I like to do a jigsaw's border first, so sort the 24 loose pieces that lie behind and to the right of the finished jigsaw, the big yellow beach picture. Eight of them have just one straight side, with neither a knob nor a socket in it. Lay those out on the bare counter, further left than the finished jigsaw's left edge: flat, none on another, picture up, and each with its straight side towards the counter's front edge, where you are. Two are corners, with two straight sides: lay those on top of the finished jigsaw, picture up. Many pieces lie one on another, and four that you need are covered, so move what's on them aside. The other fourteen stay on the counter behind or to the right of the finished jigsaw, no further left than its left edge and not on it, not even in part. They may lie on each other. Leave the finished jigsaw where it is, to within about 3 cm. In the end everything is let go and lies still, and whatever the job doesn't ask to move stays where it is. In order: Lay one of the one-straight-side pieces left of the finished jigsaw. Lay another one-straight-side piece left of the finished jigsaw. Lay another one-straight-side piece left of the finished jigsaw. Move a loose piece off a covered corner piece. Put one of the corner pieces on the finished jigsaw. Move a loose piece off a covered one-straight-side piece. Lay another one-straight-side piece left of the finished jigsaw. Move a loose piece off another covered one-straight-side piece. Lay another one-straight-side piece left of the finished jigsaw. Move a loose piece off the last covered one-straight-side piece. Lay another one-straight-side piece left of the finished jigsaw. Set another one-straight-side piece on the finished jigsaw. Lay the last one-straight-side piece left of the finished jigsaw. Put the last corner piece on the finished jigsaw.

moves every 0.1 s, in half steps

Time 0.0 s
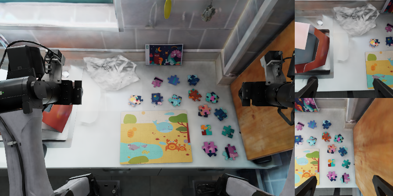C564 R585642320500587549600499501092 L436643322502587549600499499092

R500530496498500500492 L494500496500498500500
R502560494498498498492 L488500495500494500500
R502566492 L488500493498494500500
R505554490504498496484 L471500485498486500500
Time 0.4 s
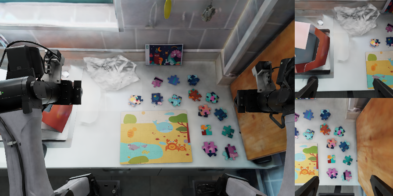C564 R584653318499591542600501501085 L436643322501587549600499499092

R510546491508496492484 L457500478498480500500
R511546489506496492492 L453500474496478500500
R511552483502494492492 L448500467496476500500
R513554481500494492492 L444500461496472500500
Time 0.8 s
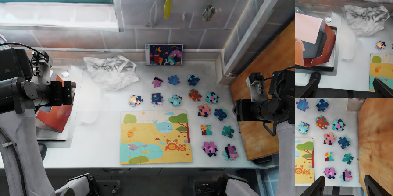C564 R584664315499592539600500503066 L429643320496588548600499509092

R513554479499492490500 L442498459496472500500
R513556475497492490500 L442498455498470500500
R515558475497492490500 L441496453498470500500
R515556477497492490500 L446496455498472500500
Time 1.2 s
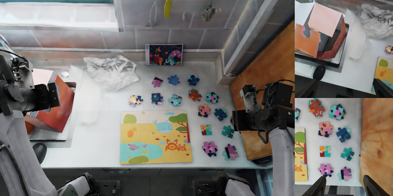C564 R585677309499595532600499506062 L417644315488588546596499528092

R515560475495492490500 L446494455500472500500
R515562475495490490500 L444494457500470502500
R517560475495492490500 L446494459500472502500
R517562475495490490500 L450494463502474502500
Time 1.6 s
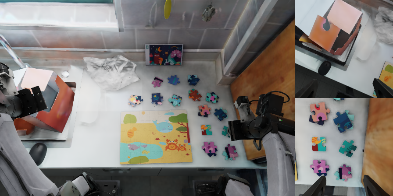C564 R586690303499597525600498509062 L407644309481588543591499542092

R517562477495490490500 L452494466502476502500
R515560477495490490500 L456494470502478502500
R515552475493490490500 L465494480502482504500
R517542473493490490500 L473494487504486504500
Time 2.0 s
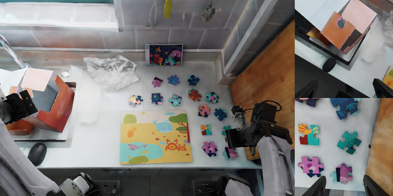C564 R587701298500598519599497513062 L401644305477588541586499552092

R517528477494492492500 L478494491504490504500
R515524477494492492500 L482494495504492504500
R511520479494492494500 L488494497502494504500
R509522478492492494500 L492494500
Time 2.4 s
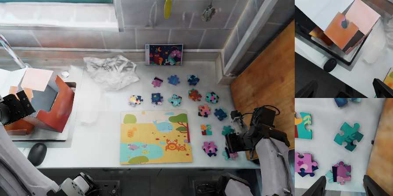C564 R589705295502599515599496516062 L399644304475588541584499554092

R507518480492494496500 L492496500
R505512486494496496500 L492496500
R505512488496496496500 L494494500
R505516488496498498500 L494496500
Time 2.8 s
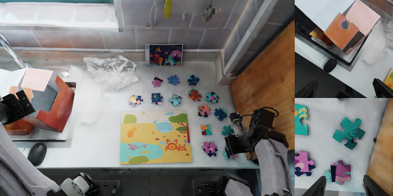C564 R589706294503599514598495518062 L399644304475588541584499554092

R503520486494498498500 L496496498
R503520488494498498500 L496496498
R503516490
R504510492
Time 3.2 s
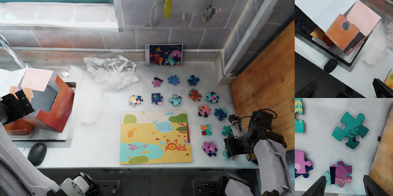C564 R589709293503599512598495518062 L399643304474587541584499555092

R504506494
R502504492
R501504490
R502504492
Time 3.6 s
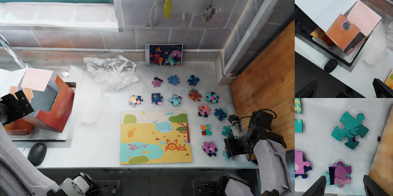C564 R590709292503599512598494519062 L398643304474587541583499555092

R502502494
R500502494
R498502496
R498502496
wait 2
R498508496494500502491
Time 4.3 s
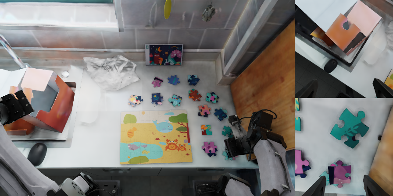C564 R590710292504599511598494519060 L398643304474587541583499555092

R496514494490502507491
R495520490486502507500
R496516492488502507500
R498510496492502504500
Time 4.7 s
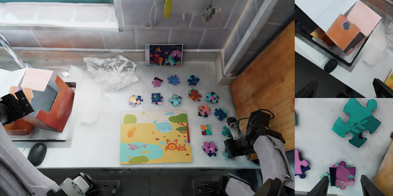C564 R589713290500600504598499520054 L398643304474587541583499555092

R498506498494502502500
R500506500
R500506500496502502500
R498506500
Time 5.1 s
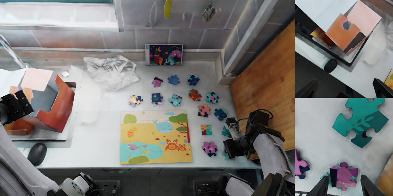C564 R589714289499600501598501520054 L398643304474587541583499555092

R498506498496502502500
R498504500496502502500
R500504500
hold
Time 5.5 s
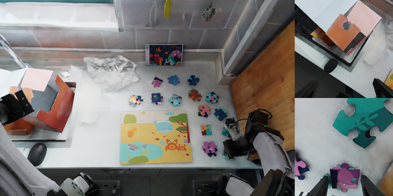C564 R589715289498600499598502520054 L398643304474587541583499555092

hold
hold
R500500502500502500479
R500500502500502500479
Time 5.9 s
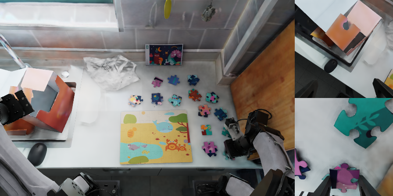C564 R588715289497600499598503520045 L398643304474587541583499555092

R502500502500502500488
R500500500498502500493
R498500500500502500493
R498500500500502500493
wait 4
R500496500
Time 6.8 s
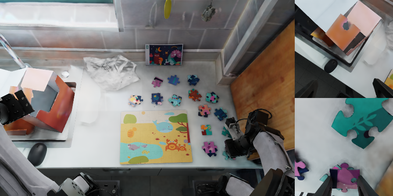C564 R589715289498600499598502519041 L398643304474587541583499555092

R500494500
R500484502
R498474502
R482462501502494500490
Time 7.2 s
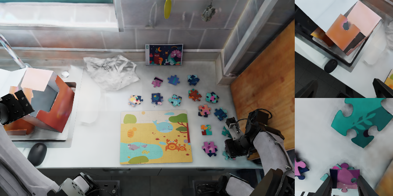C564 R589715289498600498598502518041 L398643304474587541583499555092

R466452502504488500490
R440450501504480500490
R426454496502478500490
R423460492500480502490
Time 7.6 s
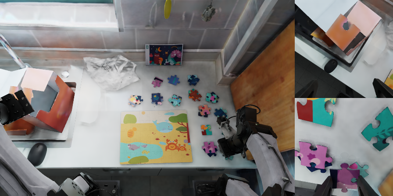C564 R579710290499600500595501531041 L398643304474587541583499555092

R423468490498482502490
R419472492500482502490
R414474494502480502490
R440476497502490502490
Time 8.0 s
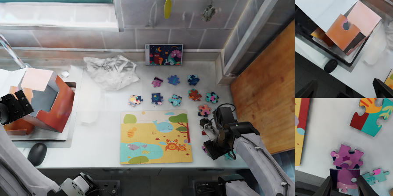C564 R566708288499600498589501546041 L398643304474587541583499555092

R440478499504490504490
R434480499504488504490
R414484498502480504490
R436484501502488504490
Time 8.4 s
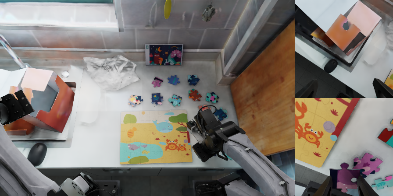C564 R555707287500600498583501556041 L398643304474587541583499555092

R434486507502490504490
R424486510504486506490
R404486511506478508490
R427486514506486508490
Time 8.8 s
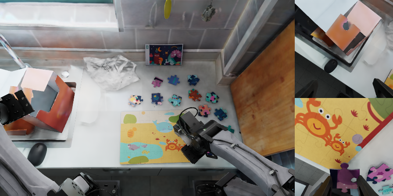C564 R545707286501600497576501564041 L398643304474587541583499555092

R425486514509486510490
R417486512507484510490
R398486511507476510490
R421486512507482510490
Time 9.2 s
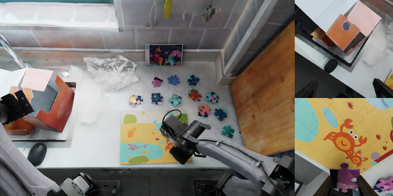C564 R534707286501600498569501572041 L398643304474587541583499555092

R421486512507484510490
R414486508505480510490
R396488507504474508490
R418488508505480510490
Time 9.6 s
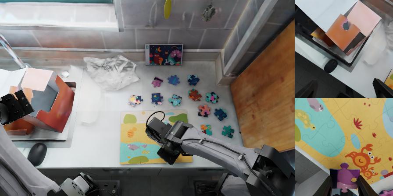C564 R522707286500600499560501580041 L398643304474587541583499555092

R420488508505482510490
R416486506504478508490
R398486505504472508490
R420488502502478508490
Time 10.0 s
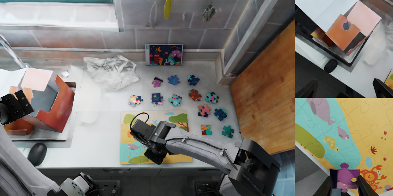C564 R510707287499600500552501585041 L398643304474587541583499555092

R426490502502476508490
R420490500502472506490
R402488501502466506490
R426490498502472504490
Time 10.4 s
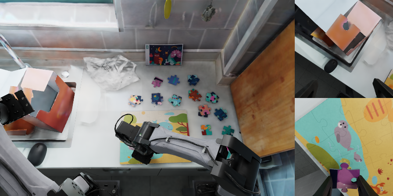C564 R499707287497600501545501589041 L398643304474587541583499555092

R434490495500472502490
R432490494500470500490
R411490493500464502490
R437492491500470500490
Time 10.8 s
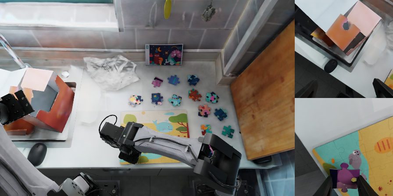C564 R485707287494600502533501595041 L398643304474587541583499555092

R443494491500470498490
R439492491500468496490
R417494490500464498490
R441496489500470498490
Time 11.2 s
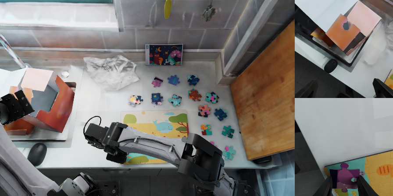C564 R472707287492600502521500598041 L398643304474587541583499555092

R447496487500470496490
R447494489500468494490
R441494491500470496490
R447498487500470496490
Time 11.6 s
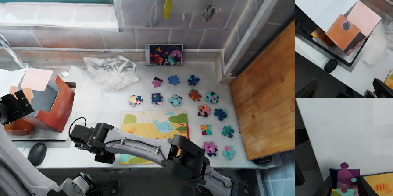C564 R462707287491600502511499599041 L398643304474587541583499555092

R465500486500472492490
R471498489500476492490
R485510489497480490490
R497518488497482488490
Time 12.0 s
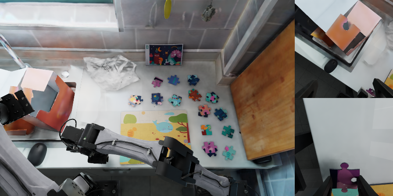C564 R456708287492600502503499600041 L398643304474587541583499555092

R503522488495484488490
R501520488497486490490
R501516490498488492490
R503514490498490494490
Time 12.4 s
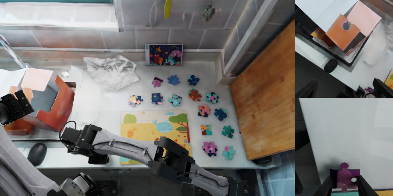C564 R456711286496600500501500600041 L398643304474587541583499555092

R503514490498490494490
R506516492498490494490
R506516492498490494490
R506514492498492494490
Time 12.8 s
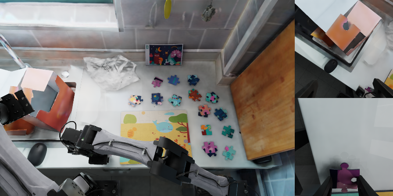C564 R456712286497600500501500600041 L398643304474587541583499555092

R504512492498492494490
R504512492498492494490
R504510492498492494490
R504506492498492496490
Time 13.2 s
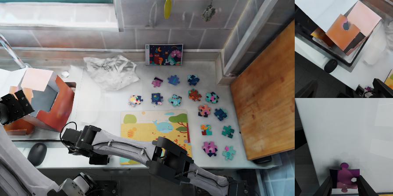C564 R457713286498600500500500600041 L398643304474587541583499555092

R502500492498492498490
R500496494500494498490
R500496498
hold
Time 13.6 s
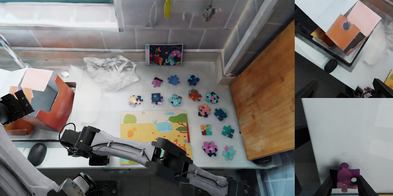C564 R456713285499600499497500600041 L398643304474587541583499555092

hold
R504504500
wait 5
R502510500
R504516500498500496490
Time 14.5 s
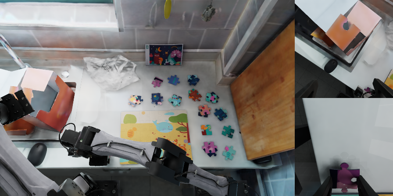C564 R457713285499600499496501600041 L398643304474587541583499555092

R504520500
R504520500
R502510500500500498514
R500502502500500500511
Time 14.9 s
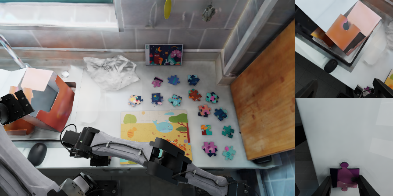C564 R457715285502600499496501600047 L398643304474587541583499555092

R500502502500500500507
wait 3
R498496502500500502500
R496490502
R492474504502500508500
R488458505503500510500
R482436507505500516500
R478414507505500520500
R487400511505500522505
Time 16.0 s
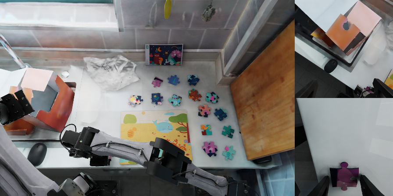C564 R457715285501600499496501600052 L398643304474587541583499555092

R497386512507500522505
R525390515505500520511
R549402517505500518509
R571428526505500514507
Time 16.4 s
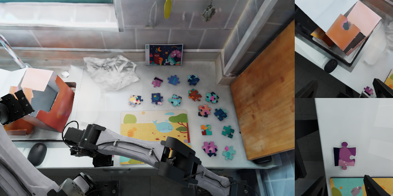C564 R463706285499600499496501600064 L398643304474587541583499555092

R566444537507502518500
R548454534507500520500
R544454534507498522500
R546454534509498524500
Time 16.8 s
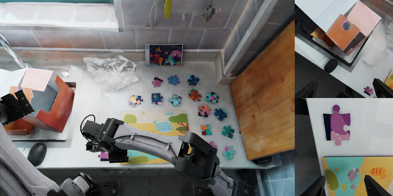C564 R477705289500600499497501600066 L398643304474587541583499555092

R556454535509498524500
R558454537509498524500
R556454537509498524500
R556460535509496524500
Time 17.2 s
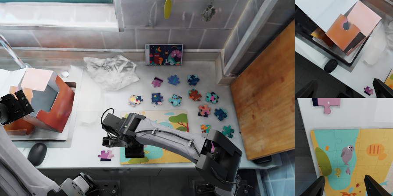C564 R489703292498600500497500600066 L398643304474587541583499555092

R560462533509496522500
R562464531509496522500
R560464531507496522500
R560466531507496522500
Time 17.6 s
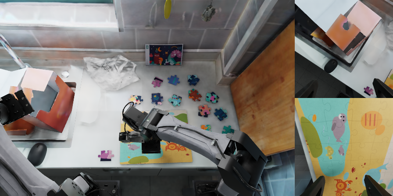C564 R505702297496600501498499600066 L398643304474587541583499555092

R560468529507494520500
R561470527507494520500
R563472527509494520500
R563472527509494520500
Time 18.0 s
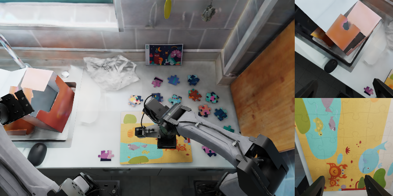C564 R519702301494600501499499600066 L398643304474587541583499555092

R563474527509492518500
R563474527509492518500
R565476527509490518500
R567478525509490518500
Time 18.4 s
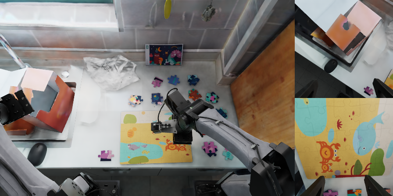C564 R532701305492600501500499600066 L398643304474587541583499555092

R565480525511490515500
R567484523509490516500
R567488521509490514500
R565498521511490513500
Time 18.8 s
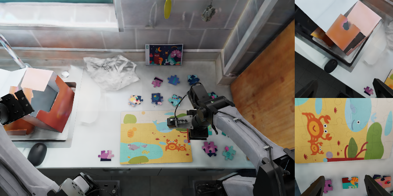C564 R547702309490599501501499600066 L398643304474587541583499555092

R563506521511488513500
R559512523513488513500
R539506524515488513500
R531506524515488511500
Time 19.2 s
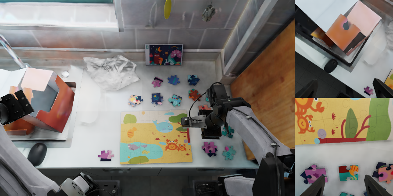C564 R558705310488599501500499600066 L398643304474587541583499555092

R527506525513488511500
R529508523511492509500
R525510519509494510500
R517508515509494510500
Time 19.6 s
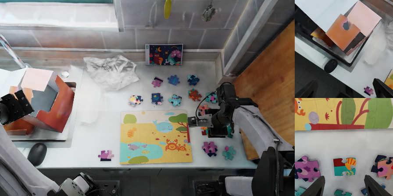C564 R564707312486599502498497600066 L398643304474587541583499555092

R507502514509494510500
R503504514508496508500
R501506512508496508500
R503508510508498508500
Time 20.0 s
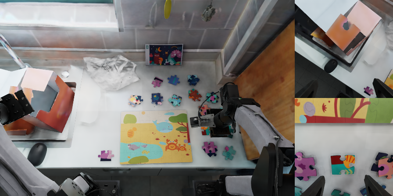C564 R566709313486599503496497600066 L398643304474587541583499555092

R503508510508500508500
R503508512508500508500
R501504512508500508500
R497500512508500508500
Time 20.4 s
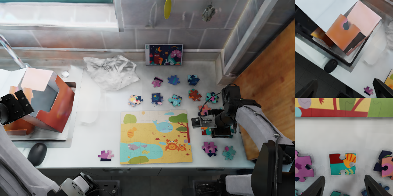C564 R568711313486599503496496600066 L398643304474587541583499555092

R493496510508500508500
R492496508506500508500
R492496506506500508500
R492496506506500508500
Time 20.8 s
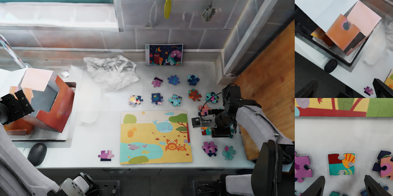C564 R568711314485599504496496600066 L398643304474587541583499555092

R492496506504500508500
R494494506504500506500
R496494504
R498494504
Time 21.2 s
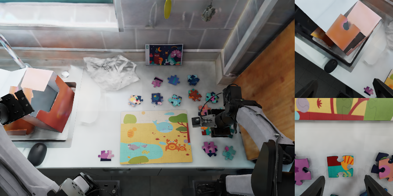C564 R567711314482598505496494600066 L398643304474587541583499555092

R500494502
R502494502
R502496502
R502496502
R500496502
R500496502
R500496502
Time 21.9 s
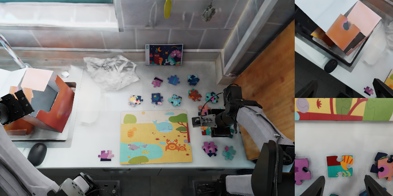C564 R567711314482598505496494600066 L398643304474587541583499555092

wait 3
R500504498496500498500
R498510496492500498500
R500516494490500499500
R500522492488500497500
R502522492488502497500
R502522492488502497500
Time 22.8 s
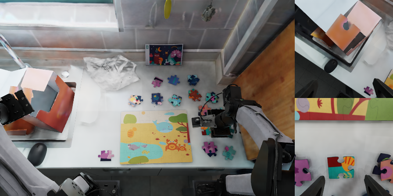C564 R567712314481598504496496600066 L398643304474587541583499555092

R502520492488500497500
R502522492488500497500
R504520492488500497500
R504518492490500497500
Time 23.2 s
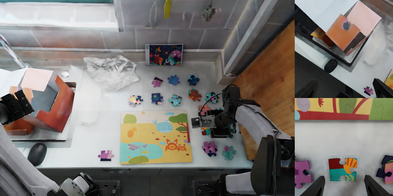C564 R567713313481598501496498600066 L398643304474587541583499555092

R504518492490502497500
R504516494490502497500
R504516494490502497500
R504514494492500496500
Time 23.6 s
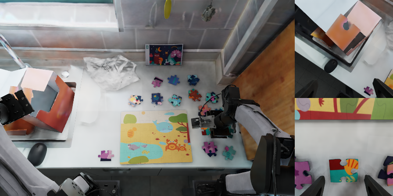C564 R567714313481598500496499600066 L398643304474587541583499555092

R504512496492500496500
R504512496492500496500
R504510498494500496500
R504504498
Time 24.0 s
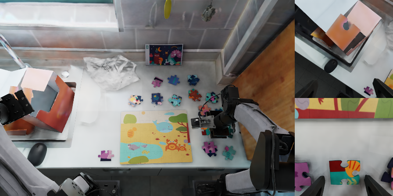C564 R567715313482598498496502600066 L398643304474587541583499555092

hold
hold
hold
hold
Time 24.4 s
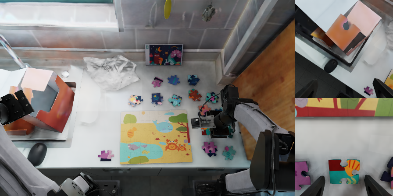C564 R567715313483598498496502600066 L398643304474587541583499555092

R498502496
R498502496
R500502496
R500502496
R498502496
R498502496
R500502496
R500502496
R500502496
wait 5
R500500496498500500470
R500502496498502500470
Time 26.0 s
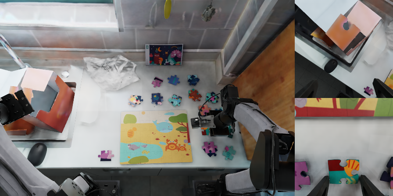C564 R567715313483599498496502600048 L398643304474587541583499555092

R500502496498502500484
R500500496498500500493
R500500496498500500493
R500500496498500500493
R500500496
R500500496
R500500496
R500500496
R500500496
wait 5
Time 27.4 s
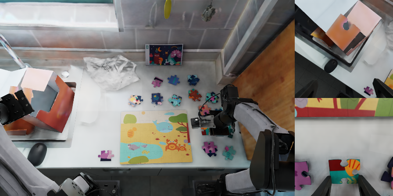C564 R567715313483598497496502600044 L398643304474587541583499555092

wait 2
R500498500
R498494502502500500490
R498482506506500500490
R499472510510500501490
R487458513514502501490
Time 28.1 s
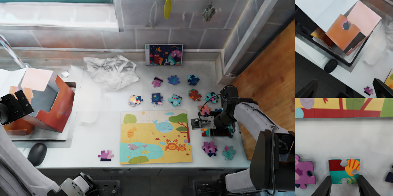C564 R567715311483598494496506600044 L398643304474587541583499555092

R473444519518502501490
R447438523522500501490
R427440522522502501490
R429448522520504503490
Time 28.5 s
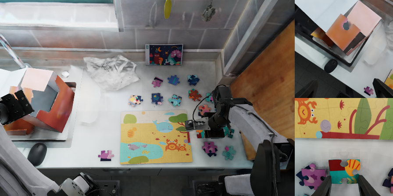C564 R559710308484598493494506600044 L398643304474587541583499555092

R427456520520506503490
R423460522520508505490
R411462521522508505490
R433464527522510507490
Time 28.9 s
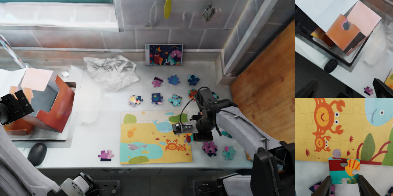C564 R547709304485598491493508599044 L398643304474587541583499555092

R432466532524510507490
R424466534524510509490
R403466531524508509490
R422468538527508511490
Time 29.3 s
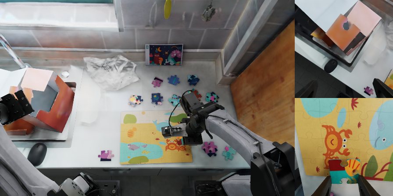C564 R537708300486599491493508599044 L398643304474587541583499555092

R420474540525510511490
R414478539525510511490
R394478536525508511490
R410478541525506515490
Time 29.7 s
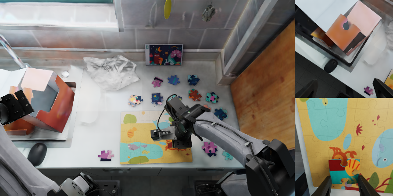C564 R528707297488599491494508599044 L398643304474587541583499555092

R408478543525510515490
R400478541523510517490
R382478536523508517490
R400476537523506519490
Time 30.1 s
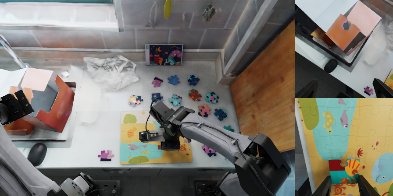C564 R518708296489599491495508600044 L398643304474587541583499555092

R400476535523508519490
R394476534523508519490
R377476530521506521490
R395476529521504521490
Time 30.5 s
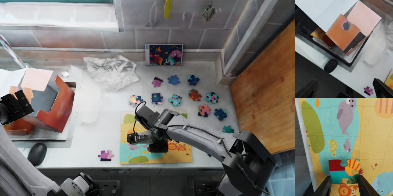C564 R507708294489599493496507600044 L398643304474587541583499555092

R395476529521506521490
R387474528519506521490
R371476523519506521490
R393476522517504521490
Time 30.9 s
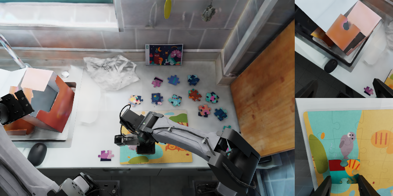C564 R495708293488599494497505600044 L398643304474587541583499555092

R399476519515506521490
R393476518515506521490
R377474514515504521490
R398476511513504519490
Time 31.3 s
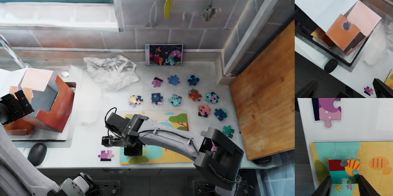C564 R483708292486599496498504600044 L398643304474587541583499555092

R402476507513504517490
R400476507511504515490
R382476506511504517490
R402478505511502517490
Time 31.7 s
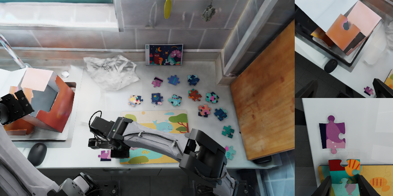C564 R471708290485599496498503600044 L398643304474587541583499555092

R408478503511504515490
R404478503509504516490
R388476502509504518490
R384480496509502518490
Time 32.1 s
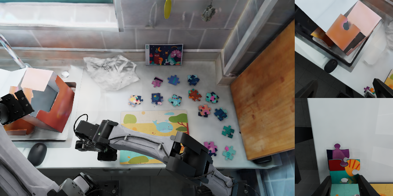C564 R460708288484599496499504600044 L398643304474587541583499555092

R392480494509502516490
R412478501509504514490
R424480502509504514490
R434482505509504512490
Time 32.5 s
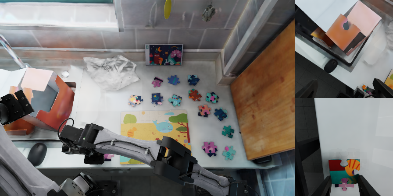C564 R449708285484599496499504600044 L398643304474587541583499555092

R440482507509502514490
R450494507509502512490
R460500506507500510490
R460502508509500510490
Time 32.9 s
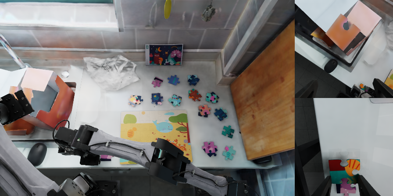C564 R447710284486599496500504600044 L398643304474587541583499555092

R460500510509500512490
R462498508509500514490
R462496510509500514490
R463498512509500514490
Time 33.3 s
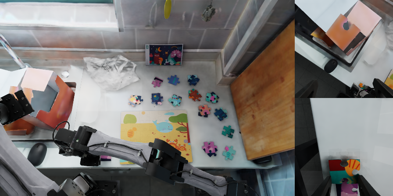C564 R447712284488599495501505600044 L398643304474587541583499555092

R465500512509500514490
R463496512509500516490
R461488512509500516490
R461488512509500518490
R461488512509500518490
R461486512509498518490
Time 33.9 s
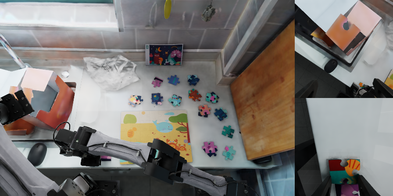C564 R447714284490599495501505600044 L398643304474587541583499555092

R463488512509498518490
R464488510509500516490
R470488510507500514490
R478490507505500510490
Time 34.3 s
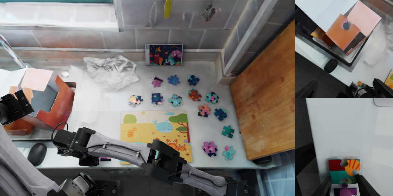C564 R444714285486599498500502600044 L398643304474587541583499555092

R486490505502500506490
R492492504
R496494502
hold
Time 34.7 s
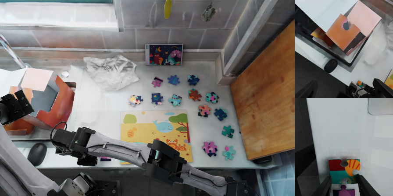C564 R443713285483599499500501600044 L398643304474587541583499555092

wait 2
R502506500
R504512500498500496490
R504516500
R506518500
R508520498498500494514
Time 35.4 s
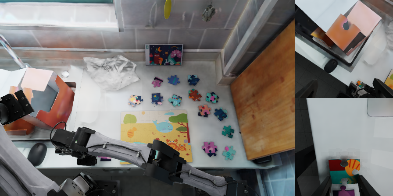C564 R442713285483599499500501600045 L398643304474587541583499555092

R508518498498500494511
R508518498498500494507
R508516498
R508514498
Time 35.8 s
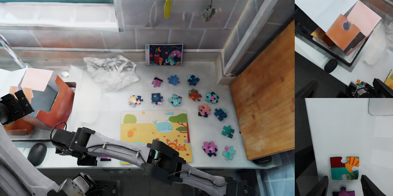C564 R442714285484599499500501600054 L398643304474587541583499555092

R508512498
R504502500500500498500
R502494500
R498476500500500504500
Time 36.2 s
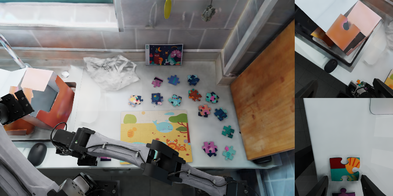C564 R443714285484599499500501600054 L398643304474587541583499555092

R492460502502500508500
R490442503503500512500
R486422505503500516500
R497410510503500516508
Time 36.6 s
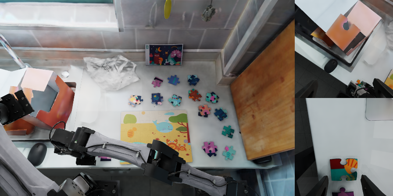C564 R441712286481598500500500600056 L398643304474587541583499555092

R505400516503502514508
R526402529503504512516
R540404542503504512512
R559416559503506510509
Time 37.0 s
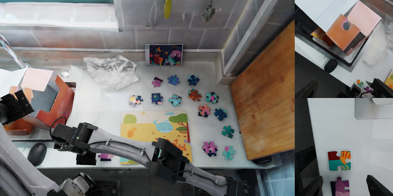C564 R444706289480598501503500600073 L398643304474587541583499555092

R568434569505506510500
R553450555505502510500
R545458554505500512500
R541456554505500516500
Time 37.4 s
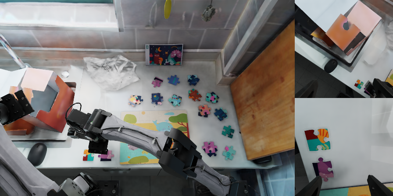C564 R455704298483598501508500600076 L398643304474587541583499555092

R551454559505500516500
R537448550505500518500
R533446550505500518500
R535450548505498518500
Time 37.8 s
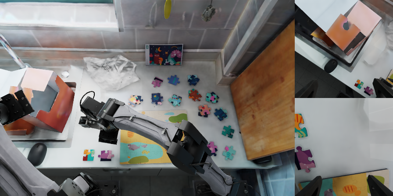C564 R463704307482598503513499599076 L398643304474587541583499555092

R549458552503498516500
R540458542503498516500
R541454548505498516500
R541454548505498516500
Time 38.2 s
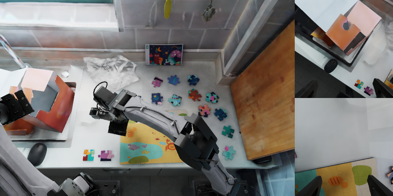C564 R472704316482598504516499599076 L398643304474587541583499555092

R551456551503498516500
R542456542503498516500
R544456544505498516500
R542456544505498516500
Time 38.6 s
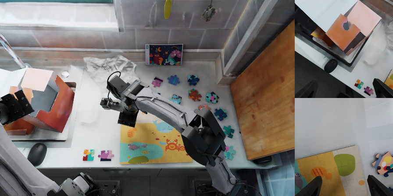C564 R481703325481598505520499598076 L398643304474587541583499555092

R549458550505498516500
R540458542505498514500
R544460544505498514500
R544460542505496514500
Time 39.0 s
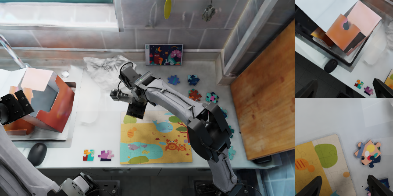C564 R489703334480598506524499597076 L398643304474587541583499555092

R551460547505498514500
R542460538505498514500
R544460540505498514500
R542460542505496514500
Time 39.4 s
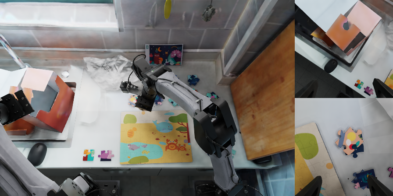C564 R498703342479598506527500596076 L398643304474587541583499555092

R549460550505498514500
R540460542505498512500
R540462546505498512500
R540472544503496510500
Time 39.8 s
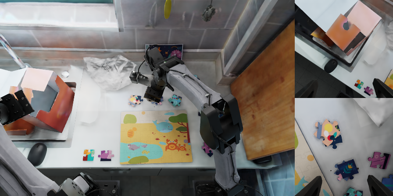C564 R506700351476597511531497595076 L398643304474587541583499555092

R551480547501498510500
R544492534496496506500
R548502534494498506500
R546502534494496506500
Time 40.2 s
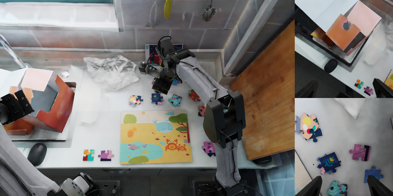C564 R514699360475596514534495594076 L398643304474587541583499555092

R550500541494498506500
R544496532496498506500
R544510530494498506500
R541522526494496506500
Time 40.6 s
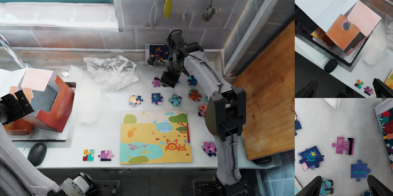C564 R523700369475596515537495593076 L398643304474587541583499555092

R538528530494496508500
R531524520494496506500
R525518519496496508500
R517510515498496508500
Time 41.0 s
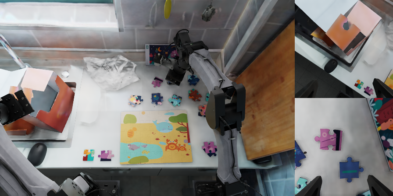C564 R529705374476596514539497592076 L398643304474587541583499555092

R513508513498494508500
R515510513498496508500
R511508509498496508500
R506508506498496508500
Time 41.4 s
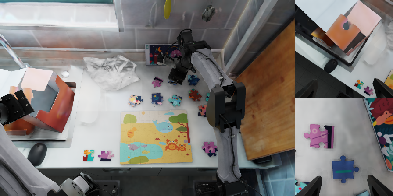C564 R532708376475596514540497592076 L398643304474587541583499555092

R502506506498494508500
R500506506498494508500
R500508506500496508500
R502510502498496508500
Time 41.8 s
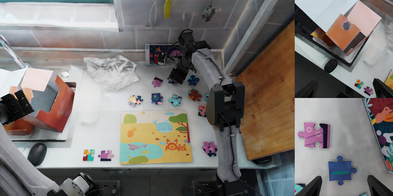C564 R533709377475596513539497592076 L398643304474587541583499555092

R500506500498496508500
R500506498498496508500
R498504496498496508500
R496502496498494508500
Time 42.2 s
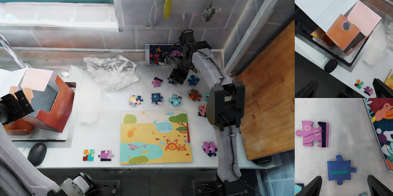C564 R533710377475596513540498592076 L398643304474587541583499555092

R496502496498494508500
R496502496498494508500
R496502498498496506500
R498502498
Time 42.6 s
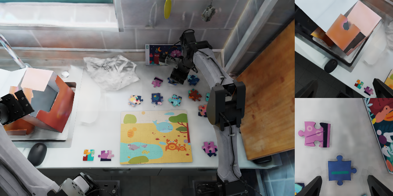C564 R533710377472595512538499592076 L398643304474587541583499555092

R498504496
R498502498
hold
hold
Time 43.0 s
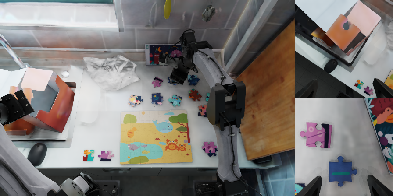C564 R533710377471595512538500593076 L398643304474587541583499555092

hold
R500512498
R500520500496502498500
R500520500
R500520500
R500510502498502498500
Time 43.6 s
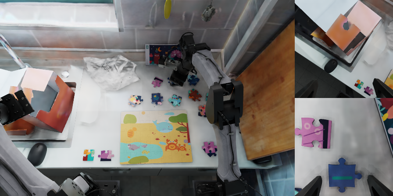C564 R533714376472596509538502593076 L398643304474587541583499555092

R498502504
R498504502
R498502504
R498500504
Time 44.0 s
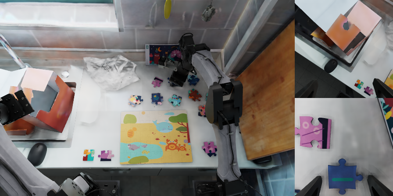C564 R533715376472596508538503593076 L398643304474587541583499555092

R498502502500502498500
R500504502
R500506500
R500504502
R500504502
R500504502
R500504500
R500504500
R500504500
R500504500
R500504502
R500504500
R500504500
R500504500
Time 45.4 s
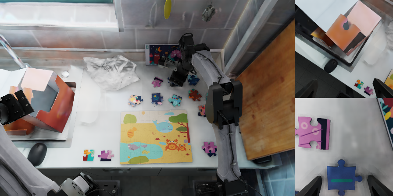C564 R533715377472596509538503593076 L398643304474587541583499555092

R502504500
R502504500
R504504500
R504504500
R504504500498502498470
R502504500498502498470
R500502498498500498485
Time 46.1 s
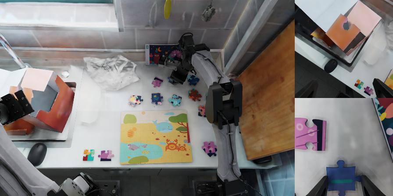C564 R533715378473596511539501592054 L398643304474587541583499555092

R500502494496500500493
R502502494496500500493
R502502494498500500493
R500502494
R500502494
R502502494
R502502494
R500502494
R500502494
R500502494
R500502494
R500496496
R502490498
R500474502502500502490
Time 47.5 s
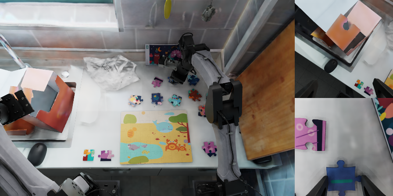C564 R533715378473596510539501592054 L398643304474587541583499555092

R498458504506500502490
R495436510510500503490
R493414514516502505490
R485398511516500505490
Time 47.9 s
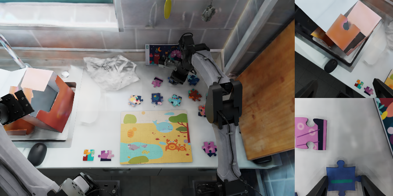C564 R533715377473596510539502592054 L398643304474587541583499555092

R474384509518498507490
R454380500520494507490
R434380493522492509490
R417386484522488509490
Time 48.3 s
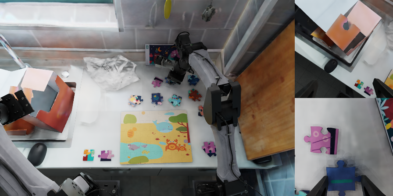C564 R528711375472596509537502593054 L398643304474587541583499555092

R411398477522488509490
R423414478520490509490
R425422480520492509490
R421422486523492511490
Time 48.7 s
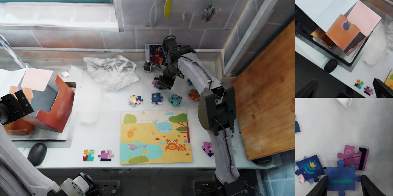C564 R516710366472596504530505595054 L398643304474587541583499555092

R415418490525492513490
R407412491529490515490
R405410491529490515490
R407412491529490517490
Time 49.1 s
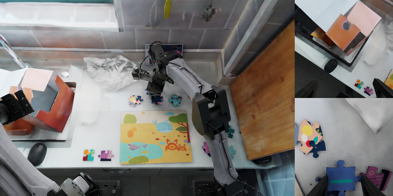C564 R504710359471596502524505597054 L398643304474587541583499555092

R406412493527490517490
R407414491527492517490
R405414491527492517490
R402414493527492519490
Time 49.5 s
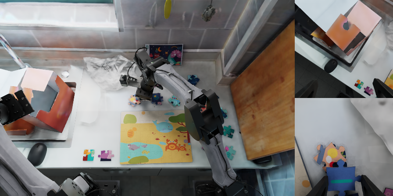C564 R493710353471596502519504598054 L398643304474587541583499555092

R402414493527490519490
R400414495525490521490
R396416497525490521490
R396424495523492521490
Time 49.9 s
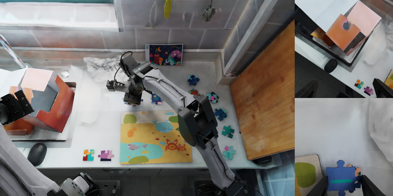C564 R480707346468595503512501599054 L398643304474587541583499555092

R403442491521492517490
R407464485515492513490
R411476487513492511490
R430472498513494511490
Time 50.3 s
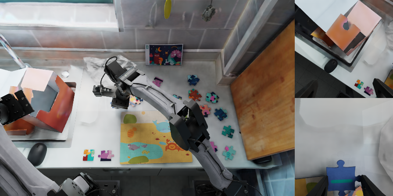C564 R465706340465593504505498600054 L398643304474587541583499555092

R444476495511496509490
R454476498511496509490
R458476502511498509490
R464482502508498508490
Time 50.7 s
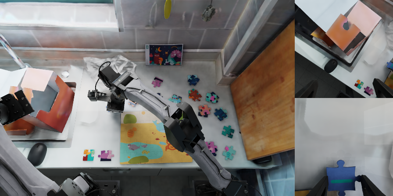C564 R461709337465594503503498600054 L398643304474587541583499555092

R468482504508498508490
R470480508508498508490
R473476511508498508490
R475474513508498508490
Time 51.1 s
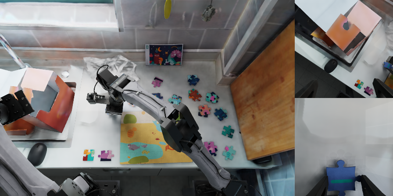C564 R460713337467594501502499600054 L398643304474587541583499555092

R479474511508498508490
R482476509508498508490
R482476509508498508490
R482476509508498508490
R484476507508498508490
R484478507508498506490
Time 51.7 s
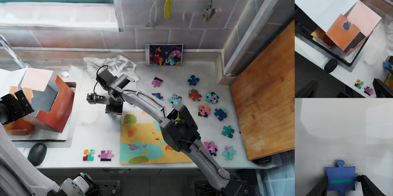C564 R460714336467595501502500600054 L398643304474587541583499555092

R484476507508498508490
R480472509508498508490
R482472509508498508490
R480472509508498508490
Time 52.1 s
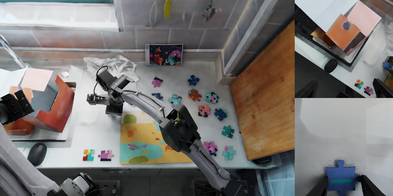C564 R460714336468595501502500600054 L398643304474587541583499555092

R483472511508500508490
R485472513508500508490
R489476513506500508490
R491480511504500506490
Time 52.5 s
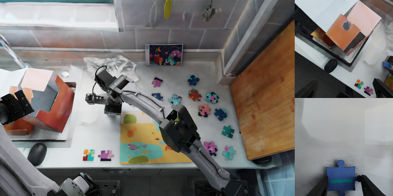C564 R459713337466594503502498600054 L398643304474587541583499555092

R494482508504500506490
R496486506
R500492502
R504494500
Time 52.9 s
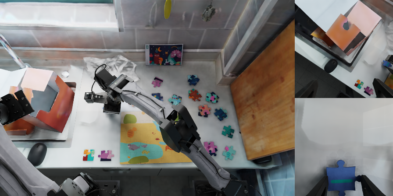C564 R457712338465593504502496600054 L398643304474587541583499555092

R504494498
R504496498
R504494496
R502492498
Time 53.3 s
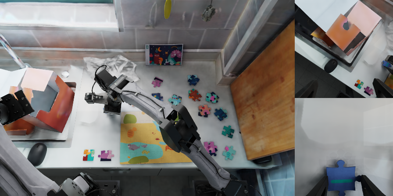C564 R458712337465594504502497600054 L398643304474587541583499555092

R500490500
R498488500
R498490500
R498494500
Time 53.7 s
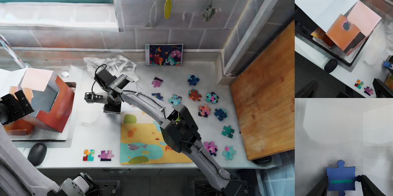C564 R458711337464593504502496600054 L398643304474587541583499555092

R500500500
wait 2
R502514498498500498490
R504526496496500496490
R504530496496500494490
R504536496496500494490
R504534496496500494514
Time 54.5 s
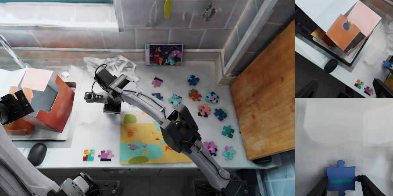C564 R458711337464593504502496600055 L398643304474587541583499555092

R506534496496500494511
R506534496496500494507
R506534498496500494500
R506534498496500494500
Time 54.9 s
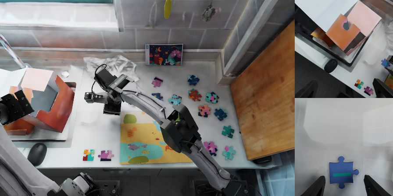C564 R458711337464593504502496600064 L398643304474587541583499555092

R506534496496500494500
R504530496496500494500
R502524498
R500510500498500498500
R498494502500502500500
R496474504502502504500
R494456506504502506500
R495444510504504508500
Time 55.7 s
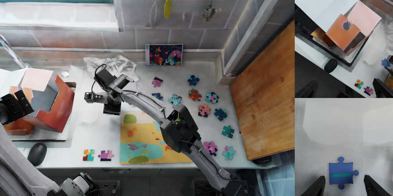C564 R457710338464593505502496600064 L398643304474587541583499555092

R497432512504508508500
R507434514500516506500
R517442511496522502500
R529452515492530498500
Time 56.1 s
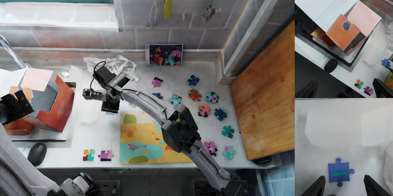C564 R456706339462592506506496600064 L398643304474587541583499555092

R539456522492538496500
R552462531490546495500
R560470533490552493500
R562468535490558493500
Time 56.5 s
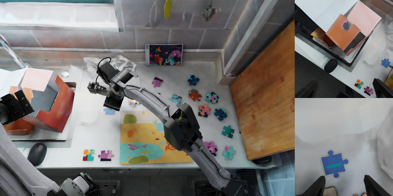C564 R462706342467594508525501597064 L398643304474587541583499555092

R560464535490560493500
R562462533492560492500
R562460533492560492500
R564468533492562492500
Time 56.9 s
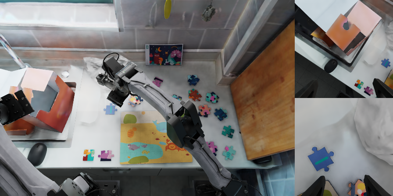C564 R468705346471595511547504588064 L398643304474587541583499555092

R564468533494562492500
R566474533494562492500
R566474533496562492500
R566474533498564494500
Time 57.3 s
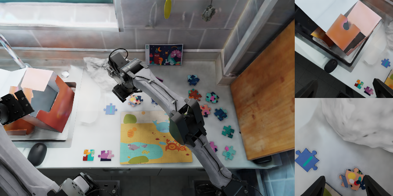C564 R477704351478597514572506569064 L398643304474587541583499555092

R564472535500564494500
R566474533500564494500
R568472531500564494500
R568472533502564494500
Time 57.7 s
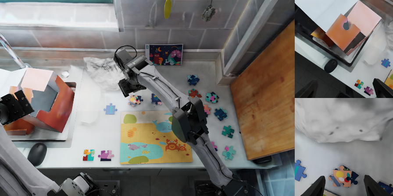C564 R484705356485597518589505546064 L398643304474587541583499555092

R568470533504564494500
R568470533506564496500
R568470533506564496500
R568470533506564496500
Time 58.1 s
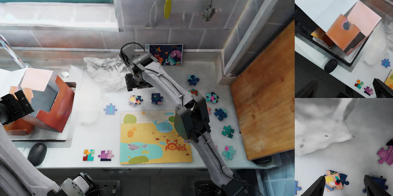C564 R492704360492597521598504519064 L398643304474587541583499555092

R570470532508564496500
R570472532510562495500
R570476530510562495500
R570476530510562495500
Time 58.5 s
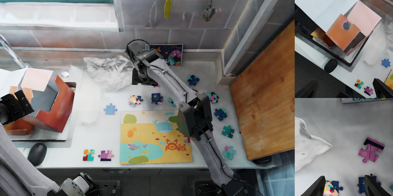C564 R499704365498597525600504492064 L398643304474587541583499555092

R570476528510562495500
R565490525508556494500
R559500521506550492500
R545504516504538492500
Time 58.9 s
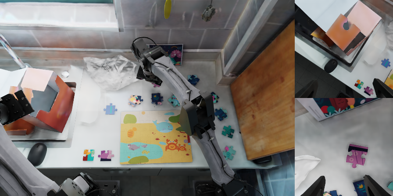C564 R506702369504596528595506468064 L398643304474587541583499555092

R539516510504530492500
R536532506499524490500
R536542502497522488500
R532530508501518490500
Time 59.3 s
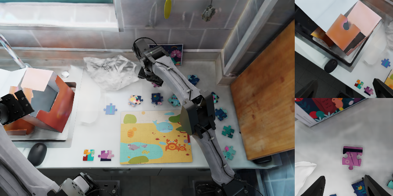C564 R508704369507596528591505460064 L398643304474587541583499555092

R531534510501516490500
R528536509501512490500
R527532511502512492500
R526532509502512492500
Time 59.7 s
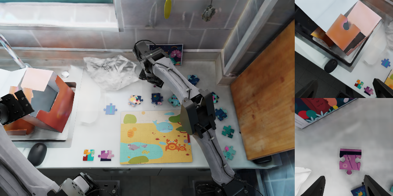C564 R509708369508596527590504457064 L398643304474587541583499555092

R524522509504510492500
R522518509502508492500
R520510507502508492500
R520504509504508492500
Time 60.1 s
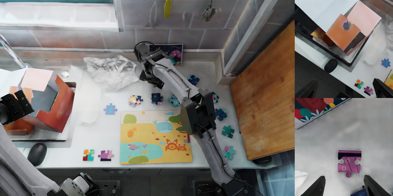C564 R509710369509596527590504456064 L398643304474587541583499555092

R520504509504508492500
R520504509504508492500
R516504507502506494500
R512506505
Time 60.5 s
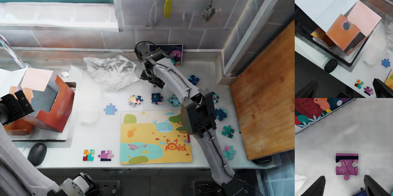C564 R511709370512595528589503454064 L398643304474587541583499555092

R506506502
R502506500
R500506498
R498504498
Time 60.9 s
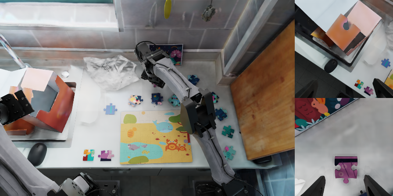C564 R512710371513595528588502453064 L398643304474587541583499555092

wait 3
R500508498
R500516498496500498500
R502518498
R502522496
R503520490494500498500
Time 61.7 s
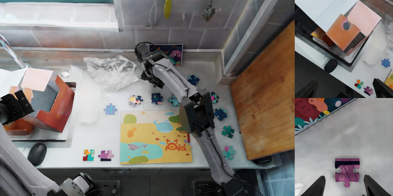C564 R512712371513595528588502453064 L398643304474587541583499555092

R504514492
R504516492
R503520490494500498500
R505522490494500498500
R505522490494500498500
R505522490494500498500
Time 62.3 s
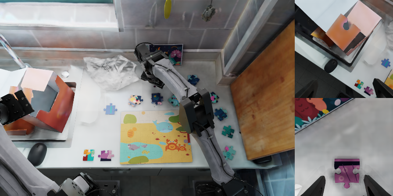C564 R512713371513595527588501453064 L398643304474587541583499555092

R505524490494500496500
R505524490494500496500
R505522490494500498500
R504514492
R504510492
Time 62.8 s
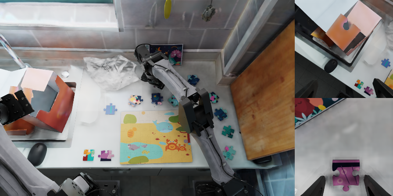C564 R512715370514595526588500453064 L398643304474587541583499555092

R504508492
R502506494
R502504496
R502504496
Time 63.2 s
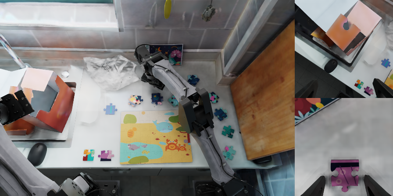C564 R512715370515596526588499453064 L398643304474587541583499555092

R502504494498500500470
R502504494498500500470
R504502492496498498485
R505502490494498498493
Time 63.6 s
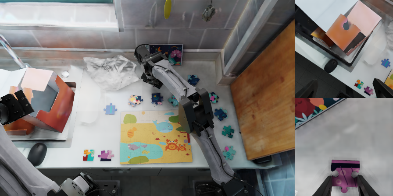C564 R512715371514595527588501453042 L398643304474587541583499555092

R505502490494498498493
R505502490494498498493
R505502490
R505502490
R505502490
R505502490
R503502490
R504502492
R504502492
R504502492
R504502492
R502502494
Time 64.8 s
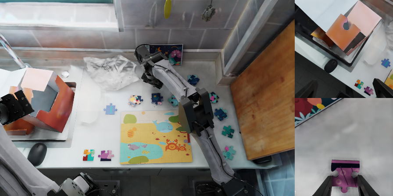C564 R512715371514595526588500453042 L398643304474587541583499555092

R502502494
R502502496
R500502496
R500502496
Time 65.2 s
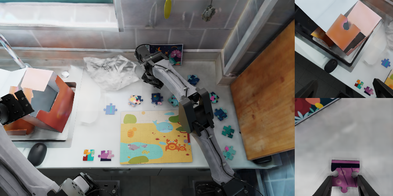C564 R512715370514596525588499453042 L398643304474587541583499555092

hold
hold
R498496500502500500490
R498488502
R496470506506500504490
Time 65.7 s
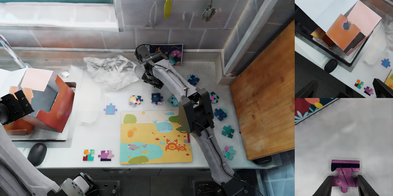C564 R513715370515596525588498453042 L398643304474587541583499555092

R493450510510500505490
R487426519516498509490
R485400525521498511490
R481384525525494513490
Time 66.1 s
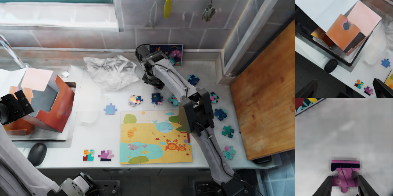C564 R513714368515596522589496454042 L398643304474587541583499555092

R477368529529492513490
R473376525529486513490
R469382524527480511490
R463398514522472509490
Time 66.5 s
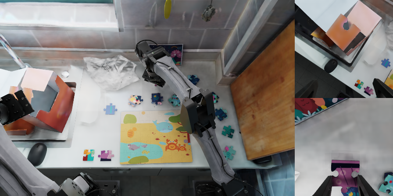C564 R513707367514596523591496460042 L398643304474587541583499555092

R458410510518466507490
R454418502516458505490
R446420497514452505490
R442420493514446505490
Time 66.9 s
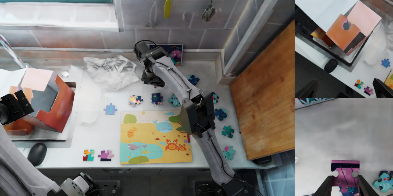C564 R511706364512597519597492478042 L398643304474587541583499555092

R441420491512442505490
R443420491512442505490
R443422491512442505490
R441422491514440507490
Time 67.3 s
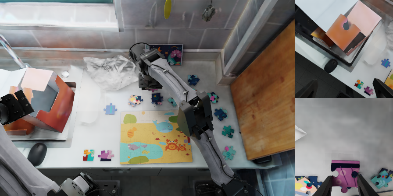C564 R507706359511598515599489502042 L398643304474587541583499555092

R439422491514440509490
R439424491513440509490
R443426487513440509490
R443428487513440511490
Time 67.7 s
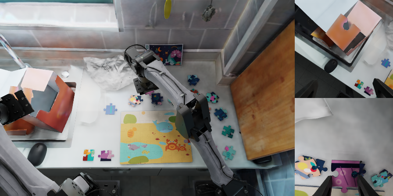C564 R502705354508599511593489534042 L398643304474587541583499555092

R441434487513440511490
R443434485511438511490
R443436483511438511490
R441436483511438513490
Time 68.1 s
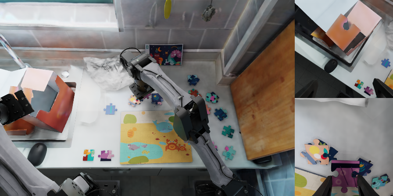C564 R499704350507600507582491557042 L398643304474587541583499555092

R439434485513440515490
R439434485513440517490
R439434485513438519490
R439434485513438519490
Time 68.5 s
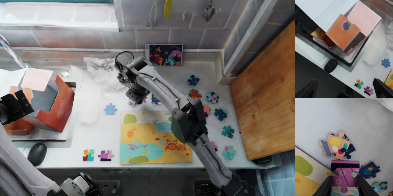C564 R494705344504600502560496580042 L398643304474587541583499555092

R439434483513438519490
R439434481513438521490
R437434479513438521490
R437434479515438523490
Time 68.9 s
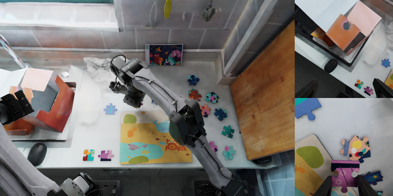C564 R489704339502600498534501594042 L398643304474587541583499555092

R439434477513438523490
R439436477513438525490
R437438479513438525490
R439440477513438525490
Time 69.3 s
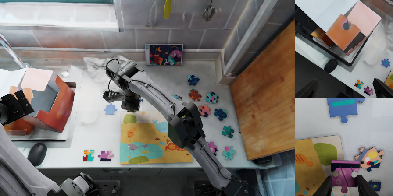C564 R485704334499600494506506600042 L398643304474587541583499555092

R439440475513438525490
R439440473513438527490
R439440473513438527490
R439440473514438529490
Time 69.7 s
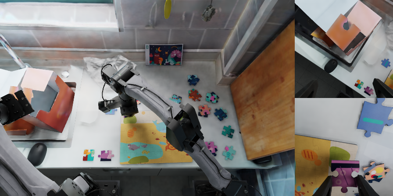C564 R481704329498600491481508598042 L398643304474587541583499555092

R437440473514438531490
R437442473514438531490
R433440475514440533490
R431442476514440535490
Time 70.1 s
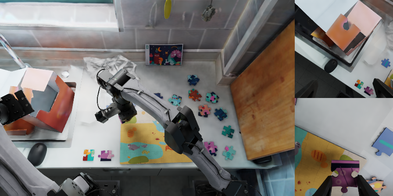C564 R476704323496599487451510586042 L398643304474587541583499555092

R431442474514438535490
R431442474516438535490
R431442474516438537490
R431444474514440539490
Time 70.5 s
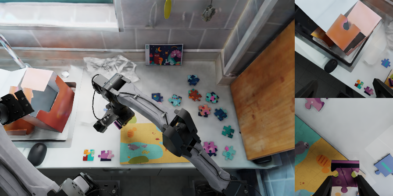C564 R472703317494598483428508569042 L398643304474587541583499555092

R429444474514440539490
R429444476516440541490
R427442474516440541490
R425444474516440543490
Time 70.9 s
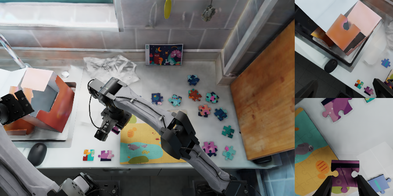C564 R468703311492597479411503546042 L398643304474587541583499555092

R427444474516442543490
R431460478514446541490
R437478479514450537490
R445490481512458531490
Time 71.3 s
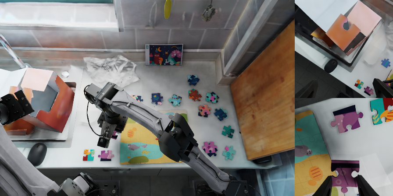C564 R465705306491597476403497523042 L398643304474587541583499555092

R447492485510466530490
R446478493512476529490
R452482496509482526490
R456488498509488522490
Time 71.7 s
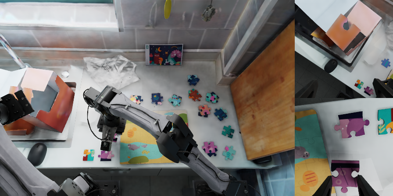C564 R464707305491596475401494512042 L398643304474587541583499555092

R458494498507490520490
R460496498507492518490
R460498498507492518490
R462504498505494516490
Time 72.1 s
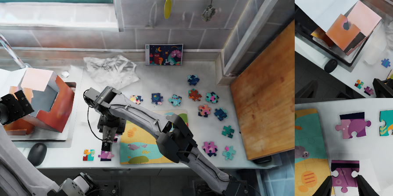C564 R464708304491596474401493510042 L398643304474587541583499555092

R464508498505496514490
R464510498505496514490
R464510498505496514490
R462508498505496514490
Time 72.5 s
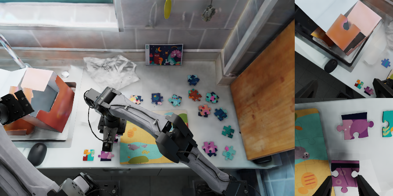C564 R464709304492596474401494509042 L398643304474587541583499555092

R462504500505496516490
R460504500505498516490
R460502500505498516490
R460500500505498516490
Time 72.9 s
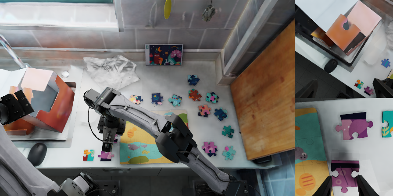C564 R463709304491596474401493509042 L398643304474587541583499555092

R466500500505498514490
R474500501505498510490
R484500505502500506490
R490500507
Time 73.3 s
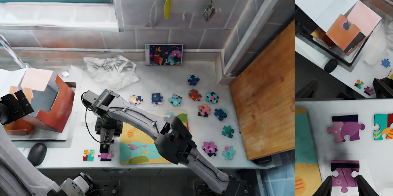C564 R460710303487596475401488507042 L398643304474587541583499555092

R496498504
R496496504
R496492504
R498492504
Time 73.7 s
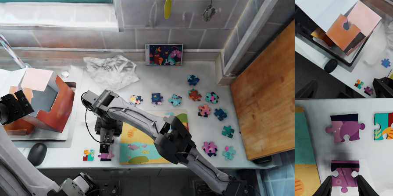C564 R459710303487596475401488507042 L398643304474587541583499555092

R498492504
R500496502
hold
hold
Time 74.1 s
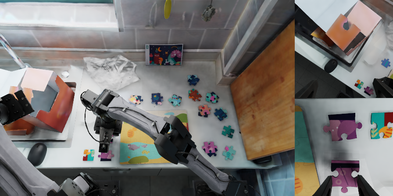C564 R459709304486596476401487507042 L398643304474587541583499555092

R504502500
R504500498
R504500498
R504500498
R504502500
hold
R504500498
R506514496500500496490
R508526496498500494490
R510532497498500492490
R510536497498500492490
R510530497498500492514
R508520498500500496511
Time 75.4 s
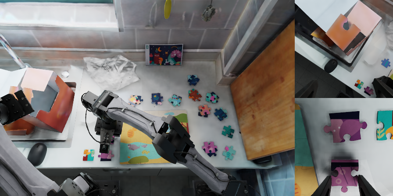C564 R459713303488596474401489507048 L398643304474587541583499555092

R506512500500500496507
R506510500
R504508502
R504508502
R502502502
R500496502502500500500
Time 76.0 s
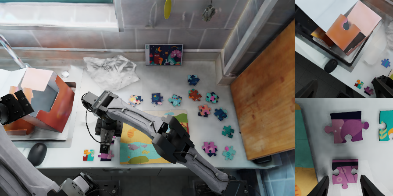C564 R460714303489596474401490507052 L398643304474587541583499555092

R498480504502502504500
R494462506504502508500
R488442507507502512500
R484422507509502516500
R491406513509506516505
R499394516511510515505
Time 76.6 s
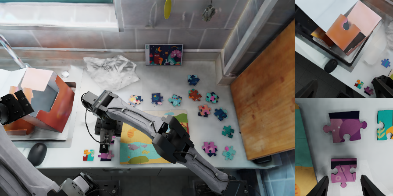C564 R459712304487596475401489507055 L398643304474587541583499555092

R521394519509516512510
R539402522508520508507
R568424529506528502506
R584446536508532498500
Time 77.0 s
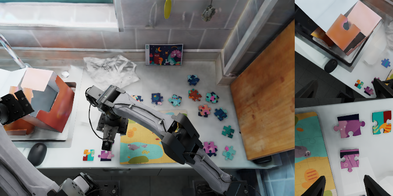C564 R466704305486596475402490515064 L398643304474587541583499555092

R560458533510526499500
R552458539514526503500
R552458543516528503500
R566458541514530501500
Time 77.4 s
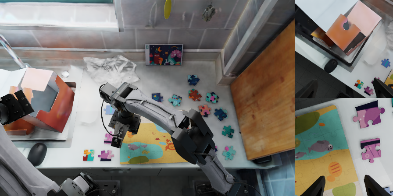C564 R478704307489596476404496527065 L398643304474587541583499555092

R571454550516534501500
R575456552518536501500
R572460546518534499500
R574462546518534499500
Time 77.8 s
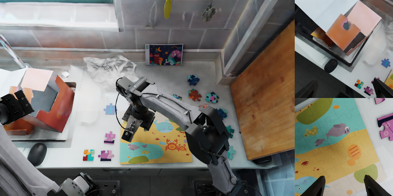C564 R490703312490597478409500541065 L398643304474587541583499555092

R576464546520534499500
R578466546518532499500
R578466546520534497500
R579466548520534497500
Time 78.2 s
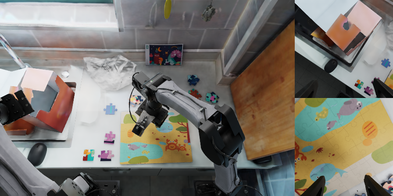C564 R504702317491598482417503556065 L398643304474587541583499555092

R578468544520532497500
R582470544520532497500
R584470544520534497500
R582470544520532495500
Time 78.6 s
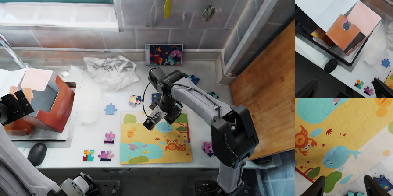C564 R518702321493599485428505569065 L398643304474587541583499555092

R582470544520532495500
R584472544520532495500
R586474540520532495500
R588474539522534495500
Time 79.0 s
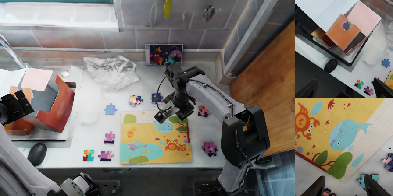C564 R531702326494599488440506580065 L398643304474587541583499555092

R588476541522534493500
R584476542522532493500
R584488542522530493500
R584500540522530493500
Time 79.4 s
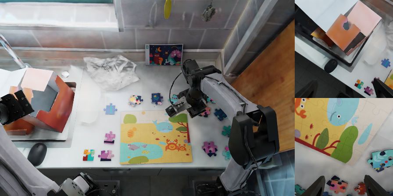C564 R544703330495599491454506588065 L398643304474587541583499555092

R584506538522530493500
R562498537522524493500
R554494537522520495500
R548492536522518495500
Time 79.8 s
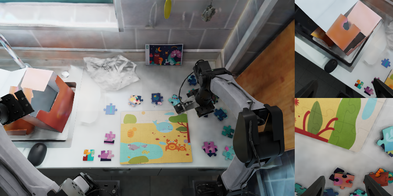C564 R554706332496600494464504593065 L398643304474587541583499555092

R550496531520518495500
R548496530518518493500
R539494528518514493500
R527490523516510493500
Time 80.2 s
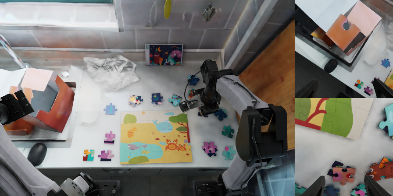C564 R559708335497600497470502595065 L398643304474587541583499555092

R525494519514510495500
R523496519514510495500
R525500517512510495500
R525502517512510495500
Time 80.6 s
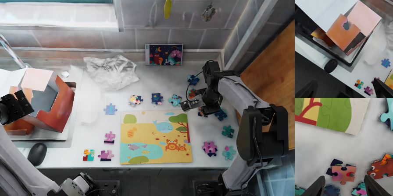C564 R561709335497600498473501596065 L398643304474587541583499555092

R525502519512508493500
R521502517512508493500
R519500515510506493500
R515498513510506495500
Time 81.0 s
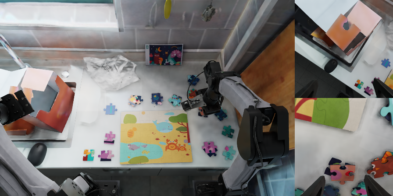C564 R562710336497600500474499597065 L398643304474587541583499555092

R515496511508506496500
R515496511508506496500
R514496509508506496500
R513496509508504496500
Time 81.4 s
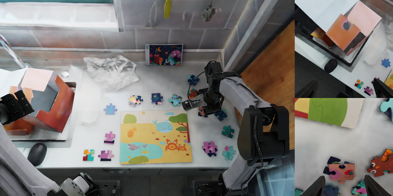C564 R563711337498600501475499597065 L398643304474587541583499555092

R508494508506502496500
R504490508506502498500
R502490506
R500490504
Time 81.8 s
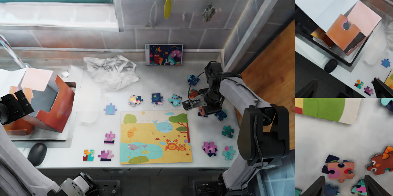C564 R564711337500600502476498597065 L398643304474587541583499555092

R498490502
R498490502
R498492500
R498496500
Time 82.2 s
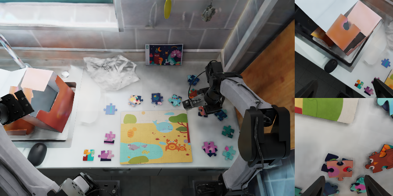C564 R564710338500600504477496597065 L398643304474587541583499555092

hold
hold
hold
R498510496496500500492
R496516492494502500492
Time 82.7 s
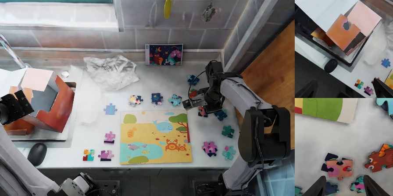C564 R564710338500600504477496597060 L398643304474587541583499555092

R496518492494502500495
R495522490492502500500
R497528490490502499500
R497528490490500499500
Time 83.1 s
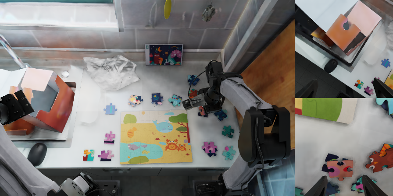C564 R564710337500600504478496598058 L398643304474587541583499555092

R499530490488500499500
R499534490488500499500
R499536488486500499500
R499536488488498499500
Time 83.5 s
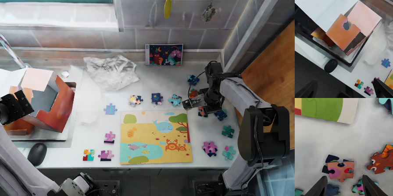C564 R564711337500600502479498598058 L398643304474587541583499555092

R499534488488498499500
R499534488488498499500
R499532490488498499500
R499532490488498499500
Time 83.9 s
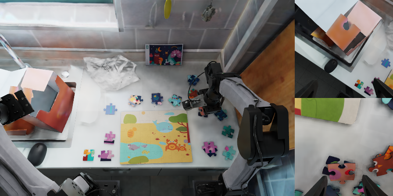C564 R564712337500600501479499598058 L398643304474587541583499555092

R499530490490498499500
R499526490490498499500
R500522492492498500500
R500512496
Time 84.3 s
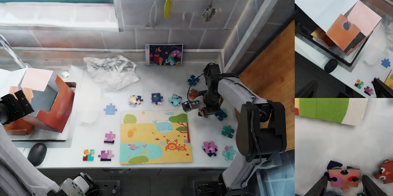C564 R564715336500600497479502598058 L398643304474587541583499555092

R498504498
hold
hold
hold
R500502500
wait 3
R498502500500500500479
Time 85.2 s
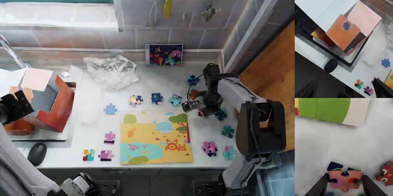C564 R564715336500600497479503598053 L398643304474587541583499555092

R498502500500500500479
R498502500500500500489
R500502502500500500493
R500500502500500500493
R498500502500500500493
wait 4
R498498502
R498494504504500500490
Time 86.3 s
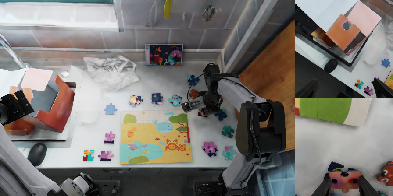C564 R564715335500600497479503598044 L398643304474587541583499555092

R498484508506500500490
R499474512510500501504
R499460512514502501500
R499446512518504501490
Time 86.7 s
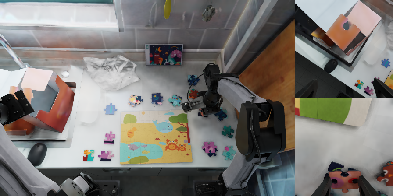C564 R564715335500600497479503598044 L398643304474587541583499555092

R500438492518514503490
R501430472518524503490
R503438440514536503504
R506454420510546503500
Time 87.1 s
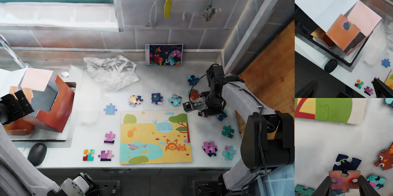C564 R565709331500600503488497599044 L398643304474587541583499555092

R504468432508540504490
R505476438508540504490
R503478444508540504504
R502482454508532504500
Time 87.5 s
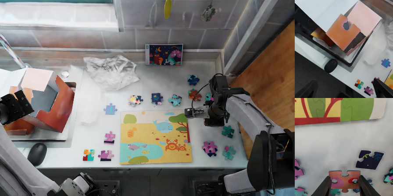C564 R566707320499600503505497600044 L398643304474587541583499555092

R502490468510528503490
R501502476510522503490
R501512480506518502504
R499510490506512502500
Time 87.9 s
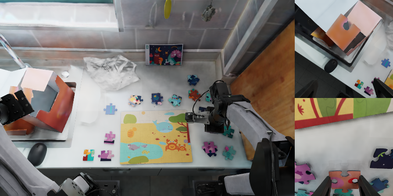C564 R566710315499600502513498599044 L398643304474587541583499555092

R500504500506510502490
R500504500504508502490
R500508498502506500504
R500514494
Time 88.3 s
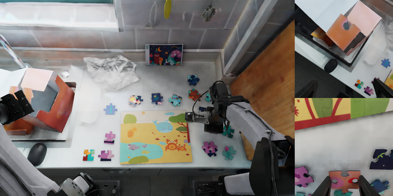C564 R566711315499600502514498599044 L398643304474587541583499555092

R499516490498506500490
R499516490
R500508494
R500504496500504500504
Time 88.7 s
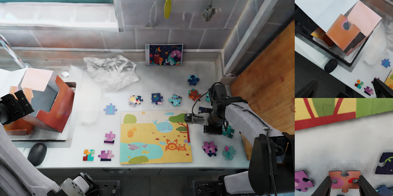C564 R566714314500600500515500599044 L398643304474587541583499555092

hold
R500498496502504500490
R500496498
R500494500504504500490
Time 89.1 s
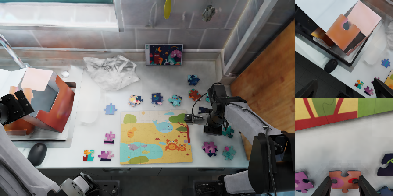C564 R566714314500600499515501599044 L398643304474587541583499555092

R500494498504504500504
R500494498
R500494500504502500490
R500492502
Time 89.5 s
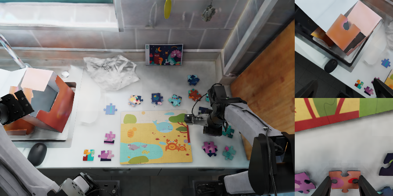C564 R566714314500600500516500599044 L398643304474587541583499555092

R500494504
R500496502502500500504
hold
R502500500500500500490
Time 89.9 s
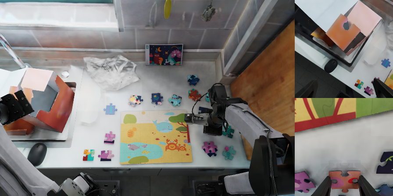C564 R566714314499600501517499599044 L398643304474587541583499555092

hold
R502506498498500500490
R502510496494500500504
R502512494494500500500
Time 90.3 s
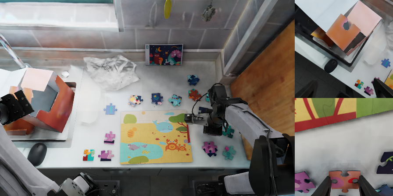C564 R566714314499600501517499599044 L398643304474587541583499555092

R502514494494500500490
R502514494494500500514
R502512494494500500512
R502512494494500500507
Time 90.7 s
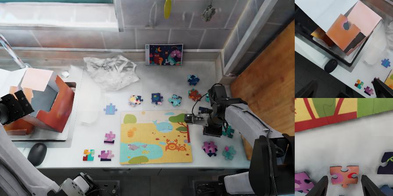C564 R566714314500600501517499599055 L398643304474587541583499555092

R502512496494500500500
R502512496494500500500
R500508496
R500500500
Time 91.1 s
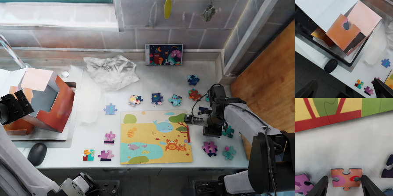C564 R566715313500600498517502599055 L398643304474587541583499555092

R498492502502498500500
R498482506504498500500
R499472510508498502500
R499458524510500501500
R500444538514500501500
R499436564512502501509
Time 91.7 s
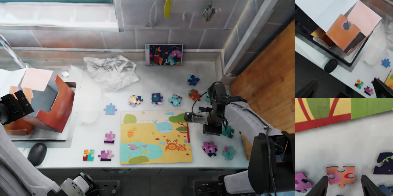C564 R566712317499600502517498599057 L398643304474587541583499555092

R500440572508504502509
R501456558502504500505
R504484540494504500500
R505500526492504500500
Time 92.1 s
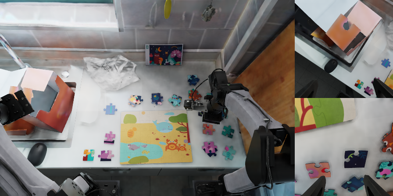C564 R565707328499600507517494598063 L398643304474587541583499555092

R505500528494506500500
R506498530496506500500
R505494528
R505496520
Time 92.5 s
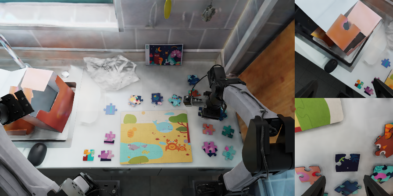C564 R565709332499600505518495598063 L398643304474587541583499555092

R505500514
R505502512
R505504516
R505504520
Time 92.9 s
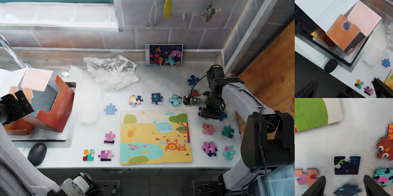C564 R565711332499600503518498598063 L398643304474587541583499555092

R505498520
R503494520504506502500
R503490520506504502500
R503490520506504502500
R503490520506504502500
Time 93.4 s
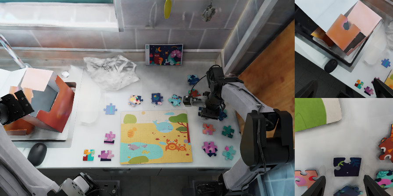C564 R566712332499600502519498598063 L398643304474587541583499555092

R503490520506504502500
R501490516
R501494510
R498498504
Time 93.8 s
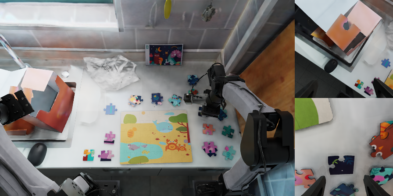C564 R566710335499600504520496598063 L398643304474587541583499555092

hold
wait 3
R500510498496500500500
R500516496494502500500
R500516496494502498500
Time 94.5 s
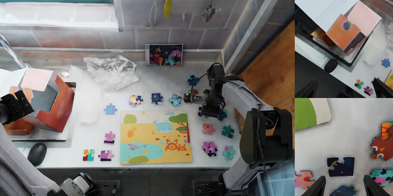C564 R566712335499600503521498598063 L398643304474587541583499555092

R500514494494500498500
R500512494494500498500
R500510494
R500510494
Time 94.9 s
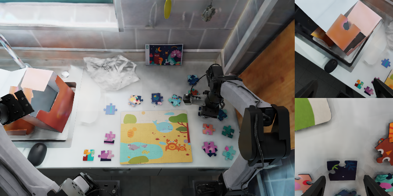C564 R566714334499600500521500598063 L398643304474587541583499555092

R500510492496500500500
R500510492
R500512492494498498500
R501512490
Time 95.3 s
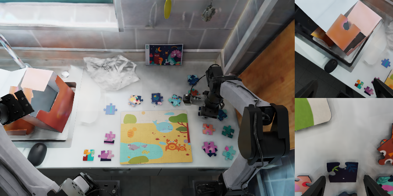C564 R566715334499600499521501598063 L398643304474587541583499555092

R501512490
R500506492
R500504492
R500504492
R500504492
R502504492
R502504492
R500504492
R500504492
R502504492
R502504494
R502504494
R502504494
R502504494
R502504494
R502502494
R502502494498500500472
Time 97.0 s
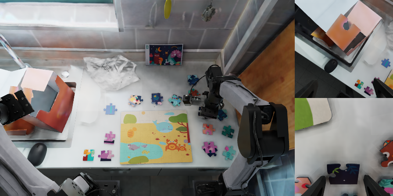C564 R566716334499600499521501598057 L398643304474587541583499555092

R502502494498500500472
R501502490496500500486
R499502490494500500493
R499502490494500500493
R499502490494500500493
R501502490
R501502490
R499502490
R499502490
R499502490
R499502490
R499502490
R501502490
R500498492496500500490
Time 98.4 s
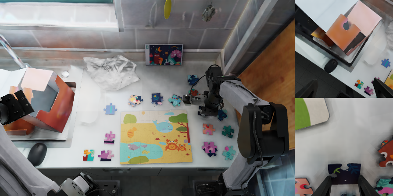C564 R566716334500600499521501598044 L398643304474587541583499555092

R500494492
R500482496502500500490
R500470502506500502490
R494454502508502502490
R488440505512504501490
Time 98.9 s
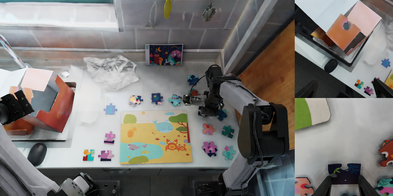C564 R566715334500600499521501598044 L398643304474587541583499555092

R464428496512512503490
R441422489512520505490
R421434480510526505490
R415446474508532508490
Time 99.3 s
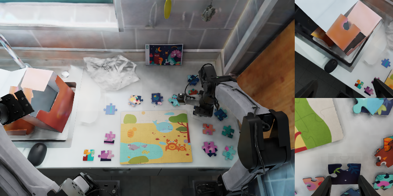C564 R557709332499600503526498597044 L398643304474587541583499555092

R419458474508536508490
R420464472507540510490
R419466474509542510490
R419466476509542512490
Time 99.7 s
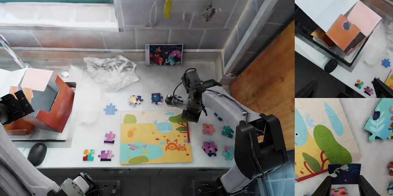C564 R544708326498600502539498592044 L398643304474587541583499555092

R419466478509542512490
R423466484511540511490
R433466489511536511490
R448472497511530511490
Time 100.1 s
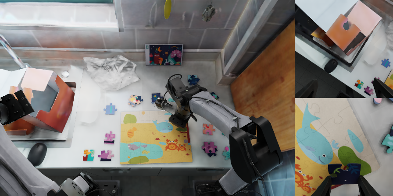C564 R533708320498600502551499586044 L398643304474587541583499555092

R456478504513526511490
R470488508509520510490
R478494509508514508490
R485496515506510506490
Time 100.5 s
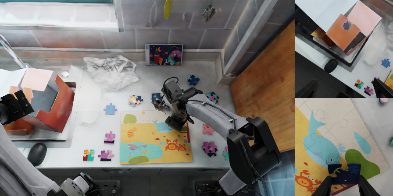C564 R531709318498600502557500582044 L398643304474587541583499555092

R487498515506508506490
R487500515504506504490
R487504513
R489508513502504502490
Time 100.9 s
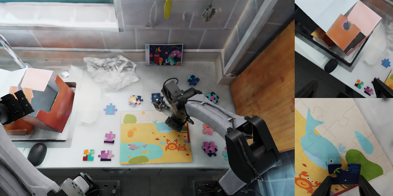C564 R532711317499600500558500581044 L398643304474587541583499555092

R489508513
R487502515
R487496515506502504490
R485492519506502506490
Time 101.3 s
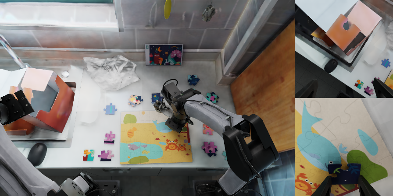C564 R532713316500600499558501581044 L398643304474587541583499555092

R485492519506502506490
R485492519506502506490
R485490519506502506490
R485490519506502506490
R487490517506502504490
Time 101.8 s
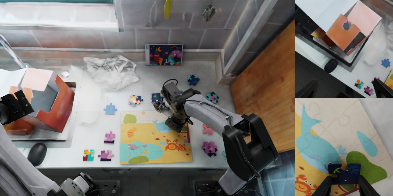C564 R532713317499600499559501581044 L398643304474587541583499555092

R487490515506502504490
R491492511
R494496504
R498496502
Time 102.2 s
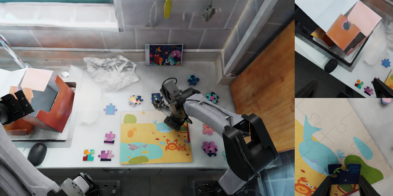C564 R530712319498600502559500580044 L398643304474587541583499555092

hold
hold
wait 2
R502506496496500498490
R504514494
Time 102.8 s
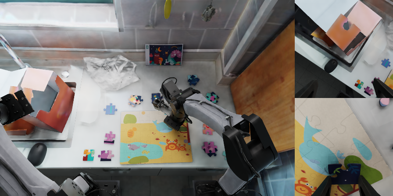C564 R530712319498600502559500580044 L398643304474587541583499555092

R504516494494500496490
R506518492494500496490
R504514494494500496514
R504508496496500498511
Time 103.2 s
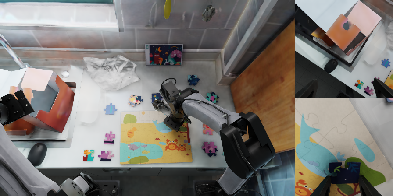C564 R530713319499600500559501580050 L398643304474587541583499555092

R502506496498500498507
R502504496
R502504496
R504504496
R504502498
R502498498500500500500
R500488502502500502500
R498478506506500504500
R499464514508502506500
R499452522513502509500
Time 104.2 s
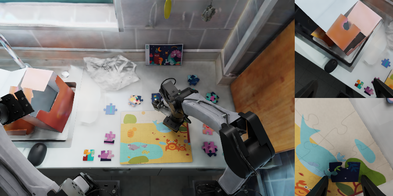C564 R530713319499600500559500580054 L398643304474587541583499555092

R516444541512508507506
R533442552508512506506
R549448566504516504507
R559462565500516502500
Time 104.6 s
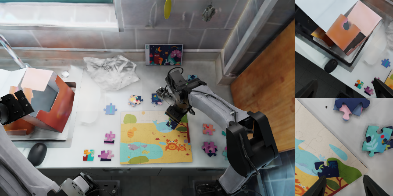C564 R534706330496600508567497574062 L398643304474587541583499555092

R555482547496510498500
R554500541490508497500
R556504543490508497500
R552500543492508498500
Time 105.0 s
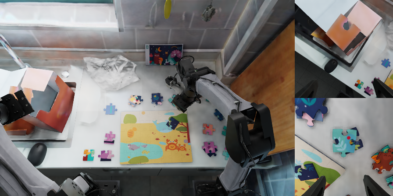C564 R542705340497600507573498568063 L398643304474587541583499555092

R555498547494510498500
R555496547492510498500
R550498545492510498500
R548506536492508498500
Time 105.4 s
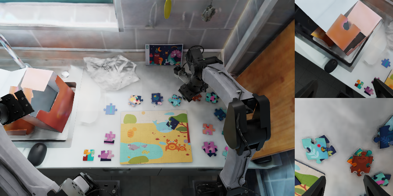C564 R549705350498600507579497561063 L398643304474587541583499555092

R541510522492506498500
R535512516492504498500
R529510515492502498500
R525508511494502498500
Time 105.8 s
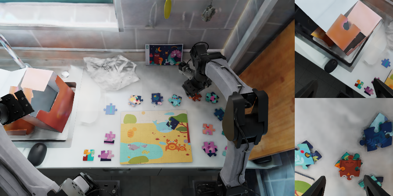C564 R553706355498600506582498558063 L398643304474587541583499555092

R522508505494500498500
R520512499494500498500
R520514499
R518516501
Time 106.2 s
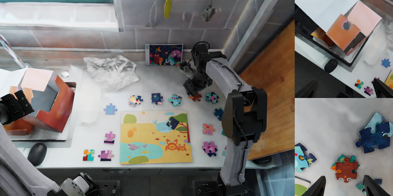C564 R555708356499600505583499556063 L398643304474587541583499555092

R518514505
R516510505
R514504503
R512502503
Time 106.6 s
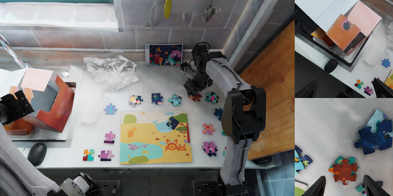C564 R555710356499600503583499556063 L398643304474587541583499555092

R510500503
R510500503
R510500503
R510502501
R508502500
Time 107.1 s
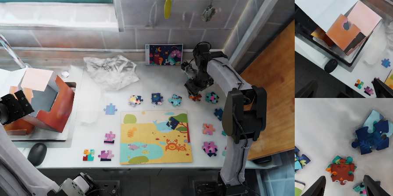C564 R557710357499600504582499557063 L398643304474587541583499555092

R504502498
hold
hold
hold
R498508494496502500492
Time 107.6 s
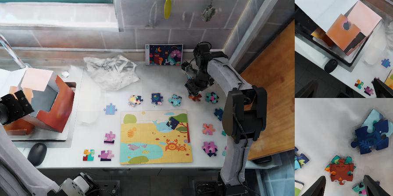C564 R557710357499600503582499557061 L398643304474587541583499555092

R497516490494502500492
R497516490
R497518490
R497518490494502500500
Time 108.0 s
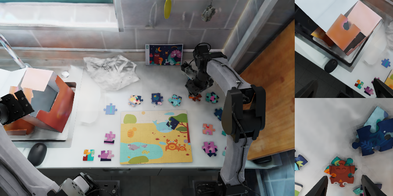C564 R557712357499600502582500557056 L398643304474587541583499555092

R497518490
R497520490494502500500
R497516490
R497514490
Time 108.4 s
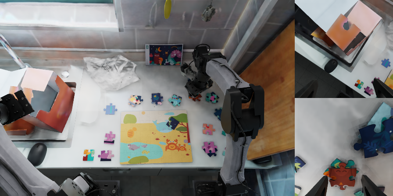C564 R557713356499600500582500557056 L398643304474587541583499555092

R497514490496502500500
R497516490
R497518488494502500500
R497516490
R497514490
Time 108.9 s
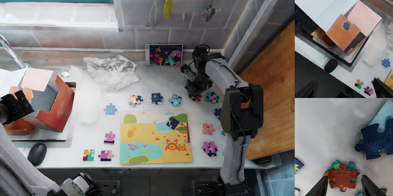C564 R557715356500600499582501557056 L398643304474587541583499555092

R498508492
R498506492
R498506492
R498506492
R498506492
R498506492
R498506492
R498504494
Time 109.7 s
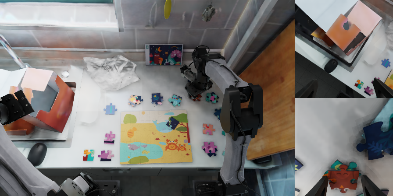C564 R557715355500600498582501557056 L398643304474587541583499555092

R498502496
R498502496
R498502496
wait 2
R500502498500500500479
R500502498500500500479
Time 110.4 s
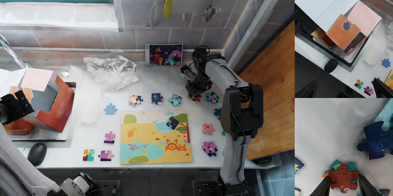C564 R557715355499600498582502557045 L398643304474587541583499555092

R502504498500500498488
R502502500500500498493
R502502500500500498493
R502502500500500498493
hold
hold
R504502500
R504502500
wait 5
R502498500
R502492502502500500490
R502478506506500500490
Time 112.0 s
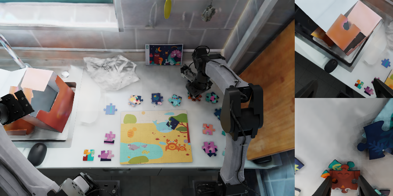C564 R557715355499600498582502557042 L398643304474587541583499555092

R501464510510500499490
R499446512512500501490
R501428512512500501490
R502414504514494501490
R502400494514488501490
R503400480518474501490
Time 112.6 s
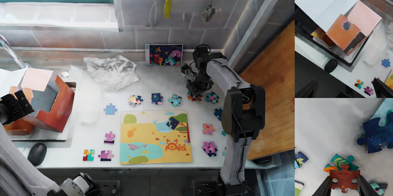C564 R557711354499600499582502558042 L398643304474587541583499555092

R504412464518464499490
R507434448516454499490
R508448452518448499490
R506462466522450499490
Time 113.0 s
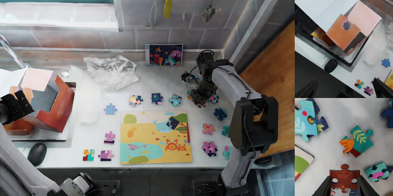C564 R559707342499600498570502571042 L398643304474587541583499555092

R503470480524452501490
R500482500526460501490
R499490512524468501490
R497482524524478501490
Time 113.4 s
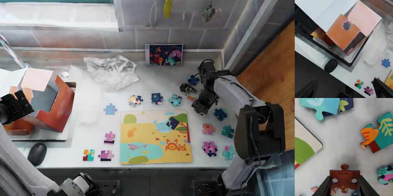C564 R559711335499600499558502581042 L398643304474587541583499555092

R497480528520484501490
R497478528518488501504
R497480524514490501490
R499482520510492499493
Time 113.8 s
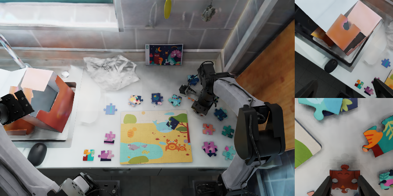C564 R559712335498600500556501583042 L398643304474587541583499555092

R499486518510492499493
R499490516508494500493
R501496514506494500490
R501500514504494500490
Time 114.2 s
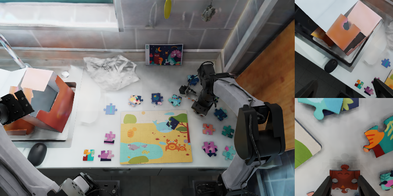C564 R559713335498600500556501583042 L398643304474587541583499555092

R499498514504494500490
R499496514504492500490
R499490516506492500490
R499488516508494500490
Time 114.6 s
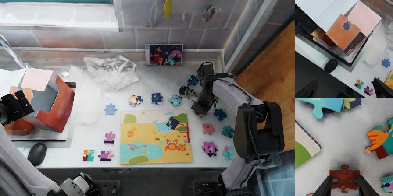C564 R559714335499600499556502583042 L398643304474587541583499555092

R499488516506494500490
R499488516506494500490
R499488516506494500490
R499488516506496500490
R499488516506498500490
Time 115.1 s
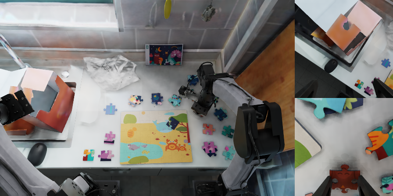C564 R559714335499600499554501584042 L398643304474587541583499555092

R501490514506500500490
R501492510
R500494506
R500496504
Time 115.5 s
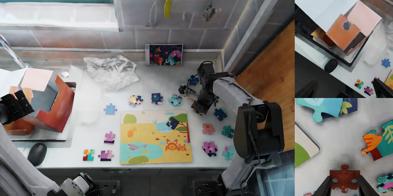C564 R559713337498600501553500585042 L398643304474587541583499555092

R500496504
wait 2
R500506498498500500490
R502514496496500498490
R502516494
R502518494494500498490
R502518492492500498514
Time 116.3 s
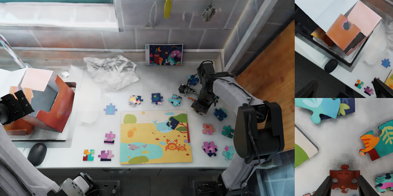C564 R559713337499600501553500585044 L398643304474587541583499555092

R500518492492500498512
R500514492494500500508
R500512492
R500512492
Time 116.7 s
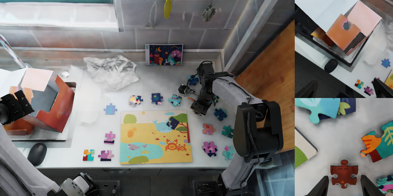C564 R559714337499600500553500585053 L398643304474587541583499555092

R502512492
R502506494
R502498496500500500500
R500486502504500500500
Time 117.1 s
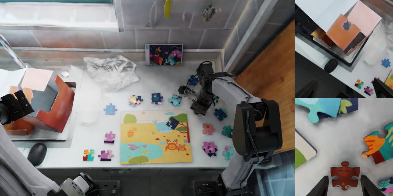C564 R559715337499600499553501585053 L398643304474587541583499555092

R498474504508500502500
R499462510510498501500
R497448516514496503500
R495438528514486505518
R494432534512478507518
R488438543509466512522
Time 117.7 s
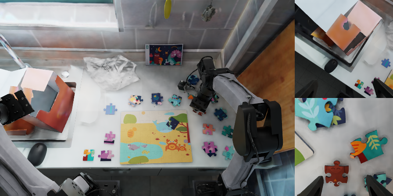C564 R559711341498600504549497587070 L398643304474587541583499555092

R484454543503456514514
R484476541497448516507
R484500531493448516500
R487508511489458515500
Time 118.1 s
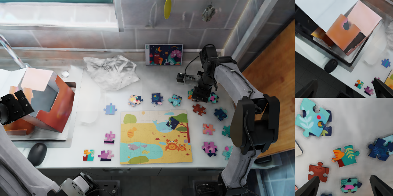C564 R557705353492599509527494596084 L398643304474587541583499555092

R486510503491464514500
R484510505495470514500
R486512507495474514500
R486512505495478512500
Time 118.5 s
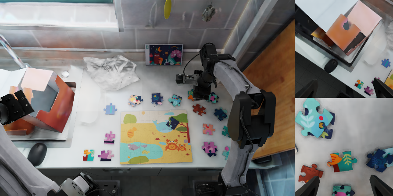C564 R556707356488599506513496599084 L398643304474587541583499555092

R488512503497484512500
R490512497497488510500
R492514496497490510500
R492518500497492510500
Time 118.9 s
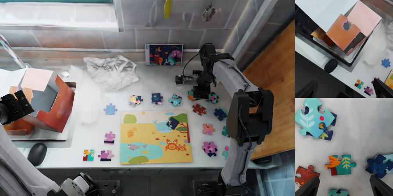C564 R555709357487599505507496600084 L398643304474587541583499555092

R492516500497494510500
R492510502499496510500
R492502504501498510500
R492498504501498510500
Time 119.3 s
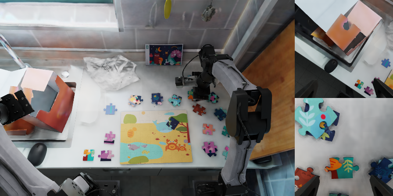C564 R555711356486599503505498600084 L398643304474587541583499555092

R492498504500500508500
R492498504500500508500
R494498502500500508500
R496500502
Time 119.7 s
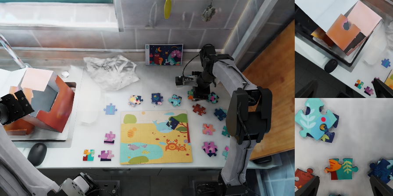C564 R554711356484599503505498600084 L398643304474587541583499555092

hold
hold
hold
hold
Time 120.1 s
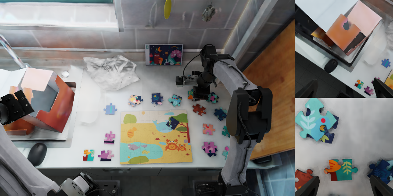C564 R554711357482598503505498600084 L398643304474587541583499555092

hold
R496506496498498498500
R492512492
R492512492
R496516492496498498500
R497520488494498498500
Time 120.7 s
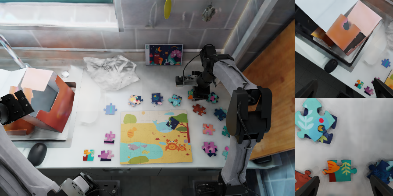C564 R554712357482598503505498600084 L398643304474587541583499555092

R497522486492498498500
R497518486494498498500
R497514488494498498500
R497514488494498498500
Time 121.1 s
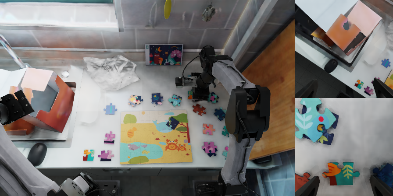C564 R554714357482598501505500600084 L398643304474587541583499555092

R497514488494498498500
R497514488494498498500
R497510488
R497508490
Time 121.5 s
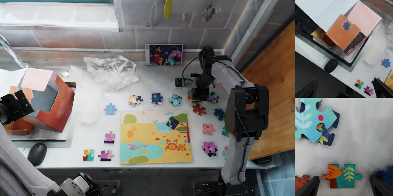C564 R554715356482598499504501600084 L398643304474587541583499555092

R497506490
R497506490
R497506490
R497506490
R497506490
R497506490
R497506490
R499506490
R502506492
R502504492
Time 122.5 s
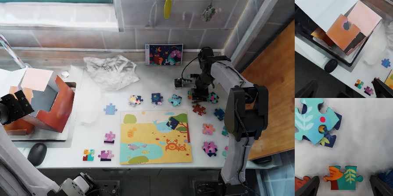C564 R554715356482598499504502600084 L398643304474587541583499555092

R502504494
R502504494
R502504494498500498470
R502504494498500498470
R502504494498502498484
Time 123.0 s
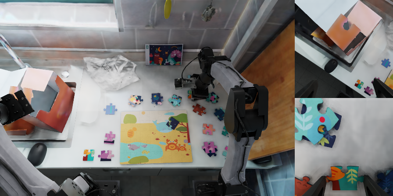C564 R554715356482598499504502600061 L398643304474587541583499555092

R502504492496502498493
R502502492496502498493
R502502494496502498493
R502502494
R502502494
R502502494
R502502494
R502502494
R502502494
R502502494
R502502494
R502498496498500498490
R502492496500500498490
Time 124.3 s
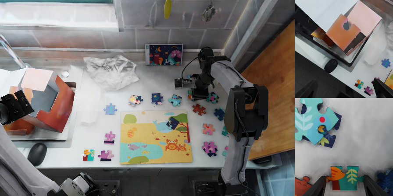C564 R554715356482598499504502600061 L398643304474587541583499555092

R500476502504502500490
R500462506508502500490
R498442506510502499490
R496420506510502501490
R482406501510510501490
R468392504512518501490
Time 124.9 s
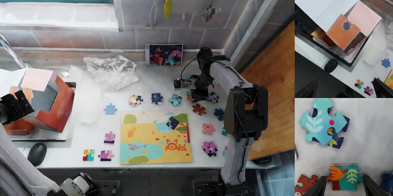C564 R552714353483598496504505600061 L398643304474587541583499555092

R444394503516530503490
R428404500516540503490
R436420499516540503490
R438438493512544503490
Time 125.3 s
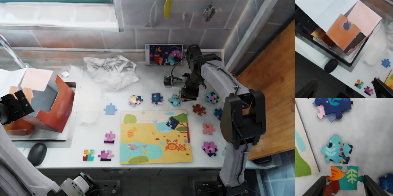C564 R541706351483599499514503599061 L398643304474587541583499555092

R437452491512548503490
R438454497514548503490
R428450504518550505490
R422444510520552509490
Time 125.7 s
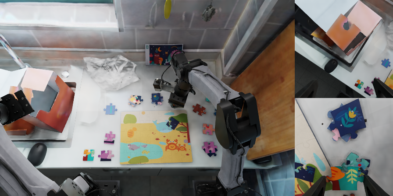C564 R531707343486599497531508595061 L398643304474587541583499555092

R429444516522550509490
R425444514523552511490
R423444512523552511490
R425444514523550513490
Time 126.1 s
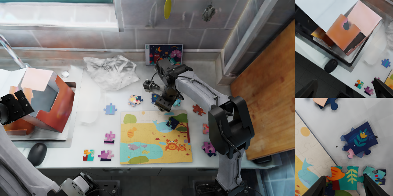C564 R518707338488599500551506586061 L398643304474587541583499555092

R421444512523552513490
R417444514523554515490
R421444518523550515490
R415444518523552517490
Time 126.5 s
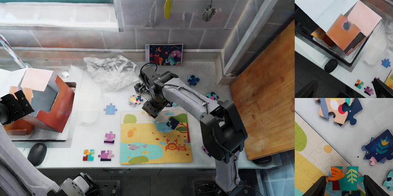C564 R507707331489599502566505575061 L398643304474587541583499555092

R409442523523554517490
R409444527523550519490
R405454523519552519490
R407468517515552517490
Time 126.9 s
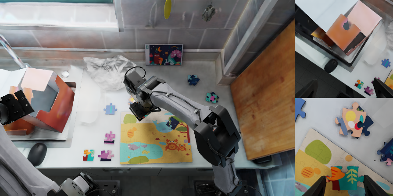C564 R495704328488599509579505560061 L398643304474587541583499555092

R413472519515550515490
R411470513515550515490
R408464511515552515490
R415464512515550517490
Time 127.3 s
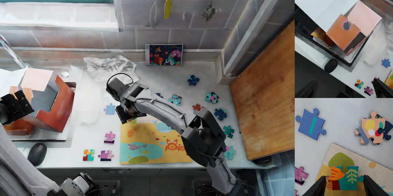C564 R481704325487598513589506544061 L398643304474587541583499555092

R414466508511552515490
R418470502509554514490
R426470508511548513490
R432472502509546514490
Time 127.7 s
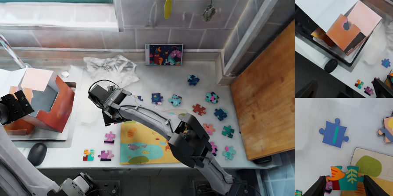C564 R469704322486598517595509528061 L398643304474587541583499555092

R436470501509546512490
R451468513511538511490
R461484512508534508490
R472494509506530504490
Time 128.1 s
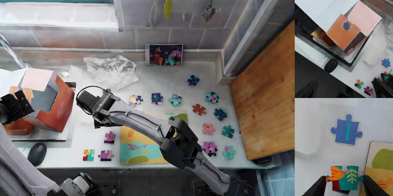C564 R461704318487597519598510514061 L398643304474587541583499555092

R473496515506526504490
R481498513506520504490
R489496515508516504490
R489492519508514504490
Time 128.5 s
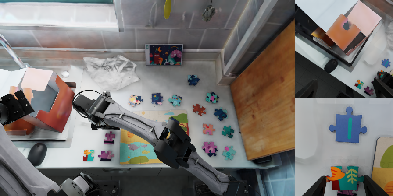C564 R459709317491598518600509505061 L398643304474587541583499555092

R487490521508512504490
R489494521508510504490
R491494518508508504490
R493490518510506503490
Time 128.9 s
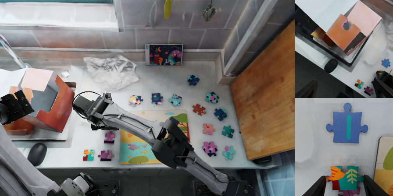C564 R459711316492598517600507503061 L398643304474587541583499555092

R495492520508506504490
R495492520508506504490
R495492520508506504490
R495492520508506504490
R495492520508506504490
R495492520508506504490
R493492518508504504490
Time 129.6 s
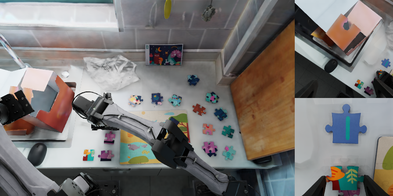C564 R459711317493598518600507502061 L398643304474587541583499555092

R493492516508504504490
R491494513506502504490
R491492511504502504490
R492494506
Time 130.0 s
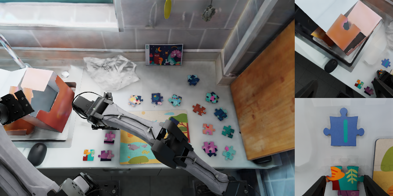C564 R459711318494598520600506500061 L398643304474587541583499555092

R492492504
R494490502
R494492502
R496492502
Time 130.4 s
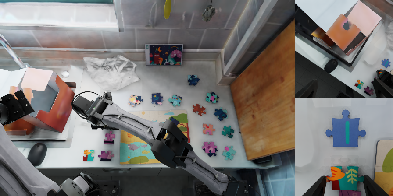C564 R458711318493598521600507500061 L398643304474587541583499555092

R498494500
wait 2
R502508498498500498490
R504518498
R504520498498500496490
R504526496496498494490
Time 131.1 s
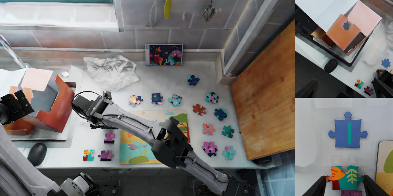C564 R458711318492597521600508500061 L398643304474587541583499555092

R508526494496498494514
R506522496496500494511
R506514496498498496508
R506514494
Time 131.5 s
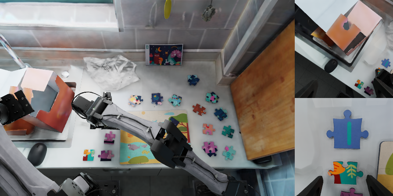C564 R458712318493598521600507500072 L398643304474587541583499555092

R506514496
R506514496
R506508496
R504502496498498498500
R500486498500498502500
R496468502502498506500
R492448502505498510500
R488428507507498514500
R495412510507500514500
R501398518507502516500
R523398525505504514491
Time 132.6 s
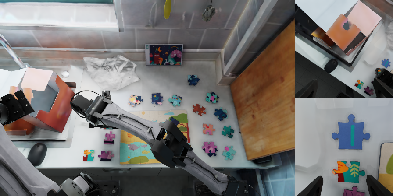C564 R457709320491597522600510500070 L398643304474587541583499555092

R550406531501508510491
R572420538496510508494
R584436540494512508500
R568450529494508508500
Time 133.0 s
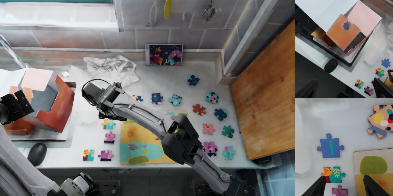C564 R467704326493597522599509492063 L398643304474587541583499555092

R557454527495506510500
R550452529497504514500
R560452531497506514500
R545450528499504514500
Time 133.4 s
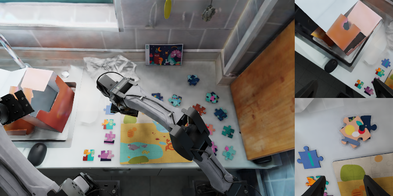C564 R480704331497598518598506484063 L398643304474587541583499555092

R546448532501504514500
R548450532499504514500
R562454533497506512500
R549454527499504512500
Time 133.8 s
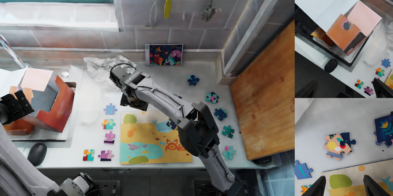C564 R488704336497599516597507478063 L398643304474587541583499555092

R554454529499506512500
R553454525499504512500
R562454531497506512500
R549454523499504512500
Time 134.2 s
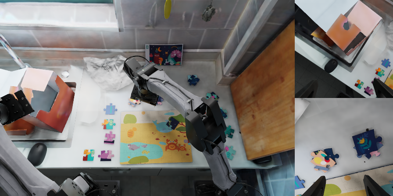C564 R500704344498599514595507470063 L398643304474587541583499555092

R553454527499506512500
R555454525499504510500
R565456527497506510500
R555456519499504510500
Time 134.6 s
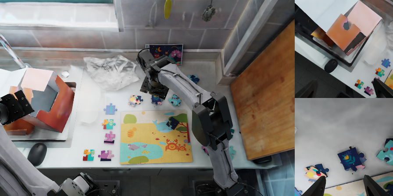C564 R510704350497599513593507464063 L398643304474587541583499555092

R559454519496504508500
R559456519496504506500
R567454523494506506500
R553456519496504508500
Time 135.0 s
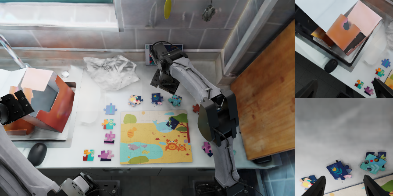C564 R521702356498599512590507457063 L398643304474587541583499555092

R557464521494506506500
R559476517490504505500
R565480523490506505500
R555490515488504503500
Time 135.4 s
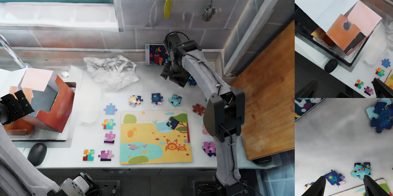C564 R531698363498599513587509451063 L398643304474587541583499555092

R559502511486504503500
R559504513486504503500
R565504519486506503500
R549500510488504503500
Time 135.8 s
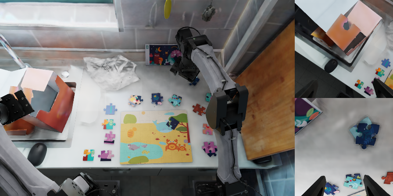C564 R542699369499599511584507446063 L398643304474587541583499555092

R548514508486504503500
R542522502486502503500
R542528508488502503500
R530520498488502505500
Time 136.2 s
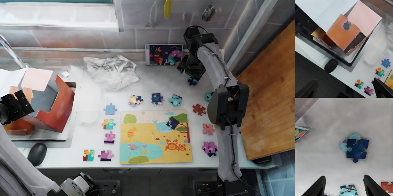C564 R549704372501600508581504442063 L398643304474587541583499555092

R528514499490502505500
R520510499492500504500
R516510501494498504500
R516512499492498504500
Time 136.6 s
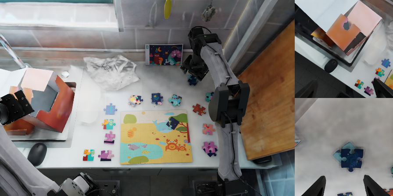C564 R553706374501600506580503440063 L398643304474587541583499555092

R514510497492498504500
R510508495494498504500
R508508492494498504500
R505510490494498504500
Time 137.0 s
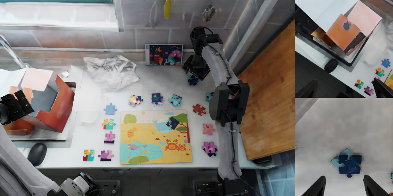C564 R555708375501600506579503439063 L398643304474587541583499555092

R506514492494498504500
R506516492494498504500
R504512496494498504500
R502512494494498504500
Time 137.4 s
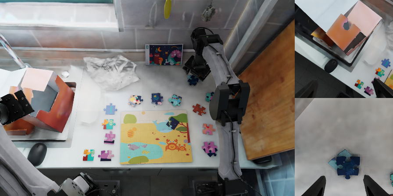C564 R556709374501600505579502439063 L398643304474587541583499555092

R500510494496498506500
R500502496496498506500
R500500496498498506500
R500498496498496506500
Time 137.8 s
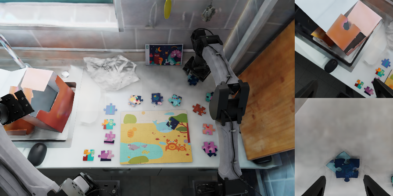C564 R557710374501600504579501439063 L398643304474587541583499555092

R498498496498496504500
R498498496
R496498496
R498498496
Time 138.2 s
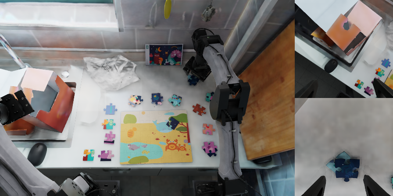C564 R557710374500600504580503440063 L398643304474587541583499555092

R498498496
hold
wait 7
R500506494498502500492
R499512490496502500491
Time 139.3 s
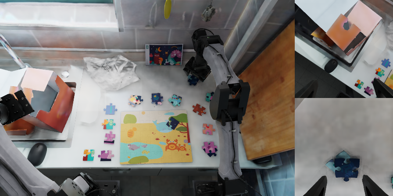C564 R557711373500600502580502440057 L398643304474587541583499555092

R500512492496502500495
R498508498
R498510502500502500500
R498510502
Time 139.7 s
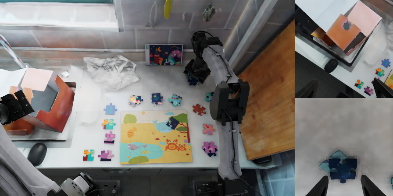C564 R557713372500600500580500440055 L398643304474587541583499555092

R498508506
R498512506500502500500
R498514504
R498516504
R498518504
R498520504
R498516506
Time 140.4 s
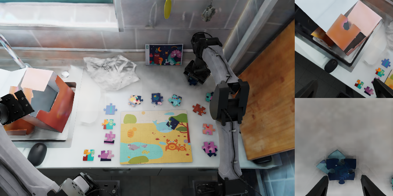C564 R557714371500600498580499440055 L398643304474587541583499555092

R497514510
R497512512
R497512512
R499512510
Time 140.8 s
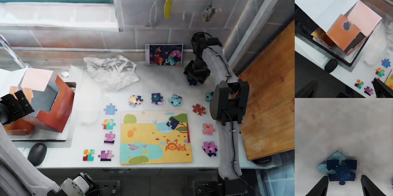C564 R557714371500600499580499440055 L398643304474587541583499555092

R498510508
R498510504
R500508500
hold
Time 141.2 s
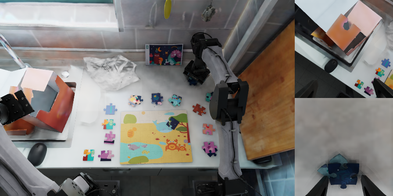C564 R557715372500600500580500440055 L398643304474587541583499555092

hold
hold
hold
R500502498498500500479
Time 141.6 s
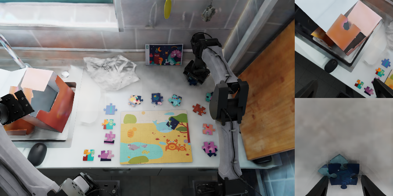C564 R556715372499600500580500439050 L398643304474587541583499555092

R500502498498500500479
R502500496496500498489
R502500496496500498493
R502500496496500498493
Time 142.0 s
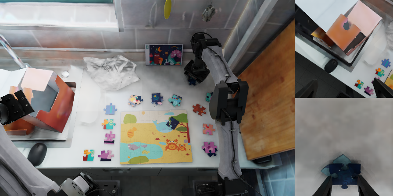C564 R556715373499600500579501439041 L398643304474587541583499555092

R502500496498500498493
R502500496
R502500496
R504500496
R504500496
R502500496
R502500496
R504500496
R504500498
R502500496
hold
R502500496
R504500498
R504500498
R502500498
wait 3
R502494500
R502490500500500500490
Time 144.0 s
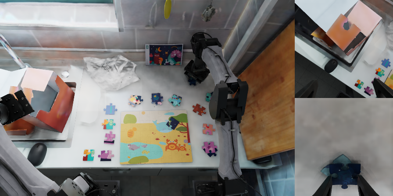C564 R557715372500600499579499439041 L398643304474587541583499555092

R500474506506500502490
R497458516512500503490
R493438522516500505490
R491416528522498505490
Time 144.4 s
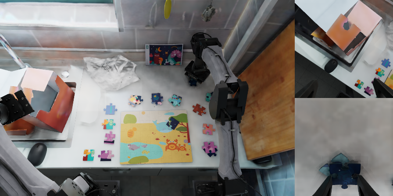C564 R557714371501600497579498439041 L398643304474587541583499555092

R487402525524494507490
R485396521526490507490
R478396501524482507490
R473396489524472507490
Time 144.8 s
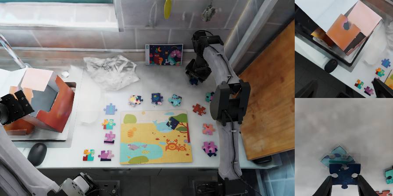C564 R557709369501600497581497441041 L398643304474587541583499555092

R464410472524460507490
R455428472526452507490
R453454478528450509490
R456470494532454508490
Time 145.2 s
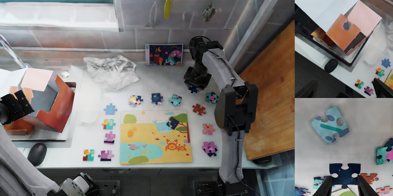C564 R554707356502600493590495457041 L398643304474587541583499555092

R465470518535466510490
R470474534535474510490
R472474543535478510490
R474468541533482510490
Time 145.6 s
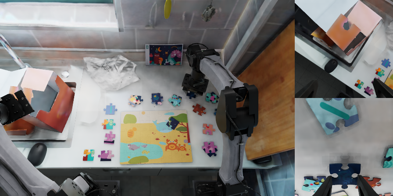C564 R552711353502600494594496466041 L398643304474587541583499555092

R476468539529486511490
R478466541529490511490
R480468539525490511490
R480468537524492509490
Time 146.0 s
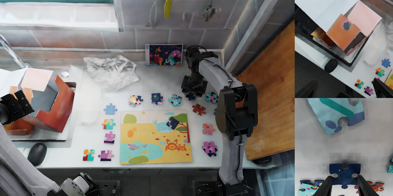C564 R552713352502600495595496468041 L398643304474587541583499555092

R480470537522492509490
R482474535520492509490
R482480533518492509490
R482484531518492509490
R482484531518492509490
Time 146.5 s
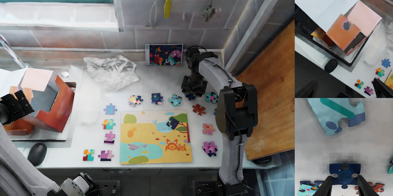C564 R552714352502600495595496469041 L398643304474587541583499555092

R482482531518492509490
R482478535518492509490
R482478535518494509490
R482478535518494509490
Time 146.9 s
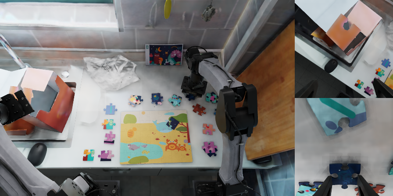C564 R552714353502600496595497469041 L398643304474587541583499555092

R482478531518494509490
R483478527514496507490
R485478519510496507504
R491478511508498506490
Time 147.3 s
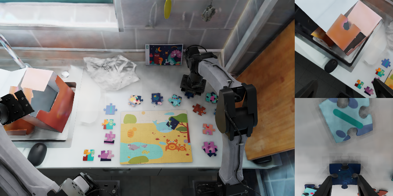C564 R551714355501600500596499472041 L398643304474587541583499555092

R492480508506500504493
R494482506504500504493
R496492502502500502493
hold
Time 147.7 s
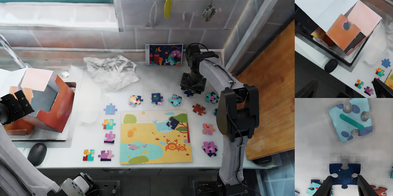C564 R550712356499600503596502472041 L398643304474587541583499555092

hold
hold
R502512498496502500490
R502524494494502498490
R502528494492502498490
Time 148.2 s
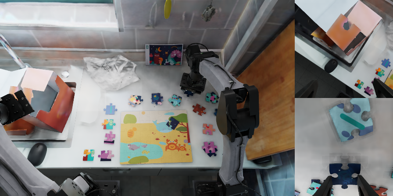C564 R550712356499600503596502472041 L398643304474587541583499555092

R504532492492502498490
R502532492492502498514
R502532492492502498511
R504532492492502498507
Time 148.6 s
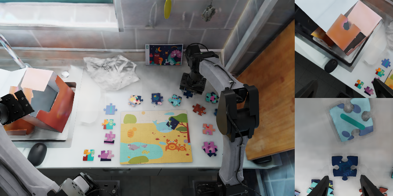C564 R550712356499600503596502472052 L398643304474587541583499555092

R504532492492502496500
R504532492490502497500
R504532492492500496500
R504524494494500498500
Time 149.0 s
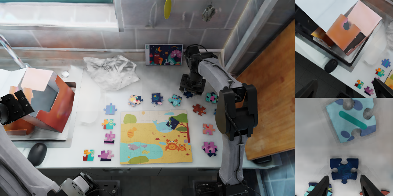C564 R550714356499600501596501472052 L398643304474587541583499555092

R502508498
R500488504502500500500
R500476506506500500500
R501462510508500502500
R499446514510500501500
R503436522514496501506
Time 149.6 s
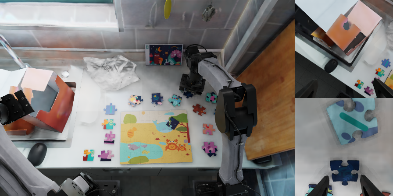C564 R550714356499600501596501472052 L398643304474587541583499555092

R507430526518490501506
R518436533522480499511
R526438545528474497508
R531442564536466496505
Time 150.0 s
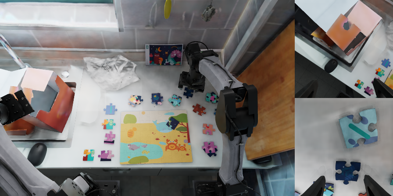C564 R549712359498600505598503479064 L398643304474587541583499555092

R536444576542466496500
R534448568538472494500
R529458559534476494500
R524468547530480492500
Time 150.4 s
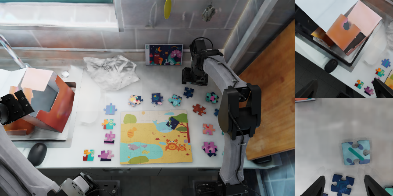C564 R553711368496598518600505495065 L398643304474587541583499555092

R524474541528482493500
R526476535524486493500
R524470531522490493500
R523470527520494495500
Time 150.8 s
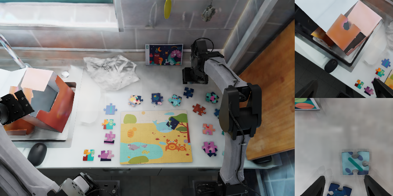C564 R553712371496597523600504502065 L398643304474587541583499555092

R523476523518496495500
R523482521516496493500
R523482521516496495500
R521482521516498495500
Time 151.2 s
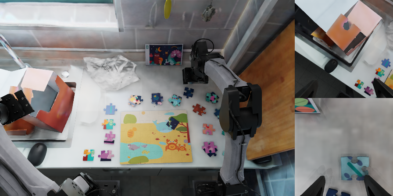C564 R554713373495597526600504505065 L398643304474587541583499555092

R521480515514498495500
R519476513512500495500
R519474513512500495500
R519472513510502495500
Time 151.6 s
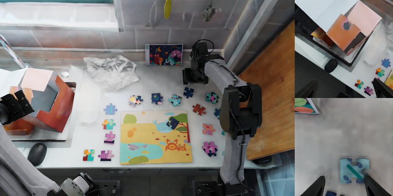C564 R554714373495596527600503506065 L398643304474587541583499555092

R519472511510502495500
R516474509510502495500
R512474507508500496500
R506478508506500498500
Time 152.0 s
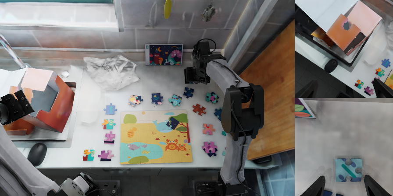C564 R556713374497596529600502505065 L398643304473587541583499555092

R502486506
R500496504
hold
hold
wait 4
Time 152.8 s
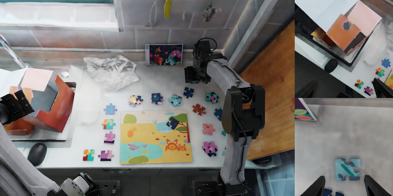C564 R556711374497595531600501505065 L398643304473587541583499555092

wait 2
R500504498
R500504496
R500504496
R500504496
R500504496
R500504496
R500504498
R504512492
R509518489496500500500
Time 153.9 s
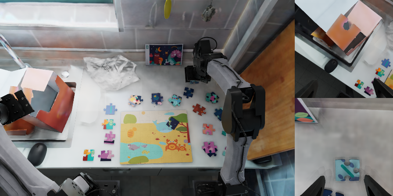C564 R557711375497595531600501505065 L398643304473587541583499555092

R509520487
R507524488494498500500
R501530486494498500500
R497528488494496500500
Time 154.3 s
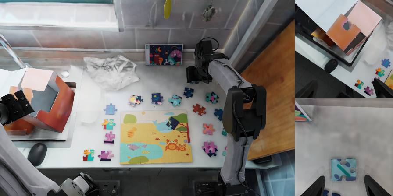C564 R558711374498595531600501505065 L398643304473587541583499555092

R497530488494498500500
R495532488494498500500
R495534488492498500500
R497536488492498500500
R497538488492498500500
R495540486492498500500
R495540486492498500500
R497540486492498500500
R497540486492498500500
R497540488492498500500
R495534490492498500500
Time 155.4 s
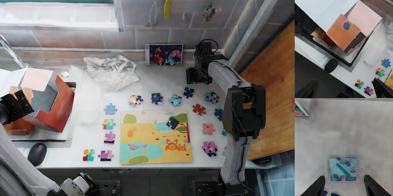C564 R558714373498596529600500505065 L398643304473587541583499555092

R496526494
R498516496
R498506498
R498506498
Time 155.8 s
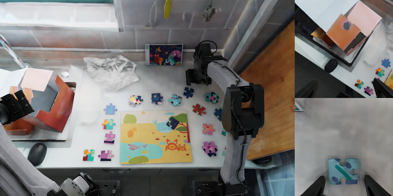C564 R559715373498596527600500505065 L398643304473587541583499555092

R498506498500500500471
R498506498500500500471
R498506496498500500484
R498506494498500500492
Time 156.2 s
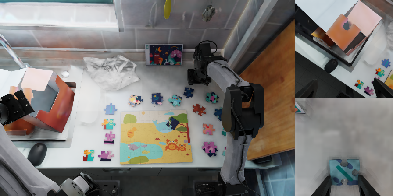C564 R558715373498596528600501505044 L398643304473587541583499555092

R498506494498500500493
R500506494498500500493
R500506494
R500506496
R500506494
R500506494
R500506494
R500506494
R500506494
R500506494
R500498496
R498492498500500500490
R498474504504500500490
R498454508510500499490
R497428514514500501490
R497402518520500503490
R481384511518494503490
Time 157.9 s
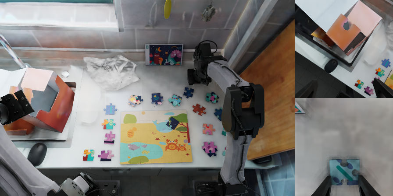C564 R558715373498596529600501505044 L398643304473587541583499555092

R466368504518488501490
R443376489514480501490
R421390478510472499490
R420408472508472500490
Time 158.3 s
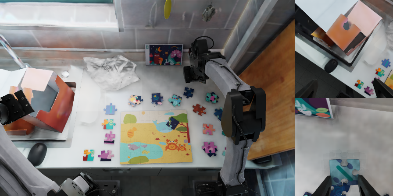C564 R550706371495595530599500515044 L398643304473587541583499555092

R420422468506470502490
R424428466506470502490
R420428462506468504490
R438432471508476504490
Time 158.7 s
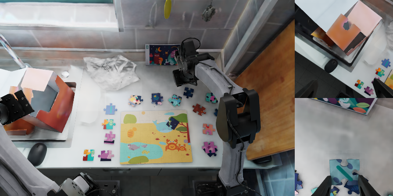C564 R538704367492596528596499530044 L398643304473587541583499555092

R436438467506474506490
R434444461504474506490
R422446454504470504490
R436444461504476504490
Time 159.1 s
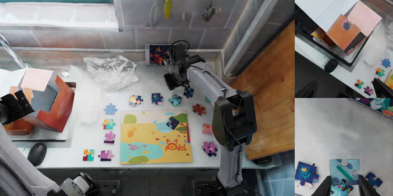C564 R528704363489596527591499542044 L398643304473587541583499555092

R434442459504474506490
R434442459504472508490
R426442456506470508490
R442442465506476508490
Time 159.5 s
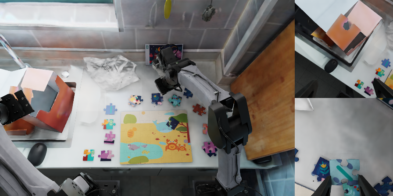C564 R518704358485596524585500553044 L398643304473587541583499555092

R434442461506474508490
R430442462506472508490
R420442456506468508490
R436442467506476508490
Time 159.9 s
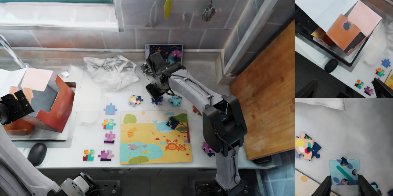C564 R508704352482596522577500564044 L398643304473587541583499555092

R432442467507474510490
R428440470507474510490
R416440466507470512490
R431444476507476510490
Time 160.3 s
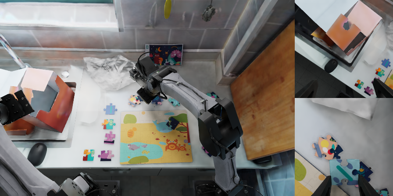C564 R498702347478595521568500574044 L398643304473587541583499555092

R428456470505474510490
R428466468502472508490
R418470462502470508490
R434474469502476506490
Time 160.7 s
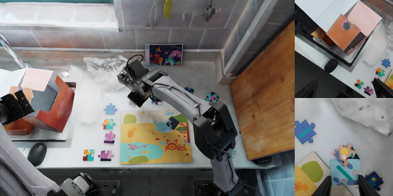C564 R489700344473594520559499581044 L398643304473587541583499555092

R432476463502474506490
R428474466502472508490
R414472464504468508490
R430472470502476508490
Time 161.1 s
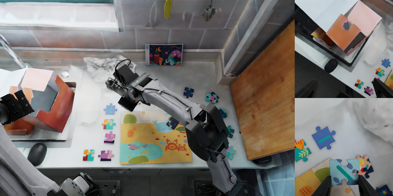C564 R477700338469593518546498589044 L398643304473587541583499555092

R430474464502474508490
R430474464502474508490
R416472460504470508490
R434474467502476508490
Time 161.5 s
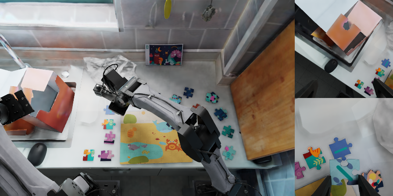C564 R467700333465592516535497594044 L398643304473587541583499555092

R432474461502474508490
R430474462502472508490
R418472462505470510490
R418488454502468508490
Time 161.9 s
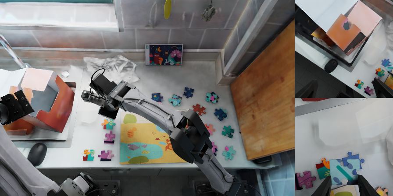C564 R456700329461591514523495597044 L398643304473587541583499555092

R423502446502466504490
R440506455500472502490
R452508462500476502490
R460502470498480502490
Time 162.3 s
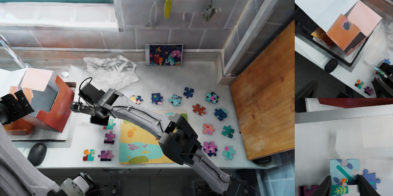C564 R447705323461591509510494599044 L398643304473587541583499555092

R465494476498484504490
R471496477498486502490
R479498477496488500490
R485498479496490500490
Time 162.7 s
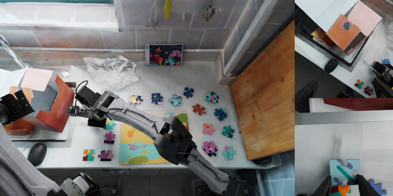C564 R444709322461592507505494600044 L398643304473587541583499555092

R487496483496492502490
R491494482496494502490
R491496484496496500490
R493502484496496500490
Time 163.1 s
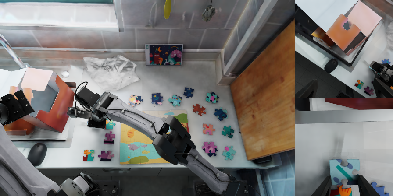C564 R443710321462592507504494600044 L398643304473587541583499555092

R493504484494496500490
R493498484496496500490
R493494486496496502490
R493492486
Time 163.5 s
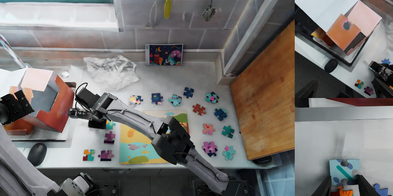C564 R444712321463593506503495600044 L398643304473587541583499555092

R493490486
R493490486
R493490486
R493490488
R495490490
R498490494
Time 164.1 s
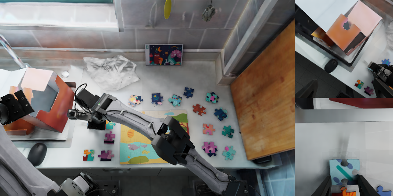C564 R443711319462592504502496600044 L398643304473587541583499555092

R498490498
R500492500
R500492502
R500492502
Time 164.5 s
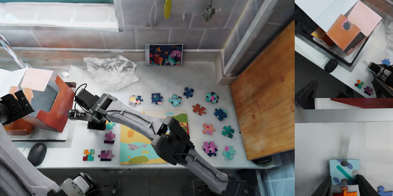C564 R443712319462592504502497600044 L398643304473587541583499555092

R498492502
R498492502
R498492502
R498492504
R498492504
R498492502
R498494502
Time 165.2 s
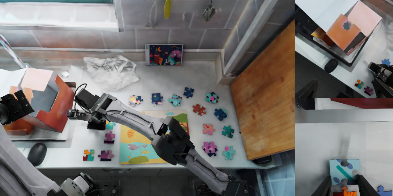C564 R443711319462592504502497600044 L398643304473587541583499555092

R500494502
R498494502
R500496502
R500496502
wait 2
R502508500500500498490
R504518500498500496490
R504522500
R504526498
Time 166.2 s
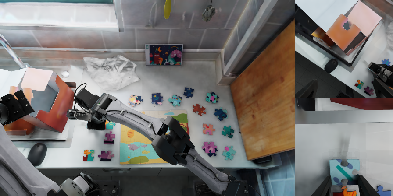C564 R443711319462592504502497600044 L398643304473587541583499555092

R504526498498500494514
R504526500498500494511
R504526500498500494507
R504528498
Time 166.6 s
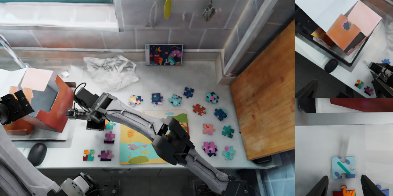C564 R442710319461592504502496600054 L398643304473587541583499555092

R506534498498500494500
R508534498498500494500
R506528498
R504520500
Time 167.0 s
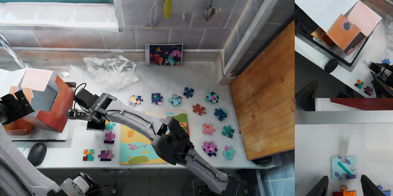C564 R443711319462592503502497600054 L398643304473587541583499555092

R500496502500500500500
R494472502502500504500
R490444507507502510500
R486424509507502514500
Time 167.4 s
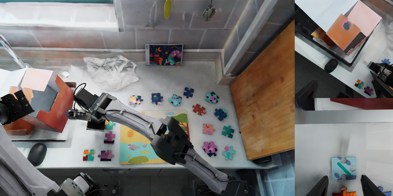C564 R442711319462593503501497600054 L398643304473587541583499555092

R498416504505504512500
R506402504505508512500
R530404496501514510504
R548404494498520508500
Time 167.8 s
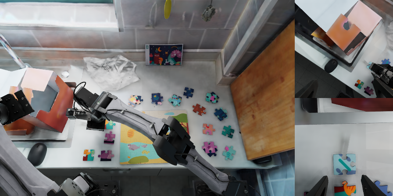C564 R445707318463593503503498600056 L398643304473587541583499555092

R569416488496528506500
R578432494496534506500
R562446505498532506500
R561452511500534508500
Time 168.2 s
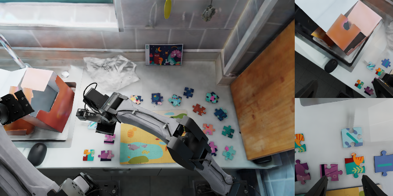C564 R457702313467594501513503599057 L398643304473587541583499555092

R563454511500538508500
R578458504500540506500
R578450506502542506500
R579448508502542508500
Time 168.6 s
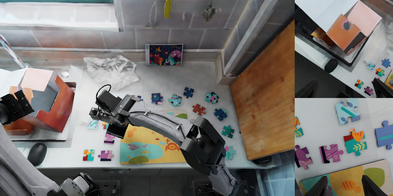C564 R468703310470596501526507596057 L398643304473587541583499555092

R581454508502542506500
R584460506502544506500
R586466504502544504500
R588468501502544502500
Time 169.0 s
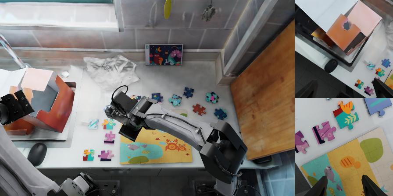C564 R484700307473596502544510589057 L398643304473587541583499555092

R586466502504542502500
R590470501504542502500
R592472499504542502500
R594476497504544500500
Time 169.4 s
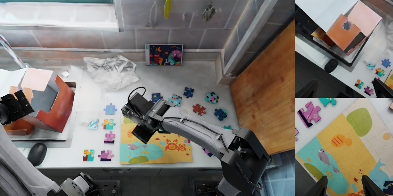C564 R498699305476597504558511580057 L398643304473587541583499555092

R594478497504544498500
R596480495502542498500
R602484491502542496500
R605486487502542494500
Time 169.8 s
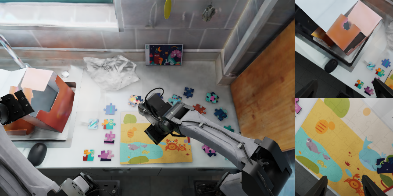C564 R511697304477597507572512569057 L398643304473587541583499555092

R607488482500542492500
R607490480500542492500
R609494480499542490500
R611496476499542490500
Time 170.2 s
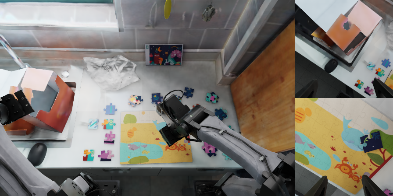C564 R525696302481598509583511554057 L398643304473587541583499555092

R609504476499540490500
R609512474499540490500
R607520472499540490500
R581516478499530490500
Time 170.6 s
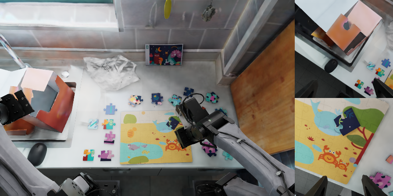C564 R539698299486598511592509538057 L398643304473587541583499555092

R577520480501528490500
R581526480501530490500
R595532477501534490500
R577522484504528492500
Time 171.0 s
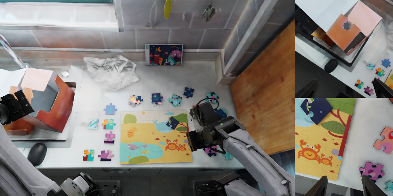C564 R551702296490599510597508523057 L398643304473587541583499555092

R565520487506522492500
R557520487506516492500
R557520487508516492500
R552516491508514494500
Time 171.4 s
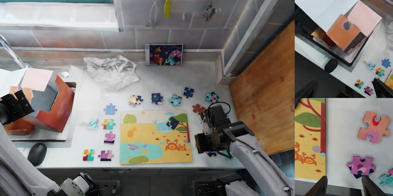C564 R559705293493599509599506513057 L398643304473587541583499555092

R544512496508510494500
R532508498508506494500
R524510499508504494500
R522512499510504493500
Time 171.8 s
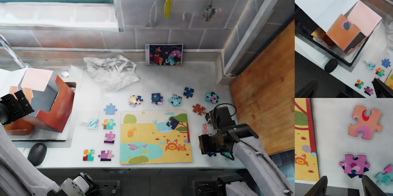C564 R562707292493599509599506510057 L398643304473587541583499555092

R526514499510506493500
R526514501510506493500
R526514503510506493500
R522512503510504493500
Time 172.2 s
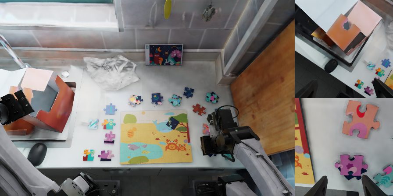C564 R564709291494599509600506507057 L398643304473587541583499555092

R518508503508504494500
R514504503508502494500
R514502503510502493500
R514502503508502494500
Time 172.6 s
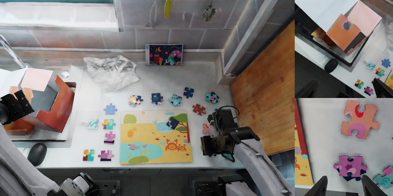C564 R564709292494599510600505507058 L398643304473587541583499555092

R514502501508502494500
R512502501506502496500
R508502502504502496500
R504500502
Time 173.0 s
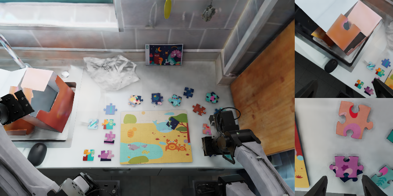C564 R566710292497599512600503506058 L398643304473587541583499555092

hold
hold
hold
hold
R498508496494502500494
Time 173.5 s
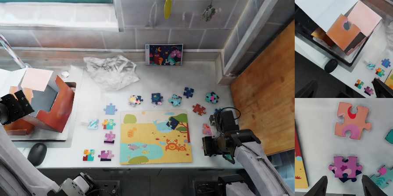C564 R566710292497599513600502506057 L398643304473587541583499555092

R498516494488502501494
R499522490484502499500
R499524488482502499500
R499518490486502499500
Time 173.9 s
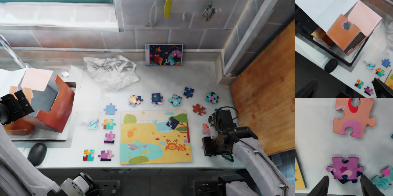C564 R566712291498600507600502506052 L398643304473587541583499555092

R500514492488502499500
R500512492488502499500
R499512490488502499500
R499510490490502499500
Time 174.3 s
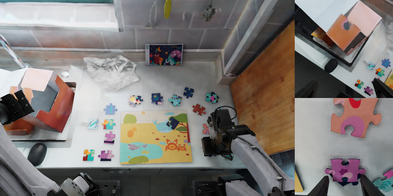C564 R566714290498600503600501506052 L398643304473587541583499555092

R500508492492502498500
R500508492490502499500
R500508492490502499500
R500506492492502500500
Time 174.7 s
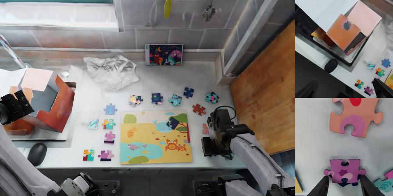C564 R567714290499600501600501506052 L398643304473587541583499555092

R500506492492502500500
R500506492492502500500
R498506492492502500500
R498506492492502500500
R500506492494502500500
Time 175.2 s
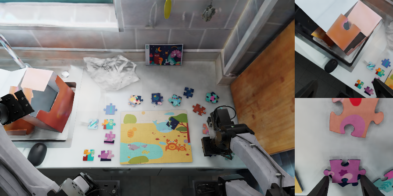C564 R567714290499600501600501506052 L398643304473587541583499555092

R500506492494502500500
R500506492494502500500
R500506492494502500479
R500506492494502500479
R496506492494502502488
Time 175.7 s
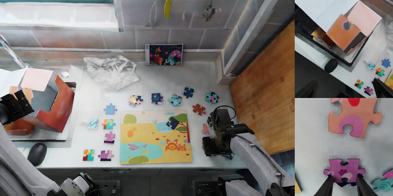C564 R567715290500600501600500506039 L398643304473587541583499555092

R496506492494502502493
R496504492494502502493
R498504492494502502493
R498504492494502502490
R496504492494502502490
R496504492494500502490
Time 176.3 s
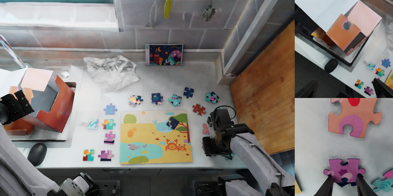C564 R567714290500600501600500506039 L398643304473587541583499555092

R496504492494502502490
R498504492494502502490
R498504492494502502490
R498504492494502500490
R496504492494500500490
R496502492494502502490
R496500492494502502490
R498490492494502502490
R498482492
R506470492496508502490
R515460489498512502490
R533454488500522502490
R547454486502530500490
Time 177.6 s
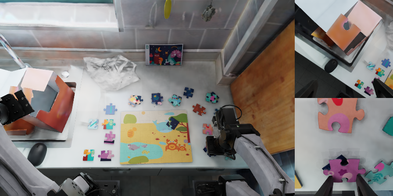C564 R569712289500600501600500500039 L398643304473587541583499555092

R559462481502536500490
R565470477502536500490
R563476477502532500490
R553482481502526500490
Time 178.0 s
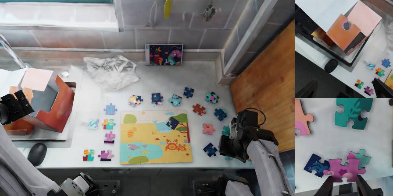C564 R581708287501600504596500473039 L398643304473587541583499555092

R531486486502512502490
R517490489500506502490
R512492491502502502490
R506502494
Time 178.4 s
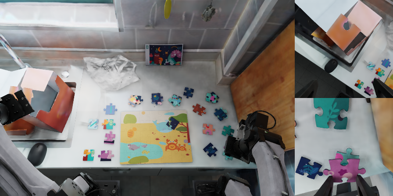C564 R586708286501600504594500466039 L398643304473587541583499555092

R502510496
R498516496
R498514500
R500514504
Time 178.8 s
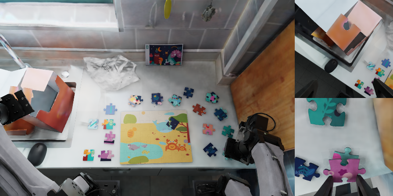C564 R586710284501600503594500466039 L398643304473587541583499555092

R500514506
R500518504
R500516504
R498512504
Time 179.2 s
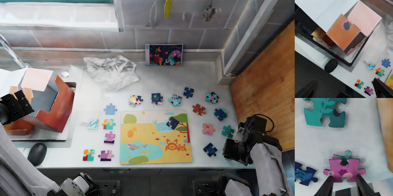C564 R586713284501600504594500466039 L398643304473587541583499555092

R498504504
hold
hold
hold
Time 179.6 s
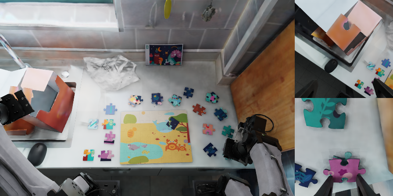C564 R586713285502600504594500466039 L398643304473587541583499555092

hold
hold
hold
R496508496494500504490
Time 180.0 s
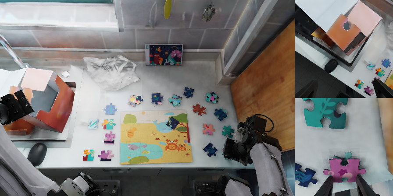C564 R586713285501600504594500467039 L398643304473587541583499555092

R495514490490500505490
R496512492490500505514
R496506496496500502511
R498502498498500502507
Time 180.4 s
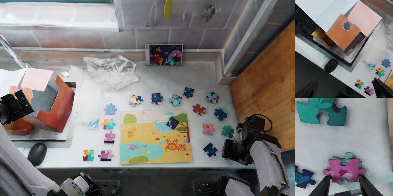C564 R585715284500600500594500467049 L398643304473587541583499555092

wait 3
R498496500
R498494500
R498484500
R498474500
R492460502502506500509
R486448509506512498509
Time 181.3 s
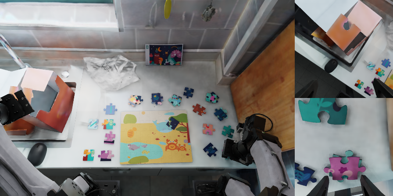C564 R585713284500600500594501467055 L398643304473587541583499555092

R475446515512526495517
R463450516514538495513
R455460516516550497510
R455466520520560497500
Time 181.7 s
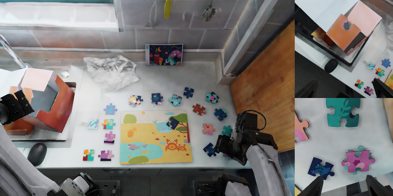C564 R578708287501600509590503457072 L398643304473587541583499555092

R457474524522566497500
R463480526524566495500
R481484523520556493500
R491492522520552493500
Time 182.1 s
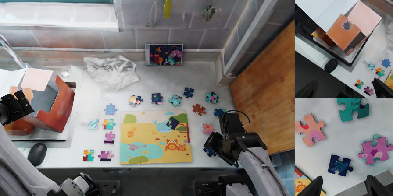C564 R570707289504599514579506440073 L398643304473587541583499555092

R497498524520546493500
R495502522520540493500
R499502520518532493500
R503504518516528493500
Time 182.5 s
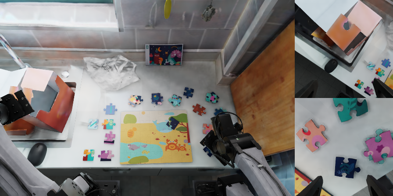C564 R568708290507598519570509429073 L398643304473587541583499555092

R507506518514522493500
R507510516512518493500
R505510516510516493500
R507508514510514493500
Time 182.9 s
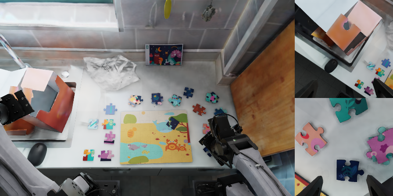C564 R567710291508598520566510425073 L398643304473587541583499555092

R507502514510512493500
R511498511508510494500
R511496511508508494500
R511496509506506494500
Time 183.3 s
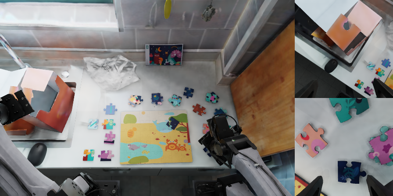C564 R567711292508597522564511424073 L398643304473587541583499555092

R510496507506506494500
R508496506506506494500
R506496504504504496500
R504498502
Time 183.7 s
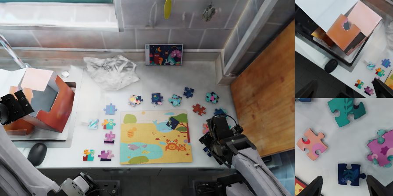C564 R568710292511597523563511423073 L398643304473587541583499555092

hold
hold
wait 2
R498508496494498498500
R497516490488496499500
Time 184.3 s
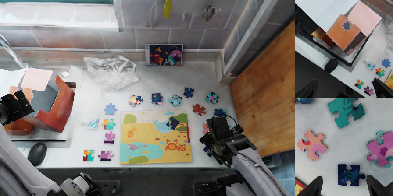C564 R568711292512597523563511423073 L398643304473587541583499555092

R497516490488496499500
R497518488486498499500
R497516488486498499500
R497516488486498499500
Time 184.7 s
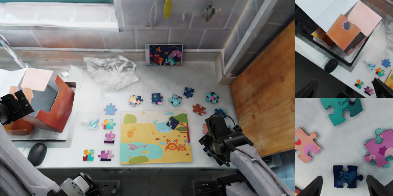C564 R568713291513598517563505422073 L398643304473587541583499555092

R497514488488498501500
R495512490490498501500
R495512490490498501500
R495514488488498501500
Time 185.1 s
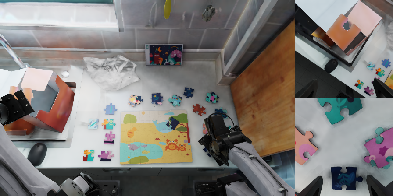C564 R568714291514598515563503422073 L398643304473587541583499555092

R495512488488498501500
R495512488488498503500
R495510490490498503500
R496506492492498502500
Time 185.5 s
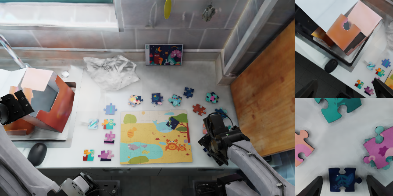C564 R569715290514598512563500422073 L398643304473587541583499555092

R494506492494496502500
R494506492494496502500
R496506492494498502500
R496504492494498502500
R496504494494498502500
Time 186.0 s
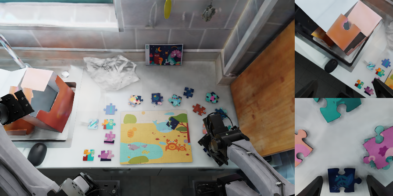C564 R569715290515598511563500422073 L398643304473587541583499555092

R494502494
R496502494
R496502494496498504470
R496502494496498504470
R496502492496498502484
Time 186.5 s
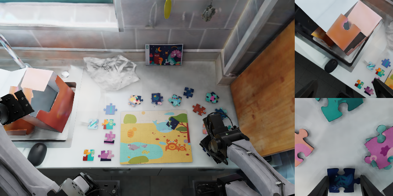C564 R568715290514598511563500422051 L398643304473587541583499555092

R496502492496496502493
R498502492496498502493
R498502492496498502493
R498502492
R498502492
R498502492
R498502492
R498502492
R498502492
R498502492
R498502492
R500498492
R500494494
R500480494
R498468494
R488452497496492500490
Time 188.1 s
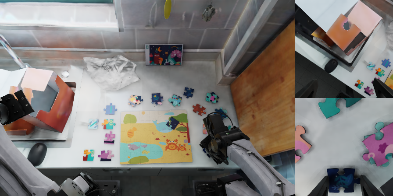C564 R568714289513599509563499423051 L398643304473587541583499555092

R476438505500486500490
R454436506500474502490
R440440503498466504490
R428454500494460504490
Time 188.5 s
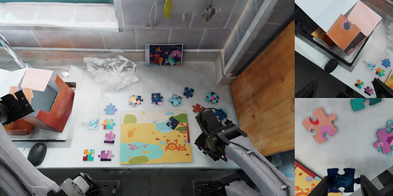C564 R561707291511599511573500432051 L398643304473587541583499555092

R424466500492458502490
R420480502492454502490
R418484504494452504490
R414486508496450506490
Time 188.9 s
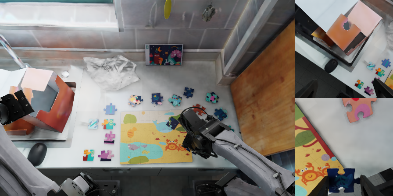C564 R547705291507599508589498455051 L398643304473587541583499555092

R411486515498450506490
R405486519500450508490
R401486523505448510490
R399486523505448514490
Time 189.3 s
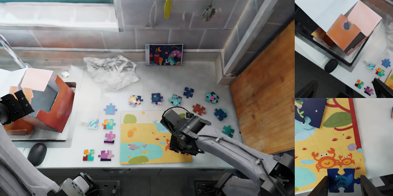C564 R534705291504600506598497480051 L398643304473587541583499555092

R397486523505446514490
R395486525507446514490
R393486524507444514490
R393486524507444514490
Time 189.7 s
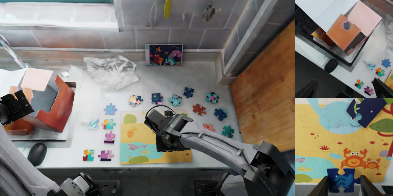C564 R520705293499600506600501508051 L398643304473587541583499555092

R395486521507444514490
R393488522509444514490
R393488520509444514490
R391488520509444514490
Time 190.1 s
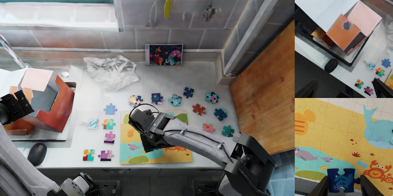C564 R506705295494600506594503535051 L398643304473587541583499555092

R391486522509444516490
R393486520509442516490
R393486518509442514490
R391488518511442513490
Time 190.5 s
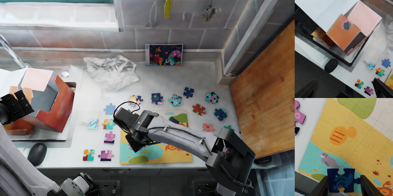C564 R492705298489599505581506559051 L398643304473587541583499555092

R391488516511442513490
R395490513511442513490
R395490513511442513490
R394488511513442513490
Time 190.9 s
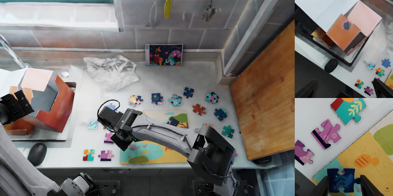C564 R476705300483598506561506579051 L398643304473587541583499555092

R396490509513442511490
R398490509513442511490
R400492507513442509490
R406492507512442507490
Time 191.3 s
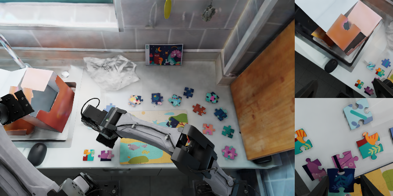C564 R462705302476597507540504591051 L398643304473587541583499555092

R410494503512442507490
R422496500510448505490
R432496498510454503490
R456498496506466502490
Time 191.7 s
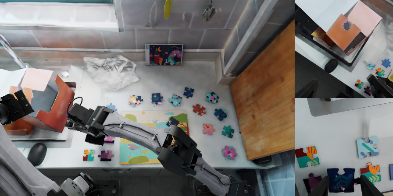C564 R448704304472596507517498599051 L398643304473587541583499555092

R466498496504472502490
R470500496504474502490
R472510495502480500490
R480518493500484500490
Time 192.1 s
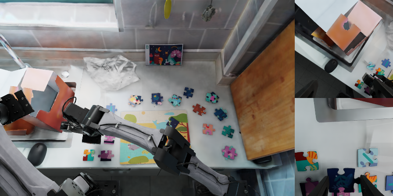C564 R444705305471596506504495600051 L398643304473587541583499555092

R487524491498488498490
R491518490498492498490
R492518492498494498490
R492518492
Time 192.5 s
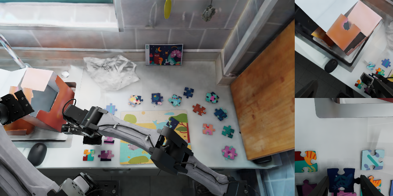C564 R444708304473596505502496600051 L398643304473587541583499555092

R490516495498496500490
R492516494
R492516492
R492514492
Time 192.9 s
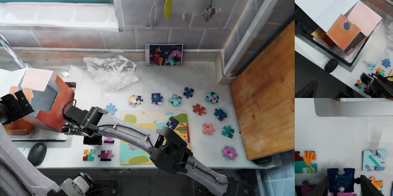C564 R444709304474597504501496600051 L398643304473587541583499555092

R492512492
R492512494
R492514494
R492514494
R492512494
R492506496
R492500498
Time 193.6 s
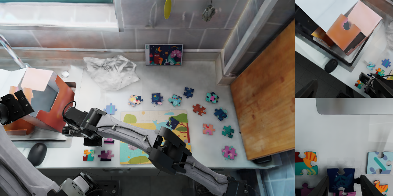C564 R444711303475597503500497600051 L398643304473587541583499555092

R492496502
R494496502
R496496502
R498496502
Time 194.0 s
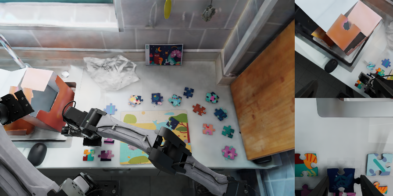C564 R443711303474597503500497600051 L398643304473587541583499555092

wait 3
R502504500498500498490
R502510500
R502514500498500496490
R504514500
R502512502500500496514
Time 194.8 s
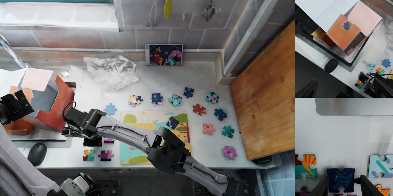C564 R443713303475597502500498600051 L398643304473587541583499555092

R502504502500500498511
R500500502500500498507
hold
hold
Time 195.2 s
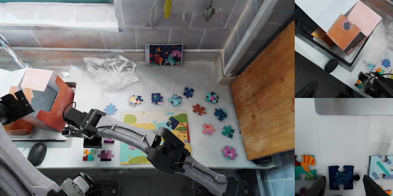C564 R443714303475597502499498600062 L398643304473587541583499555092

hold
R504492502
R504488500500500500500
R500474502502500504500
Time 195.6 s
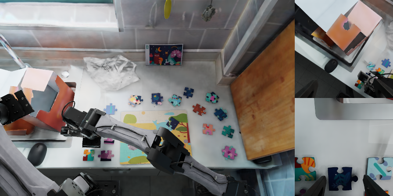C564 R442713303474596503499497600062 L398643304473587541583499555092

R498460502502500506500
R496440504502500508500
R492418504505502512500
R500406508505504514500
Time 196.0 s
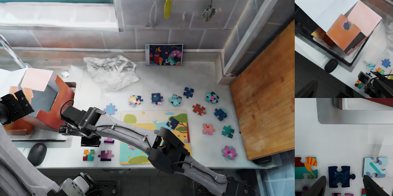C564 R441709304472596503499496600061 L398643304473587541583499555092

R514408505503504510500
R536412508500508508500
R555412509500512506500
R577424516498516504500
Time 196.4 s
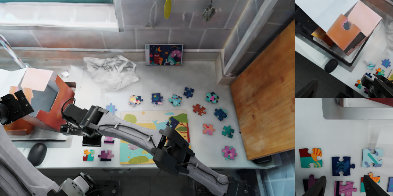C564 R446704303473596503500497600061 L398643304473587541583499555092

R589438525498520504500
R565450527498520506500
R559454527501520510500
R559456525501522510500
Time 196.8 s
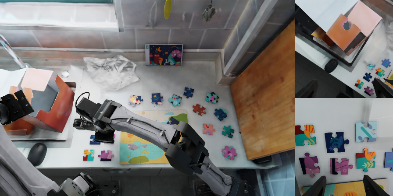C564 R459703305478597502507500600061 L398643304473587541583499555092

R573458520500522508500
R576450528501524510500
R578448530503526510500
R580454528501526510500
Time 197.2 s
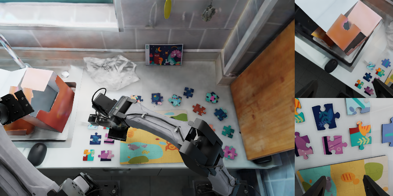C564 R471702308480598502515501599061 L398643304473587541583499555092

R581460524500524508500
R581464524500524508500
R581466522502524506500
R583466522502524506500
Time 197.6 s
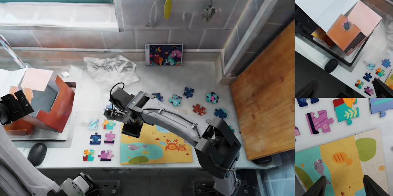C564 R487700311482598501526503597061 L398643304473587541583499555092

R585466522502524506500
R585468520502524504500
R587470520502524504500
R589472517502522504500
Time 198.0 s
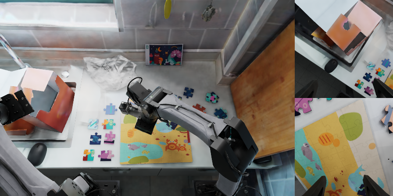C564 R500699314484599502537504593061 L398643304473587541583499555092

R591474515502520502500
R591476515502520502500
R593478511502518500500
R593480509502516500500
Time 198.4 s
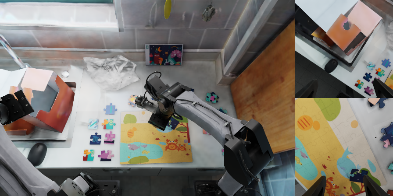C564 R512698318485599503546504589061 L398643304473587541583499555092

R593480509502516498500
R596480507502516498500
R596482503500516496500
R600484499500516494500
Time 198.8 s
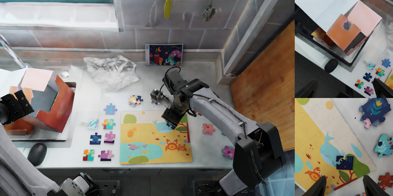C564 R527698323486599505556504583061 L398643304473587541583499555092

R600484497500516494500
R600486493498514492500
R602486495498514492500
R604488495497514490500
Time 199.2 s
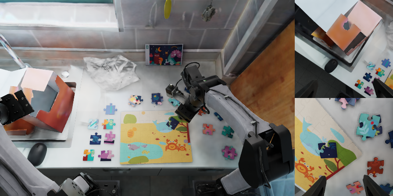C564 R541697326488599505564504577061 L398643304473587541583499555092

R604488493499514490500
R602496489499514490500
R602504489499514488500
R600510491499514488500
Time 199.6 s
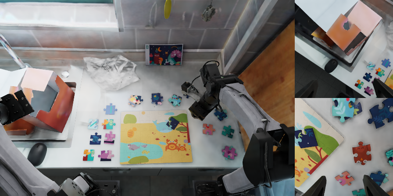C564 R556699327490599504571504570061 L398643304473587541583499555092

R572504490501510490500
R570512496501510490500
R574520500501510490500
R586528504501512488500
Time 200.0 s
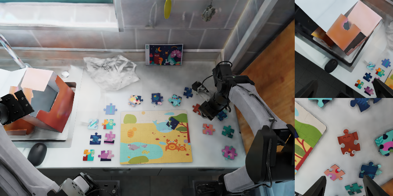C564 R564700328492600504575503566061 L398643304473587541583499555092

R576528502501512490500
R566530501499510490500
R556528501499508490500
R554526501499508490500
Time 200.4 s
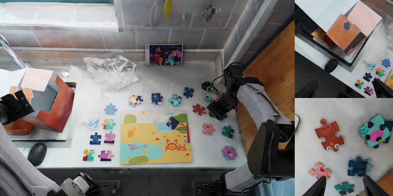C564 R574704329494600505579501561061 L398643304473587541583499555092

R550524497499506490500
R544520496500506492500
R534514492500504492500
R530516490500504492500
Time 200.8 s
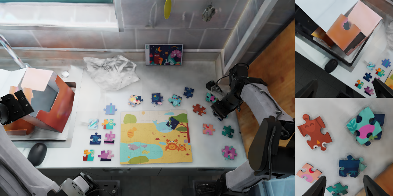C564 R580706331496600506581500559061 L398643304473587541583499555092

R525518489498504492500
R525522489498504494500
R527522489498504494500
R527522489498504494500
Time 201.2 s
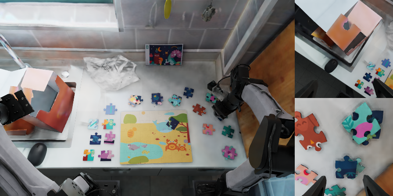C564 R582708331496600506581499558061 L398643304473587541583499555092

R523518489498504494500
R519514489498504494500
R515510487498504494500
R515508485498502494500
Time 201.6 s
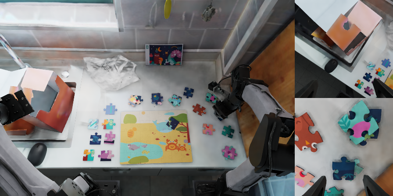C564 R583709332497600507582499558061 L398643304473587541583499555092

R515508485498502494500
R515508485498504494500
R511504487498502494500
R508500494
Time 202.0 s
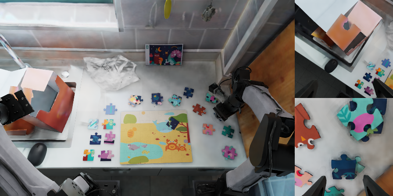C564 R584711330498600505582499557061 L398643304473587541583499555092

R504496500
R502496500
R500494500
R500494500
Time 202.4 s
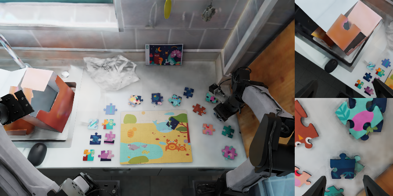C564 R584711330499600505582498557061 L398643304473587541583499555092

R500494500
R500494502
R500494500
R500496502
R500496502
R500496500
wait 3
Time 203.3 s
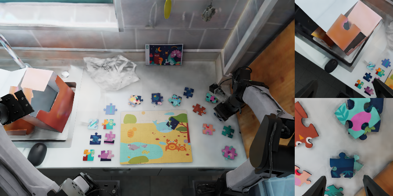C564 R584710330500600505582497557061 L398643304473587541583499555092

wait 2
R498508498496502500492
R498514496494504500492
R498520494492504502500
R496524492490502503500
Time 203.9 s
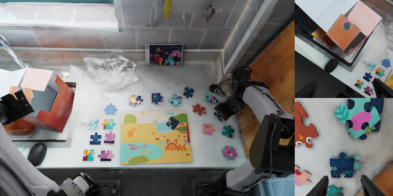C564 R584710330499600505582497557054 L398643304473587541583499555092

R496526492488502503500
R497528490488502503500
R497530490486502503500
R497530490488502503500
R497530490488502501500
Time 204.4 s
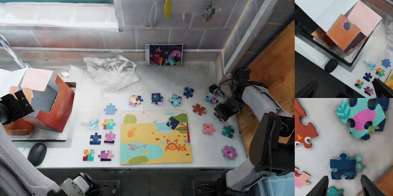C564 R584712329499600503582499557054 L398643304473587541583499555092

R497528490488502501500
R497528490488502501500
R495528490488502503500
R495526490488502503500
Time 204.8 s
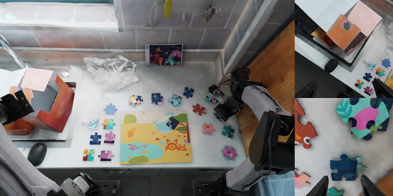C564 R584712329499600502582500557054 L398643304473587541583499555092

R496524492490502503500
R498522492490502501500
R498520492490502501500
R498520492490502501500
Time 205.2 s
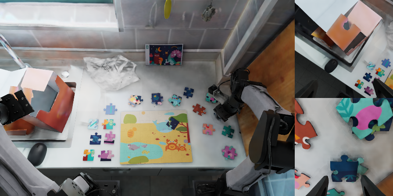C564 R584714329499600501582501557054 L398643304473587541583499555092

R496516494492502502500
R498508498
hold
hold
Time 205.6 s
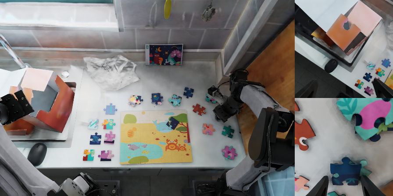C564 R584715328498600499582502557054 L398643304473587541583499555092

R498500498498502500479
R498500498498502500479
R498502496498502500489
R498502496498500500493
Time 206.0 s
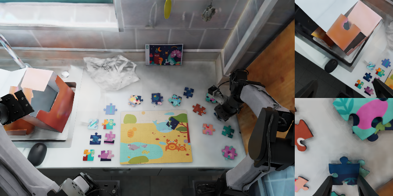C564 R585715328499600499583501556041 L398643304473587541583499555092

R498502496498500500493
R500500496498500500492
R500500496
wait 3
R500498498
R500494500502500500490
R500486504504500500490
R500478506508500500490
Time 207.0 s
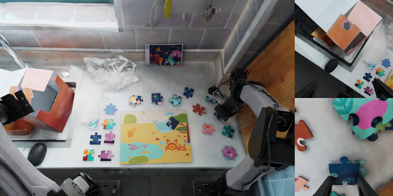C564 R585715328499600498583502555041 L398643304473587541583499555092

R494466508512502499490
R487454511516504499490
R460446502516512499490
R436440495518518501490
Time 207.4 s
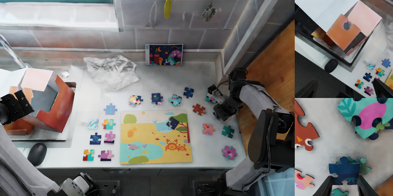C564 R581712328499600500585501553041 L398643304473587541583499555092

R442450493516516501490
R437464483510522501490
R433474479508528504490
R421478474508530504490
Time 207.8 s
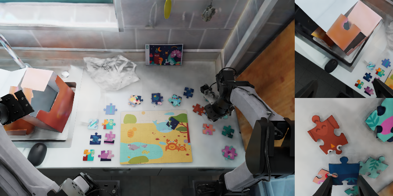C564 R570709325499600500589501545041 L398643304473587541583499555092

R435476481510526503490
R435474483512528505490
R431478484512532505490
R421480478510534505490
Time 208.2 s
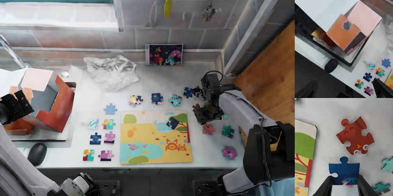C564 R559709321499600500594501535041 L398643304473587541583499555092

R431480486510528505490
R435480485510530507490
R431480484510532507490
R419480478510534507490
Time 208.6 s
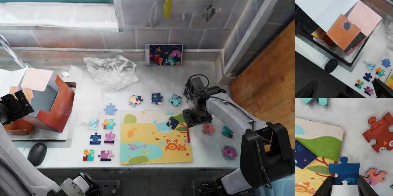C564 R548709317499600500597501524041 L398643304473587541583499555092

R431480484510528507490
R431480486511530509490
R427480486511532509490
R415478484511534509490
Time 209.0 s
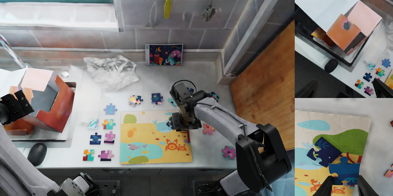C564 R537709312500600500599500512041 L398643304473587541583499555092

R425478490511528509490
R424480496509530512490
R420484494507532512490
R409488489505534512490
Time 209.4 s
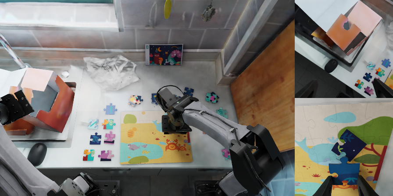C564 R528708309499600502600501501041 L398643304473587541583499555092

R421486490507528512490
R421486490505530512490
R415484490505532512490
R403486487505532512490
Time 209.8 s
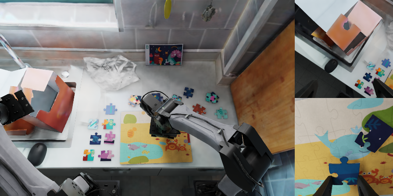C564 R514708305498600503599503487041 L398643304473587541583499555092

R419486486505526512490
R427486486503528512490
R431486490503528510490
R429486492503524510490
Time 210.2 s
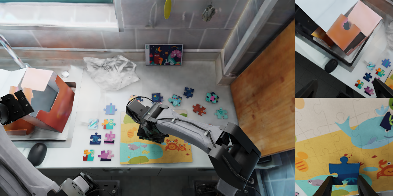C564 R504708302497600503597504476041 L398643304473587541583499555092

R437486489503520510490
R455496490500516506490
R468502494498514504490
R472506495498510504490
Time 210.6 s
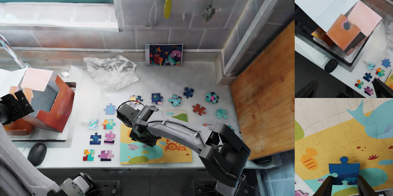C564 R498709300498600503595503468041 L398643304473587541583499555092

R476504495500508504490
R480500495500504504490
R482500499
R484502501500500504490
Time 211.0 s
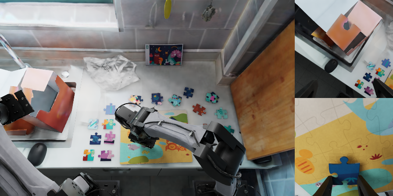C564 R498711298500600501594501465041 L398643304473587541583499555092

R486504501
R486502501
R484496503502498506490
R484492503502498506490
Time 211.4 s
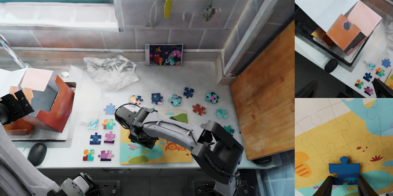C564 R498713298501600500594499465041 L398643304473587541583499555092

R484492503502498506490
R484490503502498508490
R482490503502498508490
R484490503502498508490
R484490503502498508490
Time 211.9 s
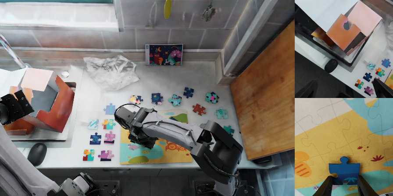C564 R498713298501600500594499465041 L398643304473587541583499555092

R486492505502500506490
R488492505502500506490
R490494505
R494496504
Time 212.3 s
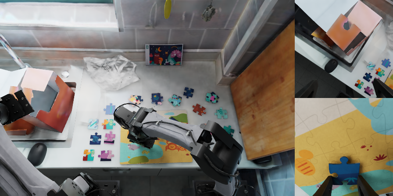C564 R497713298500600501594500466041 L398643304473587541583499555092

R496496502
R498496502
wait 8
R502504500500500498490
R504510498
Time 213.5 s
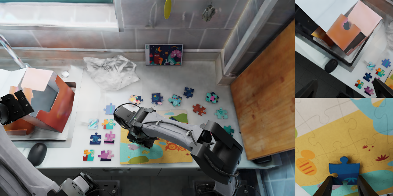C564 R496713299499600501594501466041 L398643304473587541583499555092

R504510498498500496514
R504510498498500496511
R504510496498500496507
R504510496
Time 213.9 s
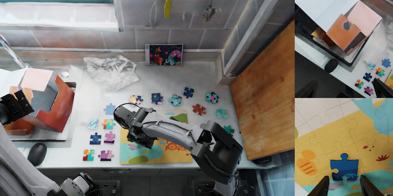C564 R496713299499600501594502466052 L398643304473587541583499555092

R504510496
R504510496
R502502498500500498500
R500494500500500500500
R494472502502500506500 L508504500500500500493
R490450507507500510500 L516506499500500500493
R494422506507500510500 L536514498500500500482
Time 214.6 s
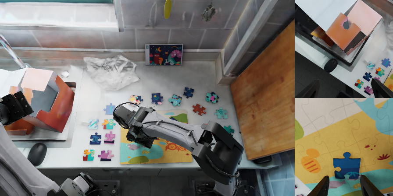C564 R495710299496600503594504466052 L399644304474588540583499555083

R504400504506500508500 L556518497502500500485
R510422499 L544508498502498502492
R538434498502496496500 L546508498504494504492
R562442499501496490500 L554516497502492504492
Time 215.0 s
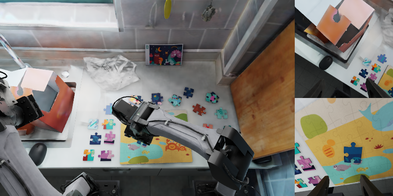C564 R494698300491599506594510466052 L409647304476588541585499553067

R560452499501494490500 L548520498502494502500
R571448510508492492500 L544514496504492502500
R583450516512490491500 L538514496504490504500
R593452519513490489500 L546520498502492504500
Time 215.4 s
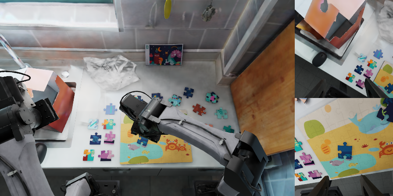C564 R501690302490599508594512468052 L418650303477588541586499551065

R605458517515488485500 L550522497500494504500
R607462516513486483500 L546520498500494504500
R607466516513486481500 L546522496498496504500
R607464516513486481500 L546524494494500504500
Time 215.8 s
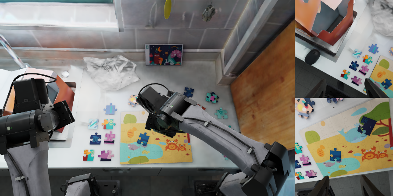C564 R513681305490598515595514472052 L429654304478589540588500547065

R607464514515486481500 L546526492490504503500
R607464513515484481500 L546530490486506503500
R607464513513484481500 L547536484484508503500
R605466513513484481500 L549540481480510503500
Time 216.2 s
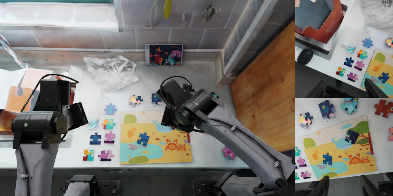C564 R526673308491597523596514477052 L439657304482590539592502539065

R605468513513484479500 L547544482480510505500
R603468511511484479500 L547544484480510505500
R601466511511484479500 L547548484478512505500
R599464513511484481500 L545548486478512505500
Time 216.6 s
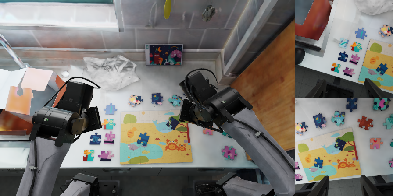C564 R540667311494596528597512481052 L449663304486593534596504528064

R595458513513482483500 L545548486480512505500
R591452515515482483500 L547550486480512505500
R587446516517482485500 L549548487482514503500
R583446516515480485500 L550558491484514503500
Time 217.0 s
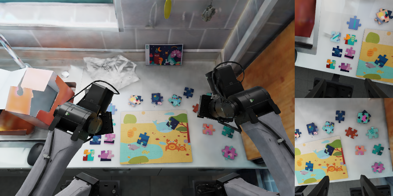C564 R554661314498594534599508485051 L457669302488596527598507517064

R583448516513480487500 L554568493486516501500
R579450514513480487500 L558576495486516499500
R550466507510482491500 L542554498490510497500
R546466506510480491500 L544554500492510494500
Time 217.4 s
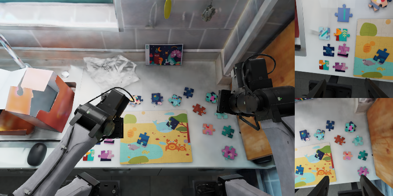C564 R566654316501592539599504489051 L465679301490597522599508507064

R551462509510480493500 L548560500492512494500
R565452515514482493500 L558576495488518497500
R549460513512484493500 L548564496488514497500
R539468512510482493500 L550562497490514495500
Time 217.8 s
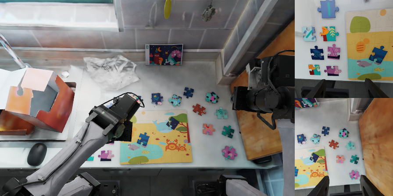C564 R576648318502590544600502492051 L472688301493598518600507498064

R537474512508482494500 L552564497492514492500
R547470516508484494500 L560576493488518495500
R537478516506486496500 L548562492490516497500
R525486517504486496500 L556554495490518495500
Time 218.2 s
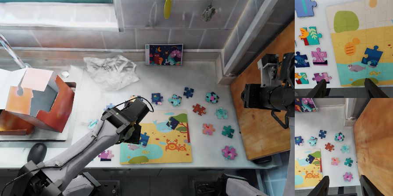C564 R583643319502588548600500495051 L479697301496599515599505490064

R517492513502486498500 L560548493490520493500
R517492513502488498500 L560548491488522495500
R513494511502492498500 L556542489488524495500
R505498510502492500500 L546534490490522495500
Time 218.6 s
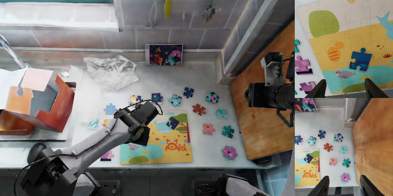C564 R585642319502587548600499498051 L488704301500599511598502481064

R503500510502494500500 L540528490490520495500
R503500510 L536522490490518495500
R505500510 L530518490492516496500
R505500510 L524516493494514496500
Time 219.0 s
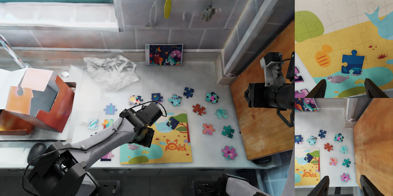C564 R584642319501587549600499500051 L492707300503600509597499474064

R505500510 L522516495494512496500
R503500510 L518518493494512498500
R500498508 L518522491494510498500
R500496506 L516520491494510498500
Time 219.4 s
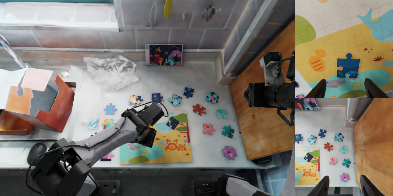C564 R585643320500588548600500501051 L494708301505600508596497471064

R502496506 L511516489494508500500
R502496506 L505514488492508502500
R502496506 L503512486492506502500
R502496504 L501510486492506502500
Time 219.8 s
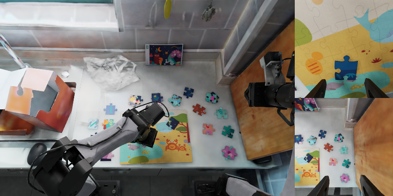C564 R585643320500587549600499501051 L495709301506600508595497470064

R500498502 L501510488494506502500
L501510488494506502500
L501508488494504502500
L499506490
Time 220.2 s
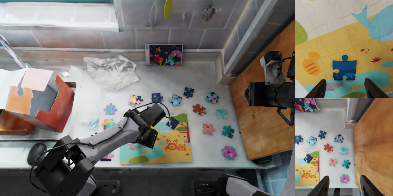C564 R585642320500587549600499501051 L495710300505600506595497469064

L500502494
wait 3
L498508500498502502500
L498516500494504506500
L498514502496504504500
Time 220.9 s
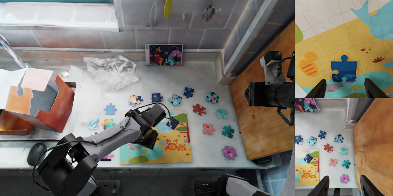C564 R585642320500587549600499501051 L495712299503600504594498467064

L498512502496502504500
L500506504498500502500
L500506504
L500506504498500502500
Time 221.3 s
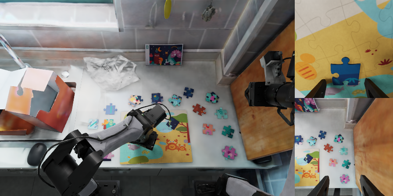C564 R585642320500587549600499501051 L494714299501600501594499466064

L500504504
L500504504498500502500
L500504504
L500504504
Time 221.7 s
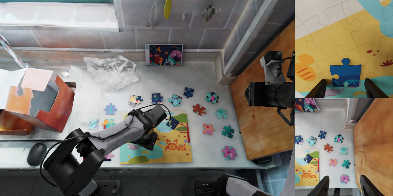C564 R585642320500587549600499501051 L494715299500600500594500466064

L500506502498498502500
L500506502
L500506502
L500506502
L500506502
L500506504
L500506502
L500506502
L500506502
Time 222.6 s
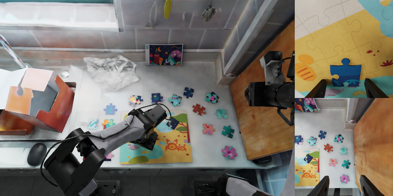C564 R585642320500587549600499501051 L494715299500600500594500466064

L500506502500498500469
L498506502500498500469
L494506504500498504484
L494506502500498504493
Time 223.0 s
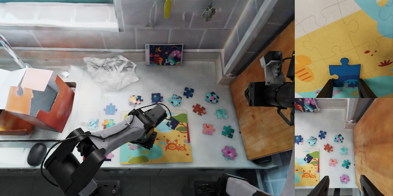C564 R585642320500587549600499501051 L495715298501600499594499466041

L496504502500498502493
L496504502500498502493
L496504502
L496504502
L496504502
L496504502
L496504502
L496504502
L496506502
L496504502
L496502504
L498498504502498500490
L500486508504498498490
L503476510508498496490
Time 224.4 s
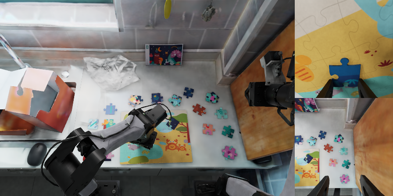C564 R585642320500587549600499501051 L495715298501600499594499466041

L499462516510502493490
L495448524514506491490
L476438533514516491490
L456430544514526493490
L433440552512536499490
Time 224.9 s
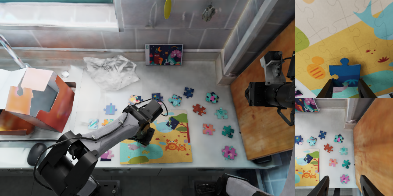C564 R585642320500587549600499501051 L492711303504600503591497459041

L422452548510546501490
L438462533508542504490
L436466533508546504490
L432468538510550503490
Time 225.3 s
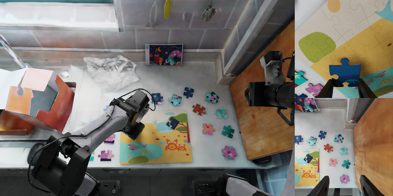C564 R585642320500587549600499501051 L482709309503600502582499443041

L440468537510540501490
L436468539510542503490
L434468541512548503490
L442470537510540503490
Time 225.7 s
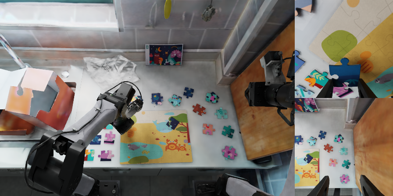C564 R585642320500587549600499501051 L472708315503600503570500429041

L436472539510544503490
L434474543510550505490
L442476537508540506490
L436482539506542506490
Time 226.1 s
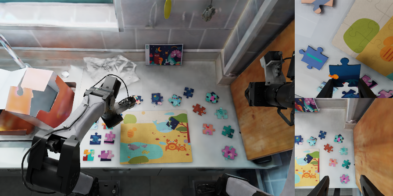C564 R585642320500587549600499501051 L463707321502600507556504417041

L432486540504548508490
L440488533504540506490
L436486535504542506490
L434486539506548508490
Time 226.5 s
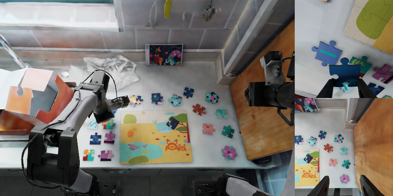C564 R585642320500587549600499501051 L454707326502600507539506408041

L442486537506540506490
L436486537504542506490
L434486541504546508490
L442486539506538506490
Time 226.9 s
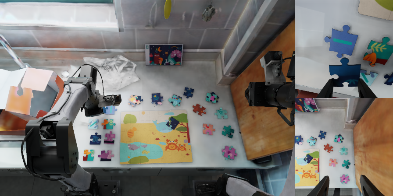C564 R585642320500587549600499501051 L444707332501600508521507402041

L446492531504536506490
L451498527504536506490
L452500531504532506490
L459506522502524504490
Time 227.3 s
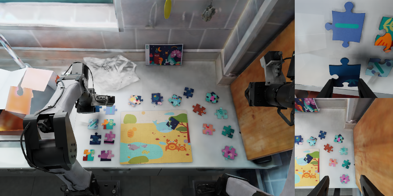C564 R585642320500587549600499501051 L438709335500600507505507400041

L471506516500518502490
L479506511498514502490
L482504509500510502490
L484502505500506502490
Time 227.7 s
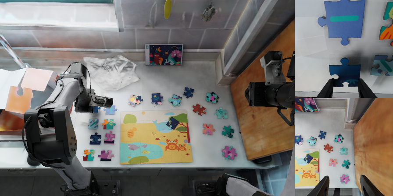C564 R585642320500587549600499501051 L436712336500600504498504400041

L486502503500502500490
L486506501498500500490
L488508499
L488502501
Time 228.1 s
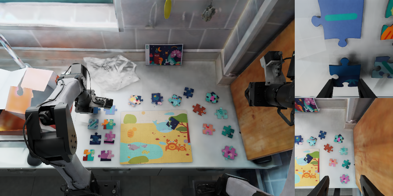C564 R585642320500587549600499501051 L436714336501600502496502400041

L488496501
L490494499
L490494499
L490494497
L490494497
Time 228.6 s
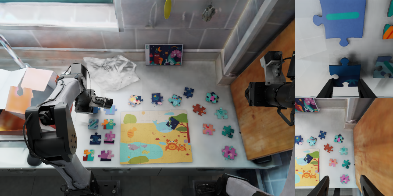C564 R585642320500587549600499501051 L435714336500600503497503400041

L492494496
L494494498
L498496498
L500496498
L500496498
L500496498
L500496498
L500496498
L500496498
L500496498
L500496498
L500496498
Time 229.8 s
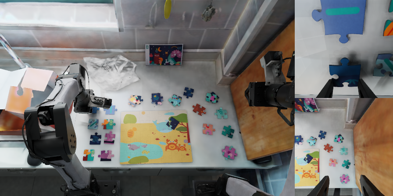C564 R585642320500587549600499501051 L434714336500600503497503400041

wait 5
L500508496496500500490
L500514494492500498490
L500518494492500498490
L500520492490500499490
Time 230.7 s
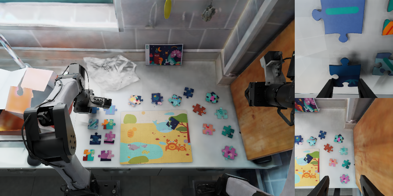C564 R585642320500587549600499501051 L434713336500600503497503400041

L502520494492500498514
L504520494492500498511
L502520494492500498507
L502520494492500498500
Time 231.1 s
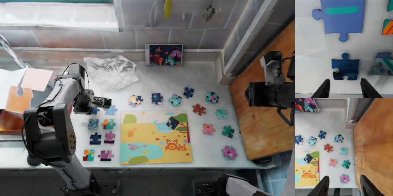C564 R585642320500587549600499501051 L434713336500600503497503400052

L502520494492500498500
L502520494492500498500
L502516496492500498500
L502506498496500500500
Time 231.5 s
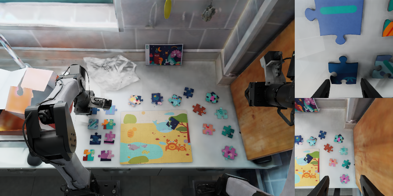C564 R585642320500587549600499501051 L434715335501600500497500400052

L500486506502500500500
L499472512508500502500
L505458518512500501500
L509444524516500503500
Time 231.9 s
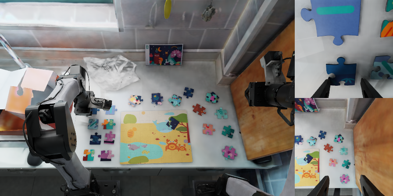C564 R585642320500587549600499501051 L434715334501600500497500400052

L538434530516500501507
L562428535514498501507
L558440531512498501500
L567454525508496500505
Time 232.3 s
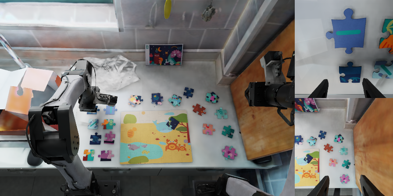C564 R585642320500587549600499501051 L441710338501600503495503400059

L571462520506492500505
L586462528506490500500
L573470524506492500500
L571480522504490500500
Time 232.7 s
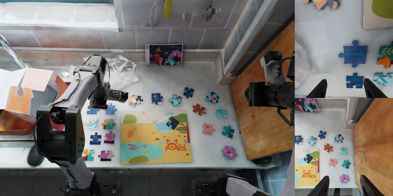C564 R585642320500587549600499501051 L453706341501600505496505400062

L571494518500488500500
L583496524500490500500
L575496520500492500500
L575494518500492498500
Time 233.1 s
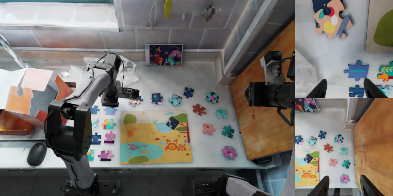C564 R585642320500587549600499501051 L464706343501600504497504400062

L575494520500490498500
L589494523500490498500
L577496516502492498500
L577496514500492498500
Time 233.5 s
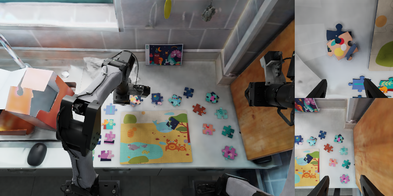C564 R585642320500587549600499501051 L475706346501600504499504400062

L577496516500490498500
L593494525500490498500
L579496514500492498500
L579498510498492498500
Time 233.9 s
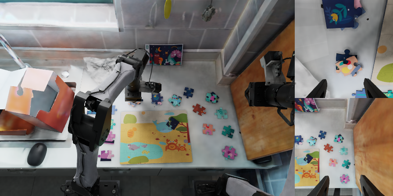C564 R585642320500587549600499501051 L487706349502600504500504400062

L577498510498492500500
L583496516500492498500
L568498506500494498500
L556504501498494500500
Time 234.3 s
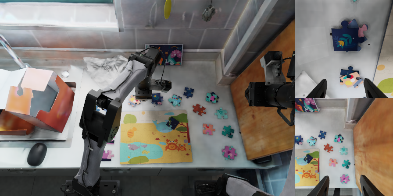C564 R585642320500587549600499501051 L497706351502600504502504400062

L546508504498492500500
L548510508498494498500
L546512504
L540506502
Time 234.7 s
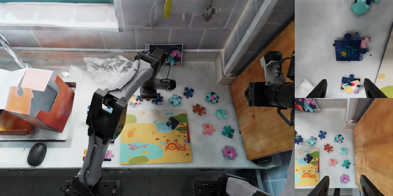C564 R585642320500587549600499501051 L501707352502600502503502400062

L534508500
L532510500
L532514500
L534516502
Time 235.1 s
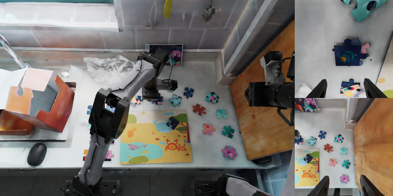C564 R585642320500587549600499501051 L503709352501600501504501400062

L534514502
L532508504
L528502507504498496500
L526500509506498496500
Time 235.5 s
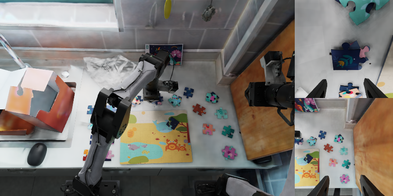C564 R585642320500587549600499501051 L504711352501600501504501400062

L526500509506498496500
L522502507
L518502507
L510500507
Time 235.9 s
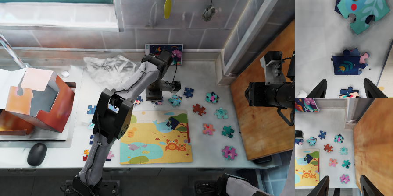C564 R585642320500587549600499501051 L506711352502600502505502400062

L504500506
L502500504
hold
hold
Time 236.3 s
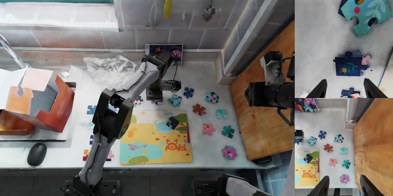C564 R585642320500587549600499501051 L507711353502600503505503400062

hold
hold
L498508498496500500491
L498514496496500502491
L498514496496500502495
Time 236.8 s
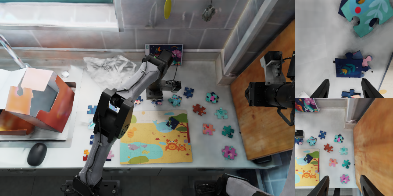C564 R585642320500587549600499501051 L507712353502600503505502400054

L498514494494500502500
L498514494
L496514494
L496512494494500502500
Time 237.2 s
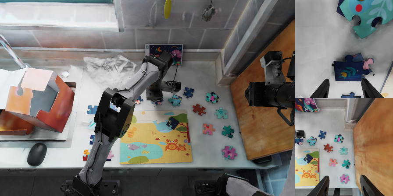C564 R585642320500587549600499501051 L507713353501600501505501400054

L496512494
L496514492
L493510490
L495508490
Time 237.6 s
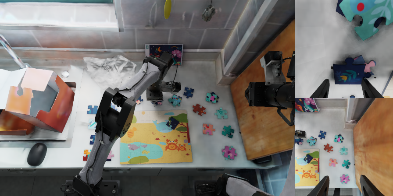C564 R585642320500587549600499501051 L507715353501600501505501400054

L493510490494500502500
L493510490494500502500
L493510490494500502500
L493508490
L493506490
L493506490
L495506490
L495506490
L495506490
L496506492
L496506492
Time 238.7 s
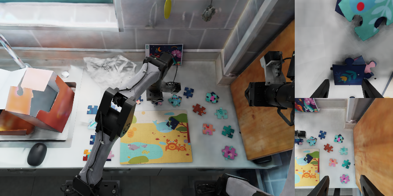C564 R585642320500587549600499501051 L507715352501600500505500400054

L496506492
L496506494
L496504494
L496504496
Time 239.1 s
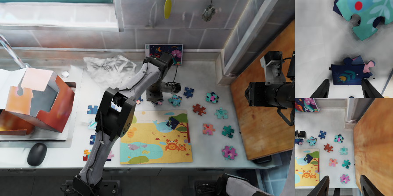C564 R585642320500587549600499501051 L507715352501600499505499400054

L498504496
L498504496
L498504498
L498504498
L498504498
L498504498498500502481
L498504498498500502481
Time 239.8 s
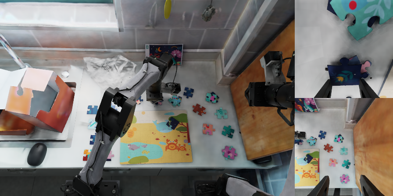C564 R585642320500587549600499501051 L507716351501600497505497400044

L498502504502500502490
L498502506504500502492
L496502508504500502492
L496502508504500502492
L498502506
L498502506
L498502506
L498502506
L498502506
L498502506
L498502506
L500502506
L500496506
L502490508506500500490
L505472512510500497490
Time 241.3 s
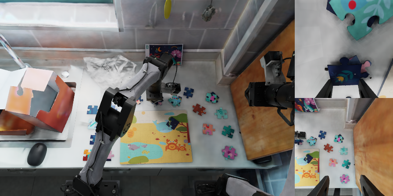C564 R585642320500587549600499501051 L507716351501600497505497400043

L507454516514500493490
L505430516514498493490
L505406516514498495490
L504388502514496493490
L503376490516492491490
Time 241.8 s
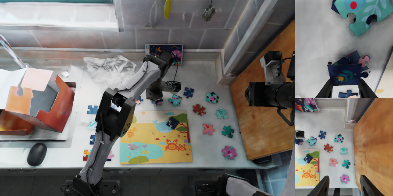C564 R585642320500587549600499501051 L506712351499600497506497400043

L498388458513486489490
L495390434517480487490
L503400448519482487490
L516412459525480483490
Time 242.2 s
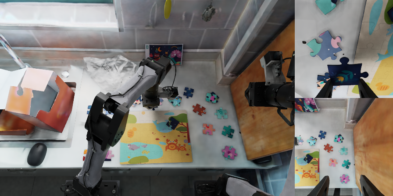C564 R585642320500587549600499501051 L502706339497600495514495401043

L518428461527478481490
L509440441523474481490
L513448445527474479490
L520458457529474476490
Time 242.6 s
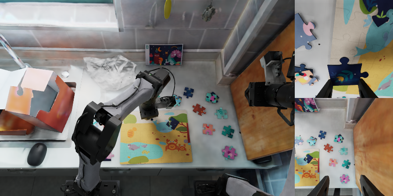C564 R585642320500587549600499501051 L499706325497600496524496403043

L522468469529476476490
L525476485527480477490
L528476499527484477490
L531468512527488477490
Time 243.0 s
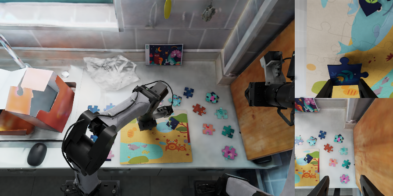C564 R585642320500587549600499501051 L497711317499600497532498405043

L531466520523492481490
L531464524519496483490
L527466523517498485490
L525470517513500487490
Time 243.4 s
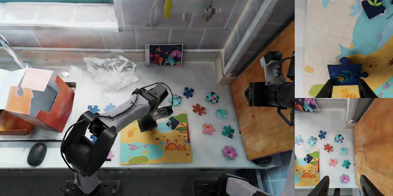C564 R585642320500587549600499501051 L498712317500600500535500406043

L521476515511500489490
L521480513511500489490
L519484511510500491490
L519488511508500492490
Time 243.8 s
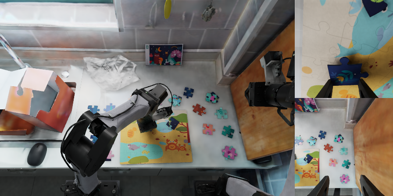C564 R585642320500587549600499501051 L497713316500600499536499407043

L521484513510500491490
L521482515510500491490
L523478515510500491490
L523476515509500489490
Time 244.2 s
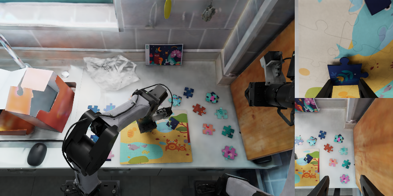C564 R585642320500587549600499501051 L497714316499600498536499407043

L523476517511500489490
L523474517511502489490
L521474515511502489490
L519474513510500491490
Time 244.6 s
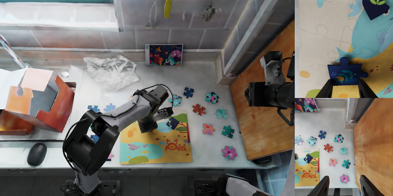C564 R585642320500587549600499501051 L498715316500600499535499406043

L515474513508500492490
L511476511508500494490
L509480510506500494490
L506486508
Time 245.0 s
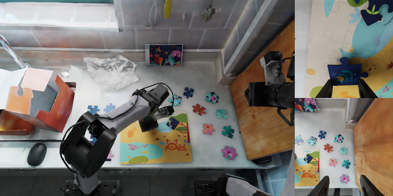C564 R585642320500587549600499501051 L499712317502600502535501407043

L504494504
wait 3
L498514496496500502490
L496524494492500504490
L496528492492500506490
L494532492490500507490
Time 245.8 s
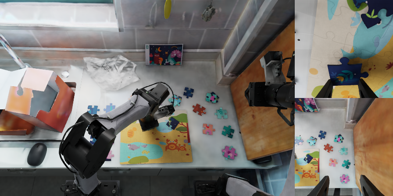C564 R585642320500587549600499501051 L500711318503600503535502407043

L494532492490500507514
L494532492490500507511
L496528492492500506507
L496526492492500506500
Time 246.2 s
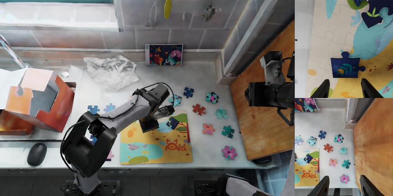C564 R585642320500587549600499501051 L500712318503600503535502407053

L496526492492500506500
L496526492492500506500
L486508493494498504500
L480484495500494502500
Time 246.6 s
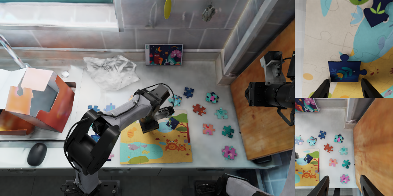C564 R585642320500587549600499501051 L499714318501600500536500407053

L458448498506486502500
L438420497512478499500
L408396501518470499500
L386392498522462501500
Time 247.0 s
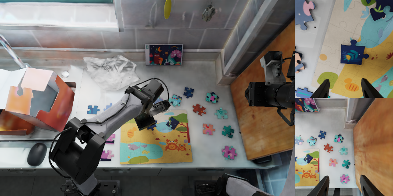C564 R585642320500587549600499501051 L494703320506600508545505411053

L375404490518460503500
L373414487516460505500
L375418486516462505500
L377418486516462503500
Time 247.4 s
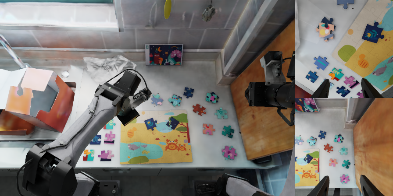C564 R585642320500587549600499501051 L478687322506598521562513423053

L377416484518462501500
L381414486518462499500
L385410490520464497500
L392402496522466495500
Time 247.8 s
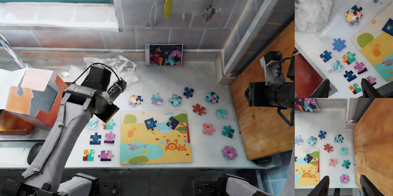C564 R585642320500587549600499501051 L459674322503595531578517440053

L396400495524468493500
L402400493525472489500
L413402490523478489500
L427402490521482487500
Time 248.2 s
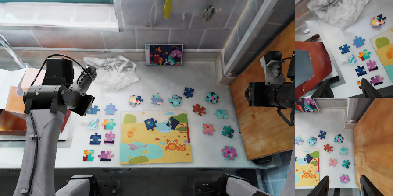C564 R585642320500587549600499501051 L442659323500590543590519460053

L453392490515490489500
L471388487512496491500
L491428488504502494500
L499476484496504496500
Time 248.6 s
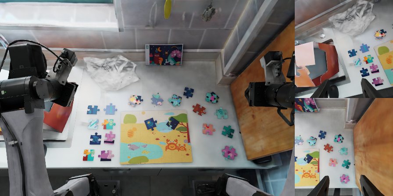C564 R585642320500587549600499501051 L436642324500586552592520467053

L503510480490504497500
L501508486494504498500
L500502492
L498498494
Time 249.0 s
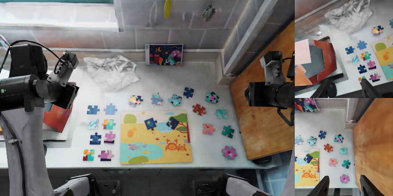C564 R585642320500587549600499501051 L437643323502588548592517465053

L498498496
L498498496
hold
hold
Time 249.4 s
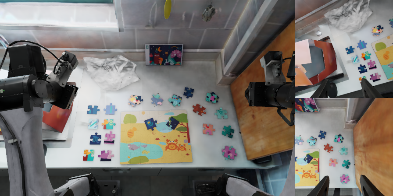C564 R585642320500587549600499501051 L436643323502588548592517464053

hold
hold
hold
hold
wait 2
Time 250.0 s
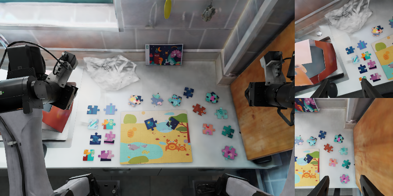C564 R585642320500587549600499501051 L437643322502587549592518464053

hold
hold
hold
hold
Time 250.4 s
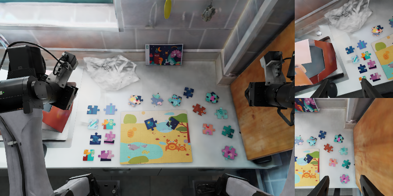C564 R585642320500587549600499501051 L437643322502587548592517464053

hold
hold
hold
hold
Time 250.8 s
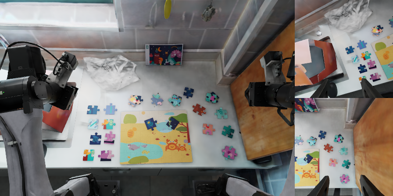C564 R585642320500587549600499501051 L437643322502587548592517464053

done
